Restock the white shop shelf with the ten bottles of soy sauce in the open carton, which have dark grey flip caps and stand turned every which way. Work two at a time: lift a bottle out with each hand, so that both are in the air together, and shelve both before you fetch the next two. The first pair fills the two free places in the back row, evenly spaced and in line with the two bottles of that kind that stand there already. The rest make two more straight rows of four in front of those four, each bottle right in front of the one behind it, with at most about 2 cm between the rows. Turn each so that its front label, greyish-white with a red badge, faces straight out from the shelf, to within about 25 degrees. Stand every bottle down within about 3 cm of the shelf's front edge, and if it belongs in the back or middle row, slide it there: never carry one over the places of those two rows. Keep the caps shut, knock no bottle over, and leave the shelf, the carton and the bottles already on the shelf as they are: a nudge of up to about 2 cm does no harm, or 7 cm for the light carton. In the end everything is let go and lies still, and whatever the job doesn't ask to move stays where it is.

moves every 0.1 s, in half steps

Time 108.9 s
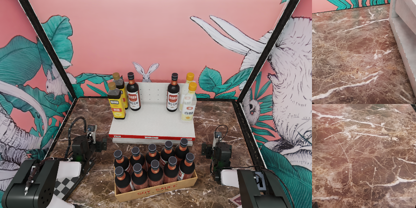C547 R580699365520549585598486486096 L416698371500542591600506497095

R490502488496490501461 L510502484496510498461
R479504476491480502460 L521504466490520498461
R467496455491470505479 L533494440489532496480
R459488443490462506500 L540480427489540496500
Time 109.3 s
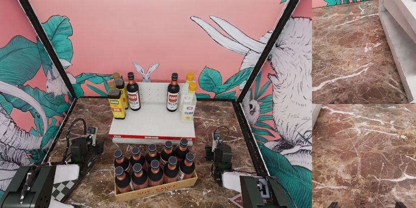C547 R577698362511552585599487495056 L419698366508545589599504489056

R463490447491466505500 L535480436490536495500
R458476444492464506500 L541464431490540495500
R451468434492460509500 L546452421492542494500
R445444423495456510500 L552430403494548492500
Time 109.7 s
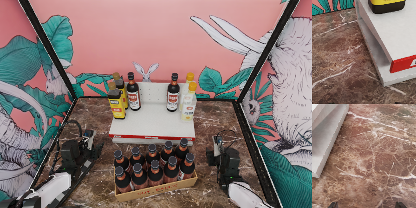C547 R571689354496549587599489511056 L423688357524543587596502472056

R439430418496450511500 L560420394495552491500
R431436412495446512500 L562424387492554491500
R429434411493444514500 L565422385491556489500
R428432406493444514500 L565422379491556489500
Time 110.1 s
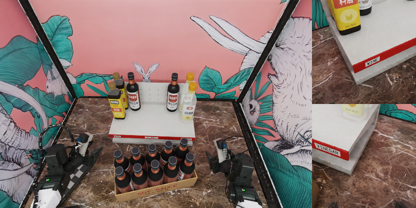C547 R564674343475543587594490532056 L429672343544538581588500452056

R424430402492442515500 L567422375491558489500
R423430400492442515500 L567420369492558488500
R422432396491440518500 L568416366494560487500
R423430394493440516500 L563416373497558487500
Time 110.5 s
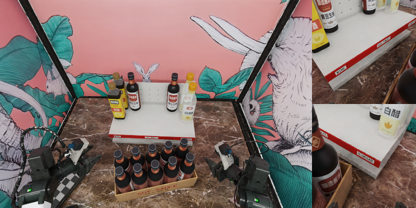C547 R556660330454541579584492554056 L435657328563535569574500433056

R425424393496442517500 L560416379497556487500
R431434404497448515500 L547436407495544488500
R441450419496456517500 L537458435495534488500
R451468436493464516500 L525476455494524490500
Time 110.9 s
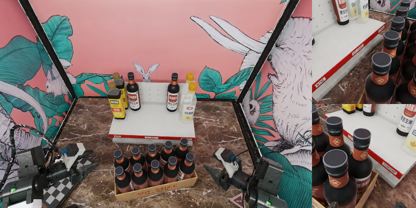C547 R548649319438538568571491570056 L440648319574535557561500421056

R460474447493470514500 L517478467495516491500
R468478459495478512500 L515474474498512491500
R476476468495482512500 L513478481501508492500
R481476474495486512500 L511482485499506493500
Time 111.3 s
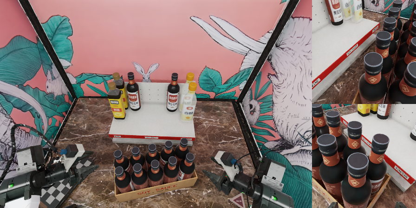C547 R545646315432539562564492576056 L440646317576535554558499419056

R485474479495488512500 L509482489499504493500
R486474480495490512500 L508482491499504493500
R484476482495490512500 L506482492498502491500
R488476486493492514500 L506482492498502491500
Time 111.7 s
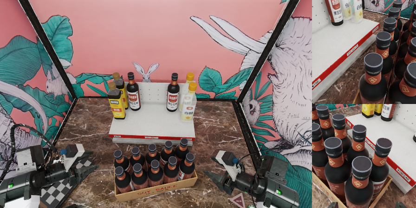C547 R545644314430539560562492578056 L440646317576535554558500419056

R491478492493496514500 L506484492498504491500
R492482494493498514500 L508484491498504491500
R491486492495498515500 L508484491498504491500
R491488492495498515500 L509484489499504493500
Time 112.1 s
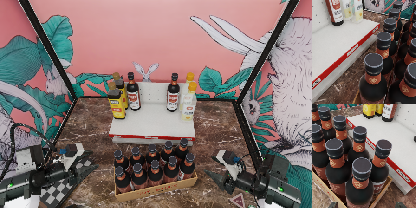C547 R545643314429539559561492579056 L440646317576535554558499419056

R491488492495498515500 L508486491499504493500
R489488493493498514500 L506492495499502496500
R489488493493498514500 L505496496
R492488494495498512500
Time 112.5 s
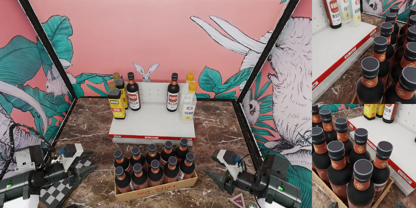C547 R545642314428538558561494579056 L441644316578533553557498418056

R493492495495500510500
R495496497497500505500
hold
hold
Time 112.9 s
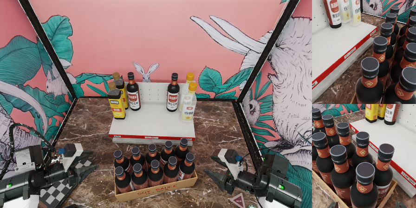C547 R544641313427536557561498579056 L441644316578533553558496418056

hold
hold
hold
hold
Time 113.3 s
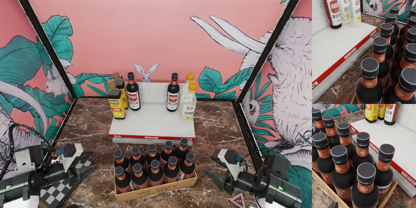C547 R544641313427536558561498579056 L441644316578533554558497418056

hold
hold
R505504512498506501500 L503502510503500495500
R508508525498514504500 L507504520506500492500
R507508530498520507500 L515514527510502487500
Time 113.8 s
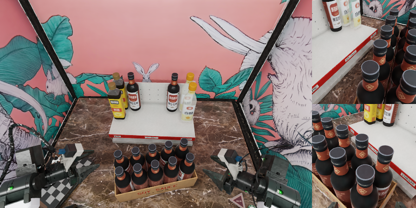C547 R544641314427534559563499578056 L442644317579530554557499418056

R510506536498526507500 L522518532510502484500
R513498544502534506500 L527518532513502481500
R516494550507542505500 L528512534516502479500
R520492554511548507500 L525512536519500479500
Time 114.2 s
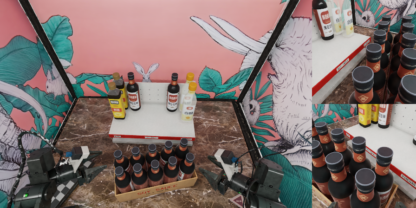C547 R541642315430531565568501573056 L448650319585520549551496414056

R525486557515554508500 L525510539519498479500
R522484560519556510500 L530514538520500478500
R517480557523556509500 L534518540522500476500
R508478556526554509500 L538528539520500478500
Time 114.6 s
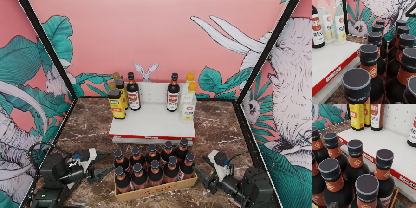C547 R537645317435527571574501567056 L455657321590509543544494410056

R508472559528556511500 L542532537519498479500
R518468558526556512500 L534520534517496483500
R533456561531564515500 L523506533517490486500
R542448564535570520500 L516496531518488490500
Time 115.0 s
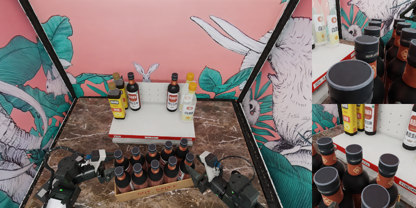C547 R532647320443522580581499558056 L463664324592502539539492408056

R532456559538568523500 L509498523513490494500
R523462554536564524500 L504500517509492495500
R519486547532556522500 L497498515506492498500
R521494537528546521500 L496500511504492499500
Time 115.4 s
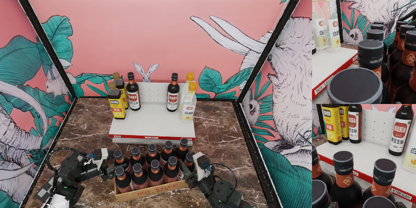C547 R529651324457513589590496544056 L464664326592500539539493408056

R522496529525538520500 L495498510504492499500
R525476520522530520500 L495498510504492499500
R524474516518524519500 L495498510504492499500
R524480513514520517500 L495496510504492499500
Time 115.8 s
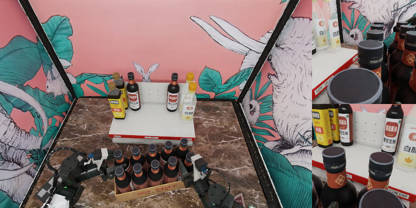C547 R530654326464507593593497537056 L464664326592500539539494408056

R520494512512516514500 L495496510504492499500
R518500509511514509500 L495496510504494499500
R518498509511514509500 L495494510504494499500
R518492509511514509500 L495496507504494499500
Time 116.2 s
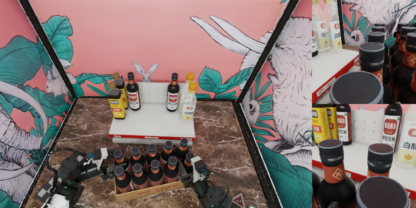C547 R530658326464506593593497536056 L464663327591499540540495409056

R518490509508514509500 L495498507
R515492508508512509500 L497500505
R515492508509512508500 L498500504
R516492507509512508500 L498500504
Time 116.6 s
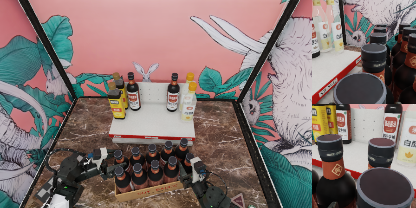C547 R530660326465506593593497536056 L464663327591498542541496409056

R516484507509512508500
R516478507508512509500
R516478507508512509500
R516480507506512508500
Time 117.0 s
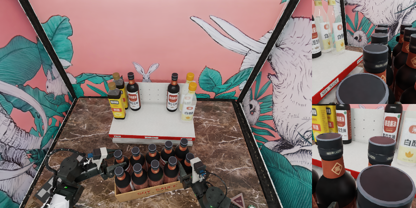C547 R530660326465505593594498535056 L464663327591498542542496409056

R516480507508512506500
R515482505508510506500
R511486504505508506500
R507492502503506503500
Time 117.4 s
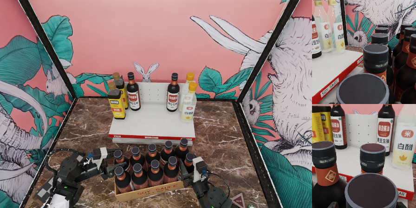C547 R532658327469501595595500531056 L464663327591498542542496409056

R504496502
hold
hold
hold
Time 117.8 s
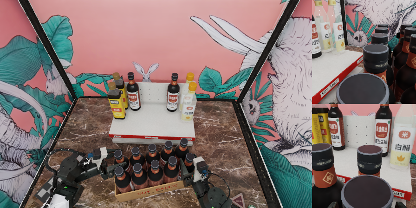C547 R532658327470501595595500530056 L464663327591498542542496409056

R499500498500498500460 L499502498498502501460
R499500498500498500460 L499502498500502500460
R499500498500498500463 L500502500498502501463
R499500498500498500472 L502502499497502500472
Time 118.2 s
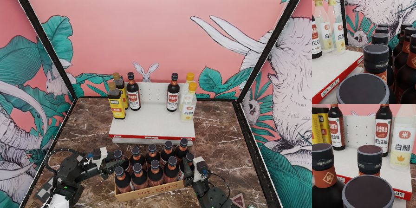C547 R532658327470501595595500530029 L464663327590498542542496410028

R500500500500498500472 L500500497500502500472
R500500500500498500472 L500500497500500500472
R500490497503500503490 L497492497503500500490
R500480494504500507490 L496486495506500498490
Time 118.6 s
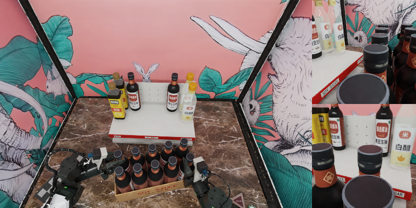C547 R532658327470501595595500530029 L464663327591498542542496409028

R506438492512500521490 L496446495522500495490
R511398491521500534490 L496408495536500490490
R517356489526500543490 L496376493541502489490
R522316486531500552490 L497342490546502490490
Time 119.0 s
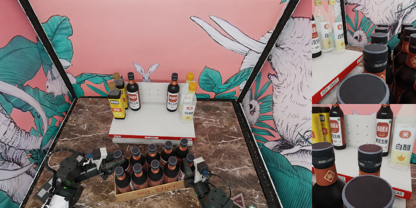C547 R532658326469502595595499531029 L463663327591499542542495409028

R521320488533500551490 L497344490548502488490
R521328488533500554490 L497350490552500487490
R521342488533500554490 L495368491552498487490
R520352486531500549490 L495382491548498488490
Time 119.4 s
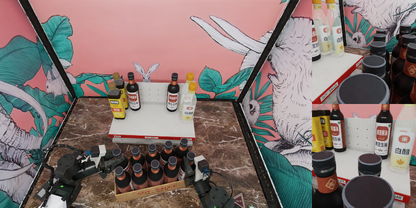C547 R532654326469502595595499531029 L464659327591499541541495409028

R518354487531500549490 L495380491548498488490
R519352489533502551490 L495376491552498487490
R519356489531502549490 L495378494552498487490
R519350489525502542490 L495382494535498491490
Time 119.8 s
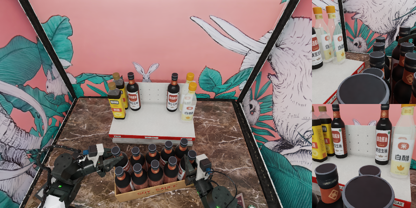C547 R533648326469497595595503531029 L464652327591495541541500409028

R518352490519502531490 L495394494513498497490
R512368495508500512490 L498398494498498501490
R500402500496500495490 L498408501488498505490
R493418504491498487490 L500414506483500504490
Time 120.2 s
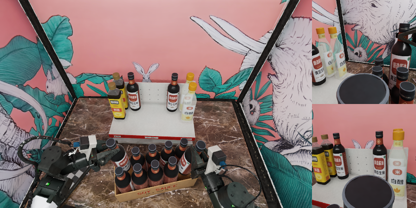C547 R536627325471492595595507530029 L463633325591494540540500409028

R485426507489496481490 L500414506481502506490
R475422505490488482490 L504408499484510506490
R470408499492480488490 L507398489488520505490
R465396490499466496490 L508396485490532503490
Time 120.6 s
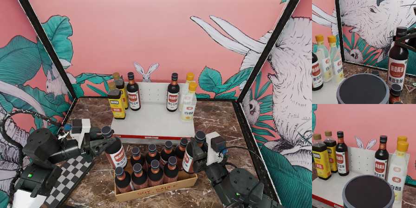C547 R533613325466502594594498534029 L463615325593498537537494407028

R460390484501456502490 L509400482488544502490
R460390481504448505490 L505406490488548502490
R458388478505442503490 L503410495487548500490
R461386478508440506490 L505422503490540501490
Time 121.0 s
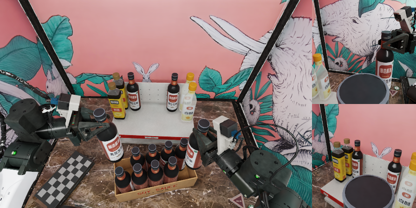C547 R532597324450505586586497551029 L464595326598499519519494402028

R462382477512440508490 L506432510496532501490
R457394484515438508490 L513458531498520501490
R456406488516436507490 L514480554501508502490
R454430505518438506490 L519504581
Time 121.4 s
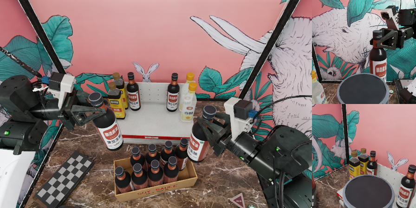C547 R531584324434504575575498566029 L465583329600498509509499400028

R455448518520440504490 L523514601497498500490
R459460517520450504490 L521520587
R461462531520456504490 L521518590
R465460543522460505490 L523510588
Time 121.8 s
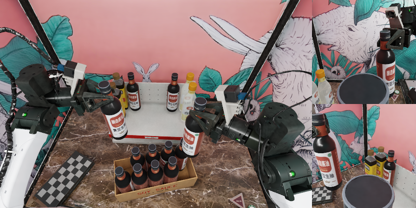C547 R525586332420508559560503580029 L467585342600498509509496400028

R469454544525462505490 L526502586500500500490
R468460558524462506490 L528506592
R466470568520462504490 L526514596496498501490
R466478571515462503490 L527518593493498501490
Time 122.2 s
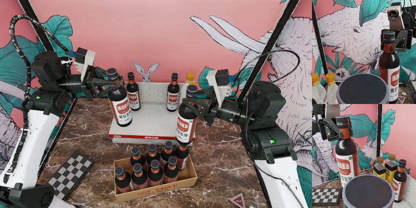C547 R520584342411505545545503589029 L471584355600498508508497400028

R466484571511462504490 L527522593496498501490
R466490568508462504490 L525526589498498501490
R466492565507462502490 L527528585502500499490
R468492567507470502490 L523536564504498499490
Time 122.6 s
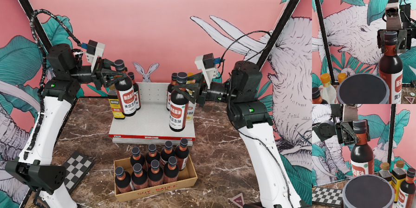C547 R514583356405505530531504595029 L474587369600498508508498400028

R470494570510476502490 L519540544510500499490
R473498570510482502490 L516538528514500498490
R481500545510486502490 L511530517514500498490
R481510537510490502490 L514556520509500498490
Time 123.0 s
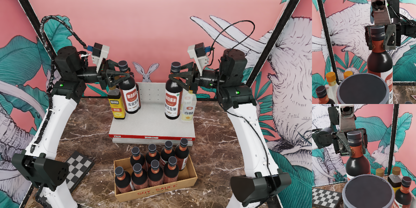C547 R511584369403504525525502597029 L475591374600497508508501400028

R483520530513494502490 L511574519
R482520531515494503490 L511584517503500500490
R485534529515496503490 L508578506503500500490
R489554528513496502490 L507564496507500499490
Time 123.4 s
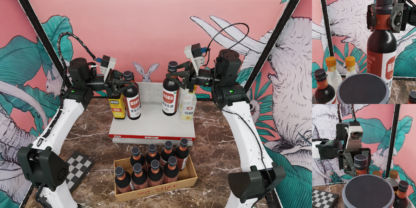C547 R508586372403502523523497597029 L476607379600498508508495400028

R492570525507498502490 L506566495507500499490
R495552512507498502490 L505544488509500498490
R495546504510498502490 L505542488507500499490
R496544501513498502490 L505546490507500499490
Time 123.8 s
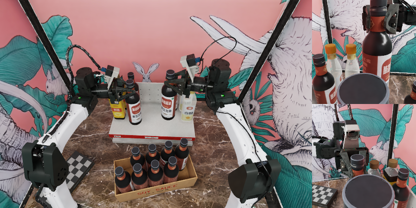C547 R507599377403503523523500597029 L476618381600499508508493401028

R496560501510496502490 L506564495
R499546496507496502490 L506556495503500500490
R498546491510498502490 L506554492
R499550490511498501490 L506554492
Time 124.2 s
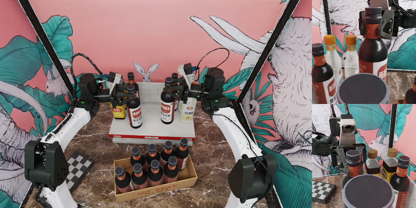C547 R507610380403503523523502597029 L476626381600499509508493401028

R499562490510498502490 L505562490
R501564489507498502490 L507558489
R501554489510498502490 L505544488
R501540489510498502490 L505532488507500499490
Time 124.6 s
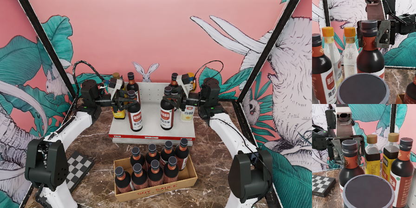C547 R507623381403504523523504597029 L476633381600499509508493401028

R499532490510498502490 L505528488507500499490
R501530492510498502490 L505526488
R499526493507498502490 L505522490
R499528490 L505518490
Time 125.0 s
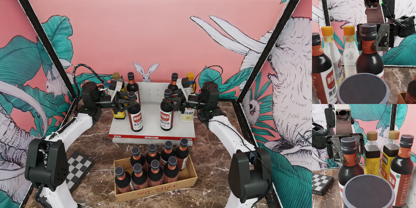C547 R507626380403503523523501597029 L476634380600498509508496400028

R501530489 L505518490
R501534486 L505520490
R501534486 L505520490
R501530486504498502490 L505516490
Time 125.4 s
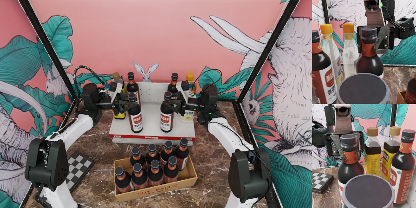C547 R507629380403503523523501597029 L476636380600498508508495400028

R501526483 L505506493
R501520486506498500490 L503502495
R501516486
R501510486
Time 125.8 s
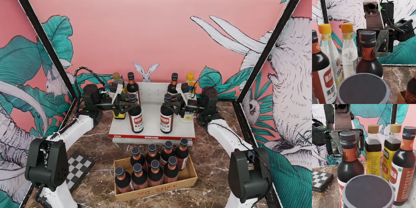C547 R507631380403503523523500597029 L477636379600498508508497400028

R501510486
R501508486
R501508486
R501506489
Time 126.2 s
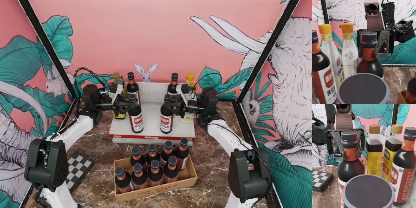C547 R507631379402502522522498598029 L477636379600498509508497400028

R501506489
R500506494
R500506497
R502506499
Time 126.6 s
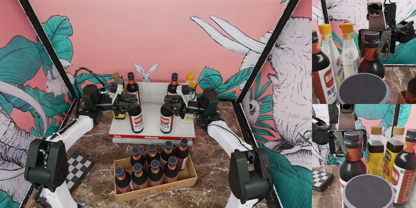C547 R507631378402501521521496598029 L477636379600498509509497400028

R502506499
R498534504482500497490 L500526503484500503490
R498562510468500496490 L501552507473502505490
R498560510468500496490 L501550507473502505490
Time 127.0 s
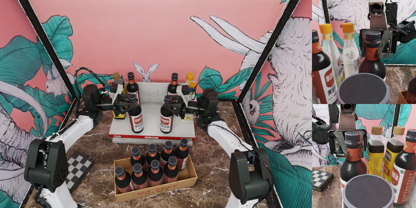C547 R507631378402501521521496598029 L477636379600498510510497401028

R498560510468500496490 L500550506474502504490
R500534506480500498538 L500528503484502503540
R500510503492500499538 L498508501494502500540
R501504502494500500540 L499500498497502500540
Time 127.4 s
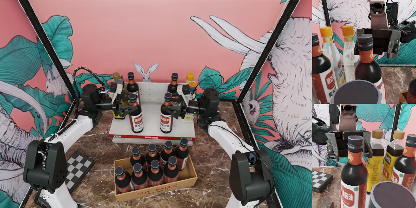C547 R507628376402500521521492597067 L477634378599497510510501400068

R500510506489500499514 L498504501494500500512
R502520514484508500508 L498512510488492502508
R503526521482516500500 L496514517487484500500
R506538532477532501500 L495526528482468500500
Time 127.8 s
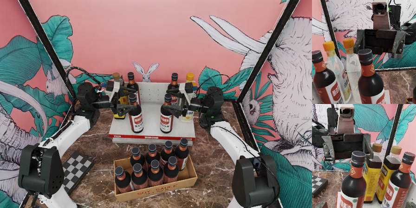C547 R508619374403496524524483595077 L476626376599494513514510401078

R507552542473544502500 L494542536477456498500
R509572550466554503500 L492560543472448498500
R511584559464560504500 L490568550469444497500
R516590560464564504500 L486568551471440496500
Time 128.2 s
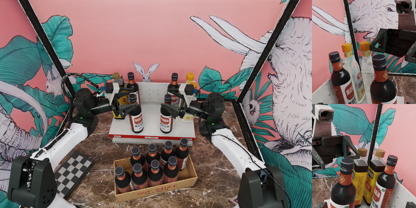C547 R508617373410491543544484588077 L476624376593491535535508407078

R519588560464566504500 L483566551471438496500
R522584557466568503500 L482566550473438496500
R525582555469568503500 L479566549473436496500
R528586552467570502500 L476572549472436498500
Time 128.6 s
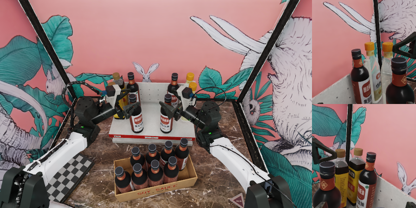C547 R510617375426488566567490574077 L475624376580488559560504420078

R530590551467570502500 L475574548472436498500
R530592551467570502500 L474576546472434498500
R530594548467570499500 L472582545472434501500
R527594550467570499500 L472582545472434501500
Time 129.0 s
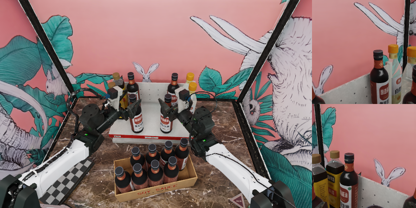C547 R512617376447486584585496553077 L473623376560486579580500439078

R526592552469570497500 L469582544472434501500
R525592547469568497500 L474582546474434501500
R523592546471568496500 L478580545474436501500
R512594545471558493500 L480582541476436502500
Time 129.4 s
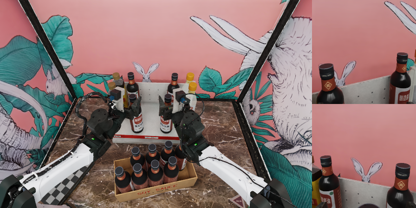C547 R514618377473487595596503528077 L472623376535486593593494464078

R502594540472550492500 L481582540476436502500
R494594536474536491500 L484582537477436504500
R489592533474524488500 L484578534478436505500
R489590530476514487500 L486576530480438507500
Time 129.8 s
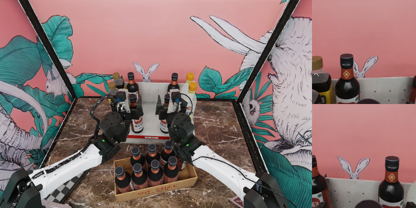C547 R514620378487490599599505513077 L471626376508490599599490491078

R489590530477508485500 L488578526480438507500
R486596527476506484500 L490578522479440510500
R485600529476504484500 L491580521481440511500
R484600527476504484500 L497578521481444511500
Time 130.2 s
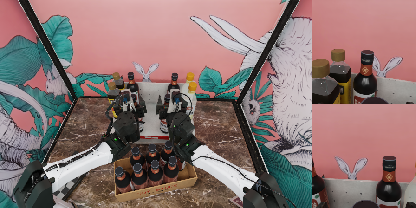C547 R515620378489490599599505512077 L470627375480493598597487519078

R484600527476504484500 L504578523482450513500
R484600527476504484500 L511574525482462513500
R484600527476504484500 L516572525482474516500
R484600527476502484500 L518572524483484517500
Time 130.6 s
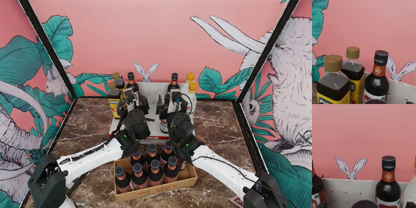C547 R515620378489491599599505511077 L470627376463494593592484536078

R484600527476502484500 L519572523483492517500
R484592524477502485500 L521576524481496518500
R490574516481502487500 L524576525483498520500
R495546507488502492500 L525576526483500520500
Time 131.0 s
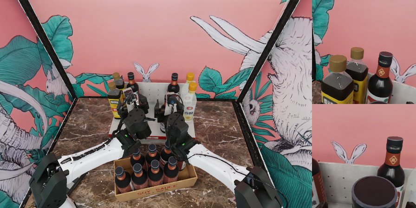C547 R513631381490500599599499510077 L469627375460494591591484539078

R498520501495500497500 L526576528483502520500
L524570525481502518500
L518552519486502514500
L510530512492502509500
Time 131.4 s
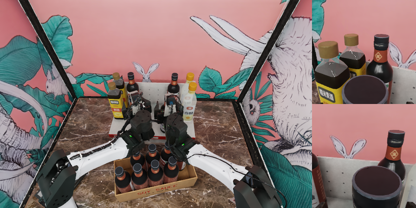C547 R512633381490502599599499510077 L472636378460498592592495540078

L504510507
hold
hold
hold
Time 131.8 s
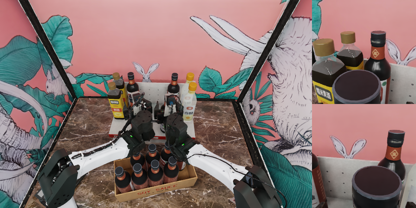C547 R512633381490502599599499510077 L473637378461498592592496539078

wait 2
R502498506 L496498501
R505500509 L491498502
R508500509 L490498501
R509498511 L490498501
R508498509 L492498499
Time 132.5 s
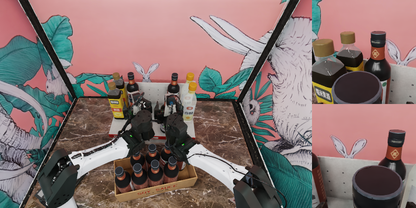C547 R513633382490502599599499510077 L473637379462498592592496538078

R508498509 L493498498
R505498506 L492498496
R505498506 L492498496
R504498505 L493500498
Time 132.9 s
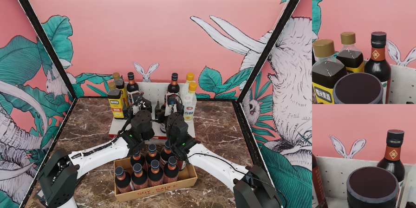C547 R513633382490502599599499510077 L473636379461498592592495538078

R503498503 L495500497
R498496501500500500460 L495500497500500500460
R500496500501500502460 L496496495500500500460
R500494500501502502460 L497494497500500497460
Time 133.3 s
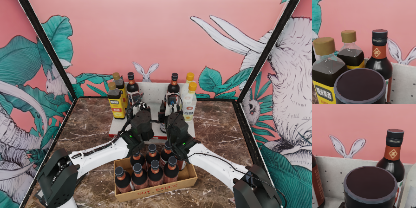C547 R513633382490502599599499510037 L472637379461498592592496539035

R500496500501500502462 L497492497500500497461
R499494498500500500466 L499494498502500499469
R499494498500500500467 L499494498502500499471
R499494498500500500467 L500494500502500499471
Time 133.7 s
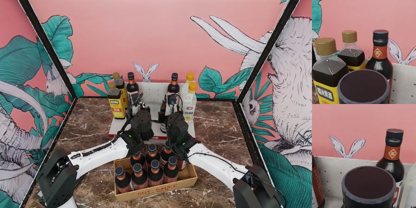C547 R514633383490502599599499510034 L472637378461498592592496539029

R500494500500500500467 L500494500502500499471
R502494499 L502490496
R500494494 L502486493505500496490
R499496496 L498474491506500492490
R502496496 L495462491511500488490
R503496497 L494462492511498488490
R502494496 L494462492511498488490
R502496496 L494462492511498488490
R503496497 L494462492511498488490
R502496496 L494462492511500488490
R502496496 L494462492511500488490
R502496496 L494464492511500488490
R502496499 L495466494511498488490
R502496499 L495468494509500489490
R502496499 L496468495509500489490
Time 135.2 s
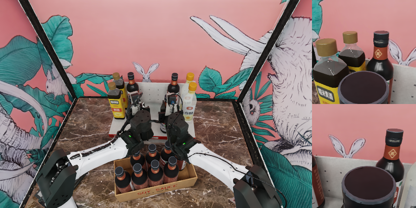C547 R514633382490502599599499510034 L472637378461498592592495539028

R502496499 L496468495509500489490
R502496499 L496470495509500489490
L510474505509514492490
L521480516508526494490
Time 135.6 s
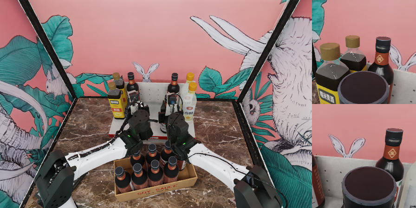C547 R514633382490503599599499510034 L471634378462497592592491538028

L545494538504542499490
L564512556501552504490
L568520571499558508490
L570524579499560508490
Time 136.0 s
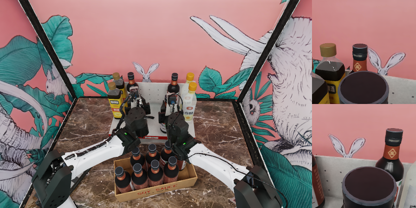C547 R514633382490503599599499510034 L476632384482495598598491518028

L572522591498562507490
L575518601500564506490
L566510578501550502490
L559502576503548497490
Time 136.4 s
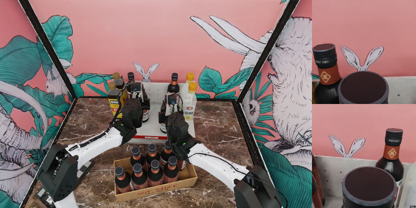C547 R514633382490503599599499510033 L480636397505498600600497495028

L548492575505542496490
L545486580506542495490
L535488572508534494490
L525488560508524494490
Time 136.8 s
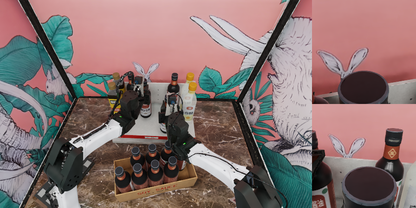C547 R514633382490503599599499510033 L484637407522500598597497478028

L521488553509516495490
L520486548509512495490
L516486544509510495490
L511488541508508494490
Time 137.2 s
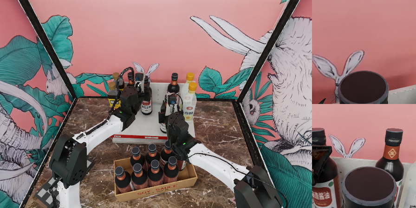C547 R514633382490503599599499510033 L485637411527500596596496473028

L507486539509506492490
L504486539510504494490
L504486539510502494490
L504486536510502494490
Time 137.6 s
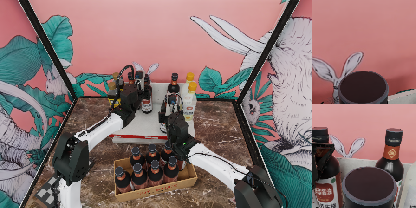C547 R514633382490503599599499510033 L486637414529500596596496471028

L503486531510502494490
L504486526510502494490
L503486521509502492490
L503486521509500492490
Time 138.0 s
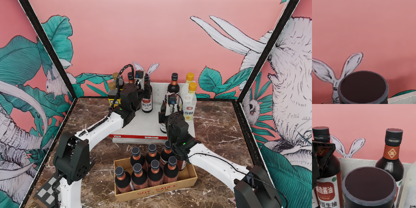C547 R514633382490503599599499510033 L486637415529500596596496471028

L503486521510500494490
L503486521509500495490
L500488518509500495490
L499488511508500494490
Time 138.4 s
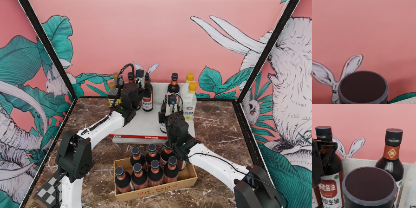C547 R514633382490503599599499510033 L486637418530499596595496470028

L498488504506500495490
L501488502505500496490
L500488500
L502488499
L502488499
L500488497
R498506501500500500532 L500488497
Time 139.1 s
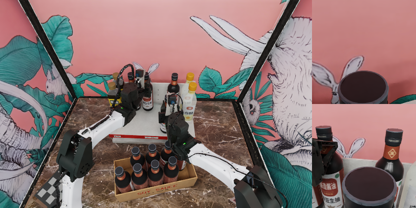C547 R514633382490502599599499510035 L486637418529498596595495471028

R498514501499500498532 L500488497
R498514501497500500527 L499488498
R498520501495500497515 L499490498
R497524503493500495514 L499490498
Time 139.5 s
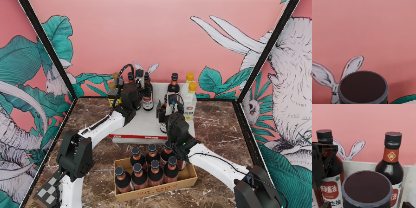C547 R514632382490501599599500510073 L486637418529498596595495471028

R497524505493500495508 L500490497
R496524508493500495500 L500490497
R496522508493500495500 L499490498
R498520510495500497500 L499490498
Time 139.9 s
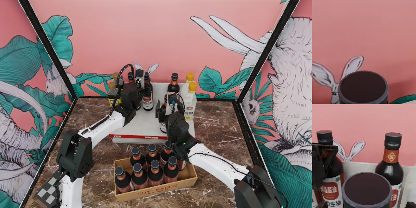C547 R514631382490500599599500510077 L486637418529498596595495471028

R497516505 L500490497
R497512503496500498500 L500490497
R495512504 L499490498
R497516503 L499490498
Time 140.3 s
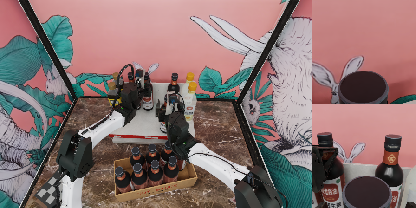C547 R514631382490500599599500510077 L486637418529498596595495471028

R498516504 L499490498
R498518504 L499490498
R498518504 L499490498
R497518503 L499490498
R497518503 L499490498
R497518503 L499490498
R498516504 L499490498
R498516504 L499490498
R498516504 L500490500
R497514503 L499490498
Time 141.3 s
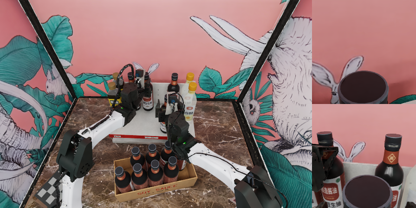C547 R514631382490501599599500510077 L486637418530498596595495470028

R497512503 L500490500
R497510503 L500490500
R500508503 L499490498
L500490500
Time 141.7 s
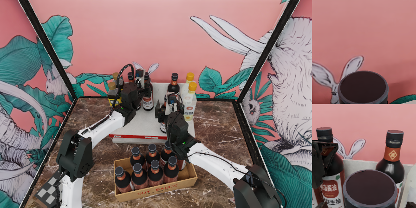C547 R513633383490502599599499510077 L486637418530498596595495470028

L500490500
L500490500
L500492500
R500498500501500502460 L500522503495498504490
R500500500501500502460 L497552505487498509490
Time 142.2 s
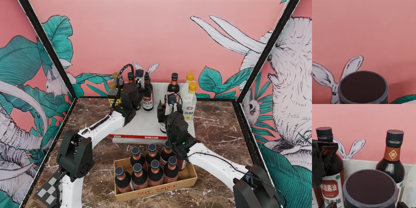C547 R513633383490502599599499510049 L486637418530498596595495470028

R500500500500500500460 L498558507485498510490
R500500500500500500462 L500586506478498514490
R498500501500500500467 L502618506469500519490
R498500501502500499468 L505636506463500521490
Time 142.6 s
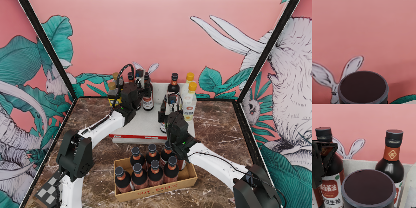C547 R514633383490502599600499510032 L486637418530498596595495470027

R500500500502500499468 L504634505463500521490
R500500500502500499469 L504634505463500521490
L502634506463500521490
L504634505463500521490
R500498497 L504634505463500521490
R501496492 L504632505463500521490
R502470487509500508490 L504618505467500517490
R507442484519500513490 L504604505472500516490
R507442484519500513490 L504572505481500511490
R507444484516500513490 L503542503488500508490
R508444485516500513490 L503526503493500504490
R508444485516500513490 L503516503495500504519
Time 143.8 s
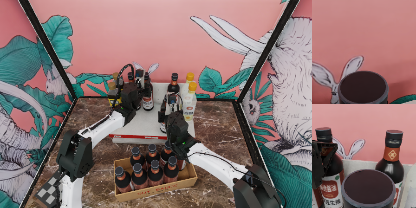C547 R514633383490502600600499510032 L486637418530498596595495470028

R507444484516500513490 L501504502498500501519
R507444484516500513490 L500502500498500501517
R508446485516500513490 L500528500490500506500
R507448486515500511490 L499546490484500509500
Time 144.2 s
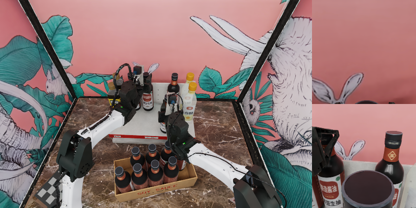C547 R514632382490501600600500510030 L486628418529487595595493470045

R505450488515500511490 L497542479482500510500
R505454490513500510471 L494538450484502509500
R505456490513500510472 L489538428485504510500
R504456492513500510472 L491552413483510511500
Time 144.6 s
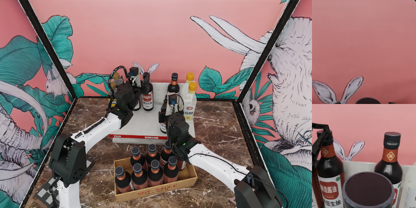C547 R514632382490501600600500510028 L483624411530483594595492469045

R505458493512500508490 L493564411480516514500
R503458495512500508490 L494580421477518517500
R500456503512496508490 L492592426476520518500
R495454510512494508490 L489600425474522519500
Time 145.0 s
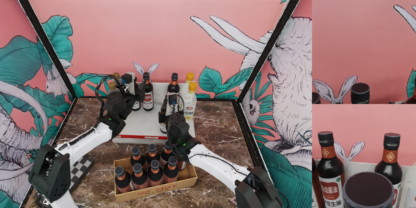C547 R514631381490500600600500510028 L480622397536480591592492462045

R490452516512490508490 L485606421473522520500
R490452516512492508490 L490598442472518519500
R485464526510490505490 L492598441472518519506
R486478539505490503490 L492606438470520520506
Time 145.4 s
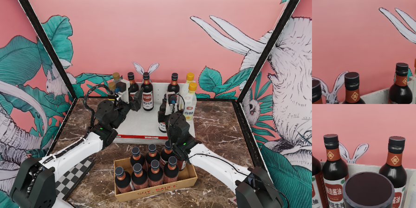C547 R513629382487499599599501513028 L477622385545480587588494453049

R485494547503488500490 L489622425465522524500
R485504547500490497490 L492616441466518521500
R480514557497490497490 L492612438466520521505
R473514565497488497490 L494622434464522523505
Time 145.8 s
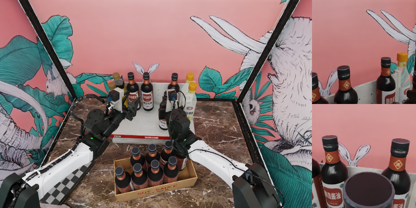C547 R512630387484500599599500516028 L474622374553480582584496445054

R473508573499488498490 L492632423461524525500
R479500562503490500490 L498626442463520524500
R482494565503490500490 L496622440463518524500
R483498572503490500490 L495628439461516522500
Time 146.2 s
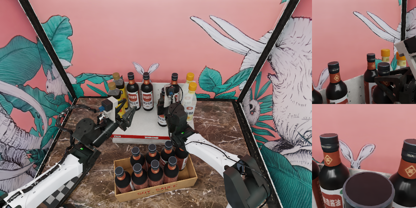C547 R510632393480501598598499520028 L472622363560480577579498438055

R479498583503490500490 L490638427458516525500
R482502568501492502490 L494628447461512522500
R483502567500490500490 L494626447461508522500
R482502568500488500490 L495634444457502523500
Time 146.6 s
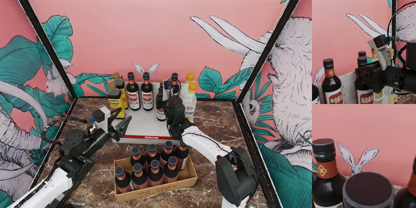C547 R508632403477501597597499523028 L468623351565480574575499434055

R484502558500490500490 L498640460455500525500
R486502564501490502490 L495632454458498525500
R490504547500492500490 L496634483458496525500
R488502554501492502490 L491650468455492528500
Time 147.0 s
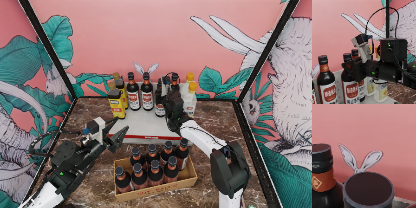C547 R506632410474501596596499526028 L467624341566480573574498433055

R490502556501492502490 L485650458455490530500
R490502547501494502490 L490646469456490529500
R490504550501492502490 L483644467458488531500
R495504538500494500490 L492646494458488533500
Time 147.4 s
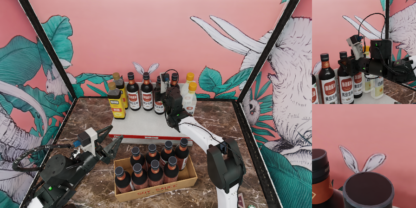C547 R504632415471501596596499529028 L463624331564479574575496434055

R496502532 L502654506456492535500
R499504524 L504644520459492535500
R499504524 L506640516460494534500
R501502528 L498642486463492531500
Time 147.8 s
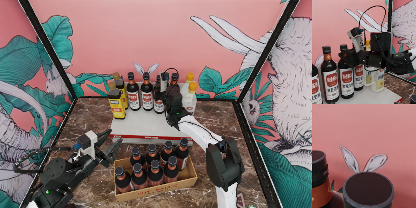C547 R504632416470501595595499530028 L462627330562483576577495436055

R500500534504498502490 L489644457468490530500
R503500531 L491640465468492530500
R503500529 L488632486469486532500
R505500525 L494648492469484537500
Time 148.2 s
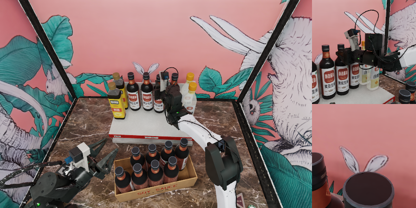C547 R504632417470501595595499530028 L459628321561481577577491436055

R502500524 L502652493470488539500
R504500523 L496652474473490536500
R504500523 L493650470477486538500
R504500517 L499646477477488541500
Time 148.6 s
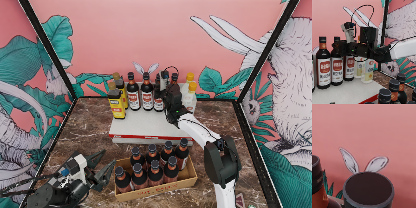C547 R504632419469500595595499531028 L459634312563481575573485434055

R503502510 L497636497482484544500
R501502504 L497638497485482547500
L508642472488492544500
L516640457491500545500
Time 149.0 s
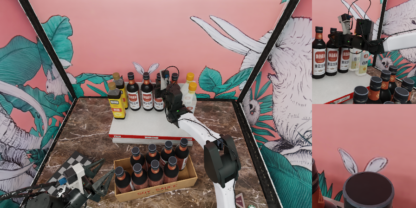C547 R504632420469500595595499531028 L458640306565484574571479433055

L509634471496492548500
L504620483502486548500
L503606495506484547500
L505598493510488546500
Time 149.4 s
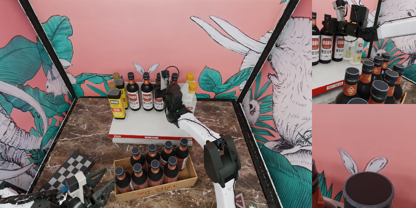C547 R504632420469500595595499531028 L458645302566490575571476434055

L508592491513492546500
L513592484515496545500
L517590483516498547500
L517590483519498547500
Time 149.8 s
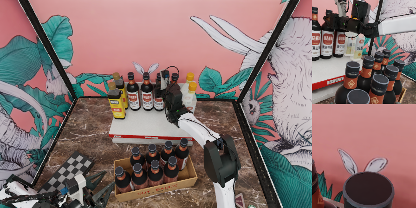C547 R504632420469499595595499531028 L457648300566492575571474434055

L516586481520498546500
L517586480520500546500
L515582484522498544500
L513576491522496544500
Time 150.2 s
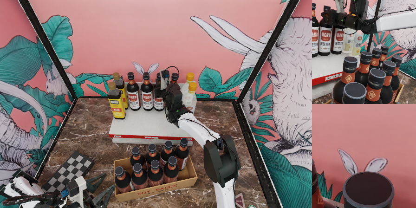C547 R504632420469499595595499531028 L458649299567493574571474434055

L515576493523496543500
L516574491525498545500
L518574490525500545500
L518572490525500545500
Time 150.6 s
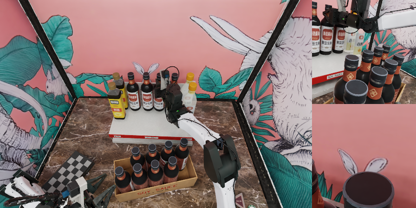C547 R504632420469499595595499531028 L458651299566494575572476435055

L515566490523500543500
L512552492521500537500
L509540495517500530500
L505530496512500524500
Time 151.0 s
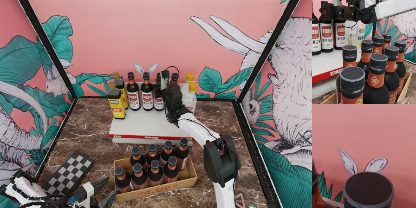C547 R504632420469499595595499531028 L459656298567497575574488434055

L502520499510500518500
L502514499508500512500
L500506500502500506500
hold
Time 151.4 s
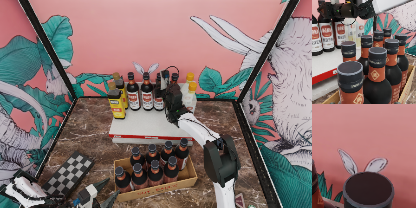C547 R504632420469499595595499531028 L459658298567498574574495433055

hold
hold
L500496500
L500494500
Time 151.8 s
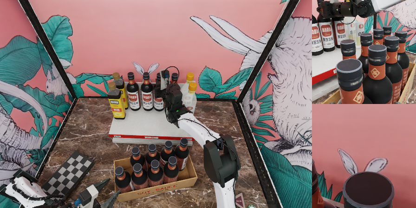C547 R504632420469499595595499531028 L459659298567499574574496433055

L500494500
L500494500
L498494501
L498494501
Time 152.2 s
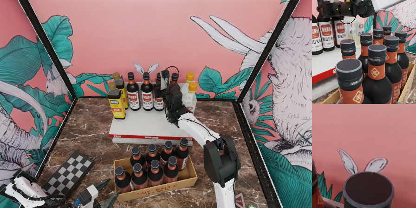C547 R504632420469499595595499531028 L459659298567499574574496433055

L498494501
L498494501
L498496501
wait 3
R500530503488500495490
R498562504477502491490
R498580504470502486490
R498606507464500483490
R495634507458500481490
R495632507458500481490
R495630507458500481490
R495630507458500481490
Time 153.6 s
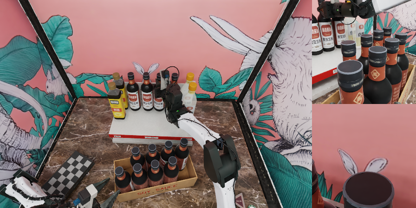C547 R504632420469499595595499531028 L459658298567498574574495433055

R495630507458500481490
R495608507464500483490
R496586508471500488490
R497548505482500491519
R497514503492500496519
R497510503492500496517
R497524503488500495500
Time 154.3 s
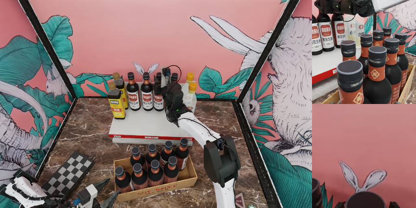C547 R504624420470490595595500531045 L459658298567498574574495433055

R497546500479500491500
R497556497475500489500
R499546474478498490500
R504532452479498491500
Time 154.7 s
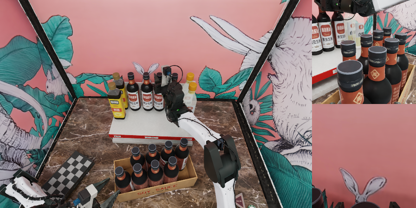C547 R505622418470487594595501531045 L459658298567498574574495433055

R510532426477494488500
R514526412477490488500
R506534421476488487500
R502548422471482485500
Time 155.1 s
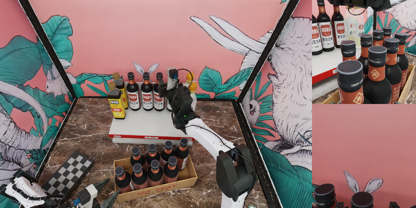C547 R510615406468483593594501533045 L459658298567498574574495433055

R498568423469476482500
R500586416463472479500
R501586412465470480507
R502584409465468480507
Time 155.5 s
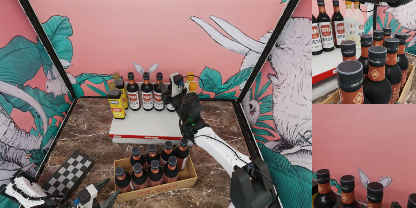C547 R511612392456483588590498544050 L459658298567498574574495433055

R503590411465468480500
R498596439462474480500
R495608439461472478500
R494618434458468478500
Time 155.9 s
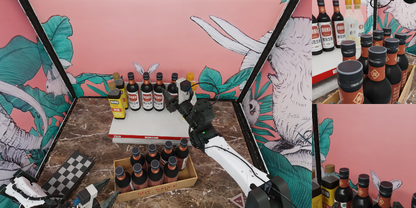C547 R512609379444482581583495556051 L459658298567498574574495433055

R498630420456466477500
R496616443459474480500
R495610439459472480500
R497616434456470479500
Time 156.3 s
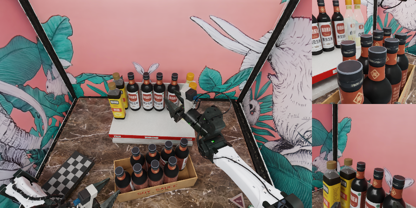C547 R513610368434483573575491566051 L459658298567498574574495433055

R502628422453466479500
R499620440455474481500
R498614439456472482500
R498618433455470481500
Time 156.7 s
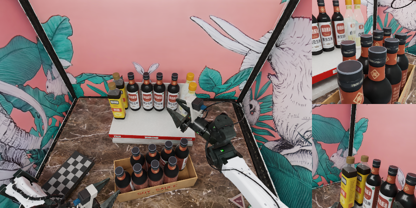C547 R515611356424484563565488575051 L459658298567498574574495433055

R505624422452466480500
R501616436453472482500
R500616435455470484500
R501626433453468482500
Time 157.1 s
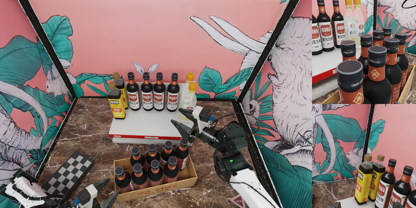C547 R517612344416485553555483582051 L459658298567498574574495433055

R507634425452466483500
R505622438453472485500
R502626438454472486500
R504636439451470486500
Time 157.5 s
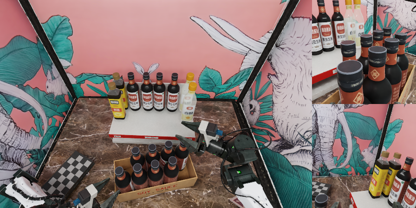C547 R519617332410488542543479588051 L459658298567498574574495433055

R508650438451470486500
R505628454454476489500
R502626456455474491500
R504628455455474491500
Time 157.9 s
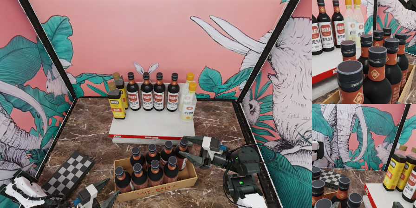C547 R521626322405492531532476592051 L459658298567498574574495433055

R506636458454474492500
R505636469452480493500
R503622479454484495500
R501610486452490496500
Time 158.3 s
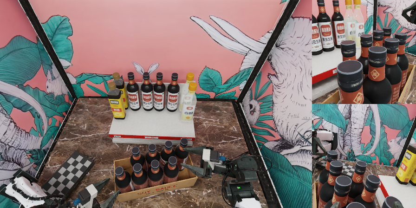C547 R522637317403495523523476594051 L459658298567498574574495433055

R502598493453492498500
R500594497453494498500
R501586502452496499500
R500584506449498499500
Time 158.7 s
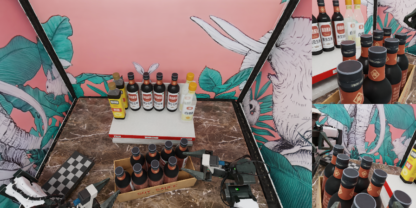C547 R522641315402496520520473594051 L459658298567498574574495433055

R501584507446500498500
R501586510443502498500
R501590510443502498500
R502592512443502498500
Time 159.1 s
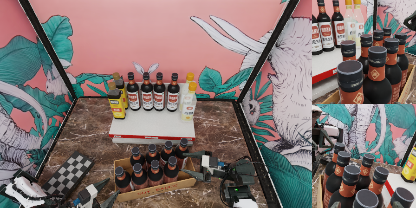C547 R522643315402496520520474594051 L459658298567498574574495433055

R502588512445502500500
R501580510446502498500
R499572508448502500500
R501568507448502500500
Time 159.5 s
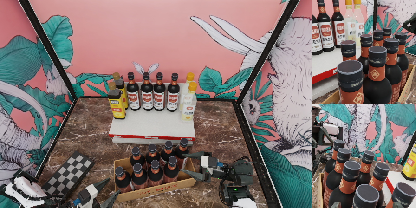C547 R522645315402496520520474594051 L459658298567498574574495433055

R501570507446502498500
R499572508445502500500
R499566508446502498500
R499558508452502499500
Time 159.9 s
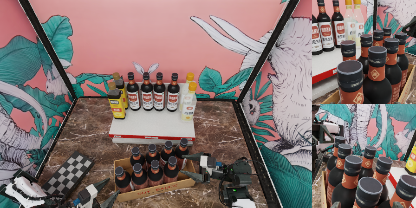C547 R522648316402498520520481596051 L459658298567498574574495433055

R501544507457502499500
R501538507466502500500
R501532504470500499500
R500526503476500499500
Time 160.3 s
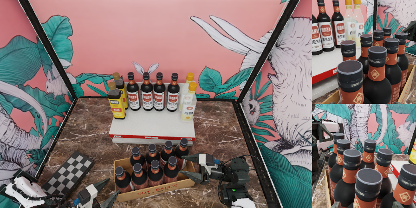C547 R522652317402500521521490597051 L459658298567498574574495433055

R500518503479500500500
R500512500486500499500
R500508500489500499500
hold
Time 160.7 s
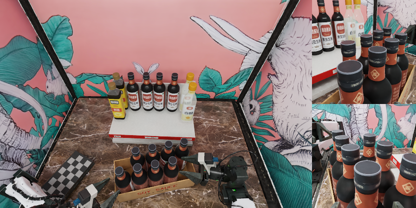C547 R522654317402502521521498598051 L459658298567498574574495433055

hold
R500494500
R500492500506498500500
R500492500506498500500
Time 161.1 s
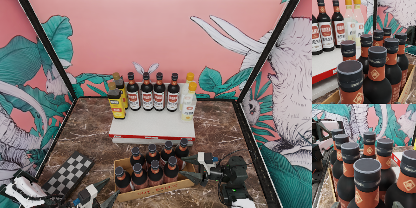C547 R522655317402502521521500598051 L459658298567498574574495433055

R500492500506498500500
R500492500506500500500
R500492500
R499494498
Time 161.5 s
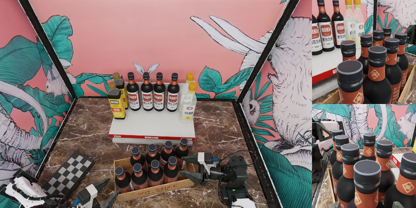C547 R522654317402502521521498598051 L459658298567498574574495433055

hold
hold
hold
hold
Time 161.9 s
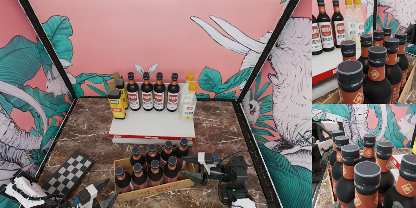C547 R522654317402502521521497598051 L459658298567498574574495433055

hold
hold
hold
R495502507501502502500 L503498503500496500500
R488504513503504500500 L506498508500494497500
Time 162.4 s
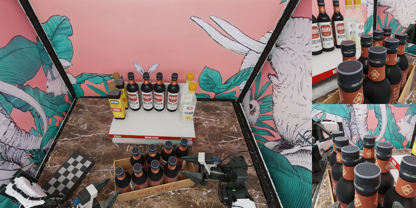C547 R522653317402501522522496598051 L459658298566498575574494434055

R466512519503506500500 L512502524499478496500
R449520520 L515506537498468494500
R459518519503506500500 L515506530499474496500
R467518520503508500500 L513500531497474490500
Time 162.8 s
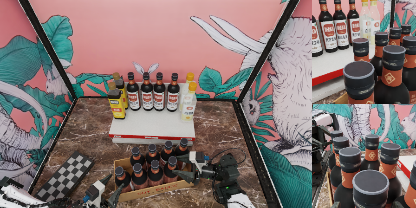C547 R515656319402502520520499598051 L461660303554499584584496446055

R472516516506506500500 L510496533497472484500
R471516509 L509498535497470487500
R480512507 L507502530498474491500
R491510505 L502496524498478488500
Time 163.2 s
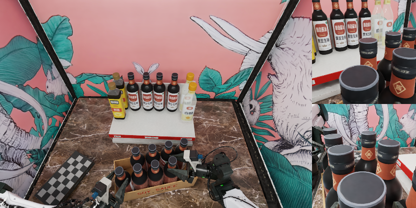C547 R510658321402502521521500598051 L464662307543499591590496457055

R496508501503502500500 L500496521498480488500
R495506497 L500498518498482491500
R495512494 L499498517499482493500
R495512494 L497498515500484494500
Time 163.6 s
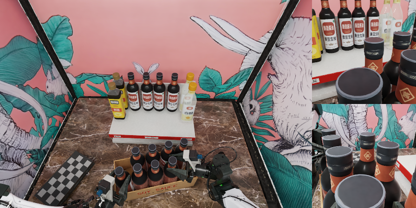C547 R510658321402501521521499598051 L465663309535499594593495465055

R496512495 L498498513499486496500
R497512497 L495496512500490497500
R499514496 L495496510500492497500
R498512494 L495494507500494497500
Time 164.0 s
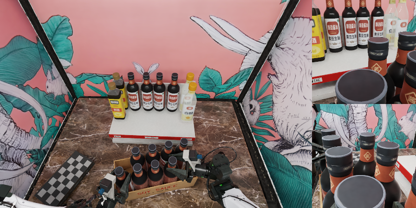C547 R510658321402501522522499598051 L465664310532498595595494468055

R498512494 L498496504
R499512496 L497496503
R500510497 L497496503
R500506500 L497496503
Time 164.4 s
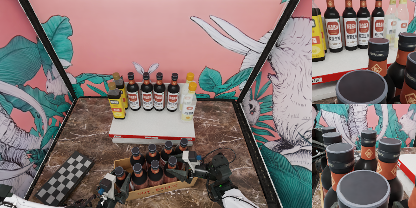C547 R510659321402502521521499598051 L465663310532498595595494468055

L498496504
L500498503
L498496501
L500496500
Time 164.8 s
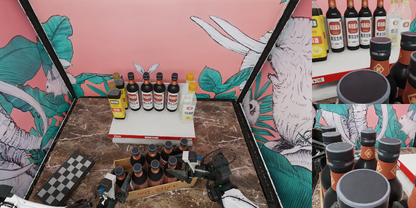C547 R510659321402501522522499598051 L464664311530498595595495470055

L500494500
L502496499
L502496499
hold
hold
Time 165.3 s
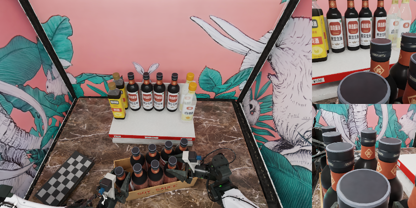C547 R510659321402501522522499598051 L464663311530498595595495470055

hold
hold
R499500498500500500460 L500502500500500500460
R499500498500500500460 L500502500500500500460
R501500502500500500466 L500502500500500500463
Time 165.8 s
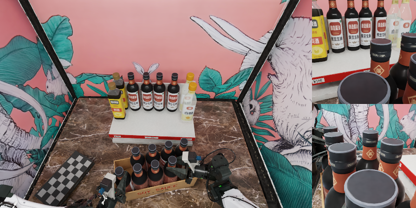C547 R509659320402501521521498598032 L464663311530498595595495470029

R503500503499502498468 L500500500500500500472
R503502503499502498469 L500500500500500500472
R501500502499500498469 L500500500500500500472
R504494502503500500490 L500494497499500496490
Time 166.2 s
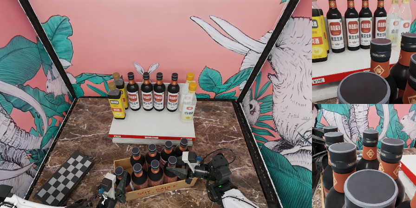C547 R509659320402501521521498598032 L464663311530498595595495470029

R506486500507500502490 L499490496499500493490
R506448500521500506490 L499472496497500484490
R504410502536500511490 L500454497496500474490
R504380499537500513490 L499430498496500477490
R503352497539500512490 L497408500497500479490
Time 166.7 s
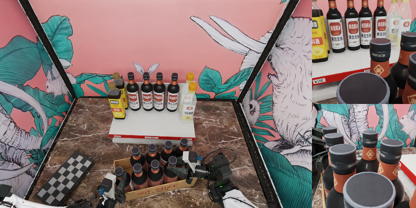C547 R510658320402503521521500598029 L464662311530499596595497470028

R503356497539500512472 L497410500496500477490
R502344493533498511472 L496390498499500480490
R504344492522498507472 L496380498499500490490
R504334492514498504490 L499356498499502493490
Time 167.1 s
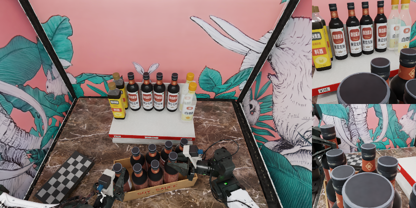C547 R510649321403505522522504598028 L464651311529499596596500471028

R504350489521498506490 L496378498498502488490
R505346488519498507490 L494378500498502488490
R504342489516500507490 L496382498499504490490
R501358489518498509490 L497398500498504488490
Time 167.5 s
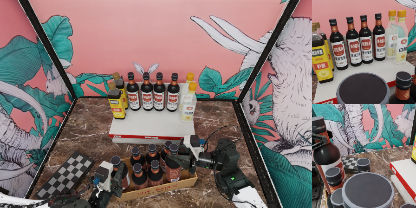C547 R510637323404509525526507596028 L465637310530500595595503470028

R498340486516496510490 L494382500498506486490
R502340487519502510490 L499402498499516483490
R502358487519502510490 L500420497499514480490
R505344485529508512490 L503428497498522476490
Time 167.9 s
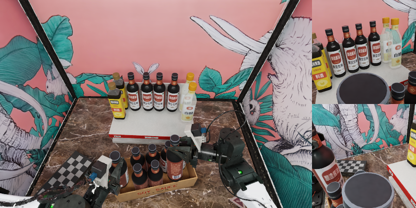C547 R511628326405513528530512595028 L467629310536501593593506464028

R505348485532510512490 L502432499496522474490
R503358482533506514490 L494428500497518471490
R505340485537512516490 L493428504496522467490
R504354480537508516490 L490430503496518464490
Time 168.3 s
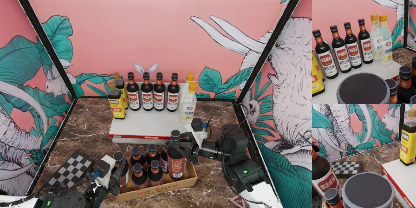C547 R511623327408517535537513592028 L469629310545504589589509455028

R507332484540516516490 L492432506496524464490
R506342479541510518490 L494430502497518463490
R506352479542506519490 L493426501499514462490
R507350478544508521490 L493424498500516460490
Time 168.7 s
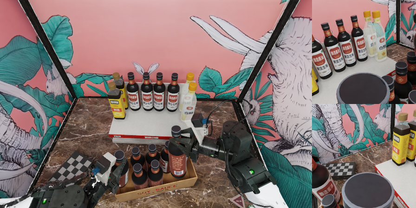C547 R512618328411520542545512589028 L469631311552508585585510448028

R505358478542504522490 L492422499499512459490
R504356473544500523490 L486418502501506457490
R504352473548496525490 L486416499501502457490
R504354473548496525490 L486414499502502456490
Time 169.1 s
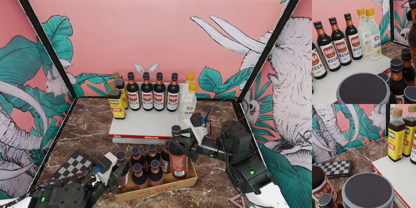C547 R512619329414523545548513587028 L470632311555510583582510444028

R502354472548494525490 L484412500502500456490
R501352470549492527490 L483410501504498455490
R501358470548492525490 L483412501502498456490
R503346476545504522490 L483406511504506455490
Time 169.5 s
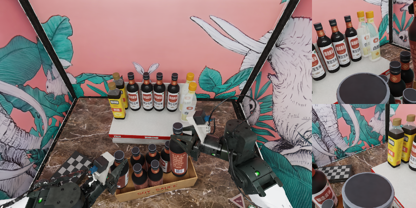C547 R513612327413518545548511587028 L469630311556508582582507443028

R507338484542518519490 L483406520505514456490
R509352495537526516490 L488418520506518461490
R516370513530538514490 L497428515510524468490
R522392532520548512490 L511432509511532472490
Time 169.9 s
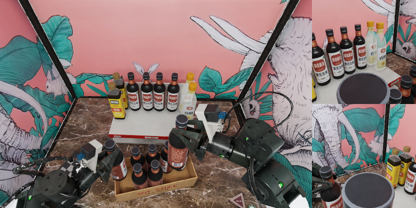C547 R512591320414506551551502586028 L463625318556503583583499444028

R519418544515548508490 L518436500511534475490
R522420557519552513490 L515428503516536476490
R526416565523556517490 L515418505519538476490
R530416585527558519490 L511400509526542475490
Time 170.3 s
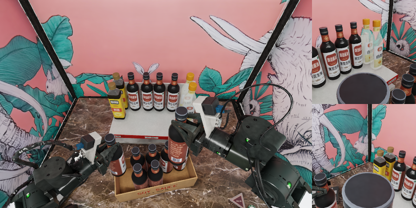C547 R513587324424509564564501577028 L461626325561506579579497439028

R533412601529560522490 L508384509533542474490
R538414612529560522490 L512388505536546477490
R539410617534558524490 L518394500538550480490
R540400605535552526490 L523398496541548481490
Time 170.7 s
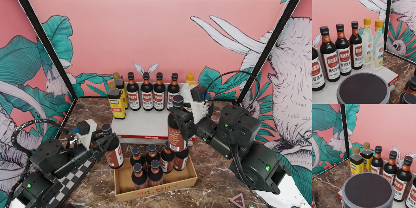C547 R514590339440514579579500561028 L458625333567507573574493433028

R546392600539550527490 L521406503541546483490
R548386596540550526490 L519412513541544486490
R548384593542548528490 L515418521538544489490
R548390596540550526490 L514424532536540490490
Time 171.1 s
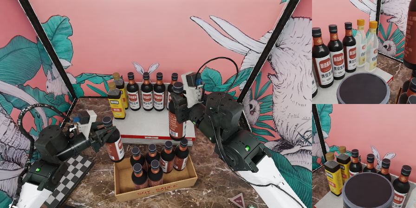C547 R516590353455514588589498545028 L457626342576507565565490425028

R546398597539550524490 L518428537535542491490
R546402595538550523490 L521434537535542494490
R544420589537550521490 L535438538532542494490
R545436580538550520490 L545444538529542494490
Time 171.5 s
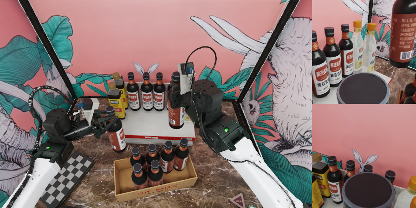C547 R517592368472514595596496529028 L459626354584506554555487417028

R544446573538548520490 L554448536526542494490
R543460560537548521490 L561452535526544494490
R543476550537550521490 L571454531525546495490
R542490540534548518490 L573456527523546493490
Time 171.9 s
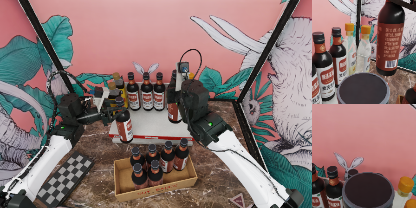C547 R520597377488511599599496513028 L467626365591505541541486410028

R542506530531550518490 L575458523520548493490
R537514519530550517490 L573462522520550493490
R536508509530548517490 L565464515518548493490
R535512504529548515490 L559468508518548493490
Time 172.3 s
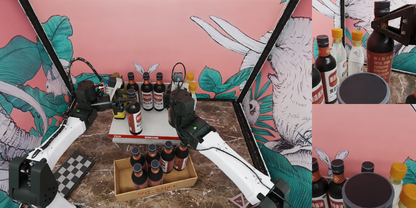C547 R521608380502511599600494498028 L477626375597504526526486404028

R537516500526550515490 L551470501518548493490
R537514497524550513490 L543472495518546493490
R535526494520552512490 L535500491516542494490
R532534494518556509490 L527528488515540496490
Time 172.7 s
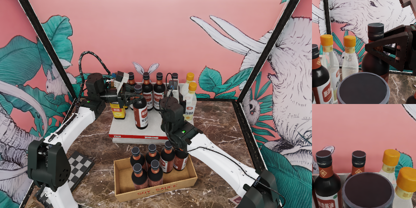C547 R521618381521509597598492480028 L484626381600501508508489401028

R532520491516548507490 L519528482512532495490
R531524490518544509490 L513534478513526497490
R534522487518540511490 L509526474517520496490
R534514487519536513490 L507516468517518496490
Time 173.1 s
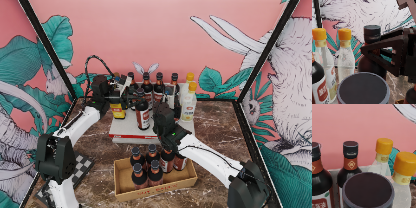C547 R521625381534507594594493466028 L486632383600500501501492400028

R529516488516528510490 L505520469513516497490
R527518488515522508490 L506526474506512498490
R525520486512518508490 L506528476503512497490
R521520488510516505490 L506526479502510499490
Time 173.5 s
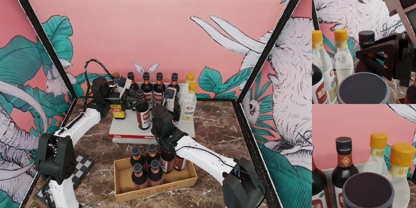C547 R523628381539504592592497461028 L486633382600498499499496400028

R519518489508514504490 L506524479500510500490
R517516489508514504490 L506522479500508500490
R517518489508512504490 L506522479500508500490
R517514489505512503490 L506522479498508501490
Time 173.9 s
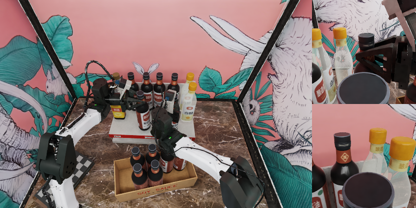C547 R523631381540504592592498460028 L486635382600498498498496400028

R518512490505512503490 L506518479498508501490
R518510490504512502490 L507516481500508500490
R519508489504512502490 L507516481497508500490
R519508489505512503490 L507516481497508500490
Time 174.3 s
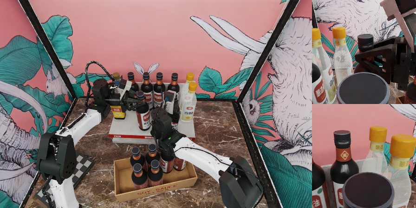C547 R523631381540504592592497460028 L486635381600498498498497400028

R519508489505510503490 L506514482497508500490
R519508489505510503490 L502506487
R518506490507510502490 L499500493
R518504490507510502490
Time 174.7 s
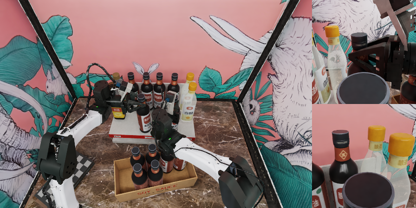C547 R523632381541503591591499459028 L487637379600498494494497400028

R515504490504510502490
R510504494502508499490
R507504496
R502504499
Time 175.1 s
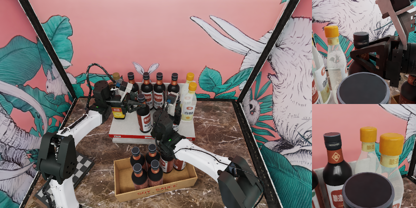C547 R525632379545501589589501455028 L487637379600498494494497400028

R498504501
R497504503
R497504503
R497504503
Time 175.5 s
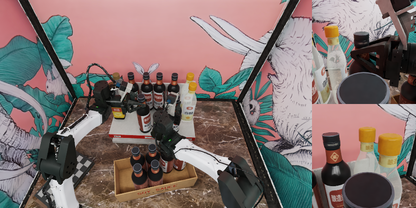C547 R525632379545501589589500455028 L487637379600498494494497400028

R497504503
R495532504489498491490 L501526504488498505490
R494560505479498481490 L504552507477498507490
R494558505479498481490 L502550506477500507490
R495558504479498481490 L502550506477500507490
R495556504480498483490 L502544506480500507490
R495554504481498484490 L503538503481500506490
R497532503489498491532 L501522502490500503540
R498510501496498498532 L500508500496500501540
R500504500496498498540 L502496499498496501540
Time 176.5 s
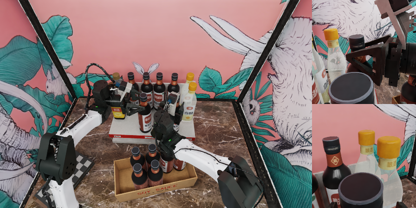C547 R526630379545500589589504455061 L487634378600497494494500400068

R502504499493496495520 L500494500496494501513
R501502502492488494513 L501498510493482501508
R500502506492482491500 L501504520492472499500
R491518511490468488500 L501522528486460499500
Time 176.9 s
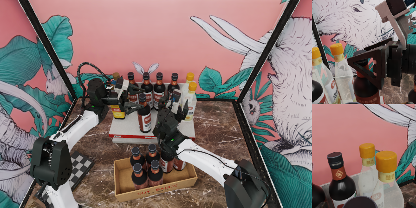C547 R526622377541496591591512460077 L486626377600494501502510400078

R479538515487458482500 L501540536479452500500
R475560516482450476500 L501552541474446501500
R469570516481444474500 L499556543473442499500
R466572513479440476500 L495558544474440501500
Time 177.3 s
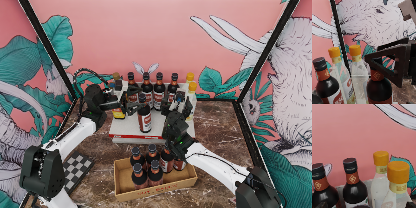C547 R525620378521491597597511480077 L485625377597491524525507403078

R465570509481438477500 L492558543476440499500
R465574509481438477500 L489558543477438501500
R464582507478438477500 L488562542477438501500
R471590509475446477500 L485566541476436502500
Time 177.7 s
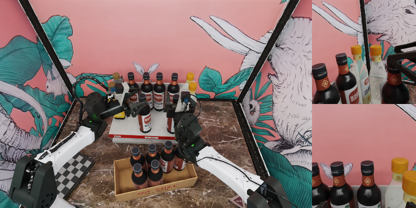C547 R524618378495486599600506506077 L484624377587488549549503413078

R477592509472454479500 L484570543476436502500
R483596511472470482500 L482574541477436504500
R489600515469482485500 L481578540475438505500
R489604515467490486500 L481580537475438505500
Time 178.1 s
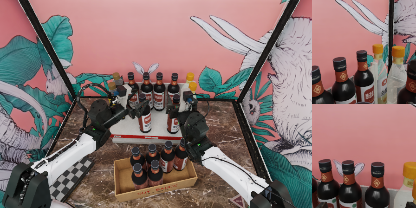C547 R523618379482485597598503519077 L483625378570487570571498429078

R492604515467494486500 L482578534477438507500
R490608516466498484500 L483580533478438508500
R489612518466498484500 L482582531478438508500
R490612519466498484500 L485582529478446511500
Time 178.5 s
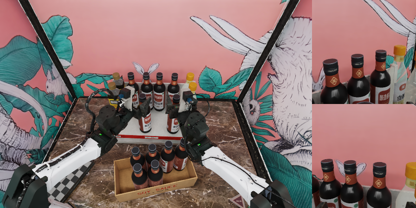C547 R523618379481485597598502520077 L483626378550487586586494449078

R493612519466500484500 L491584526479456512500
R493612519466500484500 L498586523479462512500
R493612519466500484500 L508588522479468515500
R494612518466500484500 L511588522479476515500
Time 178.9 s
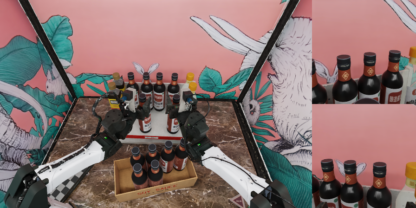C547 R523619379481486597598502520077 L482627377535489593593491464078

R494612518466500484500 L511584525482484516500
R493602516467500486500 L511574525483488514500
R496576511474500488500 L514570522485492516500
R498546504484500493500 L518568519485496516500
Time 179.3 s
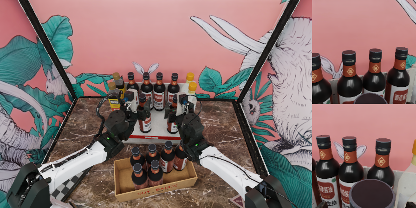C547 R521630381480498598598499520077 L482628378530490595595491469078

R500524500490498495500 L518568519485498516500
R502512499493500498500 L518566519485498516500
L518566519485498516500
R502496499 L518566519485498516500
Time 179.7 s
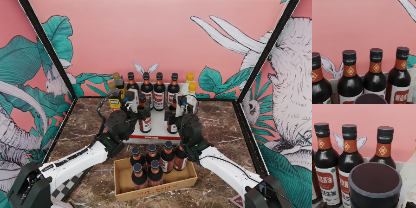C547 R521634381480503598598499520077 L482629378529491595595491470078

R502490499 L516564515486500514500
R502488499 L511550509489500512500
R502488499 L504526505494500508500
R502486499 L500512500
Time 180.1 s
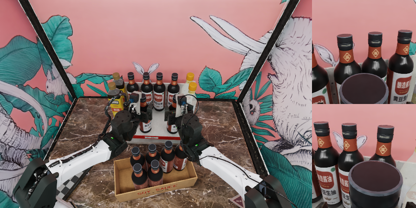C547 R521634381480504598598499520077 L484636380529498596595494470078

R502488499 L500504500
R502488499
R500488500
R500488500
R500488500
R500488500
R500488500
R500488500
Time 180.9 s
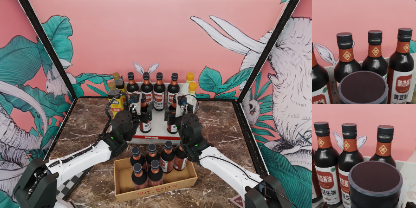C547 R521634381480504598598499520077 L484636380529498596595495470078

R500490500
R500492500
R500494500
hold
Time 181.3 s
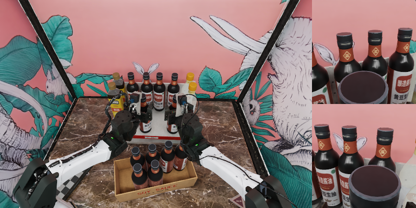C547 R521633381480503598598499520077 L484636380529498596595495470078

hold
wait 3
R502500506502498499500
R502502512
R505502512
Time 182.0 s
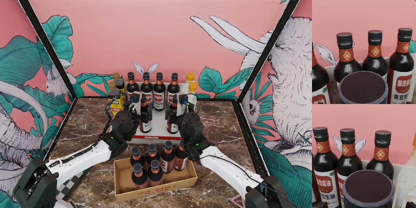C547 R522632382480501598598499520077 L484636380529498596595495470078

R502504512
R498510510
R496514508
R495516507
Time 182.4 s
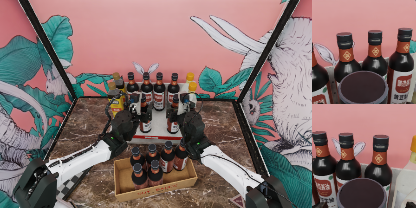C547 R523630382480500598598500520077 L484636380529498596595495470078

R495518507
R496518508
R496518508
R497516505496500498460 L500500500500500500460
R497510503499500498460 L500500500500500500460
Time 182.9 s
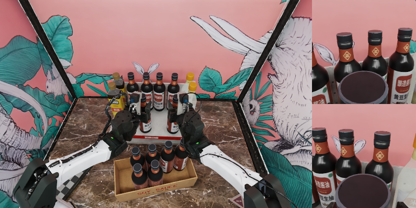C547 R522632383479501598598499521048 L484636380529498596595495470049

R498504501500500500460 L500500500500500500460
R500502500500502500462 L500500500500500500461
R501502502500502500468 L502500499500500500471
R501502502500502500469 L502500499500500500473
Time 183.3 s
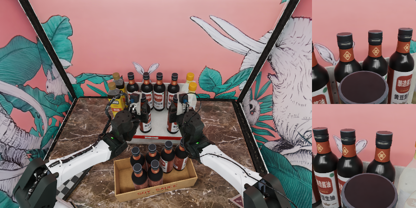C547 R522632383478501598598499522032 L484636380529498596596495471028

R503502500500502500469 L500500500500500500473
L500500500500500500473
R503494497501502502490 L499492496503500497490
R503486495504502502490 L498484494505500496490
R506462492511502507490 L495462491511500491490
R509440489519502510490 L494438490517500486490
R509440489519504510490 L494438490517500486490
R509442489519502510490 L494440490517500486490
R509442489519502510490 L494440490517500486490
R509442489518502509490 L494440490517500486490
R509442489518502509490 L494440490517500486490
R509442489518502509490 L494440490517502486490
R509442489516502510490 L494440490517502486490
R509444489516502510490 L494442490517502486490
R508444491516502510490 L494442490517500486490
R508446491516502510490 L492442491515500487490
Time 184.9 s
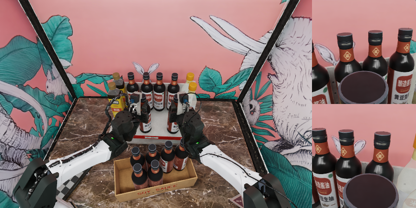C547 R523632383480501598598499520031 L484636380529498596596496471028

R505448490515500508490 L492444491514500486490
R504450489515500508490 L491444492514500486490
R512456495512512508490 L505448493514514488490
R521462500511524509490 L519452494513528491490
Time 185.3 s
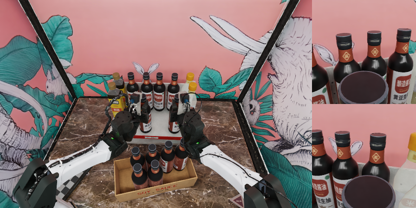C547 R524631383484500599599499516029 L485636379532498595595496468028

R522478507506534508490 L528460502513542494490
R519490516502540506490 L529468509512548495490
R511500528500542503490 L518472519510550497490
R504510541497544500490 L514474520509552498490
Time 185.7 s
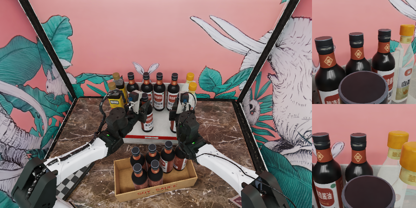C547 R528631384503501600600500497029 L486636381550497586586496449028

R500516552493548498490 L516484528507554499490
R500522558492552496490 L518494537504558502490
R501524560492554496490 L522498547501562502490
R503524556490552495490 L520504548500560503490
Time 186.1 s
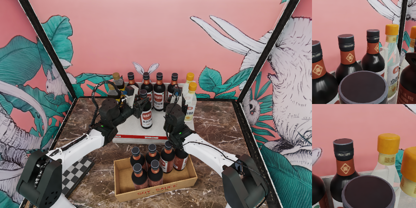C547 R528631392528500596596501472029 L486636388570497571571495430028

R502526540490540495490 L517506535498548504490
R499522530490532495490 L518508527498542504490
R495526522489524493490 L515510524495538504490
R488524523489520493490 L512510529495534504490
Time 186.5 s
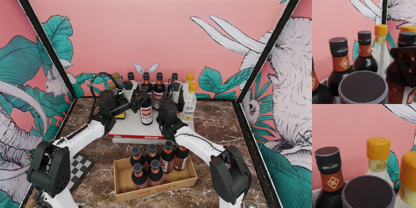C547 R530630396545500589589503455029 L487636393583497556556496417028

R483526523489514493490 L508512528495528504490
R479528518488508492490 L501512523495518504490
R479530515488502492490 L499510524495514504490
R479530515488498492490 L498508528495512504490
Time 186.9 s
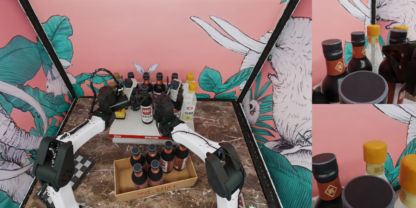C547 R530630397551499586586505449029 L488636394588497547547496412028

R476528518488498492490 L497506534497510503490
R474528519488496492490 L494504534497508503490
R474528519488494492490 L493506529497504503490
R475532516487494490490 L494504524
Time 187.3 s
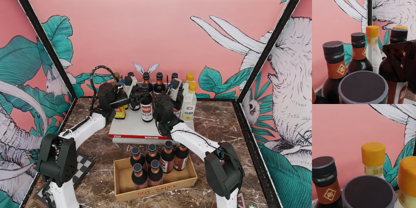C547 R531629397553499585585505447029 L488636397590496544544497410028

R475532516487494490490 L497506521
R475532516487492490490 L497506521
R475532516487492490490 L495506522
R476532515487492490490 L495508522
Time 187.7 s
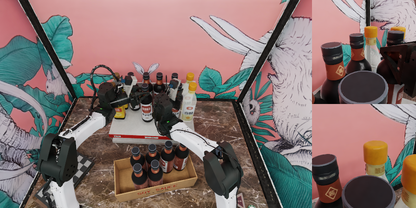C547 R530630398553499585585504447029 L488636397591496542542496409028

R481528511488492492490 L496508520
R487518506490494495490 L495508512
R494512502495496497490 L497506505
R498512501
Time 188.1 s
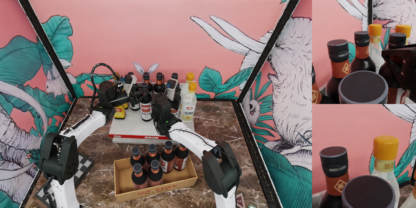C547 R528631400550501586586501450029 L487637399590498543543496410028

R500512500
R500512500
R500532503488500492490 L501534504488502505490
R497552505480502486490 L502564506477502507490
R497552505480502486490 L502566506477502507490
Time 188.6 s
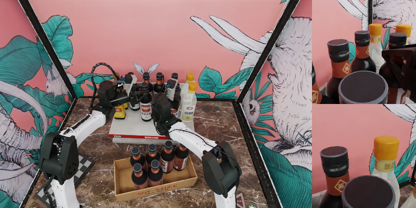C547 R527631400550501587587500450029 L487637399590498543543495410028

R497560505476502484490 L502580506472500508490
R497570505474502482490 L501592507468500509490
R497570505476502484490 L501592507468500509490
R500568506476502484490 L501592507468500509490
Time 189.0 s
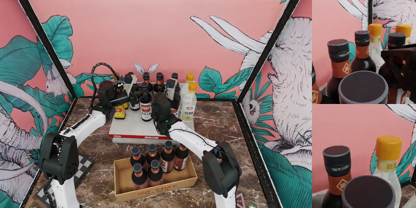C547 R527631400549502587587499451029 L487637399590498543543495410028

R500564506479504484490 L502592506468500509490
R500558503481504487490 L501592507468500509490
R503530500489504493535 L502580506472500508490
R504502499500504500535 L501570504477500507490
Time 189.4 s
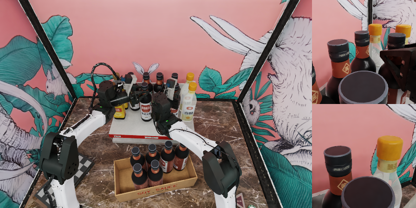C547 R527630400549501587587501451047 L487637399590498543543495410028

R504504499499504498530 L500538503487500503519
R506522498492504494500 L500508500498500501519
R506544498485504489500 L500506500498500501517
R506546492481506487500 L500512500496500501513
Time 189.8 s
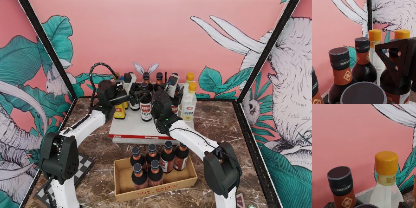C547 R527625400549497587587509451063 L487633399590495542542499409048

R509544482481506487500 L502524499490500503513
R501538457480506486500 L499518493488500505507
R495538436479506484500 L498506488487500503500
R479542426477498483500 L497494484487500503500
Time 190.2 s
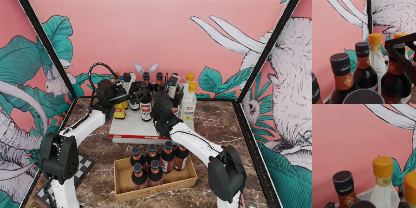C547 R525620393547496588588513454063 L487632399590493542542501409058

R469544427475490480500 L496482483487500503500
R463548435475486477500 L495472478487500503500
R464554436476476475500 L496464480485500504500
R463560435478468474500 L496464483481500506500
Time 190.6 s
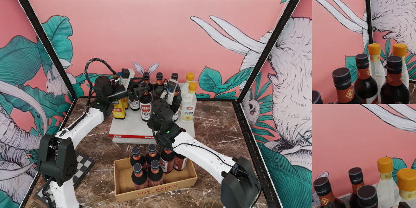C547 R519614380536495593593515465063 L487623398590491542543504410058

R472570458477474473500 L498484486478500505500
R476574463478470471493 L497484481477502507500
R475584464480462470493 L497480479475504508500
R473600452476454465495 L495474460478508508500
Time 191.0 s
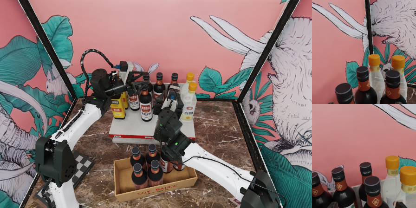C547 R517613371518493598598514483057 L487614397590491542542504409058

R470596447477448467500 L491476440480512507500
R473592450478450468500 L483500418481516508500
R475602455477454467500 L481514406482518507500
R471610469476462465500 L483534415481516508500
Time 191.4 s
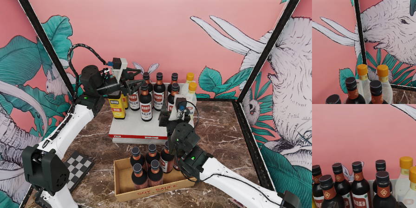C547 R516611361494489599599512508056 L484605386593490536536506407058

R471616475475466464500 L485552418481516508500
R475618477475466464500 L484564419482516507500
R481618474476466465500 L480570415482516507500
R484614472476468468500 L480572412484514506500
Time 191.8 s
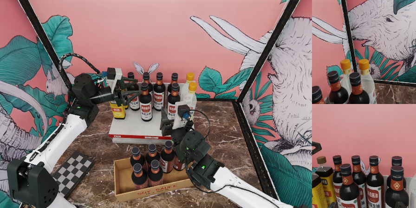C547 R514612354474489596596508526056 L481609374595492530530506405058

R484612472476468468500 L481572413485514504500
R482616473476468468500 L483580415485514504500
R484620487476478468500 L489572441484512506500
R482620489476478468500 L490580445481510506500
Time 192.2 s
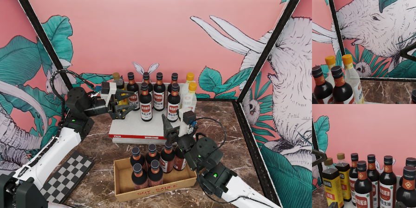C547 R513611347459487590591506542056 L478614362597491524525509404058

R482620489476478468500 L488588442480510507500
R487620482476476468500 L484604432477510507500
R491616489475482471500 L487586445480508507500
R488614489475480471500 L489584444480510507500
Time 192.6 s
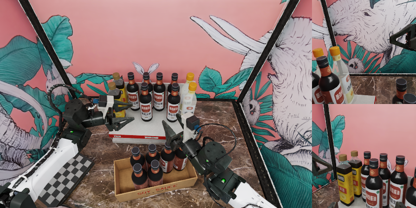C547 R513611341448486584585503553056 L476622353598492520521508403058

R487618490475478471500 L486588441480510507500
R486622486474476470500 L484604432477510507500
R486618493475482471500 L487590445478508505500
R485618492477480473500 L487590445478510505500
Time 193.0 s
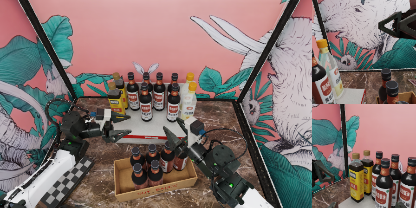C547 R512611335437486577577501563056 L473629345598493517517508402058

R484626490477478473500 L486594444478510505500
R486630486478474474500 L483606433475512508500
R485622495478480474500 L490588448477510507500
R482632491478478474500 L490588451477510507500
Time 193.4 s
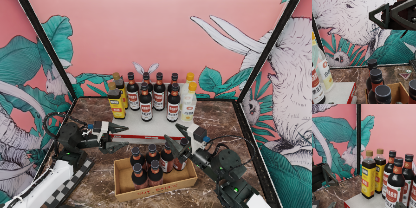C547 R512613330428485567568497573056 L471637337599494513513508401058

R481646487479474476500 L490600451477510507500
R485644497476480475500 L490596461474508506500
R485632497479480478500 L492590462475508505500
R487628488482476481500 L494582471477506504500
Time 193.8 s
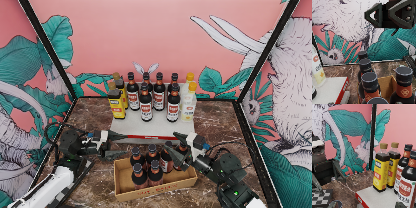C547 R510621325419488557558495581056 L470645332599495510510508401058

R488648476483470480500 L494592471475506505500
R488658476480470480500 L495588475473504505500
R486654475482468481500 L497578484471504506500
R488648473483468483500 L499570490470502505500
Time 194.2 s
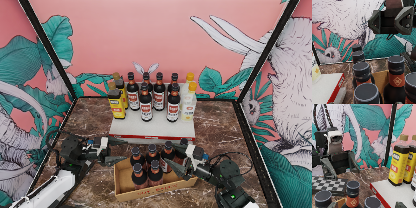C547 R509633319410490543544492589056 L469650330600495508509509401058

R492640475483470483500 L499564493468502506500
R494626481483476486500 L499564493468502506500
R495618488480480486500 L499558493468502506500
R498614494479484484500 L499558493468502506500
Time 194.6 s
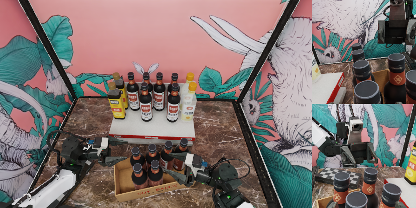C547 R508641314405491529530488595056 L469651330600495508508509401058

R499610498476488484500 L499556493468500506500
R501606502474492485500 L499556493468500506500
R503604503474494485500 L499556493468500506500
R502604506473496484500 L499548496470500505500
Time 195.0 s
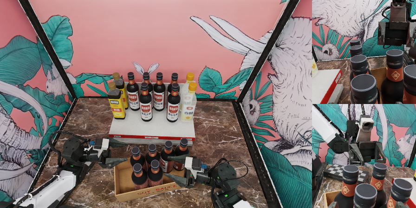C547 R508644312403491522523487596056 L469655329600496508508504400058

R504604507471498485500 L500534497475500505500
R504604507471498485500 L500520500484500503500
R505602509471500485500 L500512500488500502500
R505594509471502485500 L500504500
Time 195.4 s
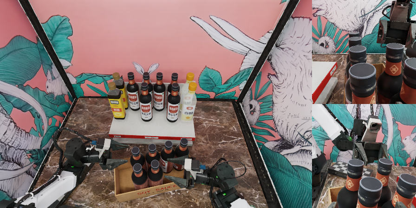C547 R507647311402492518519486597056 L469658329600498508508496400058

R506588510471506485500
R505586512470506486500
R506588513470508486500
R504588515470508486500
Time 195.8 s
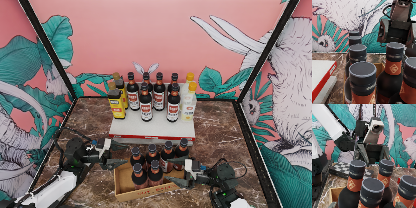C547 R507648311402492517518486597056 L469658329600499508508495400058

R504590515469508485500
R504578515473508486500
R505552512481508490500
R503530510489506493500
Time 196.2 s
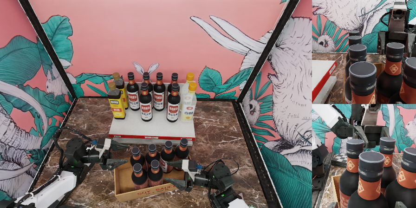C547 R508657312402499519519496598056 L469658329600499508508495400058

R502514506493504495500
R501508504
hold
hold
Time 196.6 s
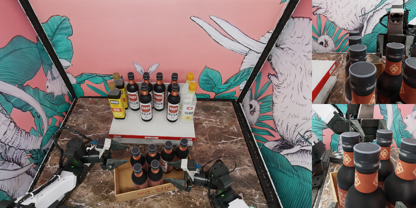C547 R508659313402502521521499598056 L469658329600499508508495400058

R499494498
R499494498
R499494498
R499494498
R499494498
R499496498
hold
hold
R500496500
R500496500
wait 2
R492490499505494503500 L507500502503498500500
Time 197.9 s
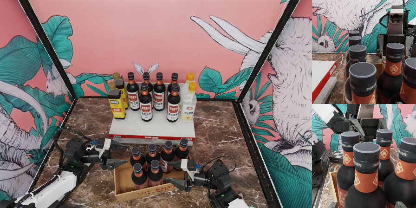C547 R508659313402502521521498598056 L469658329600498508508495400058

R485484497508488504500 L514502507504496499500
R467482504508482504500 L533508508
R453484506507478505500 L547514510
R453484503507478505500 L547516510
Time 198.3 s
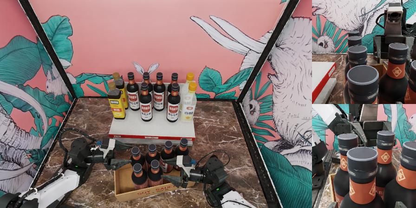C547 R503660316401503516516500599056 L474660329600498508508495400058

R459486501508484504500 L537512510
R466482497510490505500 L528506511504496499500
R471478496510492505500 L525506508
R473490499505494503500 L521504506
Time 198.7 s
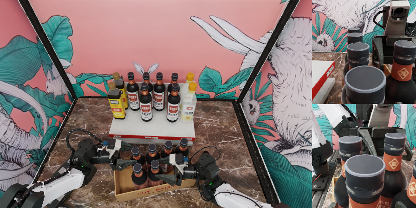C547 R497660316400503509509500600056 L478662330600499509509494401058

R479492503 L520502504
R480494504 L518500503504500499500
R480492504 L518502503
R483492504 L515500503
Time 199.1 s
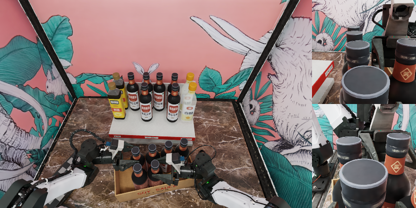C547 R494660317400503508508500600056 L480664330600499509509494401058

R487492503 L511498501
R488492502503498503500 L508496501
R492492499 L507496502
R493490498 L506496500
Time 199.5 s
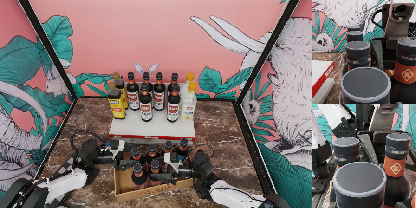C547 R493660317400503508508500600056 L481664330600499509509494401058

R495490497 L506496500
R495490497 L506496500
R495490497 L506496500
R496492498 L504496502
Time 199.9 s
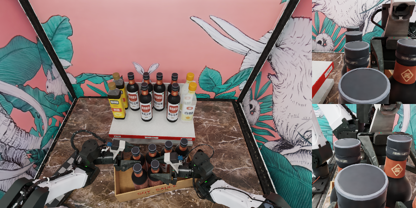C547 R493660317400503508508500600056 L481664330600499509509494401058

R496492498 L501496502
R497496500 L501496502
L501496502
L501496502
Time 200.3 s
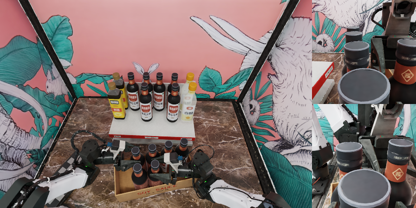C547 R493659317400502507507499600056 L481664330600499509509495400058

L501496502
hold
hold
hold
hold
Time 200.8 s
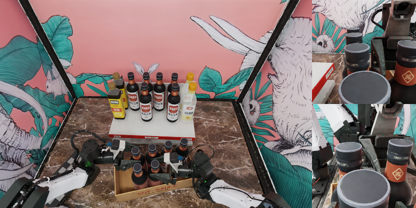C547 R493659317400502507507499600056 L481663330600498509509496400058

R500500500500500500460 L500500500497500500460
R500500500500500500460 L500500500499500498460
R500502500500500500463 L500500500499500498461
R501502502502502499469 L498500501498500501472
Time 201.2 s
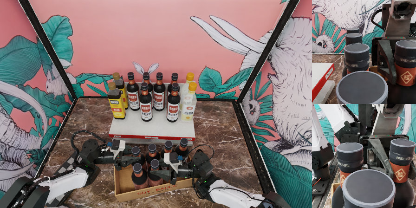C547 R492659316400502507507499600031 L481663330600498508508496400028

R503502503502502499470 L500500500498500501472
R503502503502502499470 L500502500498500501472
R504492502504502502490 L497494500502500499490
R507484502508502504490 L494486500506500498490
R506446500522502513490 L494452500519500492490
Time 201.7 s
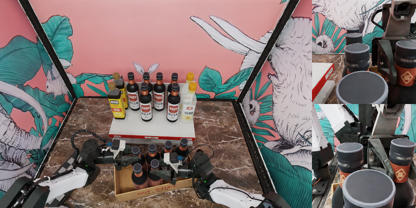C547 R492659316400502507507499600031 L481663330600498508508496400028

R506410498534500521490 L496420498532500486490
R507382496538500523490 L496394495532502486490
R508358494539500524490 L496368495535502486490
R508346494528500518490 L494348492527502488490
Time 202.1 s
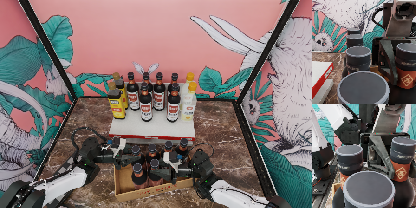C547 R492657316400503507507501600028 L482660330600500508508493401028

R508350494531500521490 L494356492531500487490
R508352494523500515490 L492360491521500490490
R509350492518500511490 L492360491513500494490
R508340491511500507490 L494348490507500496490
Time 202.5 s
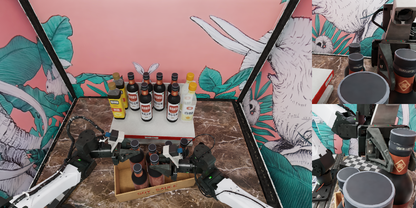C547 R492648318401507509509504600028 L482649331600502509509488401028

R510350487518498511490 L492358488518500493490
R507342484516496513490 L493346485523500491490
R504342486513496512490 L491342484523500491490
R504358486514496514490 L493362485522500489490
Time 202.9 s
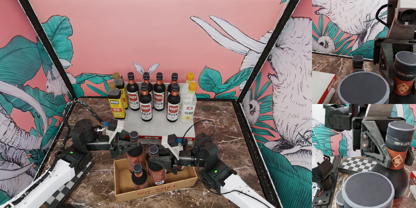C547 R492637320401512511512508599028 L481637332599505511512485402028

R505346488517500517490 L491372487528494487490
R507346489517504517490 L489392491528488487490
R506344492520506517490 L488398495528486487490
R505354488525502520490 L490390488532492486490
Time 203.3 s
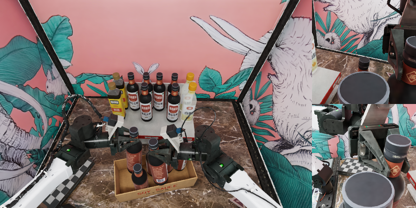C547 R492628322403516515517512598028 L481636335598510518520480404028

R510346487529510522490 L485384495540486482490
R511336488529516522490 L480382501543478482490
R511346485531514524490 L482384494544482481490
R511354482533506527490 L487384488543490479490
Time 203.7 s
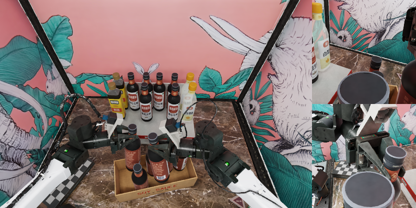C547 R493622323405520523526511596028 L479636338595512528530481407028

R514354486535508528490 L488386486543492479490
R515334484533516527490 L481376503544484478490
R513330481536512530490 L482374500544486478490
R512332477538506533490 L484374493544492478490
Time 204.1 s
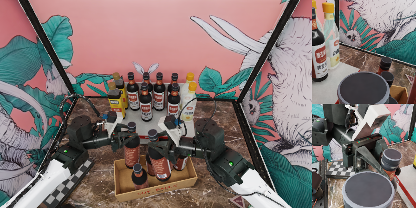C547 R493618324407523530533510594028 L478636340592513536538482409028

R513354478537502534490 L487372482546498477490
R517342480536510533490 L480358496549490477490
R515340477536508533490 L481356493550492476490
R513336476538504536490 L482358491550494476490
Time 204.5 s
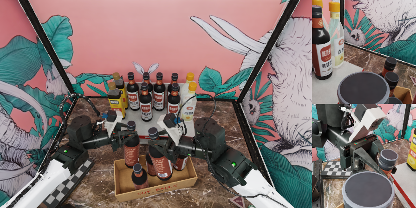C547 R494616325410526535539509592028 L477636342591514539541482411028

R513340476541500539490 L486358486552496477490
R512354477538498539490 L486358486552498477490
R511356475537496537490 L486358483552498477490
R509354474538494539490 L486358483552498477490
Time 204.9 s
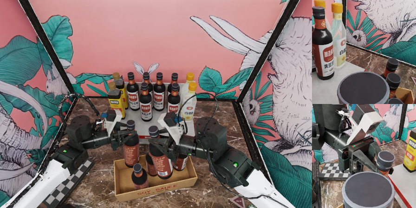C547 R494614325411525537541508591028 L476635342590513541543483411028

R509358474538494539490 L489362483550500479490
R510358478535500536490 L489374493548496480490
R510350484534512531490 L483400523541486483490
R509344495532524528490 L476430552531474487490
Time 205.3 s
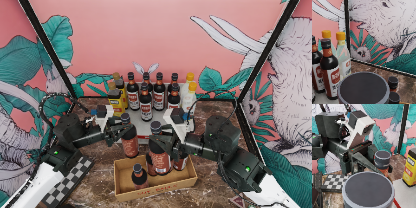C547 R496599320409514539540504592028 L474621341590502544544493411028

R511360509528532524490 L473450565523470491490
R510386531521540522490 L466460581521462490490
R507412552517548520490 L463466592519456492490
R501442557513544515490 L466466581521462490490
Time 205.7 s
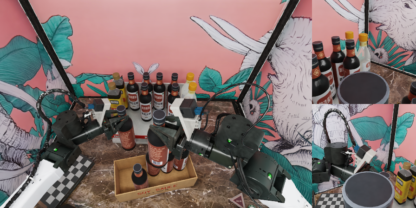C547 R497583317413504549549500587028 L469621350581502559559493419028

R505452577513546515490 L468460585522456489490
R512448592514550520490 L469450590525452489490
R517442609517554520490 L470440591528450487490
R519436615519554523490 L469432590530448485490
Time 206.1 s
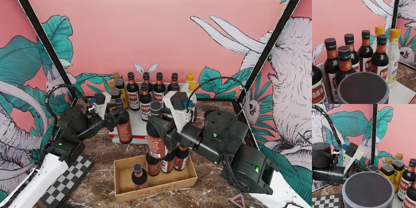C547 R496585327423509564564500577028 L464624362566505575575493434028

R520430601521544524490 L475428569532456486490
R525426600524544525490 L480426559532458486490
R527418600526544528490 L483422557532458486490
R526412596529542528490 L486420554533460483490
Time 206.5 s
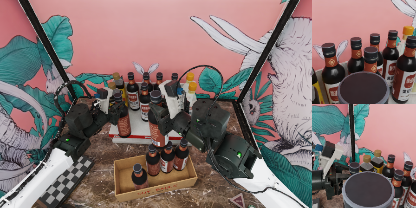C547 R498587341436512576576498564028 L462624370550506586586495450028

R527414603529544528490 L486422554533460483490
R530418606528544526490 L485422550533458483490
R533420606526546525490 L486422549533458483490
R534424608528546524490 L487422543531458481490
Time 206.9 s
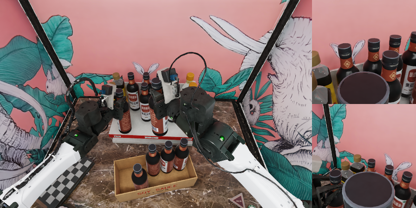C547 R499587356450511586586497551028 L461625376535507593594496465028

R535430606528548524490 L487424537531456481490
R537432602528548524490 L483426533531456481490
R533450595527548522490 L487430524530458483490
R528466586527546522490 L488434520528458481490
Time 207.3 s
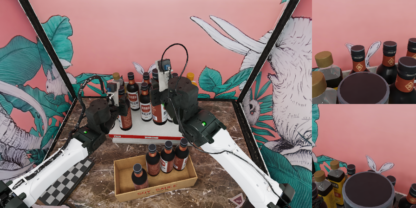C547 R500590370466511593594496534028 L462625379518506598598498482028

R528476576527544522490 L490438513527460482490
R527492563525544520490 L495458510525460484490
R529508556525546520490 L498478507521460485490
R530510545524542519490 L497488505520466486490
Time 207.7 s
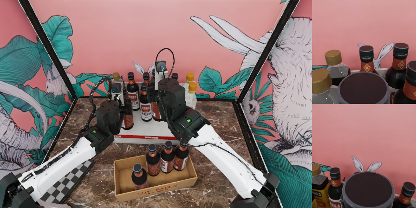C547 R501596378481509598598496519028 L463626380503505600600500497028

R531526537523542517490 L497502505520470486490
R526538528523540517490 L495512504520472486490
R523532517523534517490 L494514502521476485490
R519538513521528516490 L498528501517482486490
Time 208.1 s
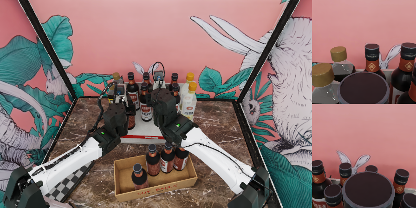C547 R503608381494509599600495506028 L464629380493502600600498507028

R516540510521524516490 L498540501514488488490
R516540507523520517490 L500542500514490488490
R515544505521518516490 L500534500512494490490
R515542505520514514490 L502522499512494490490
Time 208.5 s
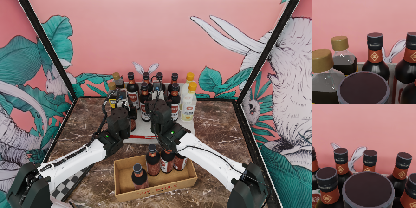C547 R503620382499508600600495501028 L463635381490502599599499510028

R515534503520512514490 L503510497512496490490
R515520503519512513490 L502504496514496488490
R517510501517512514490 L503506497512498490490
R517502501517510514490 L503510497511498491490
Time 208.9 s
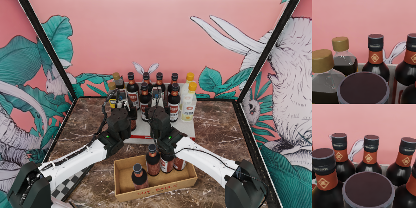C547 R503628382500508600600495501028 L463634381489500599599497511028

R517502499519510513490 L503512497509498492490
R516504500516510513490 L503512497509498492490
R517504501515510511490 L503512497509498492490
R517502501513510510490 L503508497508498494490
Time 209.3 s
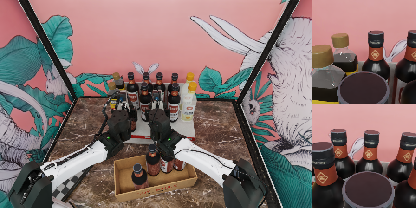C547 R503630382500507600600496500028 L463636381489500599599497511028

R516504500513510510490 L503496497509498492490
R517506499513510510490 L502492499508500494490
R516502500513510510490 L501492502506500495490
R516498500513510510490 L501494502
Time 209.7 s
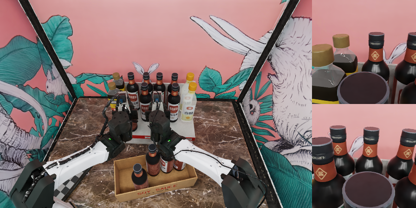C547 R503632382500506600600496500028 L464637381488498599599494512028

R516494500513510510490 L500494500
R516494500513510510490 L500494500
R516494500512510508490 L500494500
R516496500512508508490 L500494500
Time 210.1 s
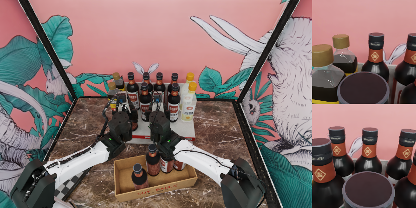C547 R503632382501505600600498499028 L464637381488497599599494512028

R513494500511508507490 L499494498
R511494501510506505490 L499496498
R507494502507504505490 L499494498
R503494503505500503490 L499496498
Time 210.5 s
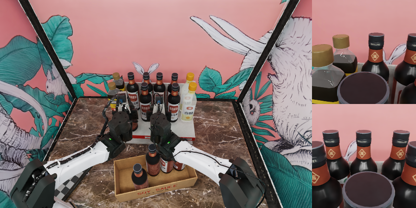C547 R505632382505502600600500495028 L464637381488497599599494512028

R500494503 L499496498
R498494501 L499496498
R498496501 L499496498
R498496501 L499496498
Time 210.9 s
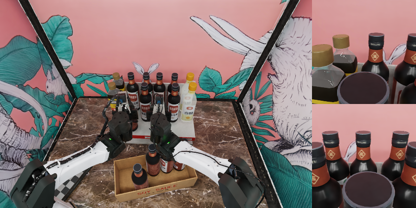C547 R505632382505501600600500495028 L464637381488497599599494512028

R498516501496498495490 L500516500494500505490
R497538503488498489490 L501536502488500510490
R494558502483498483490 L503556503480500517490
R494578502476498478490 L504576502474500522490
R494582502475498477490 L504580502473500523490
R495586504474498475490 L504584502471500525490
R495586504474498475490 L504584502471500525490
R494586502474498475490 L504584502471500525490
R494586502474498475490 L504584502473500523490
R494586502474498475490 L504584502471500525490
R495560504482498481519 L504572502476500521490
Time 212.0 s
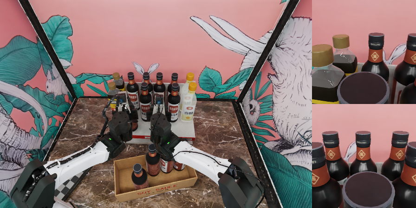C547 R505632382505501600600500495028 L464637381488497599599494512028

R496532501489498491519 L504558502480500517490
R497518500493498495540 L504534502488500510540
R499516498491498492533 L503512500494500505540
R499516498488492489521 L502504499495504504540
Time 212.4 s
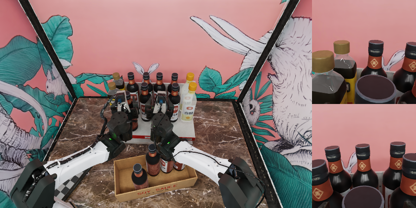C547 R505626381504494600600507496074 L464633381488492599599489511068

R500512497488486486505 L500512500489506509513
R492522499486474483500 L504526502486514514508
R483540501483464477500 L512538505483524520500
R473568502478454471500 L524558506480538525500
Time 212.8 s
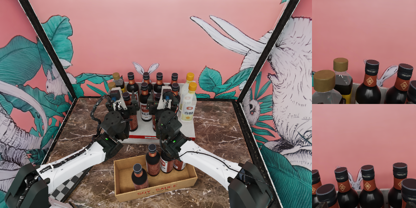C547 R507616380495484599599512507077 L463624379493484599598482504078

R463592500474446467500 L529576507475548529500
R459604501473442465500 L535596504470556533500
R458606497473438465500 L542610503467562536500
R459608495472436466500 L544620502466564537500
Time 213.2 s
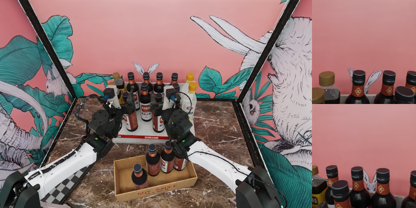C547 R505616380470482594595505531077 L463620379515479597597487482078

R459612492470436468500 L545626501464566535500
R457614492468436469500 L545628501465566533500
R455620494467436470500 L544624499465568533500
R459622492465436472500 L540622498465566530500
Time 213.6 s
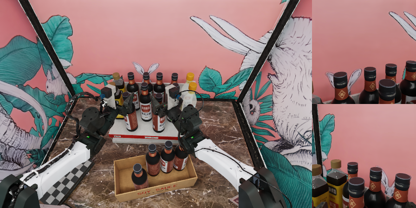C547 R503615379445481581583496555077 L465621380542478588590496456078

R464626494464438470500 L537622497464566528500
R469628500461442473500 L533624498464562525500
R472628508460448474500 L528624505463558524500
R478620514459462477500 L522618513462546520500
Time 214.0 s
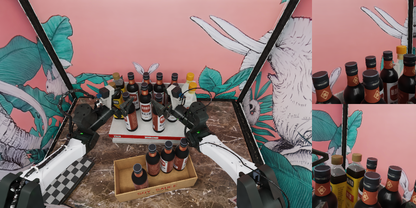C547 R501618378426484565567490574077 L466624379564482574576502435078

R482612516460474481500 L514606517462534517500
R486608517459482482500 L510596518464524513500
R488608520457488484500 L508594519464516513500
R493606522459494485500 L507596520462510511500
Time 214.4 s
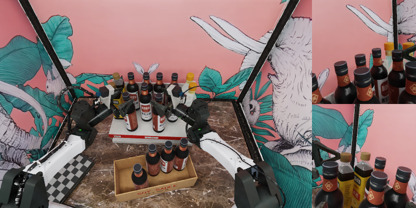C547 R500619378420486558560488579077 L467625380573484566568505426078

R493606522459498485500 L504596520462506511500
R493606522457498487500 L503594521462504511500
R493606522457500487500 L499594524462502511500
R493606522457500487500 L499594524462500511500
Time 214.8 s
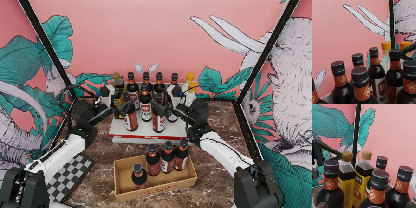C547 R499620379419486558559488580077 L467626380575485565566505425078

R494600521459500485500 L500592521462500511500
R496586514463500487500 L500578513467500507500
R499570508467500489500 L500560506474500506500
R501556504474500491500 L500546503478500505500
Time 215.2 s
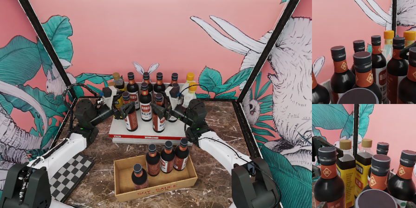C547 R499627381419494558559493581077 L467632382575492566566500425078

R500548503477500491500 L500540503481500506500
R498540501481500493500 L500532500485500504500
R500530500486500493500 L500522500490500503500
R500520500492500496500 L500514500
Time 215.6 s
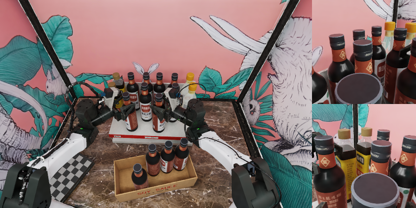C547 R499631381419500559559498581077 L467636382575498566566496425078

R499510498 L500506500
hold
hold
hold
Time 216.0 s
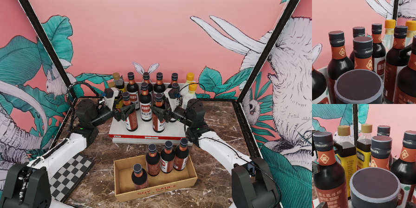C547 R499632381419502559559499581077 L467637382575499566566495425078

hold
R500498506 L501498504
R501500510 L502498509
R499498511 L503498510
R499496514 L502494512
R501490510 L501486507
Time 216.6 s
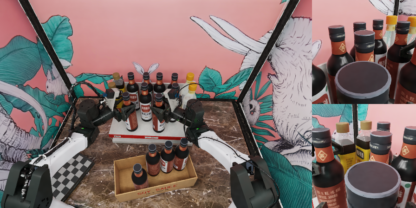C547 R499634382419503559559500581077 L467639383575501567566494425078

R502484509 L501480504506500498500
R501484507 L503476503506500498500
R501484507 L503476503506500498500
R501484507 L503476503506500498500
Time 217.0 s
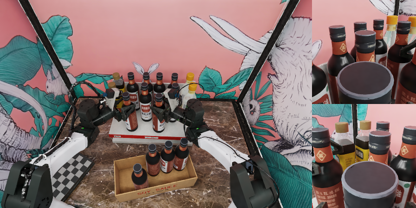C547 R499634383419503559559500581077 L467639383575500567566494426078

R501484507 L501480502506500498500
R501486504503500500460 L501488502504500499460
R501492502503500500460 L500494500502500499460
R500498500500500500460 L500494500502500499460
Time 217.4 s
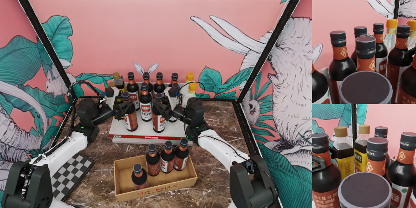C547 R499632383419502559559499581035 L467637384575499566566495425035

R500502500500500500462 L500496500502500499461
R501502502500500500469 L500496500502500499469
R501500502500500500470 L500496500502500499470
R501500502500500500470 L500496500502500499471
R501500502500500500470 L500496500502500499471
R503494497503500500490 L499490498504500499490
R505486496504500502490 L496482495506500498490
R505464493512500505490 L496462493513500497490
R508442491519500507490 L495442491522498495490
R508442491519502507490 L495444491522498495490
R508444491519502507490 L495444491520498496490
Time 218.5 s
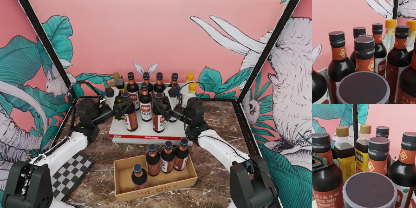C547 R499632383419502558558499581030 L468637383575498566566496425029

R508444491519502507490 L495444491519500494490
R508444491519502507490 L495446491519500494490
R506444492519502507490 L495448491519500494490
R508444491519502507490 L495446491519498494490
R506444492519502507490 L495448491519498494490
R506446492519502507490 L495450491517500496490
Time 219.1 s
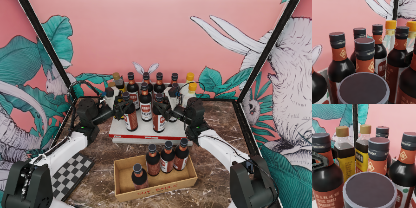C547 R499632383419502558558499581030 L468637384575498566566495425028

R505448490518500506490 L497450490519500497490
R505448490518500506490 L497450490519500497490
R505442488519504507490 L497452490517500496490
R508434485521508509490 L497452490517500496490
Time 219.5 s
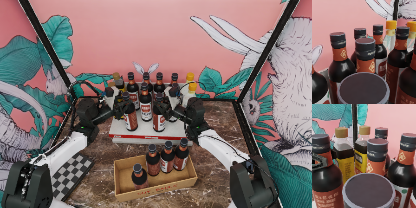C547 R499632383419501559559499581029 L467636384575498566566496425028

R513450497516518507490 L490456501516486494490
R514466507511528507490 L485462510513472494490
R514474522510538505490 L483476523507460496490
R510480533507544505490 L482492531502452496490
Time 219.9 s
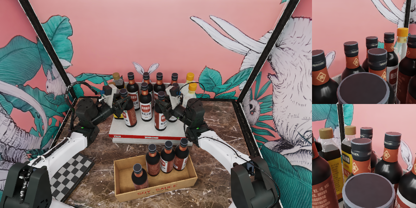C547 R502632386428501570570499572028 L465633386566493575575497433028

R508484540507548505490 L486502539499450496490
R509488548504552505490 L485506547498446494490
R513492546504554505490 L480508548498444494490
R516494547503556503490 L478510548496442495490
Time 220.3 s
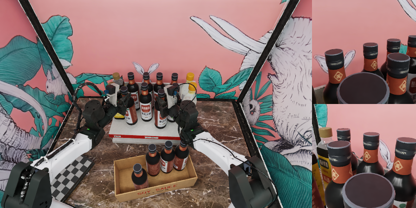C547 R504632391446501584584500554028 L465633389547493588588496452028

R517496548503556503490 L480512548496442495490
R517498548501556502490 L482508547497444497490
R516500550500558503490 L485506547497442497490
R515504548498558501490 L484502545496442498490
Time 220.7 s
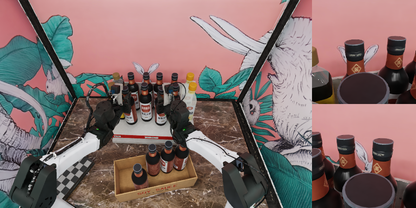C547 R506632396469500595595500531028 L464636394523496597597494476028

R513504536498544501490 L486500536499454498490
R506506529499536498490 L490502532497460500490
R501506526499530498490 L493506529496464501490
R495508525497528497490 L502508530496468501490
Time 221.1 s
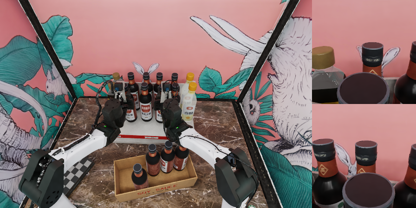C547 R508632400487500599599500513028 L462636397503497600600494496028

R488508523496524498490 L508510528496472501490
R486508514496516498490 L508512519495480504490
R483508511496510498490 L513512518495484504490
R482508510499506498490 L514512517495484504490
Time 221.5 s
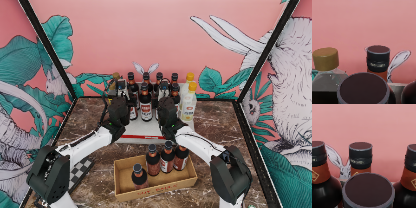C547 R508632402496501600600500504028 L462636399493496600600493507028

R481508508 L517512517495488504490
R480508507 L517512514495492504490
R480506507 L516514510494496505490
R480506507 L515514508494498505490
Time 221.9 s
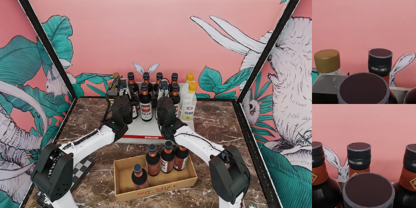C547 R508632402497501600600500503028 L463635400489496599599492511028

R478506505 L516514510494500505490
R478506505 L518516509494502505490
R481508503 L518518509494502505490
R484506500 L516518507494502505490
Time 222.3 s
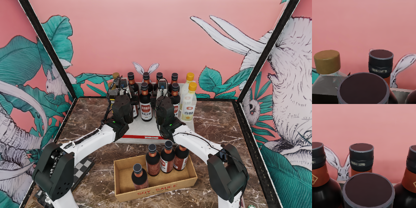C547 R507632403498501600600499502028 L463635401487496599599493512028

R489506499 L514516504494502505490
R489506499 L507510502
R490506498
R492506499
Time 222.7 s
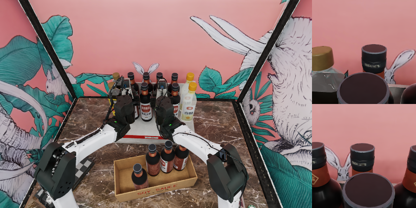C547 R507632403499500600600499501028 L465637401488498599599495511028

R492506499 L498504501
R493506498
R494506500
R494506500
R494506500
R497536503488498495490 L500532503490500506490
R500568506478498487490 L503562503481500511490
R500572506477498485490 L503568503479500512490
R500590506472498482490 L503584503475500516490
R500608506466498479490 L504602505469500519490
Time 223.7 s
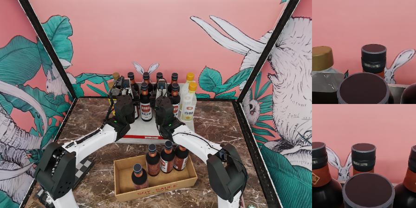C547 R507632403498501600600499502028 L465637401488498599599495511028

R500608506468498480490 L503600503469500519490
R500608506468498480490 L503600503470500520490
R500606506468498480490 L501600502472500519490
R500604506468498480490 L501600502472500519490
R500574506477498485519 L503590503475500516490
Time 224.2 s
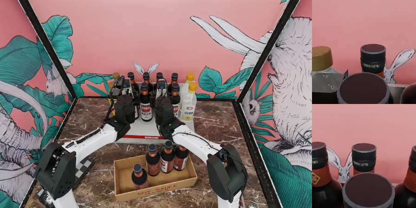C547 R506632403498501600600499502029 L465637401489498599599495511028

R501542504486498493519 L503578503478500514490
R501538504486498493516 L503576503478500514490
R510534505491502492513 L501546502488500508525
R514532504489504491512 L500516500496500501525
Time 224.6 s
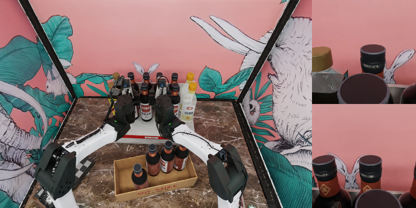C547 R505627403494496600600504506054 L465635401489496599599494511040

R517536504488506489507 L500506500500500500522
R518542503486506486500 L500534500490500506507
R521548500484508485500 L500568500479500512506
R527544482484508485500 L495576491473498515500
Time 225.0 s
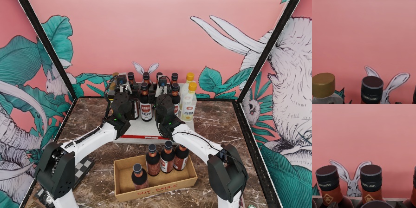C547 R505624402494492600600507506057 L465626401488486598598486510057

R536536465486510486500 L490572482473498515500
R538542436486510486500 L493576461473498515500
R538554421483512486500 L499586446472500516500
R533568437480512483500 L505604454469502519500
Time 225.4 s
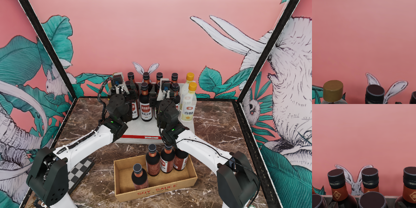C547 R506619391493488599599510509057 L463620395487482597598481510057

R533580440478514480500 L516618457467510523500
R535592439475514477500 L522628458467518526500
R537600426471512475500 L529632451465526527500
R534590447474512475500 L531622466467524526500
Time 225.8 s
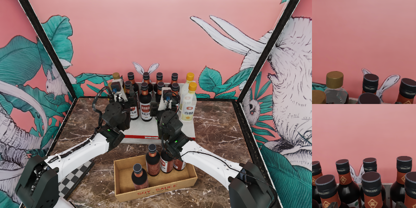C547 R507620379492489599599511510057 L464621387493481598598482503057

R536584446475512474500 L528620468468528527500
R537594442474512472500 L524630466468532527500
R536610428471512469500 L523644459466536531500
R531600447473512471500 L522638471466530528500
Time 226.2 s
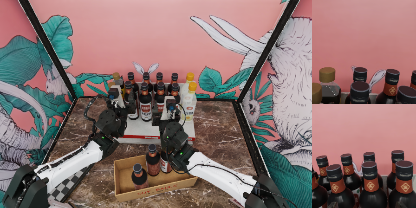C547 R508620368490489599599512511057 L465623380507480598598484490057

R534596447475512471500 L522636468468530527500
R534600445475512471500 L519642463466532528500
R532606457473512468500 L514644473464524528500
R529598451477512470500 L514640467465526527500
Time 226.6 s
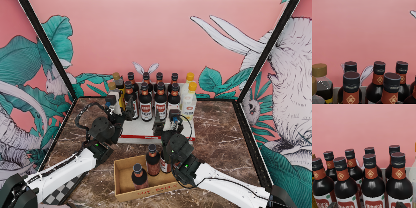C547 R510620358489489599598514513057 L466624374519478596597487478057

R529596470476514468500 L516636479465520527500
R525604484476514465500 L514644488464516528500
R528608474477512467500 L513646481465520527500
R526610481476512465500 L511644485464516525500
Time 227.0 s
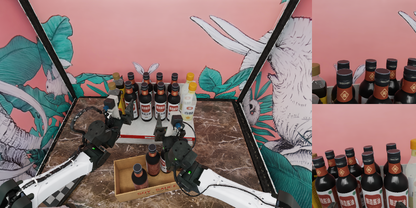C547 R511621353489489599598515512057 L466625371526478594595489471057

R525614458476508465500 L509648471464522528500
R528610447480508467500 L510644460465526527500
R528610458480508467500 L510646468465522527500
R527600482481512466500 L513642484464516525500
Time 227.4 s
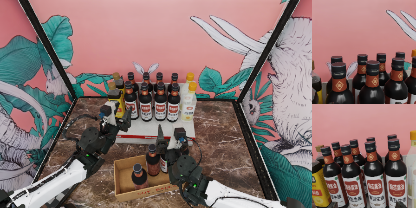C547 R512626343485490598597516516057 L466627364536477591592491462057

R527608482481512466500 L516648481462520527500
R522610486480512464500 L512650487462516527500
R519606492480510462500 L508648491461512525500
R523608481482510463500 L509646479461516525500
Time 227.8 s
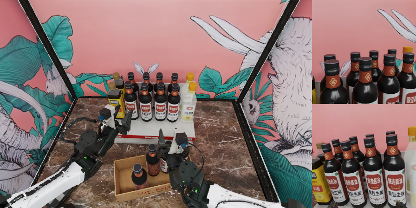C547 R513628340485490598597517516057 L467629362542477588589493456057

R523606483482510463500 L508646485461514525500
R522602489482510463500 L507644489461512525500
R524608482485510463500 L510650481460516527500
R522606486483510462500 L508654485460514527500
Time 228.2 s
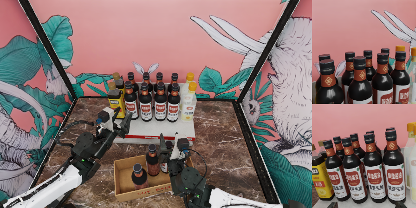C547 R513632336483491598597518518057 L466629359547477585587495451057

R521604490483510462500 L507652489460510527500
R521586503483512462500 L508646501458506525500
R521584506485512460500 L508646506458504525500
R518586506485512460500 L508646506458504525500
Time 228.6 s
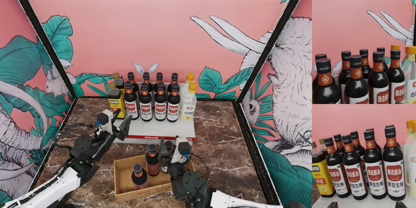C547 R514633335484491598597518518057 L467630357549477584586495448057

R516588507483512459500 L506646508458502525500
R512582505486510462500 L505636506460502524500
R508590488487504466500 L505620485466512521500
R505598472489500472500 L506602464473522518500
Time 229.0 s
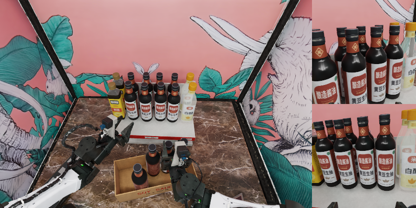C547 R516643334486497599599508514057 L467644356553491584584496446057

R502596459490496479500 L506578445479530512500
R501578465495496488500 L510552426488540508500
R502566475499498496500 L516544413491548505500
R504544486 L515542432491540505500
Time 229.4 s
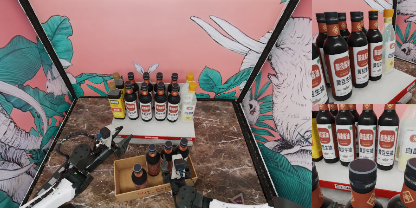C547 R516657329483501599599500517057 L466649347567494574574497433057

R499528493500500500500 L519544429490544506500
R497512497498500501500 L521544422490548506500
R496512498 L515550406490554506500
R496514498 L514550396490558506500
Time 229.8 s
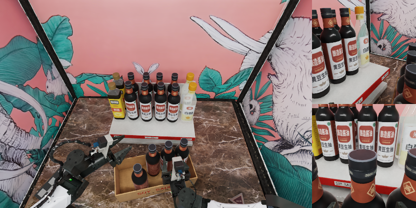C547 R516658328484501599599501516057 L468653337581494558558499419057

R496512498 L513544423490546506500
R494508500 L512544422490546506500
R493506501 L511546423490544506500
R492506499 L505542432488538505500
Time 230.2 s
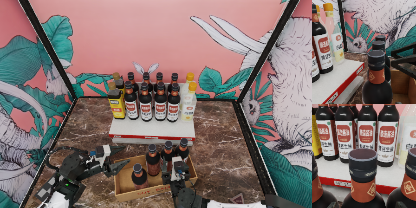C547 R516658328484501599599501516057 L469657326592495540540499408057

R492506499 L507534437490536503500
R492504499 L506530445490532503500
R493504501 L504530449490530503500
R493504501 L504526455490526503500
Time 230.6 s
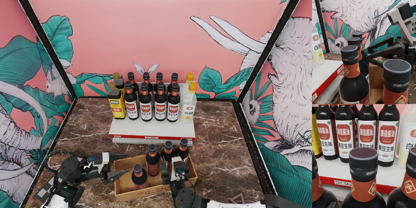C547 R516659328484501599599500516057 L469659319597496525525500403057

R493502501 L503524466490520503500
R493502501 L501524470490518503500
R494502500 L501526476488516505500
L500528479488516505500
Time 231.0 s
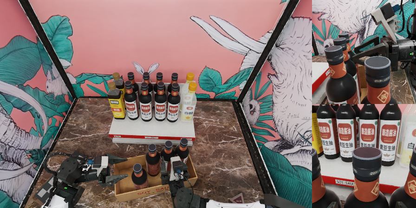C547 R515659328483502599599500517057 L470659315599495516516501401057

L500530479485516504500
L500530479487514503500
L500528484485510504500
L499522490485506504500
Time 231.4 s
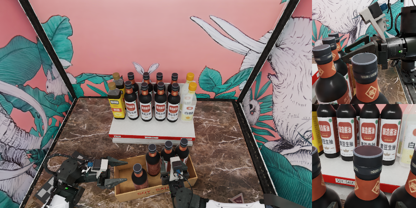C547 R515659328483502599599499517057 L470661312599496509509502400057

L499518496485504504500
L500520500485502504500
L500520500485500504500
L501518502485500504500
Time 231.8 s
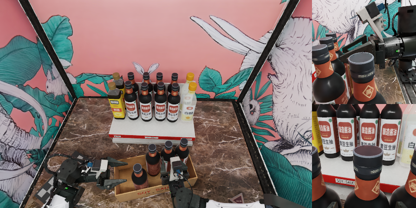C547 R515659328483502599599499517057 L470661312600496508508501400057

L501518502487498503500
L501516502488498502500
L500510500491500502500
L500508500494500502500
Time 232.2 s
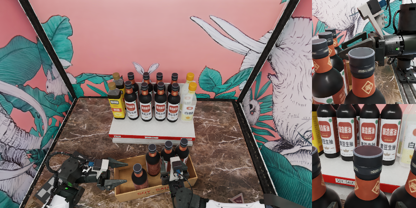C547 R515659328483502599599499517057 L470663312600498508508497400057

L500504500
hold
hold
hold
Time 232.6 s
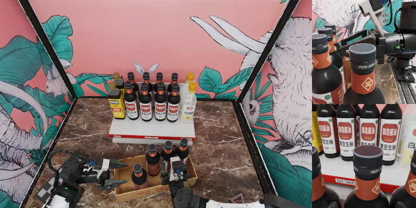C547 R515659328483502599599499517057 L470664312600499508508495400057

L501496502
L501496502
L501496502
L498494501
L498494501
L500496503
hold
L500496500
L500496500
L500496500
hold
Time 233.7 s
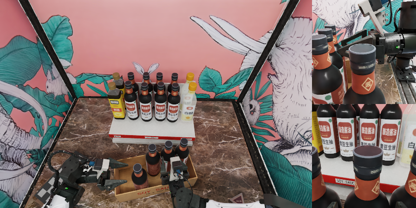C547 R515659328483502599599500517057 L470663312600499508508495400057

hold
R495492510503496500500 L508490506503496497500
R489486518503494503500 L517482514507492496500
R487488534503494503500 L536484514505494496500
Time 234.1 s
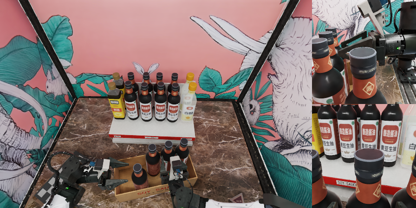C547 R514658329483501599599501517057 L471662312600498508508498400057

R488494544 L547490515503494497500
R489502546502496499500 L549496514499494498500
R488502539 L540496516500492497500
R489498530502494499500 L533492517502492496500
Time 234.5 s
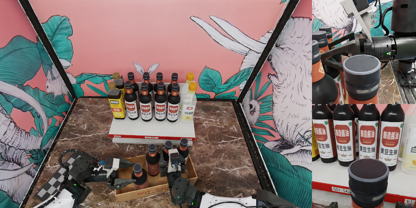C547 R514659336484502599599500516057 L478664312600499507507495400057

R489494525501494502500 L526488515503492497500
R493496516 L516486513503492497500
R495500512 L512490508503494497500
R498502510 L512498505499498498500
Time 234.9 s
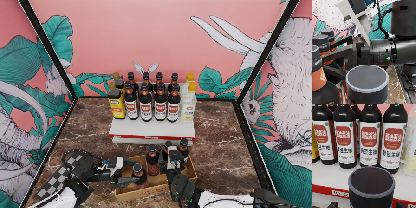C547 R513659339483502599599500517057 L482663313600498509509496400057

R499502511500498500500 L517502501
R500502513 L518500500
R500500513 L516496500499500498500
R501500510500500500500 L510492502
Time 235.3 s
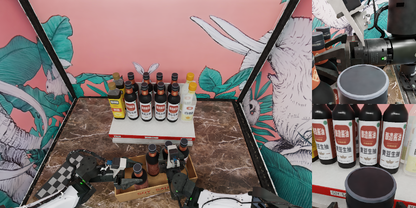C547 R513659340484502599599499516057 L484664313600499508508495400057

R500498506 L504492505
R500498506 L503494503
R501500504 L501494502
L501494502
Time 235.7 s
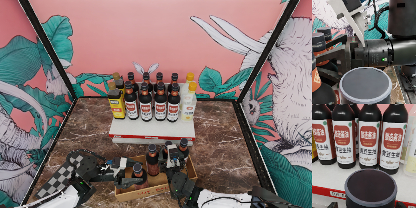C547 R513659340484502599599499516057 L484664313600499508508495400057

L503496500
L503496500
hold
hold
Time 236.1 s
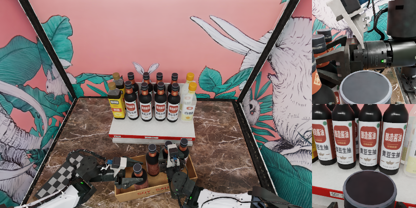C547 R513659341483502599599499517057 L485663313600498509508495400057

hold
hold
hold
R500500500500500500460 L500502500501500502460
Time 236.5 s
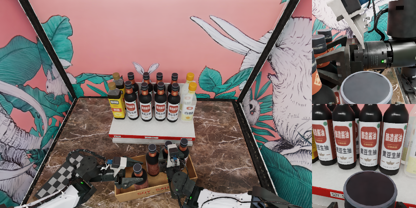C547 R513659341483502599599499517048 L485663313600498509509495400048

R500502500500500500460 L500502500501500502460
R500502500500500500461 L500502500500500500461
R499502498500500500470 L498502501501500502472
R499500498500500500470 L498502501501500502472
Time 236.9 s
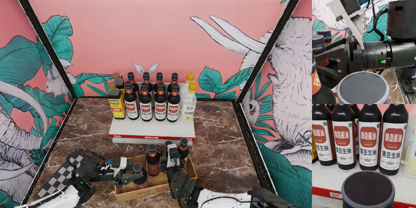C547 R513659341483502599599499517031 L485663313600498508508495400028

R500502500499500498470 L498502501500500500472
R500492497503500503490 L497492500504500499490
R500482494504500507490 L494482500509500495490
R502442493511500522490 L495444497522500486490
R503402495520500536490 L495406497533500477490
R506374495521500537490 L493380495535500476490
R508348494522500539490 L492352494536500475490
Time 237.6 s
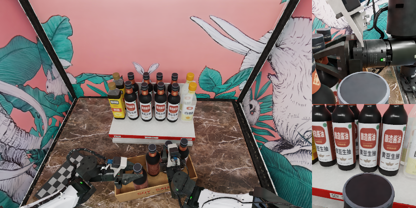C547 R513658341483502599599499517029 L485663313600500508508494401028

R508354494521500540472 L492354494538500473490
R508356494523500543472 L492362494541500471490
R508354494517500533472 L492368494529500478490
R508352494511500519490 L492366494517500489490
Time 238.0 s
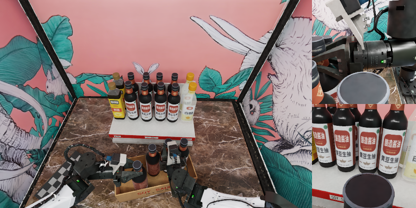C547 R513654341483505598598496517028 L485657313600502509509492401028

R508356494512500521490 L491366492520500486490
R509336492514500522490 L491342492523500483490
R512330492511502517490 L492336491518502484490
R513346491513502518490 L494356492518502484490
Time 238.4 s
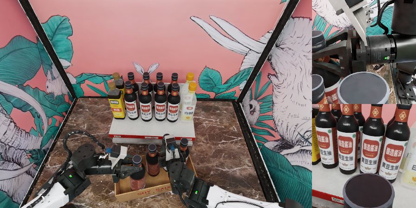C547 R511645341482510598598491519028 L485648314599507510511487401028

R515326493514502520490 L492338491520500483490
R519350492517502523490 L492366488521502482490
R516332494514502520490 L494346490520500483490
R520348493518504524490 L495362488520502480490
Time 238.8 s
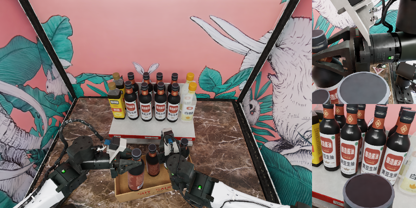C547 R509637341480515597597488521028 L484639315599511512513485402028

R516322491519496526490 L493336495523494481490
R518340490520496527490 L491356492526494478490
R518356490522498529490 L492372491526496478490
R514334488522492532490 L491352492527490477490
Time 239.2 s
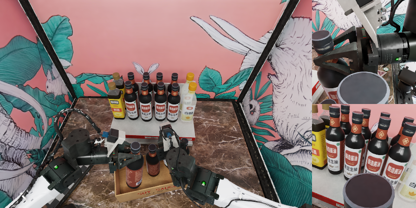C547 R508630341477517596596485526028 L484632317598514516518483403028

R517344489522494532490 L492364491527492477490
R521346490523496536490 L492362488530496474490
R515324490522486539490 L486336493535484470490
R515342490521488534490 L487350490534486472490
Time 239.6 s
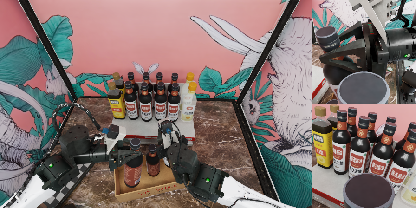C547 R506625341471520594594485532028 L484627318596517522525484405028

R519346489523492536490 L488356486532492470490
R511324485525482539490 L484330493535482467490
R512338487524484537490 L484344493532484470490
R517342489525490539490 L485346489532488467490
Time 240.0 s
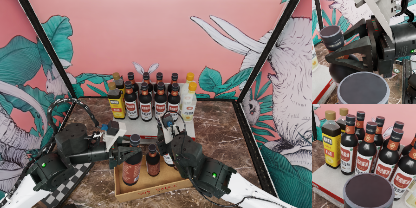C547 R505620341464523591591486539028 L484621318594519530532486406028

R520352486528496539490 L484360487534494463490
R517324483528482539490 L482334489534484466490
R521324485528486539490 L484336485533488464490
R522320486531490542490 L486334483536492462490
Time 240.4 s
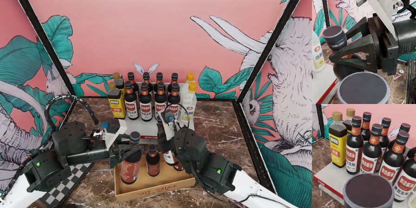C547 R505616341459525587588488545028 L484618318591522535538487408028

R523334483535496544490 L481348487536494459490
R523354483532498541490 L484364487533498462490
R522316479532484541490 L480324488534486460490
R523314481533486542490 L481320484536488459490
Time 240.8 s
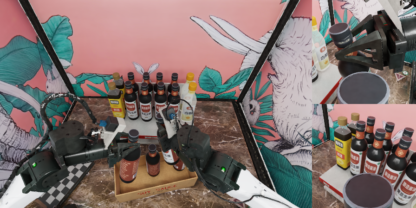C547 R504612341454525585586490550028 L483614318589522539542489410028

R524320482533490542490 L483326486537490458490
R517352483532494538490 L484364493532494460490
R508344488532480538490 L483360504531484463490
R511348491531482537490 L486362502530486464490
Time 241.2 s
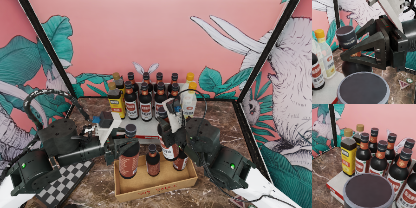C547 R505605341448523582584493555028 L482607318588519544546492412028

R512346490532488538490 L486362499531490463490
R512356480534492537490 L483368496532494460490
R506332482536478540490 L480346501532484460490
R507336484535480538490 L482348500532486460490
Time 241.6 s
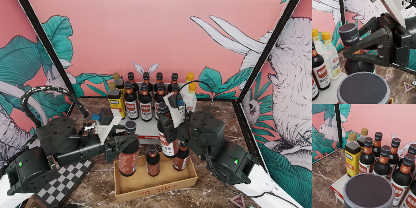C547 R504602342443522579580496559028 L482604319586519548550493414028

R510338484536486540490 L482350497532490457490
R513350478538492539490 L480366496532494457490
R505342493541480539490 L475360516533484456490
R506344495541480539490 L476360515533486456490
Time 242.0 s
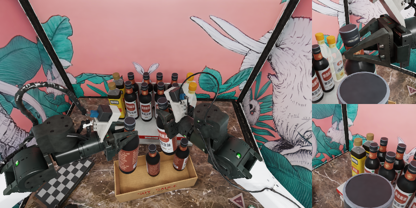C547 R503598344438521575577498564028 L482601321584517552553494416028

R508346494542484537490 L478360511533488456490
R510350478544490536490 L480362501533492456490
R508348469544492536490 L480362496533496456490
R510348468542494537490 L482360491533498456490
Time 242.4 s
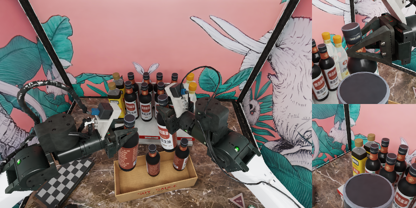C547 R503598346436521573575499566028 L481601322582518555557495418028

R514348473542496537490 L482360491533498456490
R515354474541498536490 L485366492532498457490
R505348496544482536490 L480364517535486457490
R493370529540474532490 L475378548533476462490
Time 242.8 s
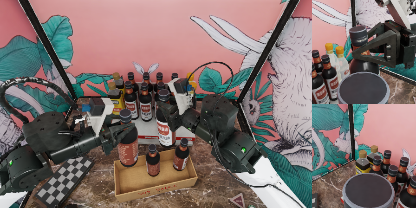C547 R504588344431512571571500570028 L479593323582509557558495419028

R482396560538464526490 L470392576531466466490
R474432575531470518490 L475408582527466470490
R463482574523468512490 L480424585523466475490
R461512565518466506490 L482430581523468478490
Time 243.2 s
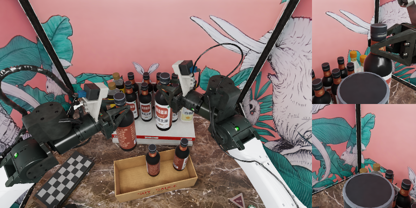C547 R502584356422504563563500578028 L475590335570505571571495430028

R465518558518464506490 L476426583525468476490
R476500539521472509490 L480422559526476475490
R486510536523476509490 L475418560527474477490
R490522532522478507490 L473414565529472475490
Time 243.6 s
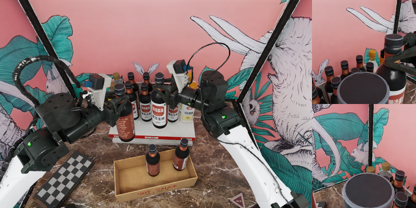C547 R498590362414504551551500586028 L473591346559506580580496441028

R492540533521476506490 L473414576530468477490
R495560544517480504490 L470418588529464478490
R499576548514484504490 L467422591527462480490
R502580546511488504490 L467422588527464480490
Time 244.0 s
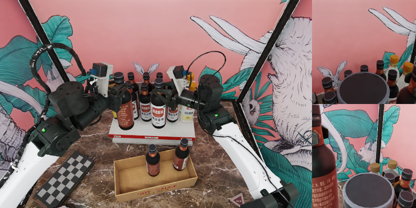C547 R498600366409503542542499591028 L470591359545506589589496455028

R505568546514492504490 L463430584530462480490
R507550542515496505490 L464436581530460480490
R507536539518498506490 L464440575530460480490
R508524540515502505490 L470460567528462481490
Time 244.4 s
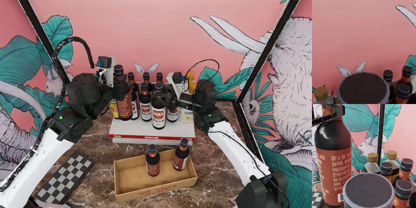C547 R498609371408503540540499592028 L467593371530506595595497470028

R509520545512502505490 L474474556528462481490
R509518545510504502490 L477482544528464481490
R511536543504504502490 L479506534527464482490
R510548539 L482532528523462483490
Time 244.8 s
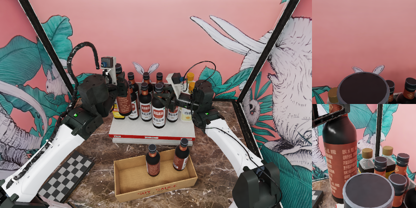C547 R498614377408503540540500592028 L463599380511502599599497489028

R510552533504504502490 L487546522520464486490
R508558525507504502490 L493550514518464487490
R508566519507502502490 L492548506518462487490
R509570516507502502490 L487544500518462487490
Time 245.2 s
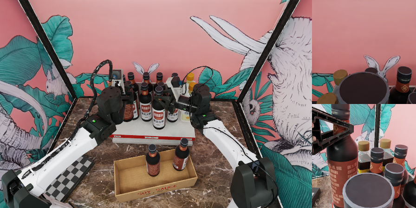C547 R498621379408503540540500592028 L464614382495504600600499505028

R507568515507502502490 L483528496518454487490
R509564513508504504490 L478518493517446486490
R509544511508504504490 L479530491513444491490
R511528509508504504490 L482544489509448495490
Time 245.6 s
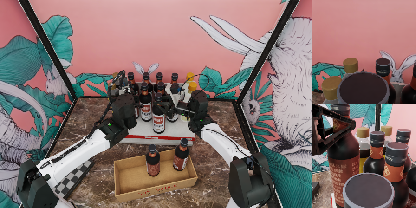C547 R498630380408504539540501592028 L464621382473502596596499527028

R509514508508504504490 L482538489507458496490
R511508507508504504490 L485542489507470496490
R511510507507504502490 L488542489508478494490
R511514507504504502490 L492546488506484495490
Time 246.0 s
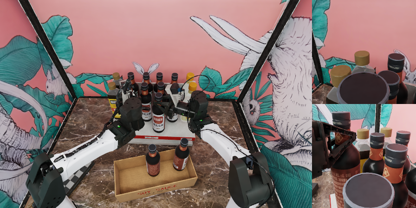C547 R498630380408503540540499592028 L463626382459499591591496541028

R511514507504504502490 L499552490503488497490
R511514507504504502490 L505552493503492500490
R511512507 L505548493
R507506505 L505542493
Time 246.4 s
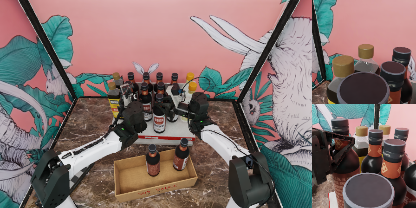C547 R499632381409502540540499591028 L463631382455498589589493545028

R503500503 L505538493
L505536493
L506540492
L508542494495502504490
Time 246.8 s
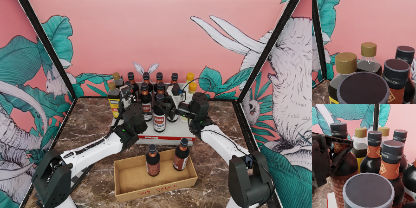C547 R499631381409501541541497591028 L462632382453497588588491546028

L508540494494502505490
L509536495495502507490
L508532494495502507490
L508532494495504507490
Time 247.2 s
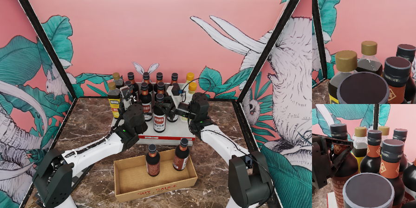C547 R499631381409501541541498591028 L462633382453497588588491547028

L508532494495504507490
L508532494495504507490
L509526495494504505490
L506512498
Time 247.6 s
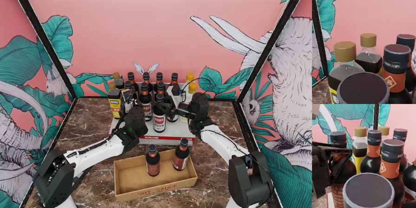C547 R499632381409501541541498591028 L463637381454498589589494546028

L504502499
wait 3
L503532503491500511490
L504560505480500520490
L505558503480500520490
L504558505481500518490
L504558505481500518490
L504558505481500518490
L503540503488500513490
L501524502492500506490
L501514502495500504540
L500506500497500503540
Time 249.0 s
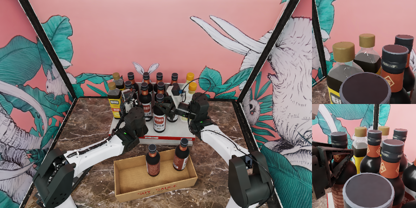C547 R499632381409501541541498591028 L463636381454497589589492545050

L497494500500506500540
L494490500498508504513
L500494503495520507508
L505508506493528511500
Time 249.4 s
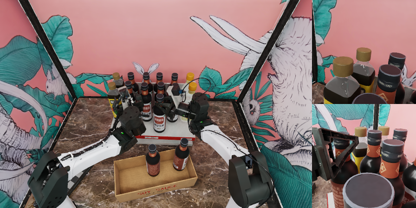C547 R499632381409501541541498591028 L464628380460493592591483538078

L513530510489540518500
L518550511487546522500
L523560512484552524500
L529562509483556523500
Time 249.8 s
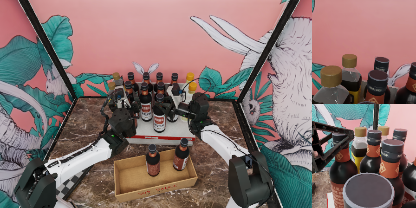C547 R499632381409501541541498591028 L464626380481489598597485517078

L531564505483558523500
L532570504483558523500
L531578503481558524500
L534582503478558524500
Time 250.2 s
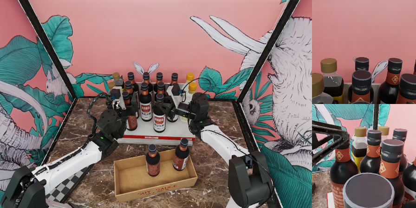C547 R499632381409501541541498591028 L465626381508487599599489490078

L531580500480558522500
L529578497480560520500
L521578500479554518500
L517578504480548517500
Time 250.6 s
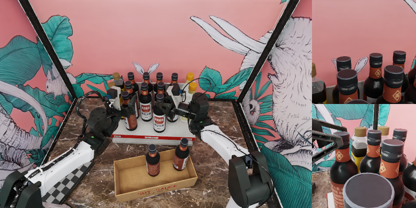C547 R499632381409501541541498591028 L466627382534487593594494465078

L511576507479536515500
L506576508479526512500
L501576510478516511500
L499576511478510511500
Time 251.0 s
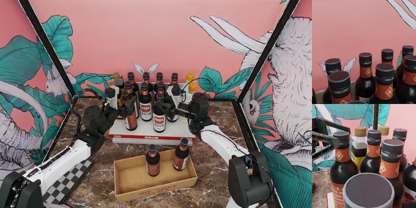C547 R499632381409501541541498591028 L466627382546487588588496453078

L498576513478504511500
L498576513477500509500
L496576514477498509500
L495576515477496509500
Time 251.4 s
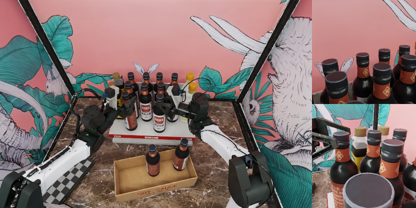C547 R499632381409501541541498591028 L467627382548487587587497451078

L495576515477496509500
L495572515478496508500
L496560514482498507500
L496540508488498505500
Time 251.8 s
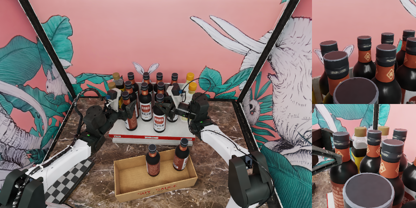C547 R499632381409501541541498591028 L466636383548497588588495452078

L498516504494498502500
hold
L500492500
L502490499
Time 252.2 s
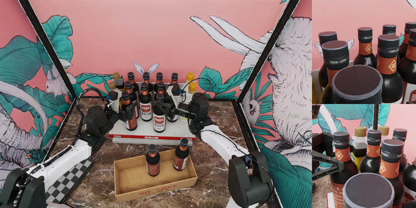C547 R499632381409501541541498591028 L466638383547500588588495453078

L502490499
L502490499
L502490499
L500490500
L498490501
L498490501
L500490500
L500490500
L500490500
L500492500
L500492500
L500492500
L500492500
L500494500
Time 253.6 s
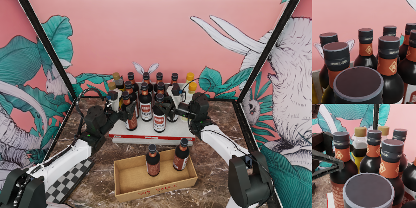C547 R499632381409501541541498591028 L466637383547499588588495453078

L500494500
hold
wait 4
R500530503489500496490 L500502503
R498562504475500492490 L501502507
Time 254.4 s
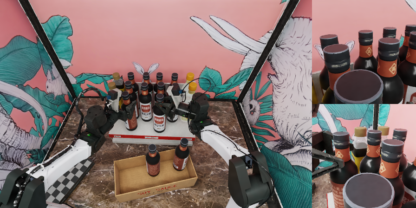C547 R499632381409501541541498591028 L466637383547498588588495453078

R497562505475500492490 L501502507
R497574505471500491490 L502504509
R498584507467500492490 L499508511
R501584507468500490490 L499512511
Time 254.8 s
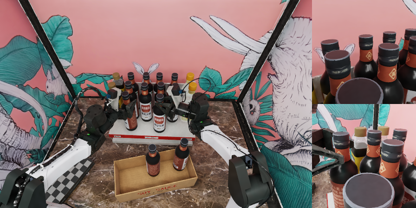C547 R499632381409501541541498591028 L466635384547497588588495453078

R501584507468500490490 L501514510
R498584507468500490490 L501516507
R497584505468500490490 L501518507
R497574505471500491490 L501518507497502503478
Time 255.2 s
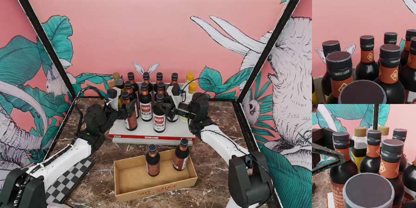C547 R499632381409501541541498591028 L466635384547497588588495453073

R500564506475500492490 L501518507497502503478
R500536503486500496527 L501514504497500503460
R500510503496500498527 L501508502498502501460
R499506498496500498533 L502504499500502500460
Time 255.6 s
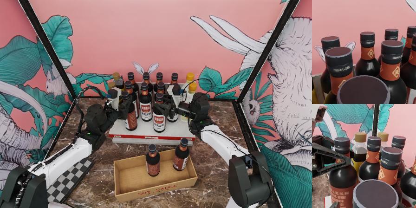C547 R499628381409497541541493591055 L466636385547498588588495453029

R499520498487500498511 L502504499500500500471
R505524488482498494506 L500504500500500500472
R513522481479496494500 L500504500500500500472
R533530464472494492500 L499504498
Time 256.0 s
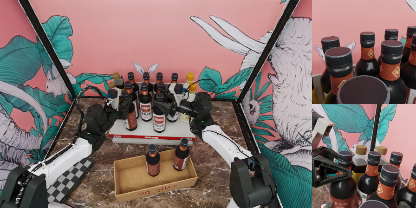C547 R500621378409491540541486590063 L466636385547498588588495453029

R555544453467492489500 L497504497
R564560446461492488500 L495504494500496500490
R563572444456492488500 L494504492500492500490
R556580442453492488500 L492506488500488500490
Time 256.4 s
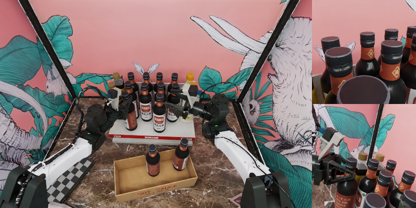C547 R512613369409489540541480589063 L466636385547498588588495453029

R536588462451492489500 L490506488498488501490
R536596459453492490500 L485504492498482501490
R538602455452494493500 L483504496497476500490
R548608446452496493500 L482504497497472500490
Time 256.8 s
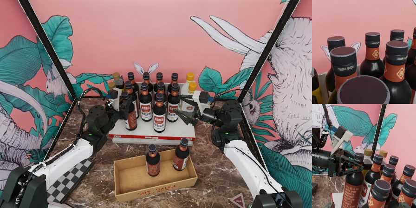C547 R520615360409492540540480589063 L465636385540497591591495459029

R536592456456494495500 L483504496497476500490
R532592454458494497493 L485504497497472500490
R531606453458494497493 L487502498497468500490
R540620445453496498500 L487502498497464500490
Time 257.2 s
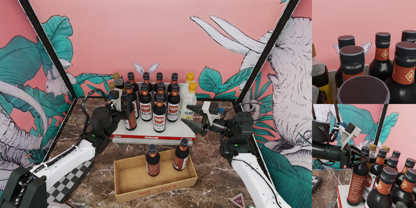C547 R526618351409493540541478589057 L464636385529497596596495471029

R530606458456494498500 L489500499500472500490
R523606459457494499500 L492500499499472498490
R520618459456494501500 L494500500499470498490
R527634451454496502500 L496500498499466498490
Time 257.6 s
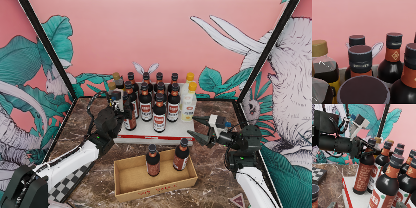C547 R531625342409494541541476588057 L463636384515497599599496485029

R518614466454496502500 L496500498499472498490
R512616474456496503500 L495500497497470497490
R510626481456496506500 L495502497497468497490
R513640484453498506500 L499502496497468497490
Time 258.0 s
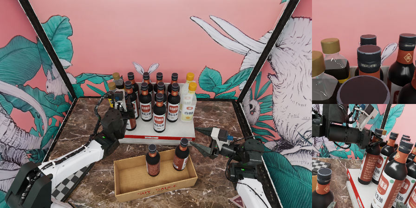C547 R534634336409496541541476588057 L463636384500497600600496500029

R509632492453498506500 L495504494497462497490
R506614498456498506500 L494504492496460498490
R503606503457496508500 L494506492496462498490
R504600505454498508500 L489506491496458498490
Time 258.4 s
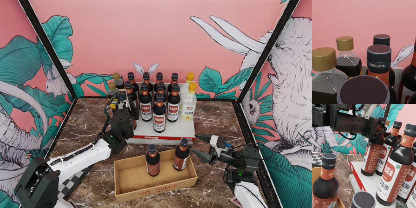C547 R535643335409496541541478588057 L463636383481497598598495519029

R501592504454498508500 L484508487496452498490
R501578502454498508500 L486508486496448498490
R501576504452498509500 L489510483494446500490
R501576504451498507500 L496510485496454501490
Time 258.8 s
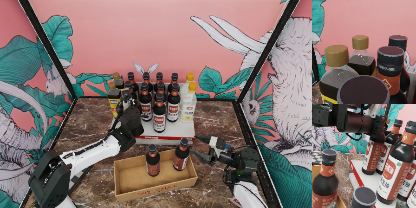C547 R535644335409496541541477588057 L463636383460497591591495540029

R502578506450498509500 L502508487497462500490
R501578504450498509500 L507508489497478500490
R501578504450498509500 L512508492497488500490
R501576504450498509500 L510508494497496500536
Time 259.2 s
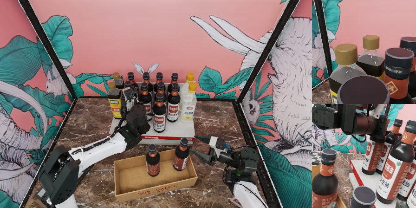C547 R535645335409496541541477588057 L463636382448497586586495551031

R501576504450498509500 L510506497497500500536
R501568504452498509500 L506504498497500500530
R501554502460498508500 L500504500
R501540502465500506500 L500504500495500504500
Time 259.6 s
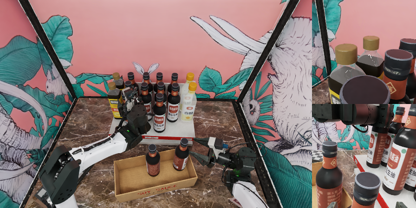C547 R535651336409499541541487590057 L463636382448497586585492551064

R501530502471500506500 L500506500494500505500
R500522500477500504500 L502506499494500505500
R500516500483500504500 L503506497494500505500
R500512500487500503500 L503506497494500505500
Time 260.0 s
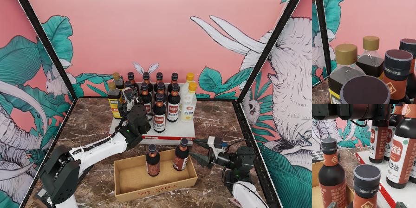C547 R535653336409501541541495591057 L463636382448497586585492551064

R500508500491500502500 L503506497494500505500
R500506500 L502506499494500505500
L500504500495500504500
hold
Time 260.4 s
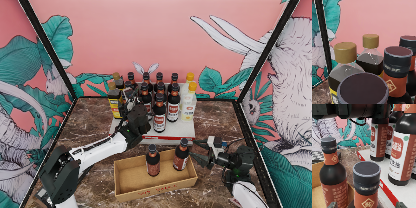C547 R535654336409502541541499591057 L463637382448498586586494551064

hold
hold
L496492480502498499500
L492486462505496496500
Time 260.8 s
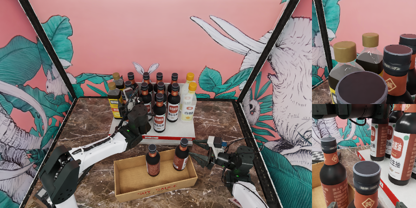C547 R535654336409502541541499591057 L463637382448498586586495552064

L509486440505502493500
L525486421505510493500
L538492428506526495500
L540500442505538496500
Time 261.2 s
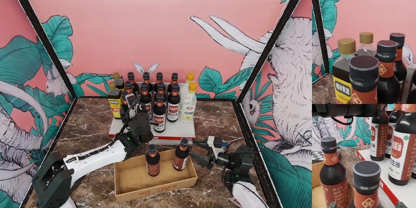C547 R535654336409502541541499591057 L468636372455498589589493545064

L530512458504546499494
L530514464504552499494
L529516463506556498494
L530516461505560496500
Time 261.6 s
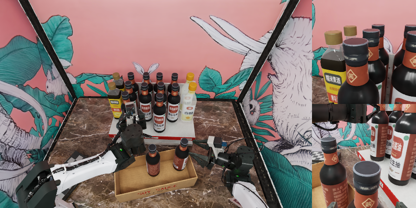C547 R535654336409502541541499591057 L470639366476498597597495524057

L530518461505560496500
L527518461505560496500
L529518460505562496500
L532518457506564498500
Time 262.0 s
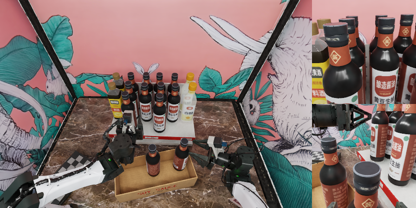C547 R535654336409502541541498591057 L472644361504499600600496496056

L532516454506564495500
L532514452506564495500
L534514447508564494500
L533510446508564494500
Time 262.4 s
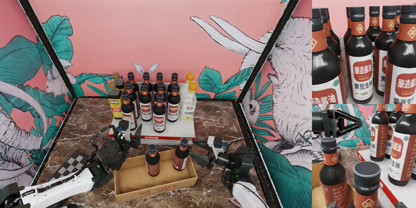C547 R535654336409502541541498591057 L474649355532501595595496468056

L533510443508564494500
L533506440508566494500
L532504439510566494500
L529504436510566494500
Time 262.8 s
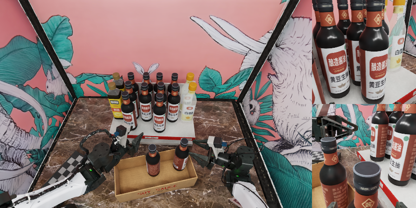C547 R535654336409502541541498591057 L477653350557502582582495443056

L529508436510566494500
L530510433510566494500
L528506434510566494500
L527506433510566494500
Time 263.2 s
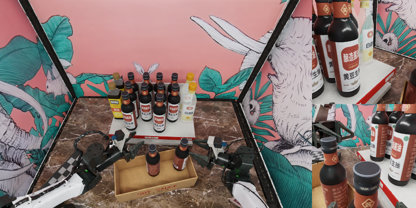C547 R535654336409502541541498591057 L479656345577502563563494423056

L525506437510564494500
L524510435512564495500
L519508439512562495500
L517504443512560495500
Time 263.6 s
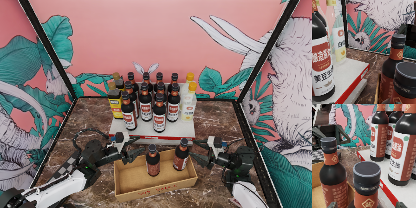C547 R535654336409502541541498591057 L482660340592501540540493409056

L514504446512556495500
L513500450512550495500
L511492457513542494500
L507488465515536493500
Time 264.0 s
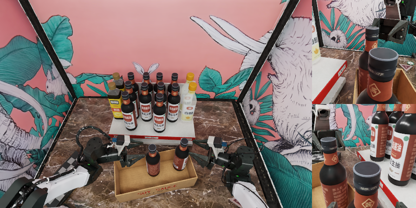C547 R535654336409502541541498591057 L484663335598501519519492402056

L505490472513532494500
L503496479512530495500
L504498483510526497500
L502498487510520497500
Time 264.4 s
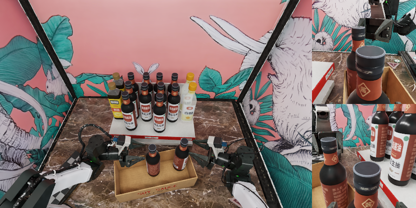C547 R535654336409502541541498591057 L486664334600500507507492401056

L501496492507514496500
L499494493509510495500
L499492496510506497500
L497492497509504498500
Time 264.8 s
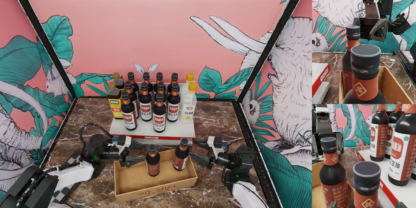C547 R535654336409502541541498591057 L486664333600500503503492400056

L497492497509502498500
L497494497507502496500
L497496497506502498500
L497498497
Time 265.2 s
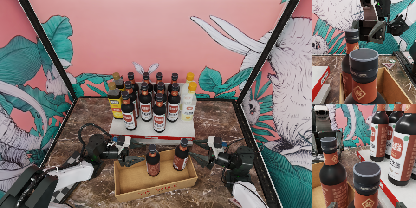C547 R535654336409502541541498591057 L486663333600498502502495400056

hold
hold
L500504500
L500504500
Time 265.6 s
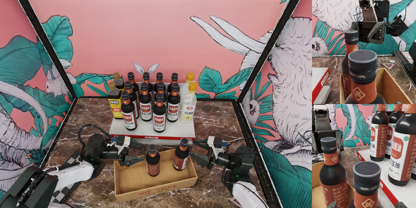C547 R535654336409502541541498591057 L486663333600498501501496400056

L500506500
L500506500
L500506500
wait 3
R495500510502504499500 L508502494500506500500
R490500516504506499500 L517500489500514500500
R474504528507508499500 L536500493500520500500
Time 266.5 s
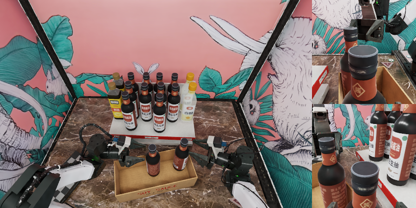C547 R534654337409502542542499591057 L487665333600499499499494400056

R459508538507510499500 L554492499503524500500
R450512534507506499500 L562484502506518498500
R451512531507504499500 L561482504506512498500
R466508521506502500500 L543488501503508497500
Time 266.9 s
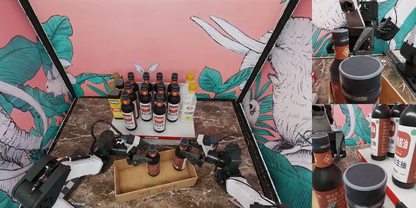C547 R526659341409503541541502591057 L495665332599499489489494401056

R475502514506500500500 L530488501
R489490509508502501500 L517486504
R494488505510502499500 L511484504
R495486504507502499500 L510482505
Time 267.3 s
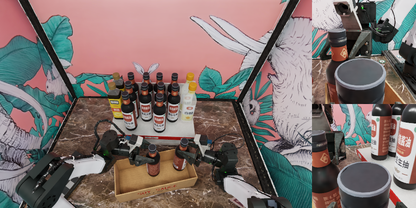C547 R525660342409503541541501591057 L497665332599499488488494401056

R495488504507502499500 L510484505
R495488504507500499500 L510484505
R494488502507500499500 L508482504
R496488501507500499460 L508486504502500499460
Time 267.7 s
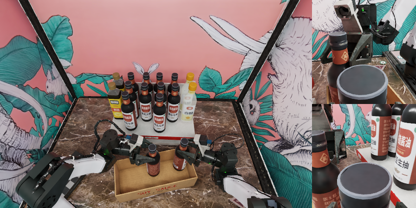C547 R524660342409503541541501591048 L498664333599498488488496401046

R497488503506500500460 L504492502500500500460
R500488503506500500462 L501496502500500500463
R501490504506500500463 L500496500500500500470
R501490504506500500464 L500496500500500500471
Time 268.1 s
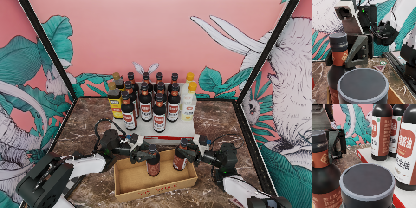C547 R524660342409503541541501591037 L498664333599498488488496401030

R500490503506500500464 L500496500500500500471
R503482503508500501490 L498488501503500497490
R504476502511500501490 L496482501507500496490
R504440502527500501490 L494442500521500488490
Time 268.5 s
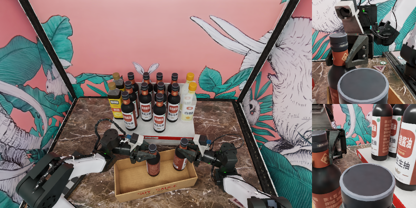C547 R524660342409503541541500591037 L498664333599499488488495401030

R505406503543500501490 L493404498534500479490
R503382500543500501490 L493376495534500479490
R503360495541500502465 L491348492536500477490
R504372492538500502468 L489354491536500477490
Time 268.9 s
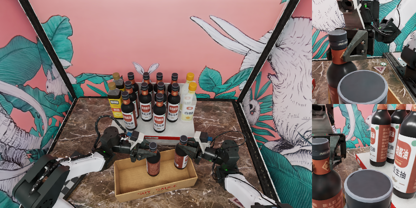C547 R524653342409501541541497591029 L499660334599499489489493401028

R504374489525500502472 L488346489530502483490
R504382489508500501472 L488350489518502490490
R502370487500500500473 L490340488510502494490
R504386489506500500490 L487360485517502489490
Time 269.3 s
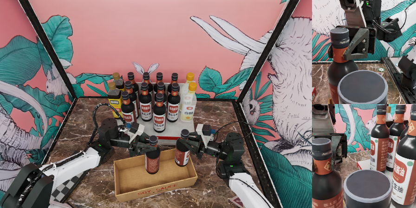C547 R524642342409503541541501591028 L499648334599502489489488401028

R504378486508500501490 L486352483517502489490
R504372489508502501490 L488344486519498489490
R502390490511502501490 L490358485521500488490
R502368487520504502490 L487336482527498482490
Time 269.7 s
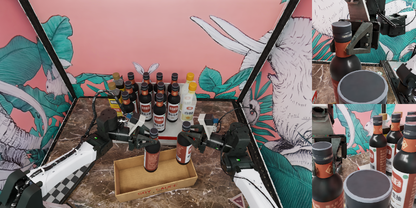C547 R524632344410506543543507590028 L499639336599505491492482402028

R504392483523502502490 L485360476531500481490
R505394490524510501490 L486374483530492483490
R509394498528520502490 L485384492531482481490
R511394509533532501490 L477392507533470480490
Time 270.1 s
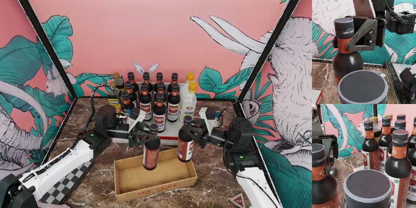C547 R526627347414509549550509586028 L499635337600508498499480402027

R513390518538542502490 L469388519537460479490
R512382532542548503490 L459380535540454476490
R512374545545552506490 L453378543542452475490
R513370555547552510490 L451378557542452475490
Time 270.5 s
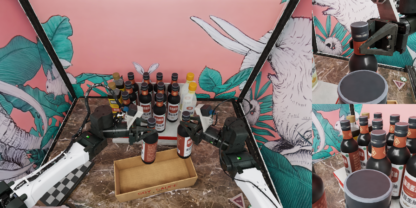C547 R525627353426514566567507574028 L496633344598510519521484403027

R513368565549552511490 L450374568542452475490
R516368552549542511490 L457372555542462475490
R519356528551530514490 L468368527543478474490
R518338506558516516490 L481364506545490472490
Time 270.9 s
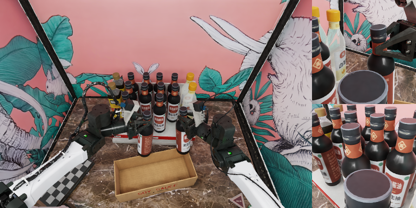C547 R526632362441520578580505559028 L491635353592514538539485409027

R515336493558508516490 L488360492545498472490
R508336488558502516490 L490360488545502472490
R503334485557498517490 L491360487545502472490
R501334483557498517490 L491358484546504471490
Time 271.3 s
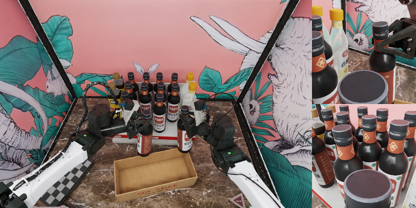C547 R527630363444519580582504557028 L491634353591514539541485410027

R501340483555498516490 L493360485546504471490
R498356510553512516490 L476366512545488472490
R497378537547526515490 L463380540543470477490
R498404538539526514490 L467402538537472479490
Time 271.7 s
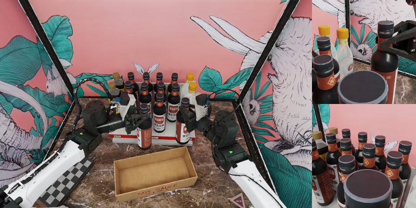C547 R526618363446507584584500554028 L488625356590506544544490411027

R503428563533536514490 L466420555533462483490
R511444580526546515490 L466432565531454484490
R510448589523556515490 L467432575530446483490
R513444586526558515490 L468430585530440483490
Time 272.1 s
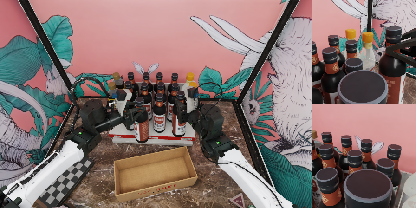C547 R523620374461510592592498539028 L484624363580505560561492421027

R520436567527562516490 L470428591530436483490
R528430552528564518490 L477428590530434483490
R528430534528564518490 L482430584530436483490
R525434520527560516490 L484430577528438481490
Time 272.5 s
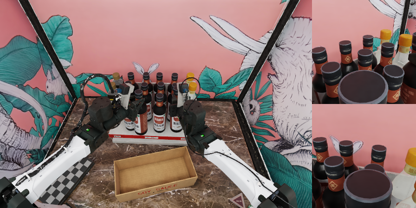C547 R522621382485510598599495515028 L482624374560507580580494440027

R522462510523558515490 L485428565530440480490
R516490507519554513490 L486426554530442480490
R515518505518548511490 L484428540530440480490
R515538505515544511490 L482428528528438481490
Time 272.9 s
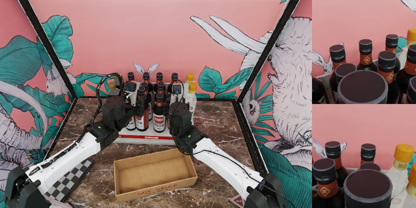C547 R521623382505508600600494495028 L483626379540508591592497460027

R517542504518534511490 L480446520527436482490
R518546500517524514490 L476466515523434483490
R518540500515516511490 L475490514523440483490
R514528498513512510490 L475502514523450483490
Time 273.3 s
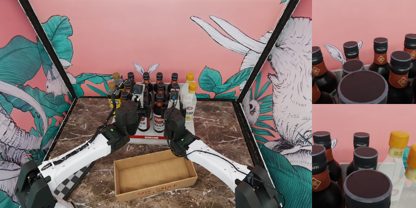C547 R522630383514506599599495486028 L484629380518507598598500482027

R512514498513510510490 L477504509523458483490
R510506497513508510490 L477494507521470482490
R509506498512506508490 L480502501518478484490
R506510498508506506490 L487510500517484486490
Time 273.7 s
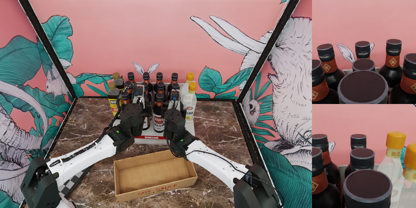C547 R523630383516503599599498484028 L483630381507503600600498493027

R506514498507504505490 L493520501514488488490
R506516498507504505490 L497524500512490490490
R506516498507504505490 L500524500512492490490
R504512499505504503490 L499522498512494490490
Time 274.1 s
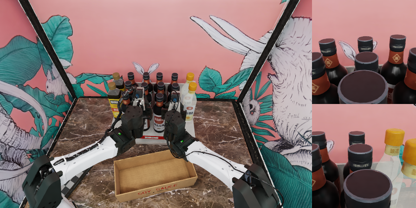C547 R524631382517503598599498483028 L482633381505502600600498495027

R503502500505504503490 L499518498512494490490
R500498500505502503490 L499516498513494491490
L499510498513494491490
L499506498513494491490
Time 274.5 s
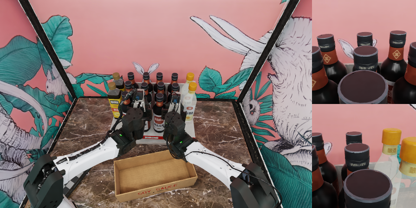C547 R524632382519501598598500481028 L483635381505502600600497495027

L497504497512494490490
L497502497512494490490
L496502495511494491490
L496504495512494492490
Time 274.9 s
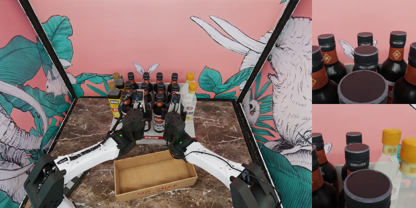C547 R524632382519501598598500481028 L482636381504501600600496496027

L497500497510494494490
L499490498511496491490
L498490501508498494490
L500492500506500495490
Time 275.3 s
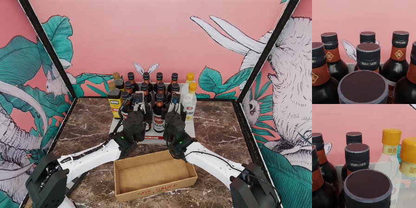C547 R524632382519501598598500481028 L482637381502498600600495498027

L500492500505500496490
L501492502
L503492500
L502492499
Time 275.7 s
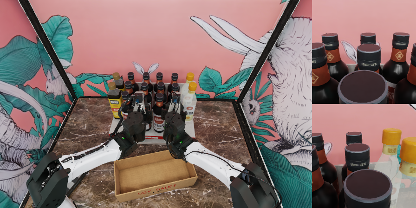C547 R524632382519501598598500481028 L482637381501497600600494498027

L502492499
L500492500
R500516500495500497490 L500514500495500504490
R500534503488500492490 L503536500489500512490
R500554503481500487490 L503558500483500517490
R498570504476500481490 L504580502477500525490
R498576504475500480490 L504586502475500526490
R498582504472500479490 L504592502474500528490
R498582504472500479490 L504590502474502528490
R498582504472500479490 L506590500474502528490
R498582504472500479490 L504590502474500528490
R498582504472500479490 L503592500474500528490
R498578504473500481490 L503580500477500525490
R498574504476500481490 L503572500478500521490
R500542503485500489519 L503542500488500513524
R501512502495500497519 L502512499495500504524
R501510502495500497529 L502512499495500504534
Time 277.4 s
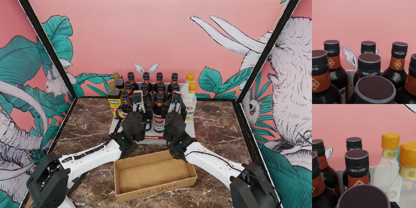C547 R524629382519497598598504481048 L482632381501491600599488498053

R501522502491500492513 L503534500488500513514
R503526497485500489507 L500548497480500520508
R505528493484502487500 L498554494478498524500
R503534463477504483500 L494562465474496528500
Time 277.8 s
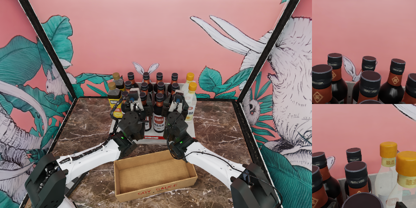C547 R524625381519493598598509482057 L481627379500485599598482497064

R499540438473508481500 L492570441469494532500
R500552442471508478500 L494584450466494534500
R503562448468508475500 L497594456464494538500
R503574461464508470500 L500606466463494542500
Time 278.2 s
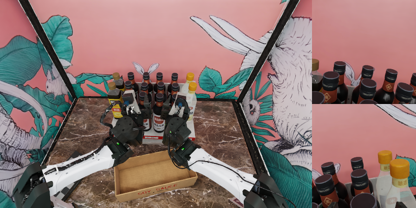C547 R523619371519491598597515482057 L480620370498483599597476498064

R496578461464508467500 L504614468461496546500
R495574463464506467500 L507608468462498548500
R498572470466506466500 L505606475464496547500
R504576483466506466500 L505610488464496547500
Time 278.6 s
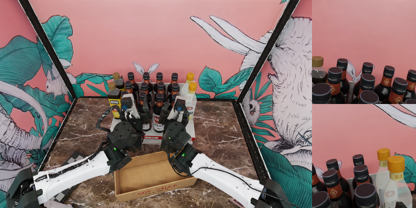C547 R522617365519492598597515482057 L480618363498485599597476498064

R496570483470502468500 L512606487468500546500
R488564479471498469500 L519598482469504544500
R486566483471498469500 L518598484469504544500
R492568491472500466500 L516598494469502544500
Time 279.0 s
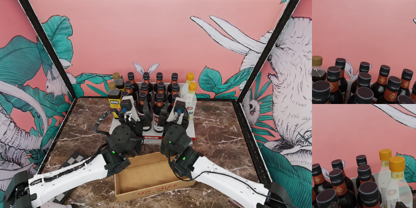C547 R521615361517492598597516484057 L480616359500485599597475496064

R498574501472502466500 L512606505469500547500
R498578504470502465500 L513612510469500547500
R497578505470502465500 L513610510469500547500
R498578504470504465500 L513610510469500547500
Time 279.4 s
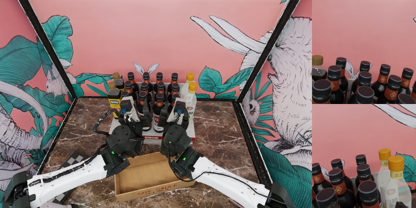C547 R521616361517493598598515484057 L480618359500486599597477497064

R498574504472502466500 L513604510471500546500
R498564504475502471500 L512590508474500540500
R495552504479500476500 L511574507477500535500
R497540503483500480500 L508562506481500530500
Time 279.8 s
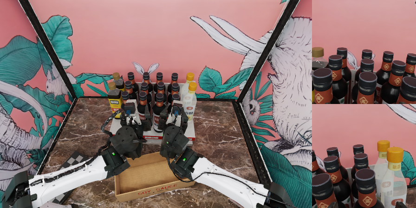C547 R520621362518497598598507483057 L481624359501491600599485498064

R497532503486500483500 L508552506484500524500
R498526501488500486500 L507544505487500522500
R498518501492500491500 L505534503490500516500
R498512501495500494500 L501522502492500512500
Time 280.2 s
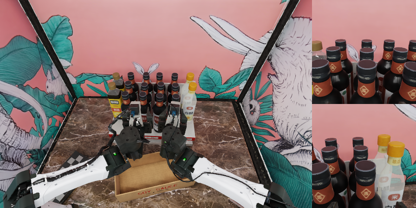C547 R520624362518501598598500482057 L482628360501497600600493498064

R498506501 L500512500495500507500
L500504500
hold
L500496500
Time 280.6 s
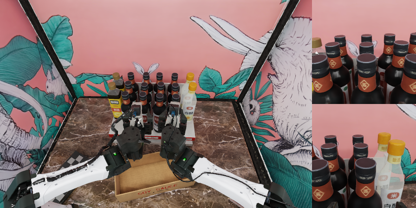C547 R520625362518502598598499482057 L482630360501499600600496499064

L500494500
L500494500
L500494500
L500494500
L500494500
L500494500
L500494500
L500494500
R500496500 L500494500
R500496500 L500496500
R500496500 L500496500
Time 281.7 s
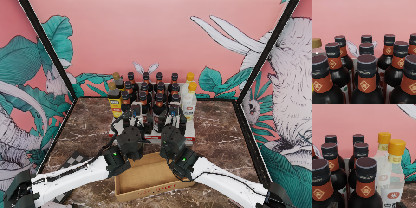C547 R520625362518502598598499482057 L482630360501498600600496498064

R500496500
hold
hold
hold
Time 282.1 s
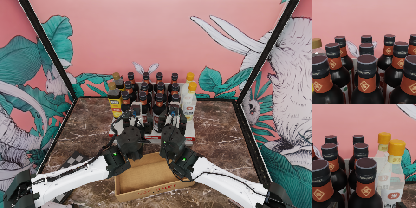C547 R520625362518502598598499482057 L482630360501498600600495498064

hold
hold
hold
hold
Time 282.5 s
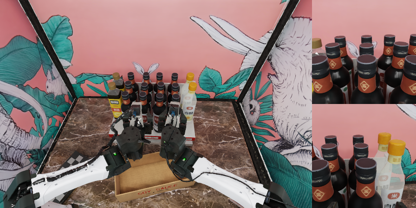C547 R520625362518502598598499482057 L482630360501498600600495498064

hold
hold
hold
hold
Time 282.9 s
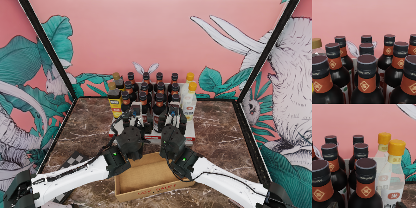C547 R520625362518502598598499482057 L482630360501498600600495498064

hold
hold
hold
hold
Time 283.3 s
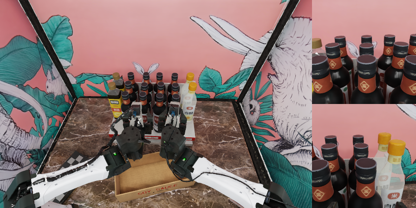C547 R520625362518502598598499482057 L482630360501498600600495498064

done
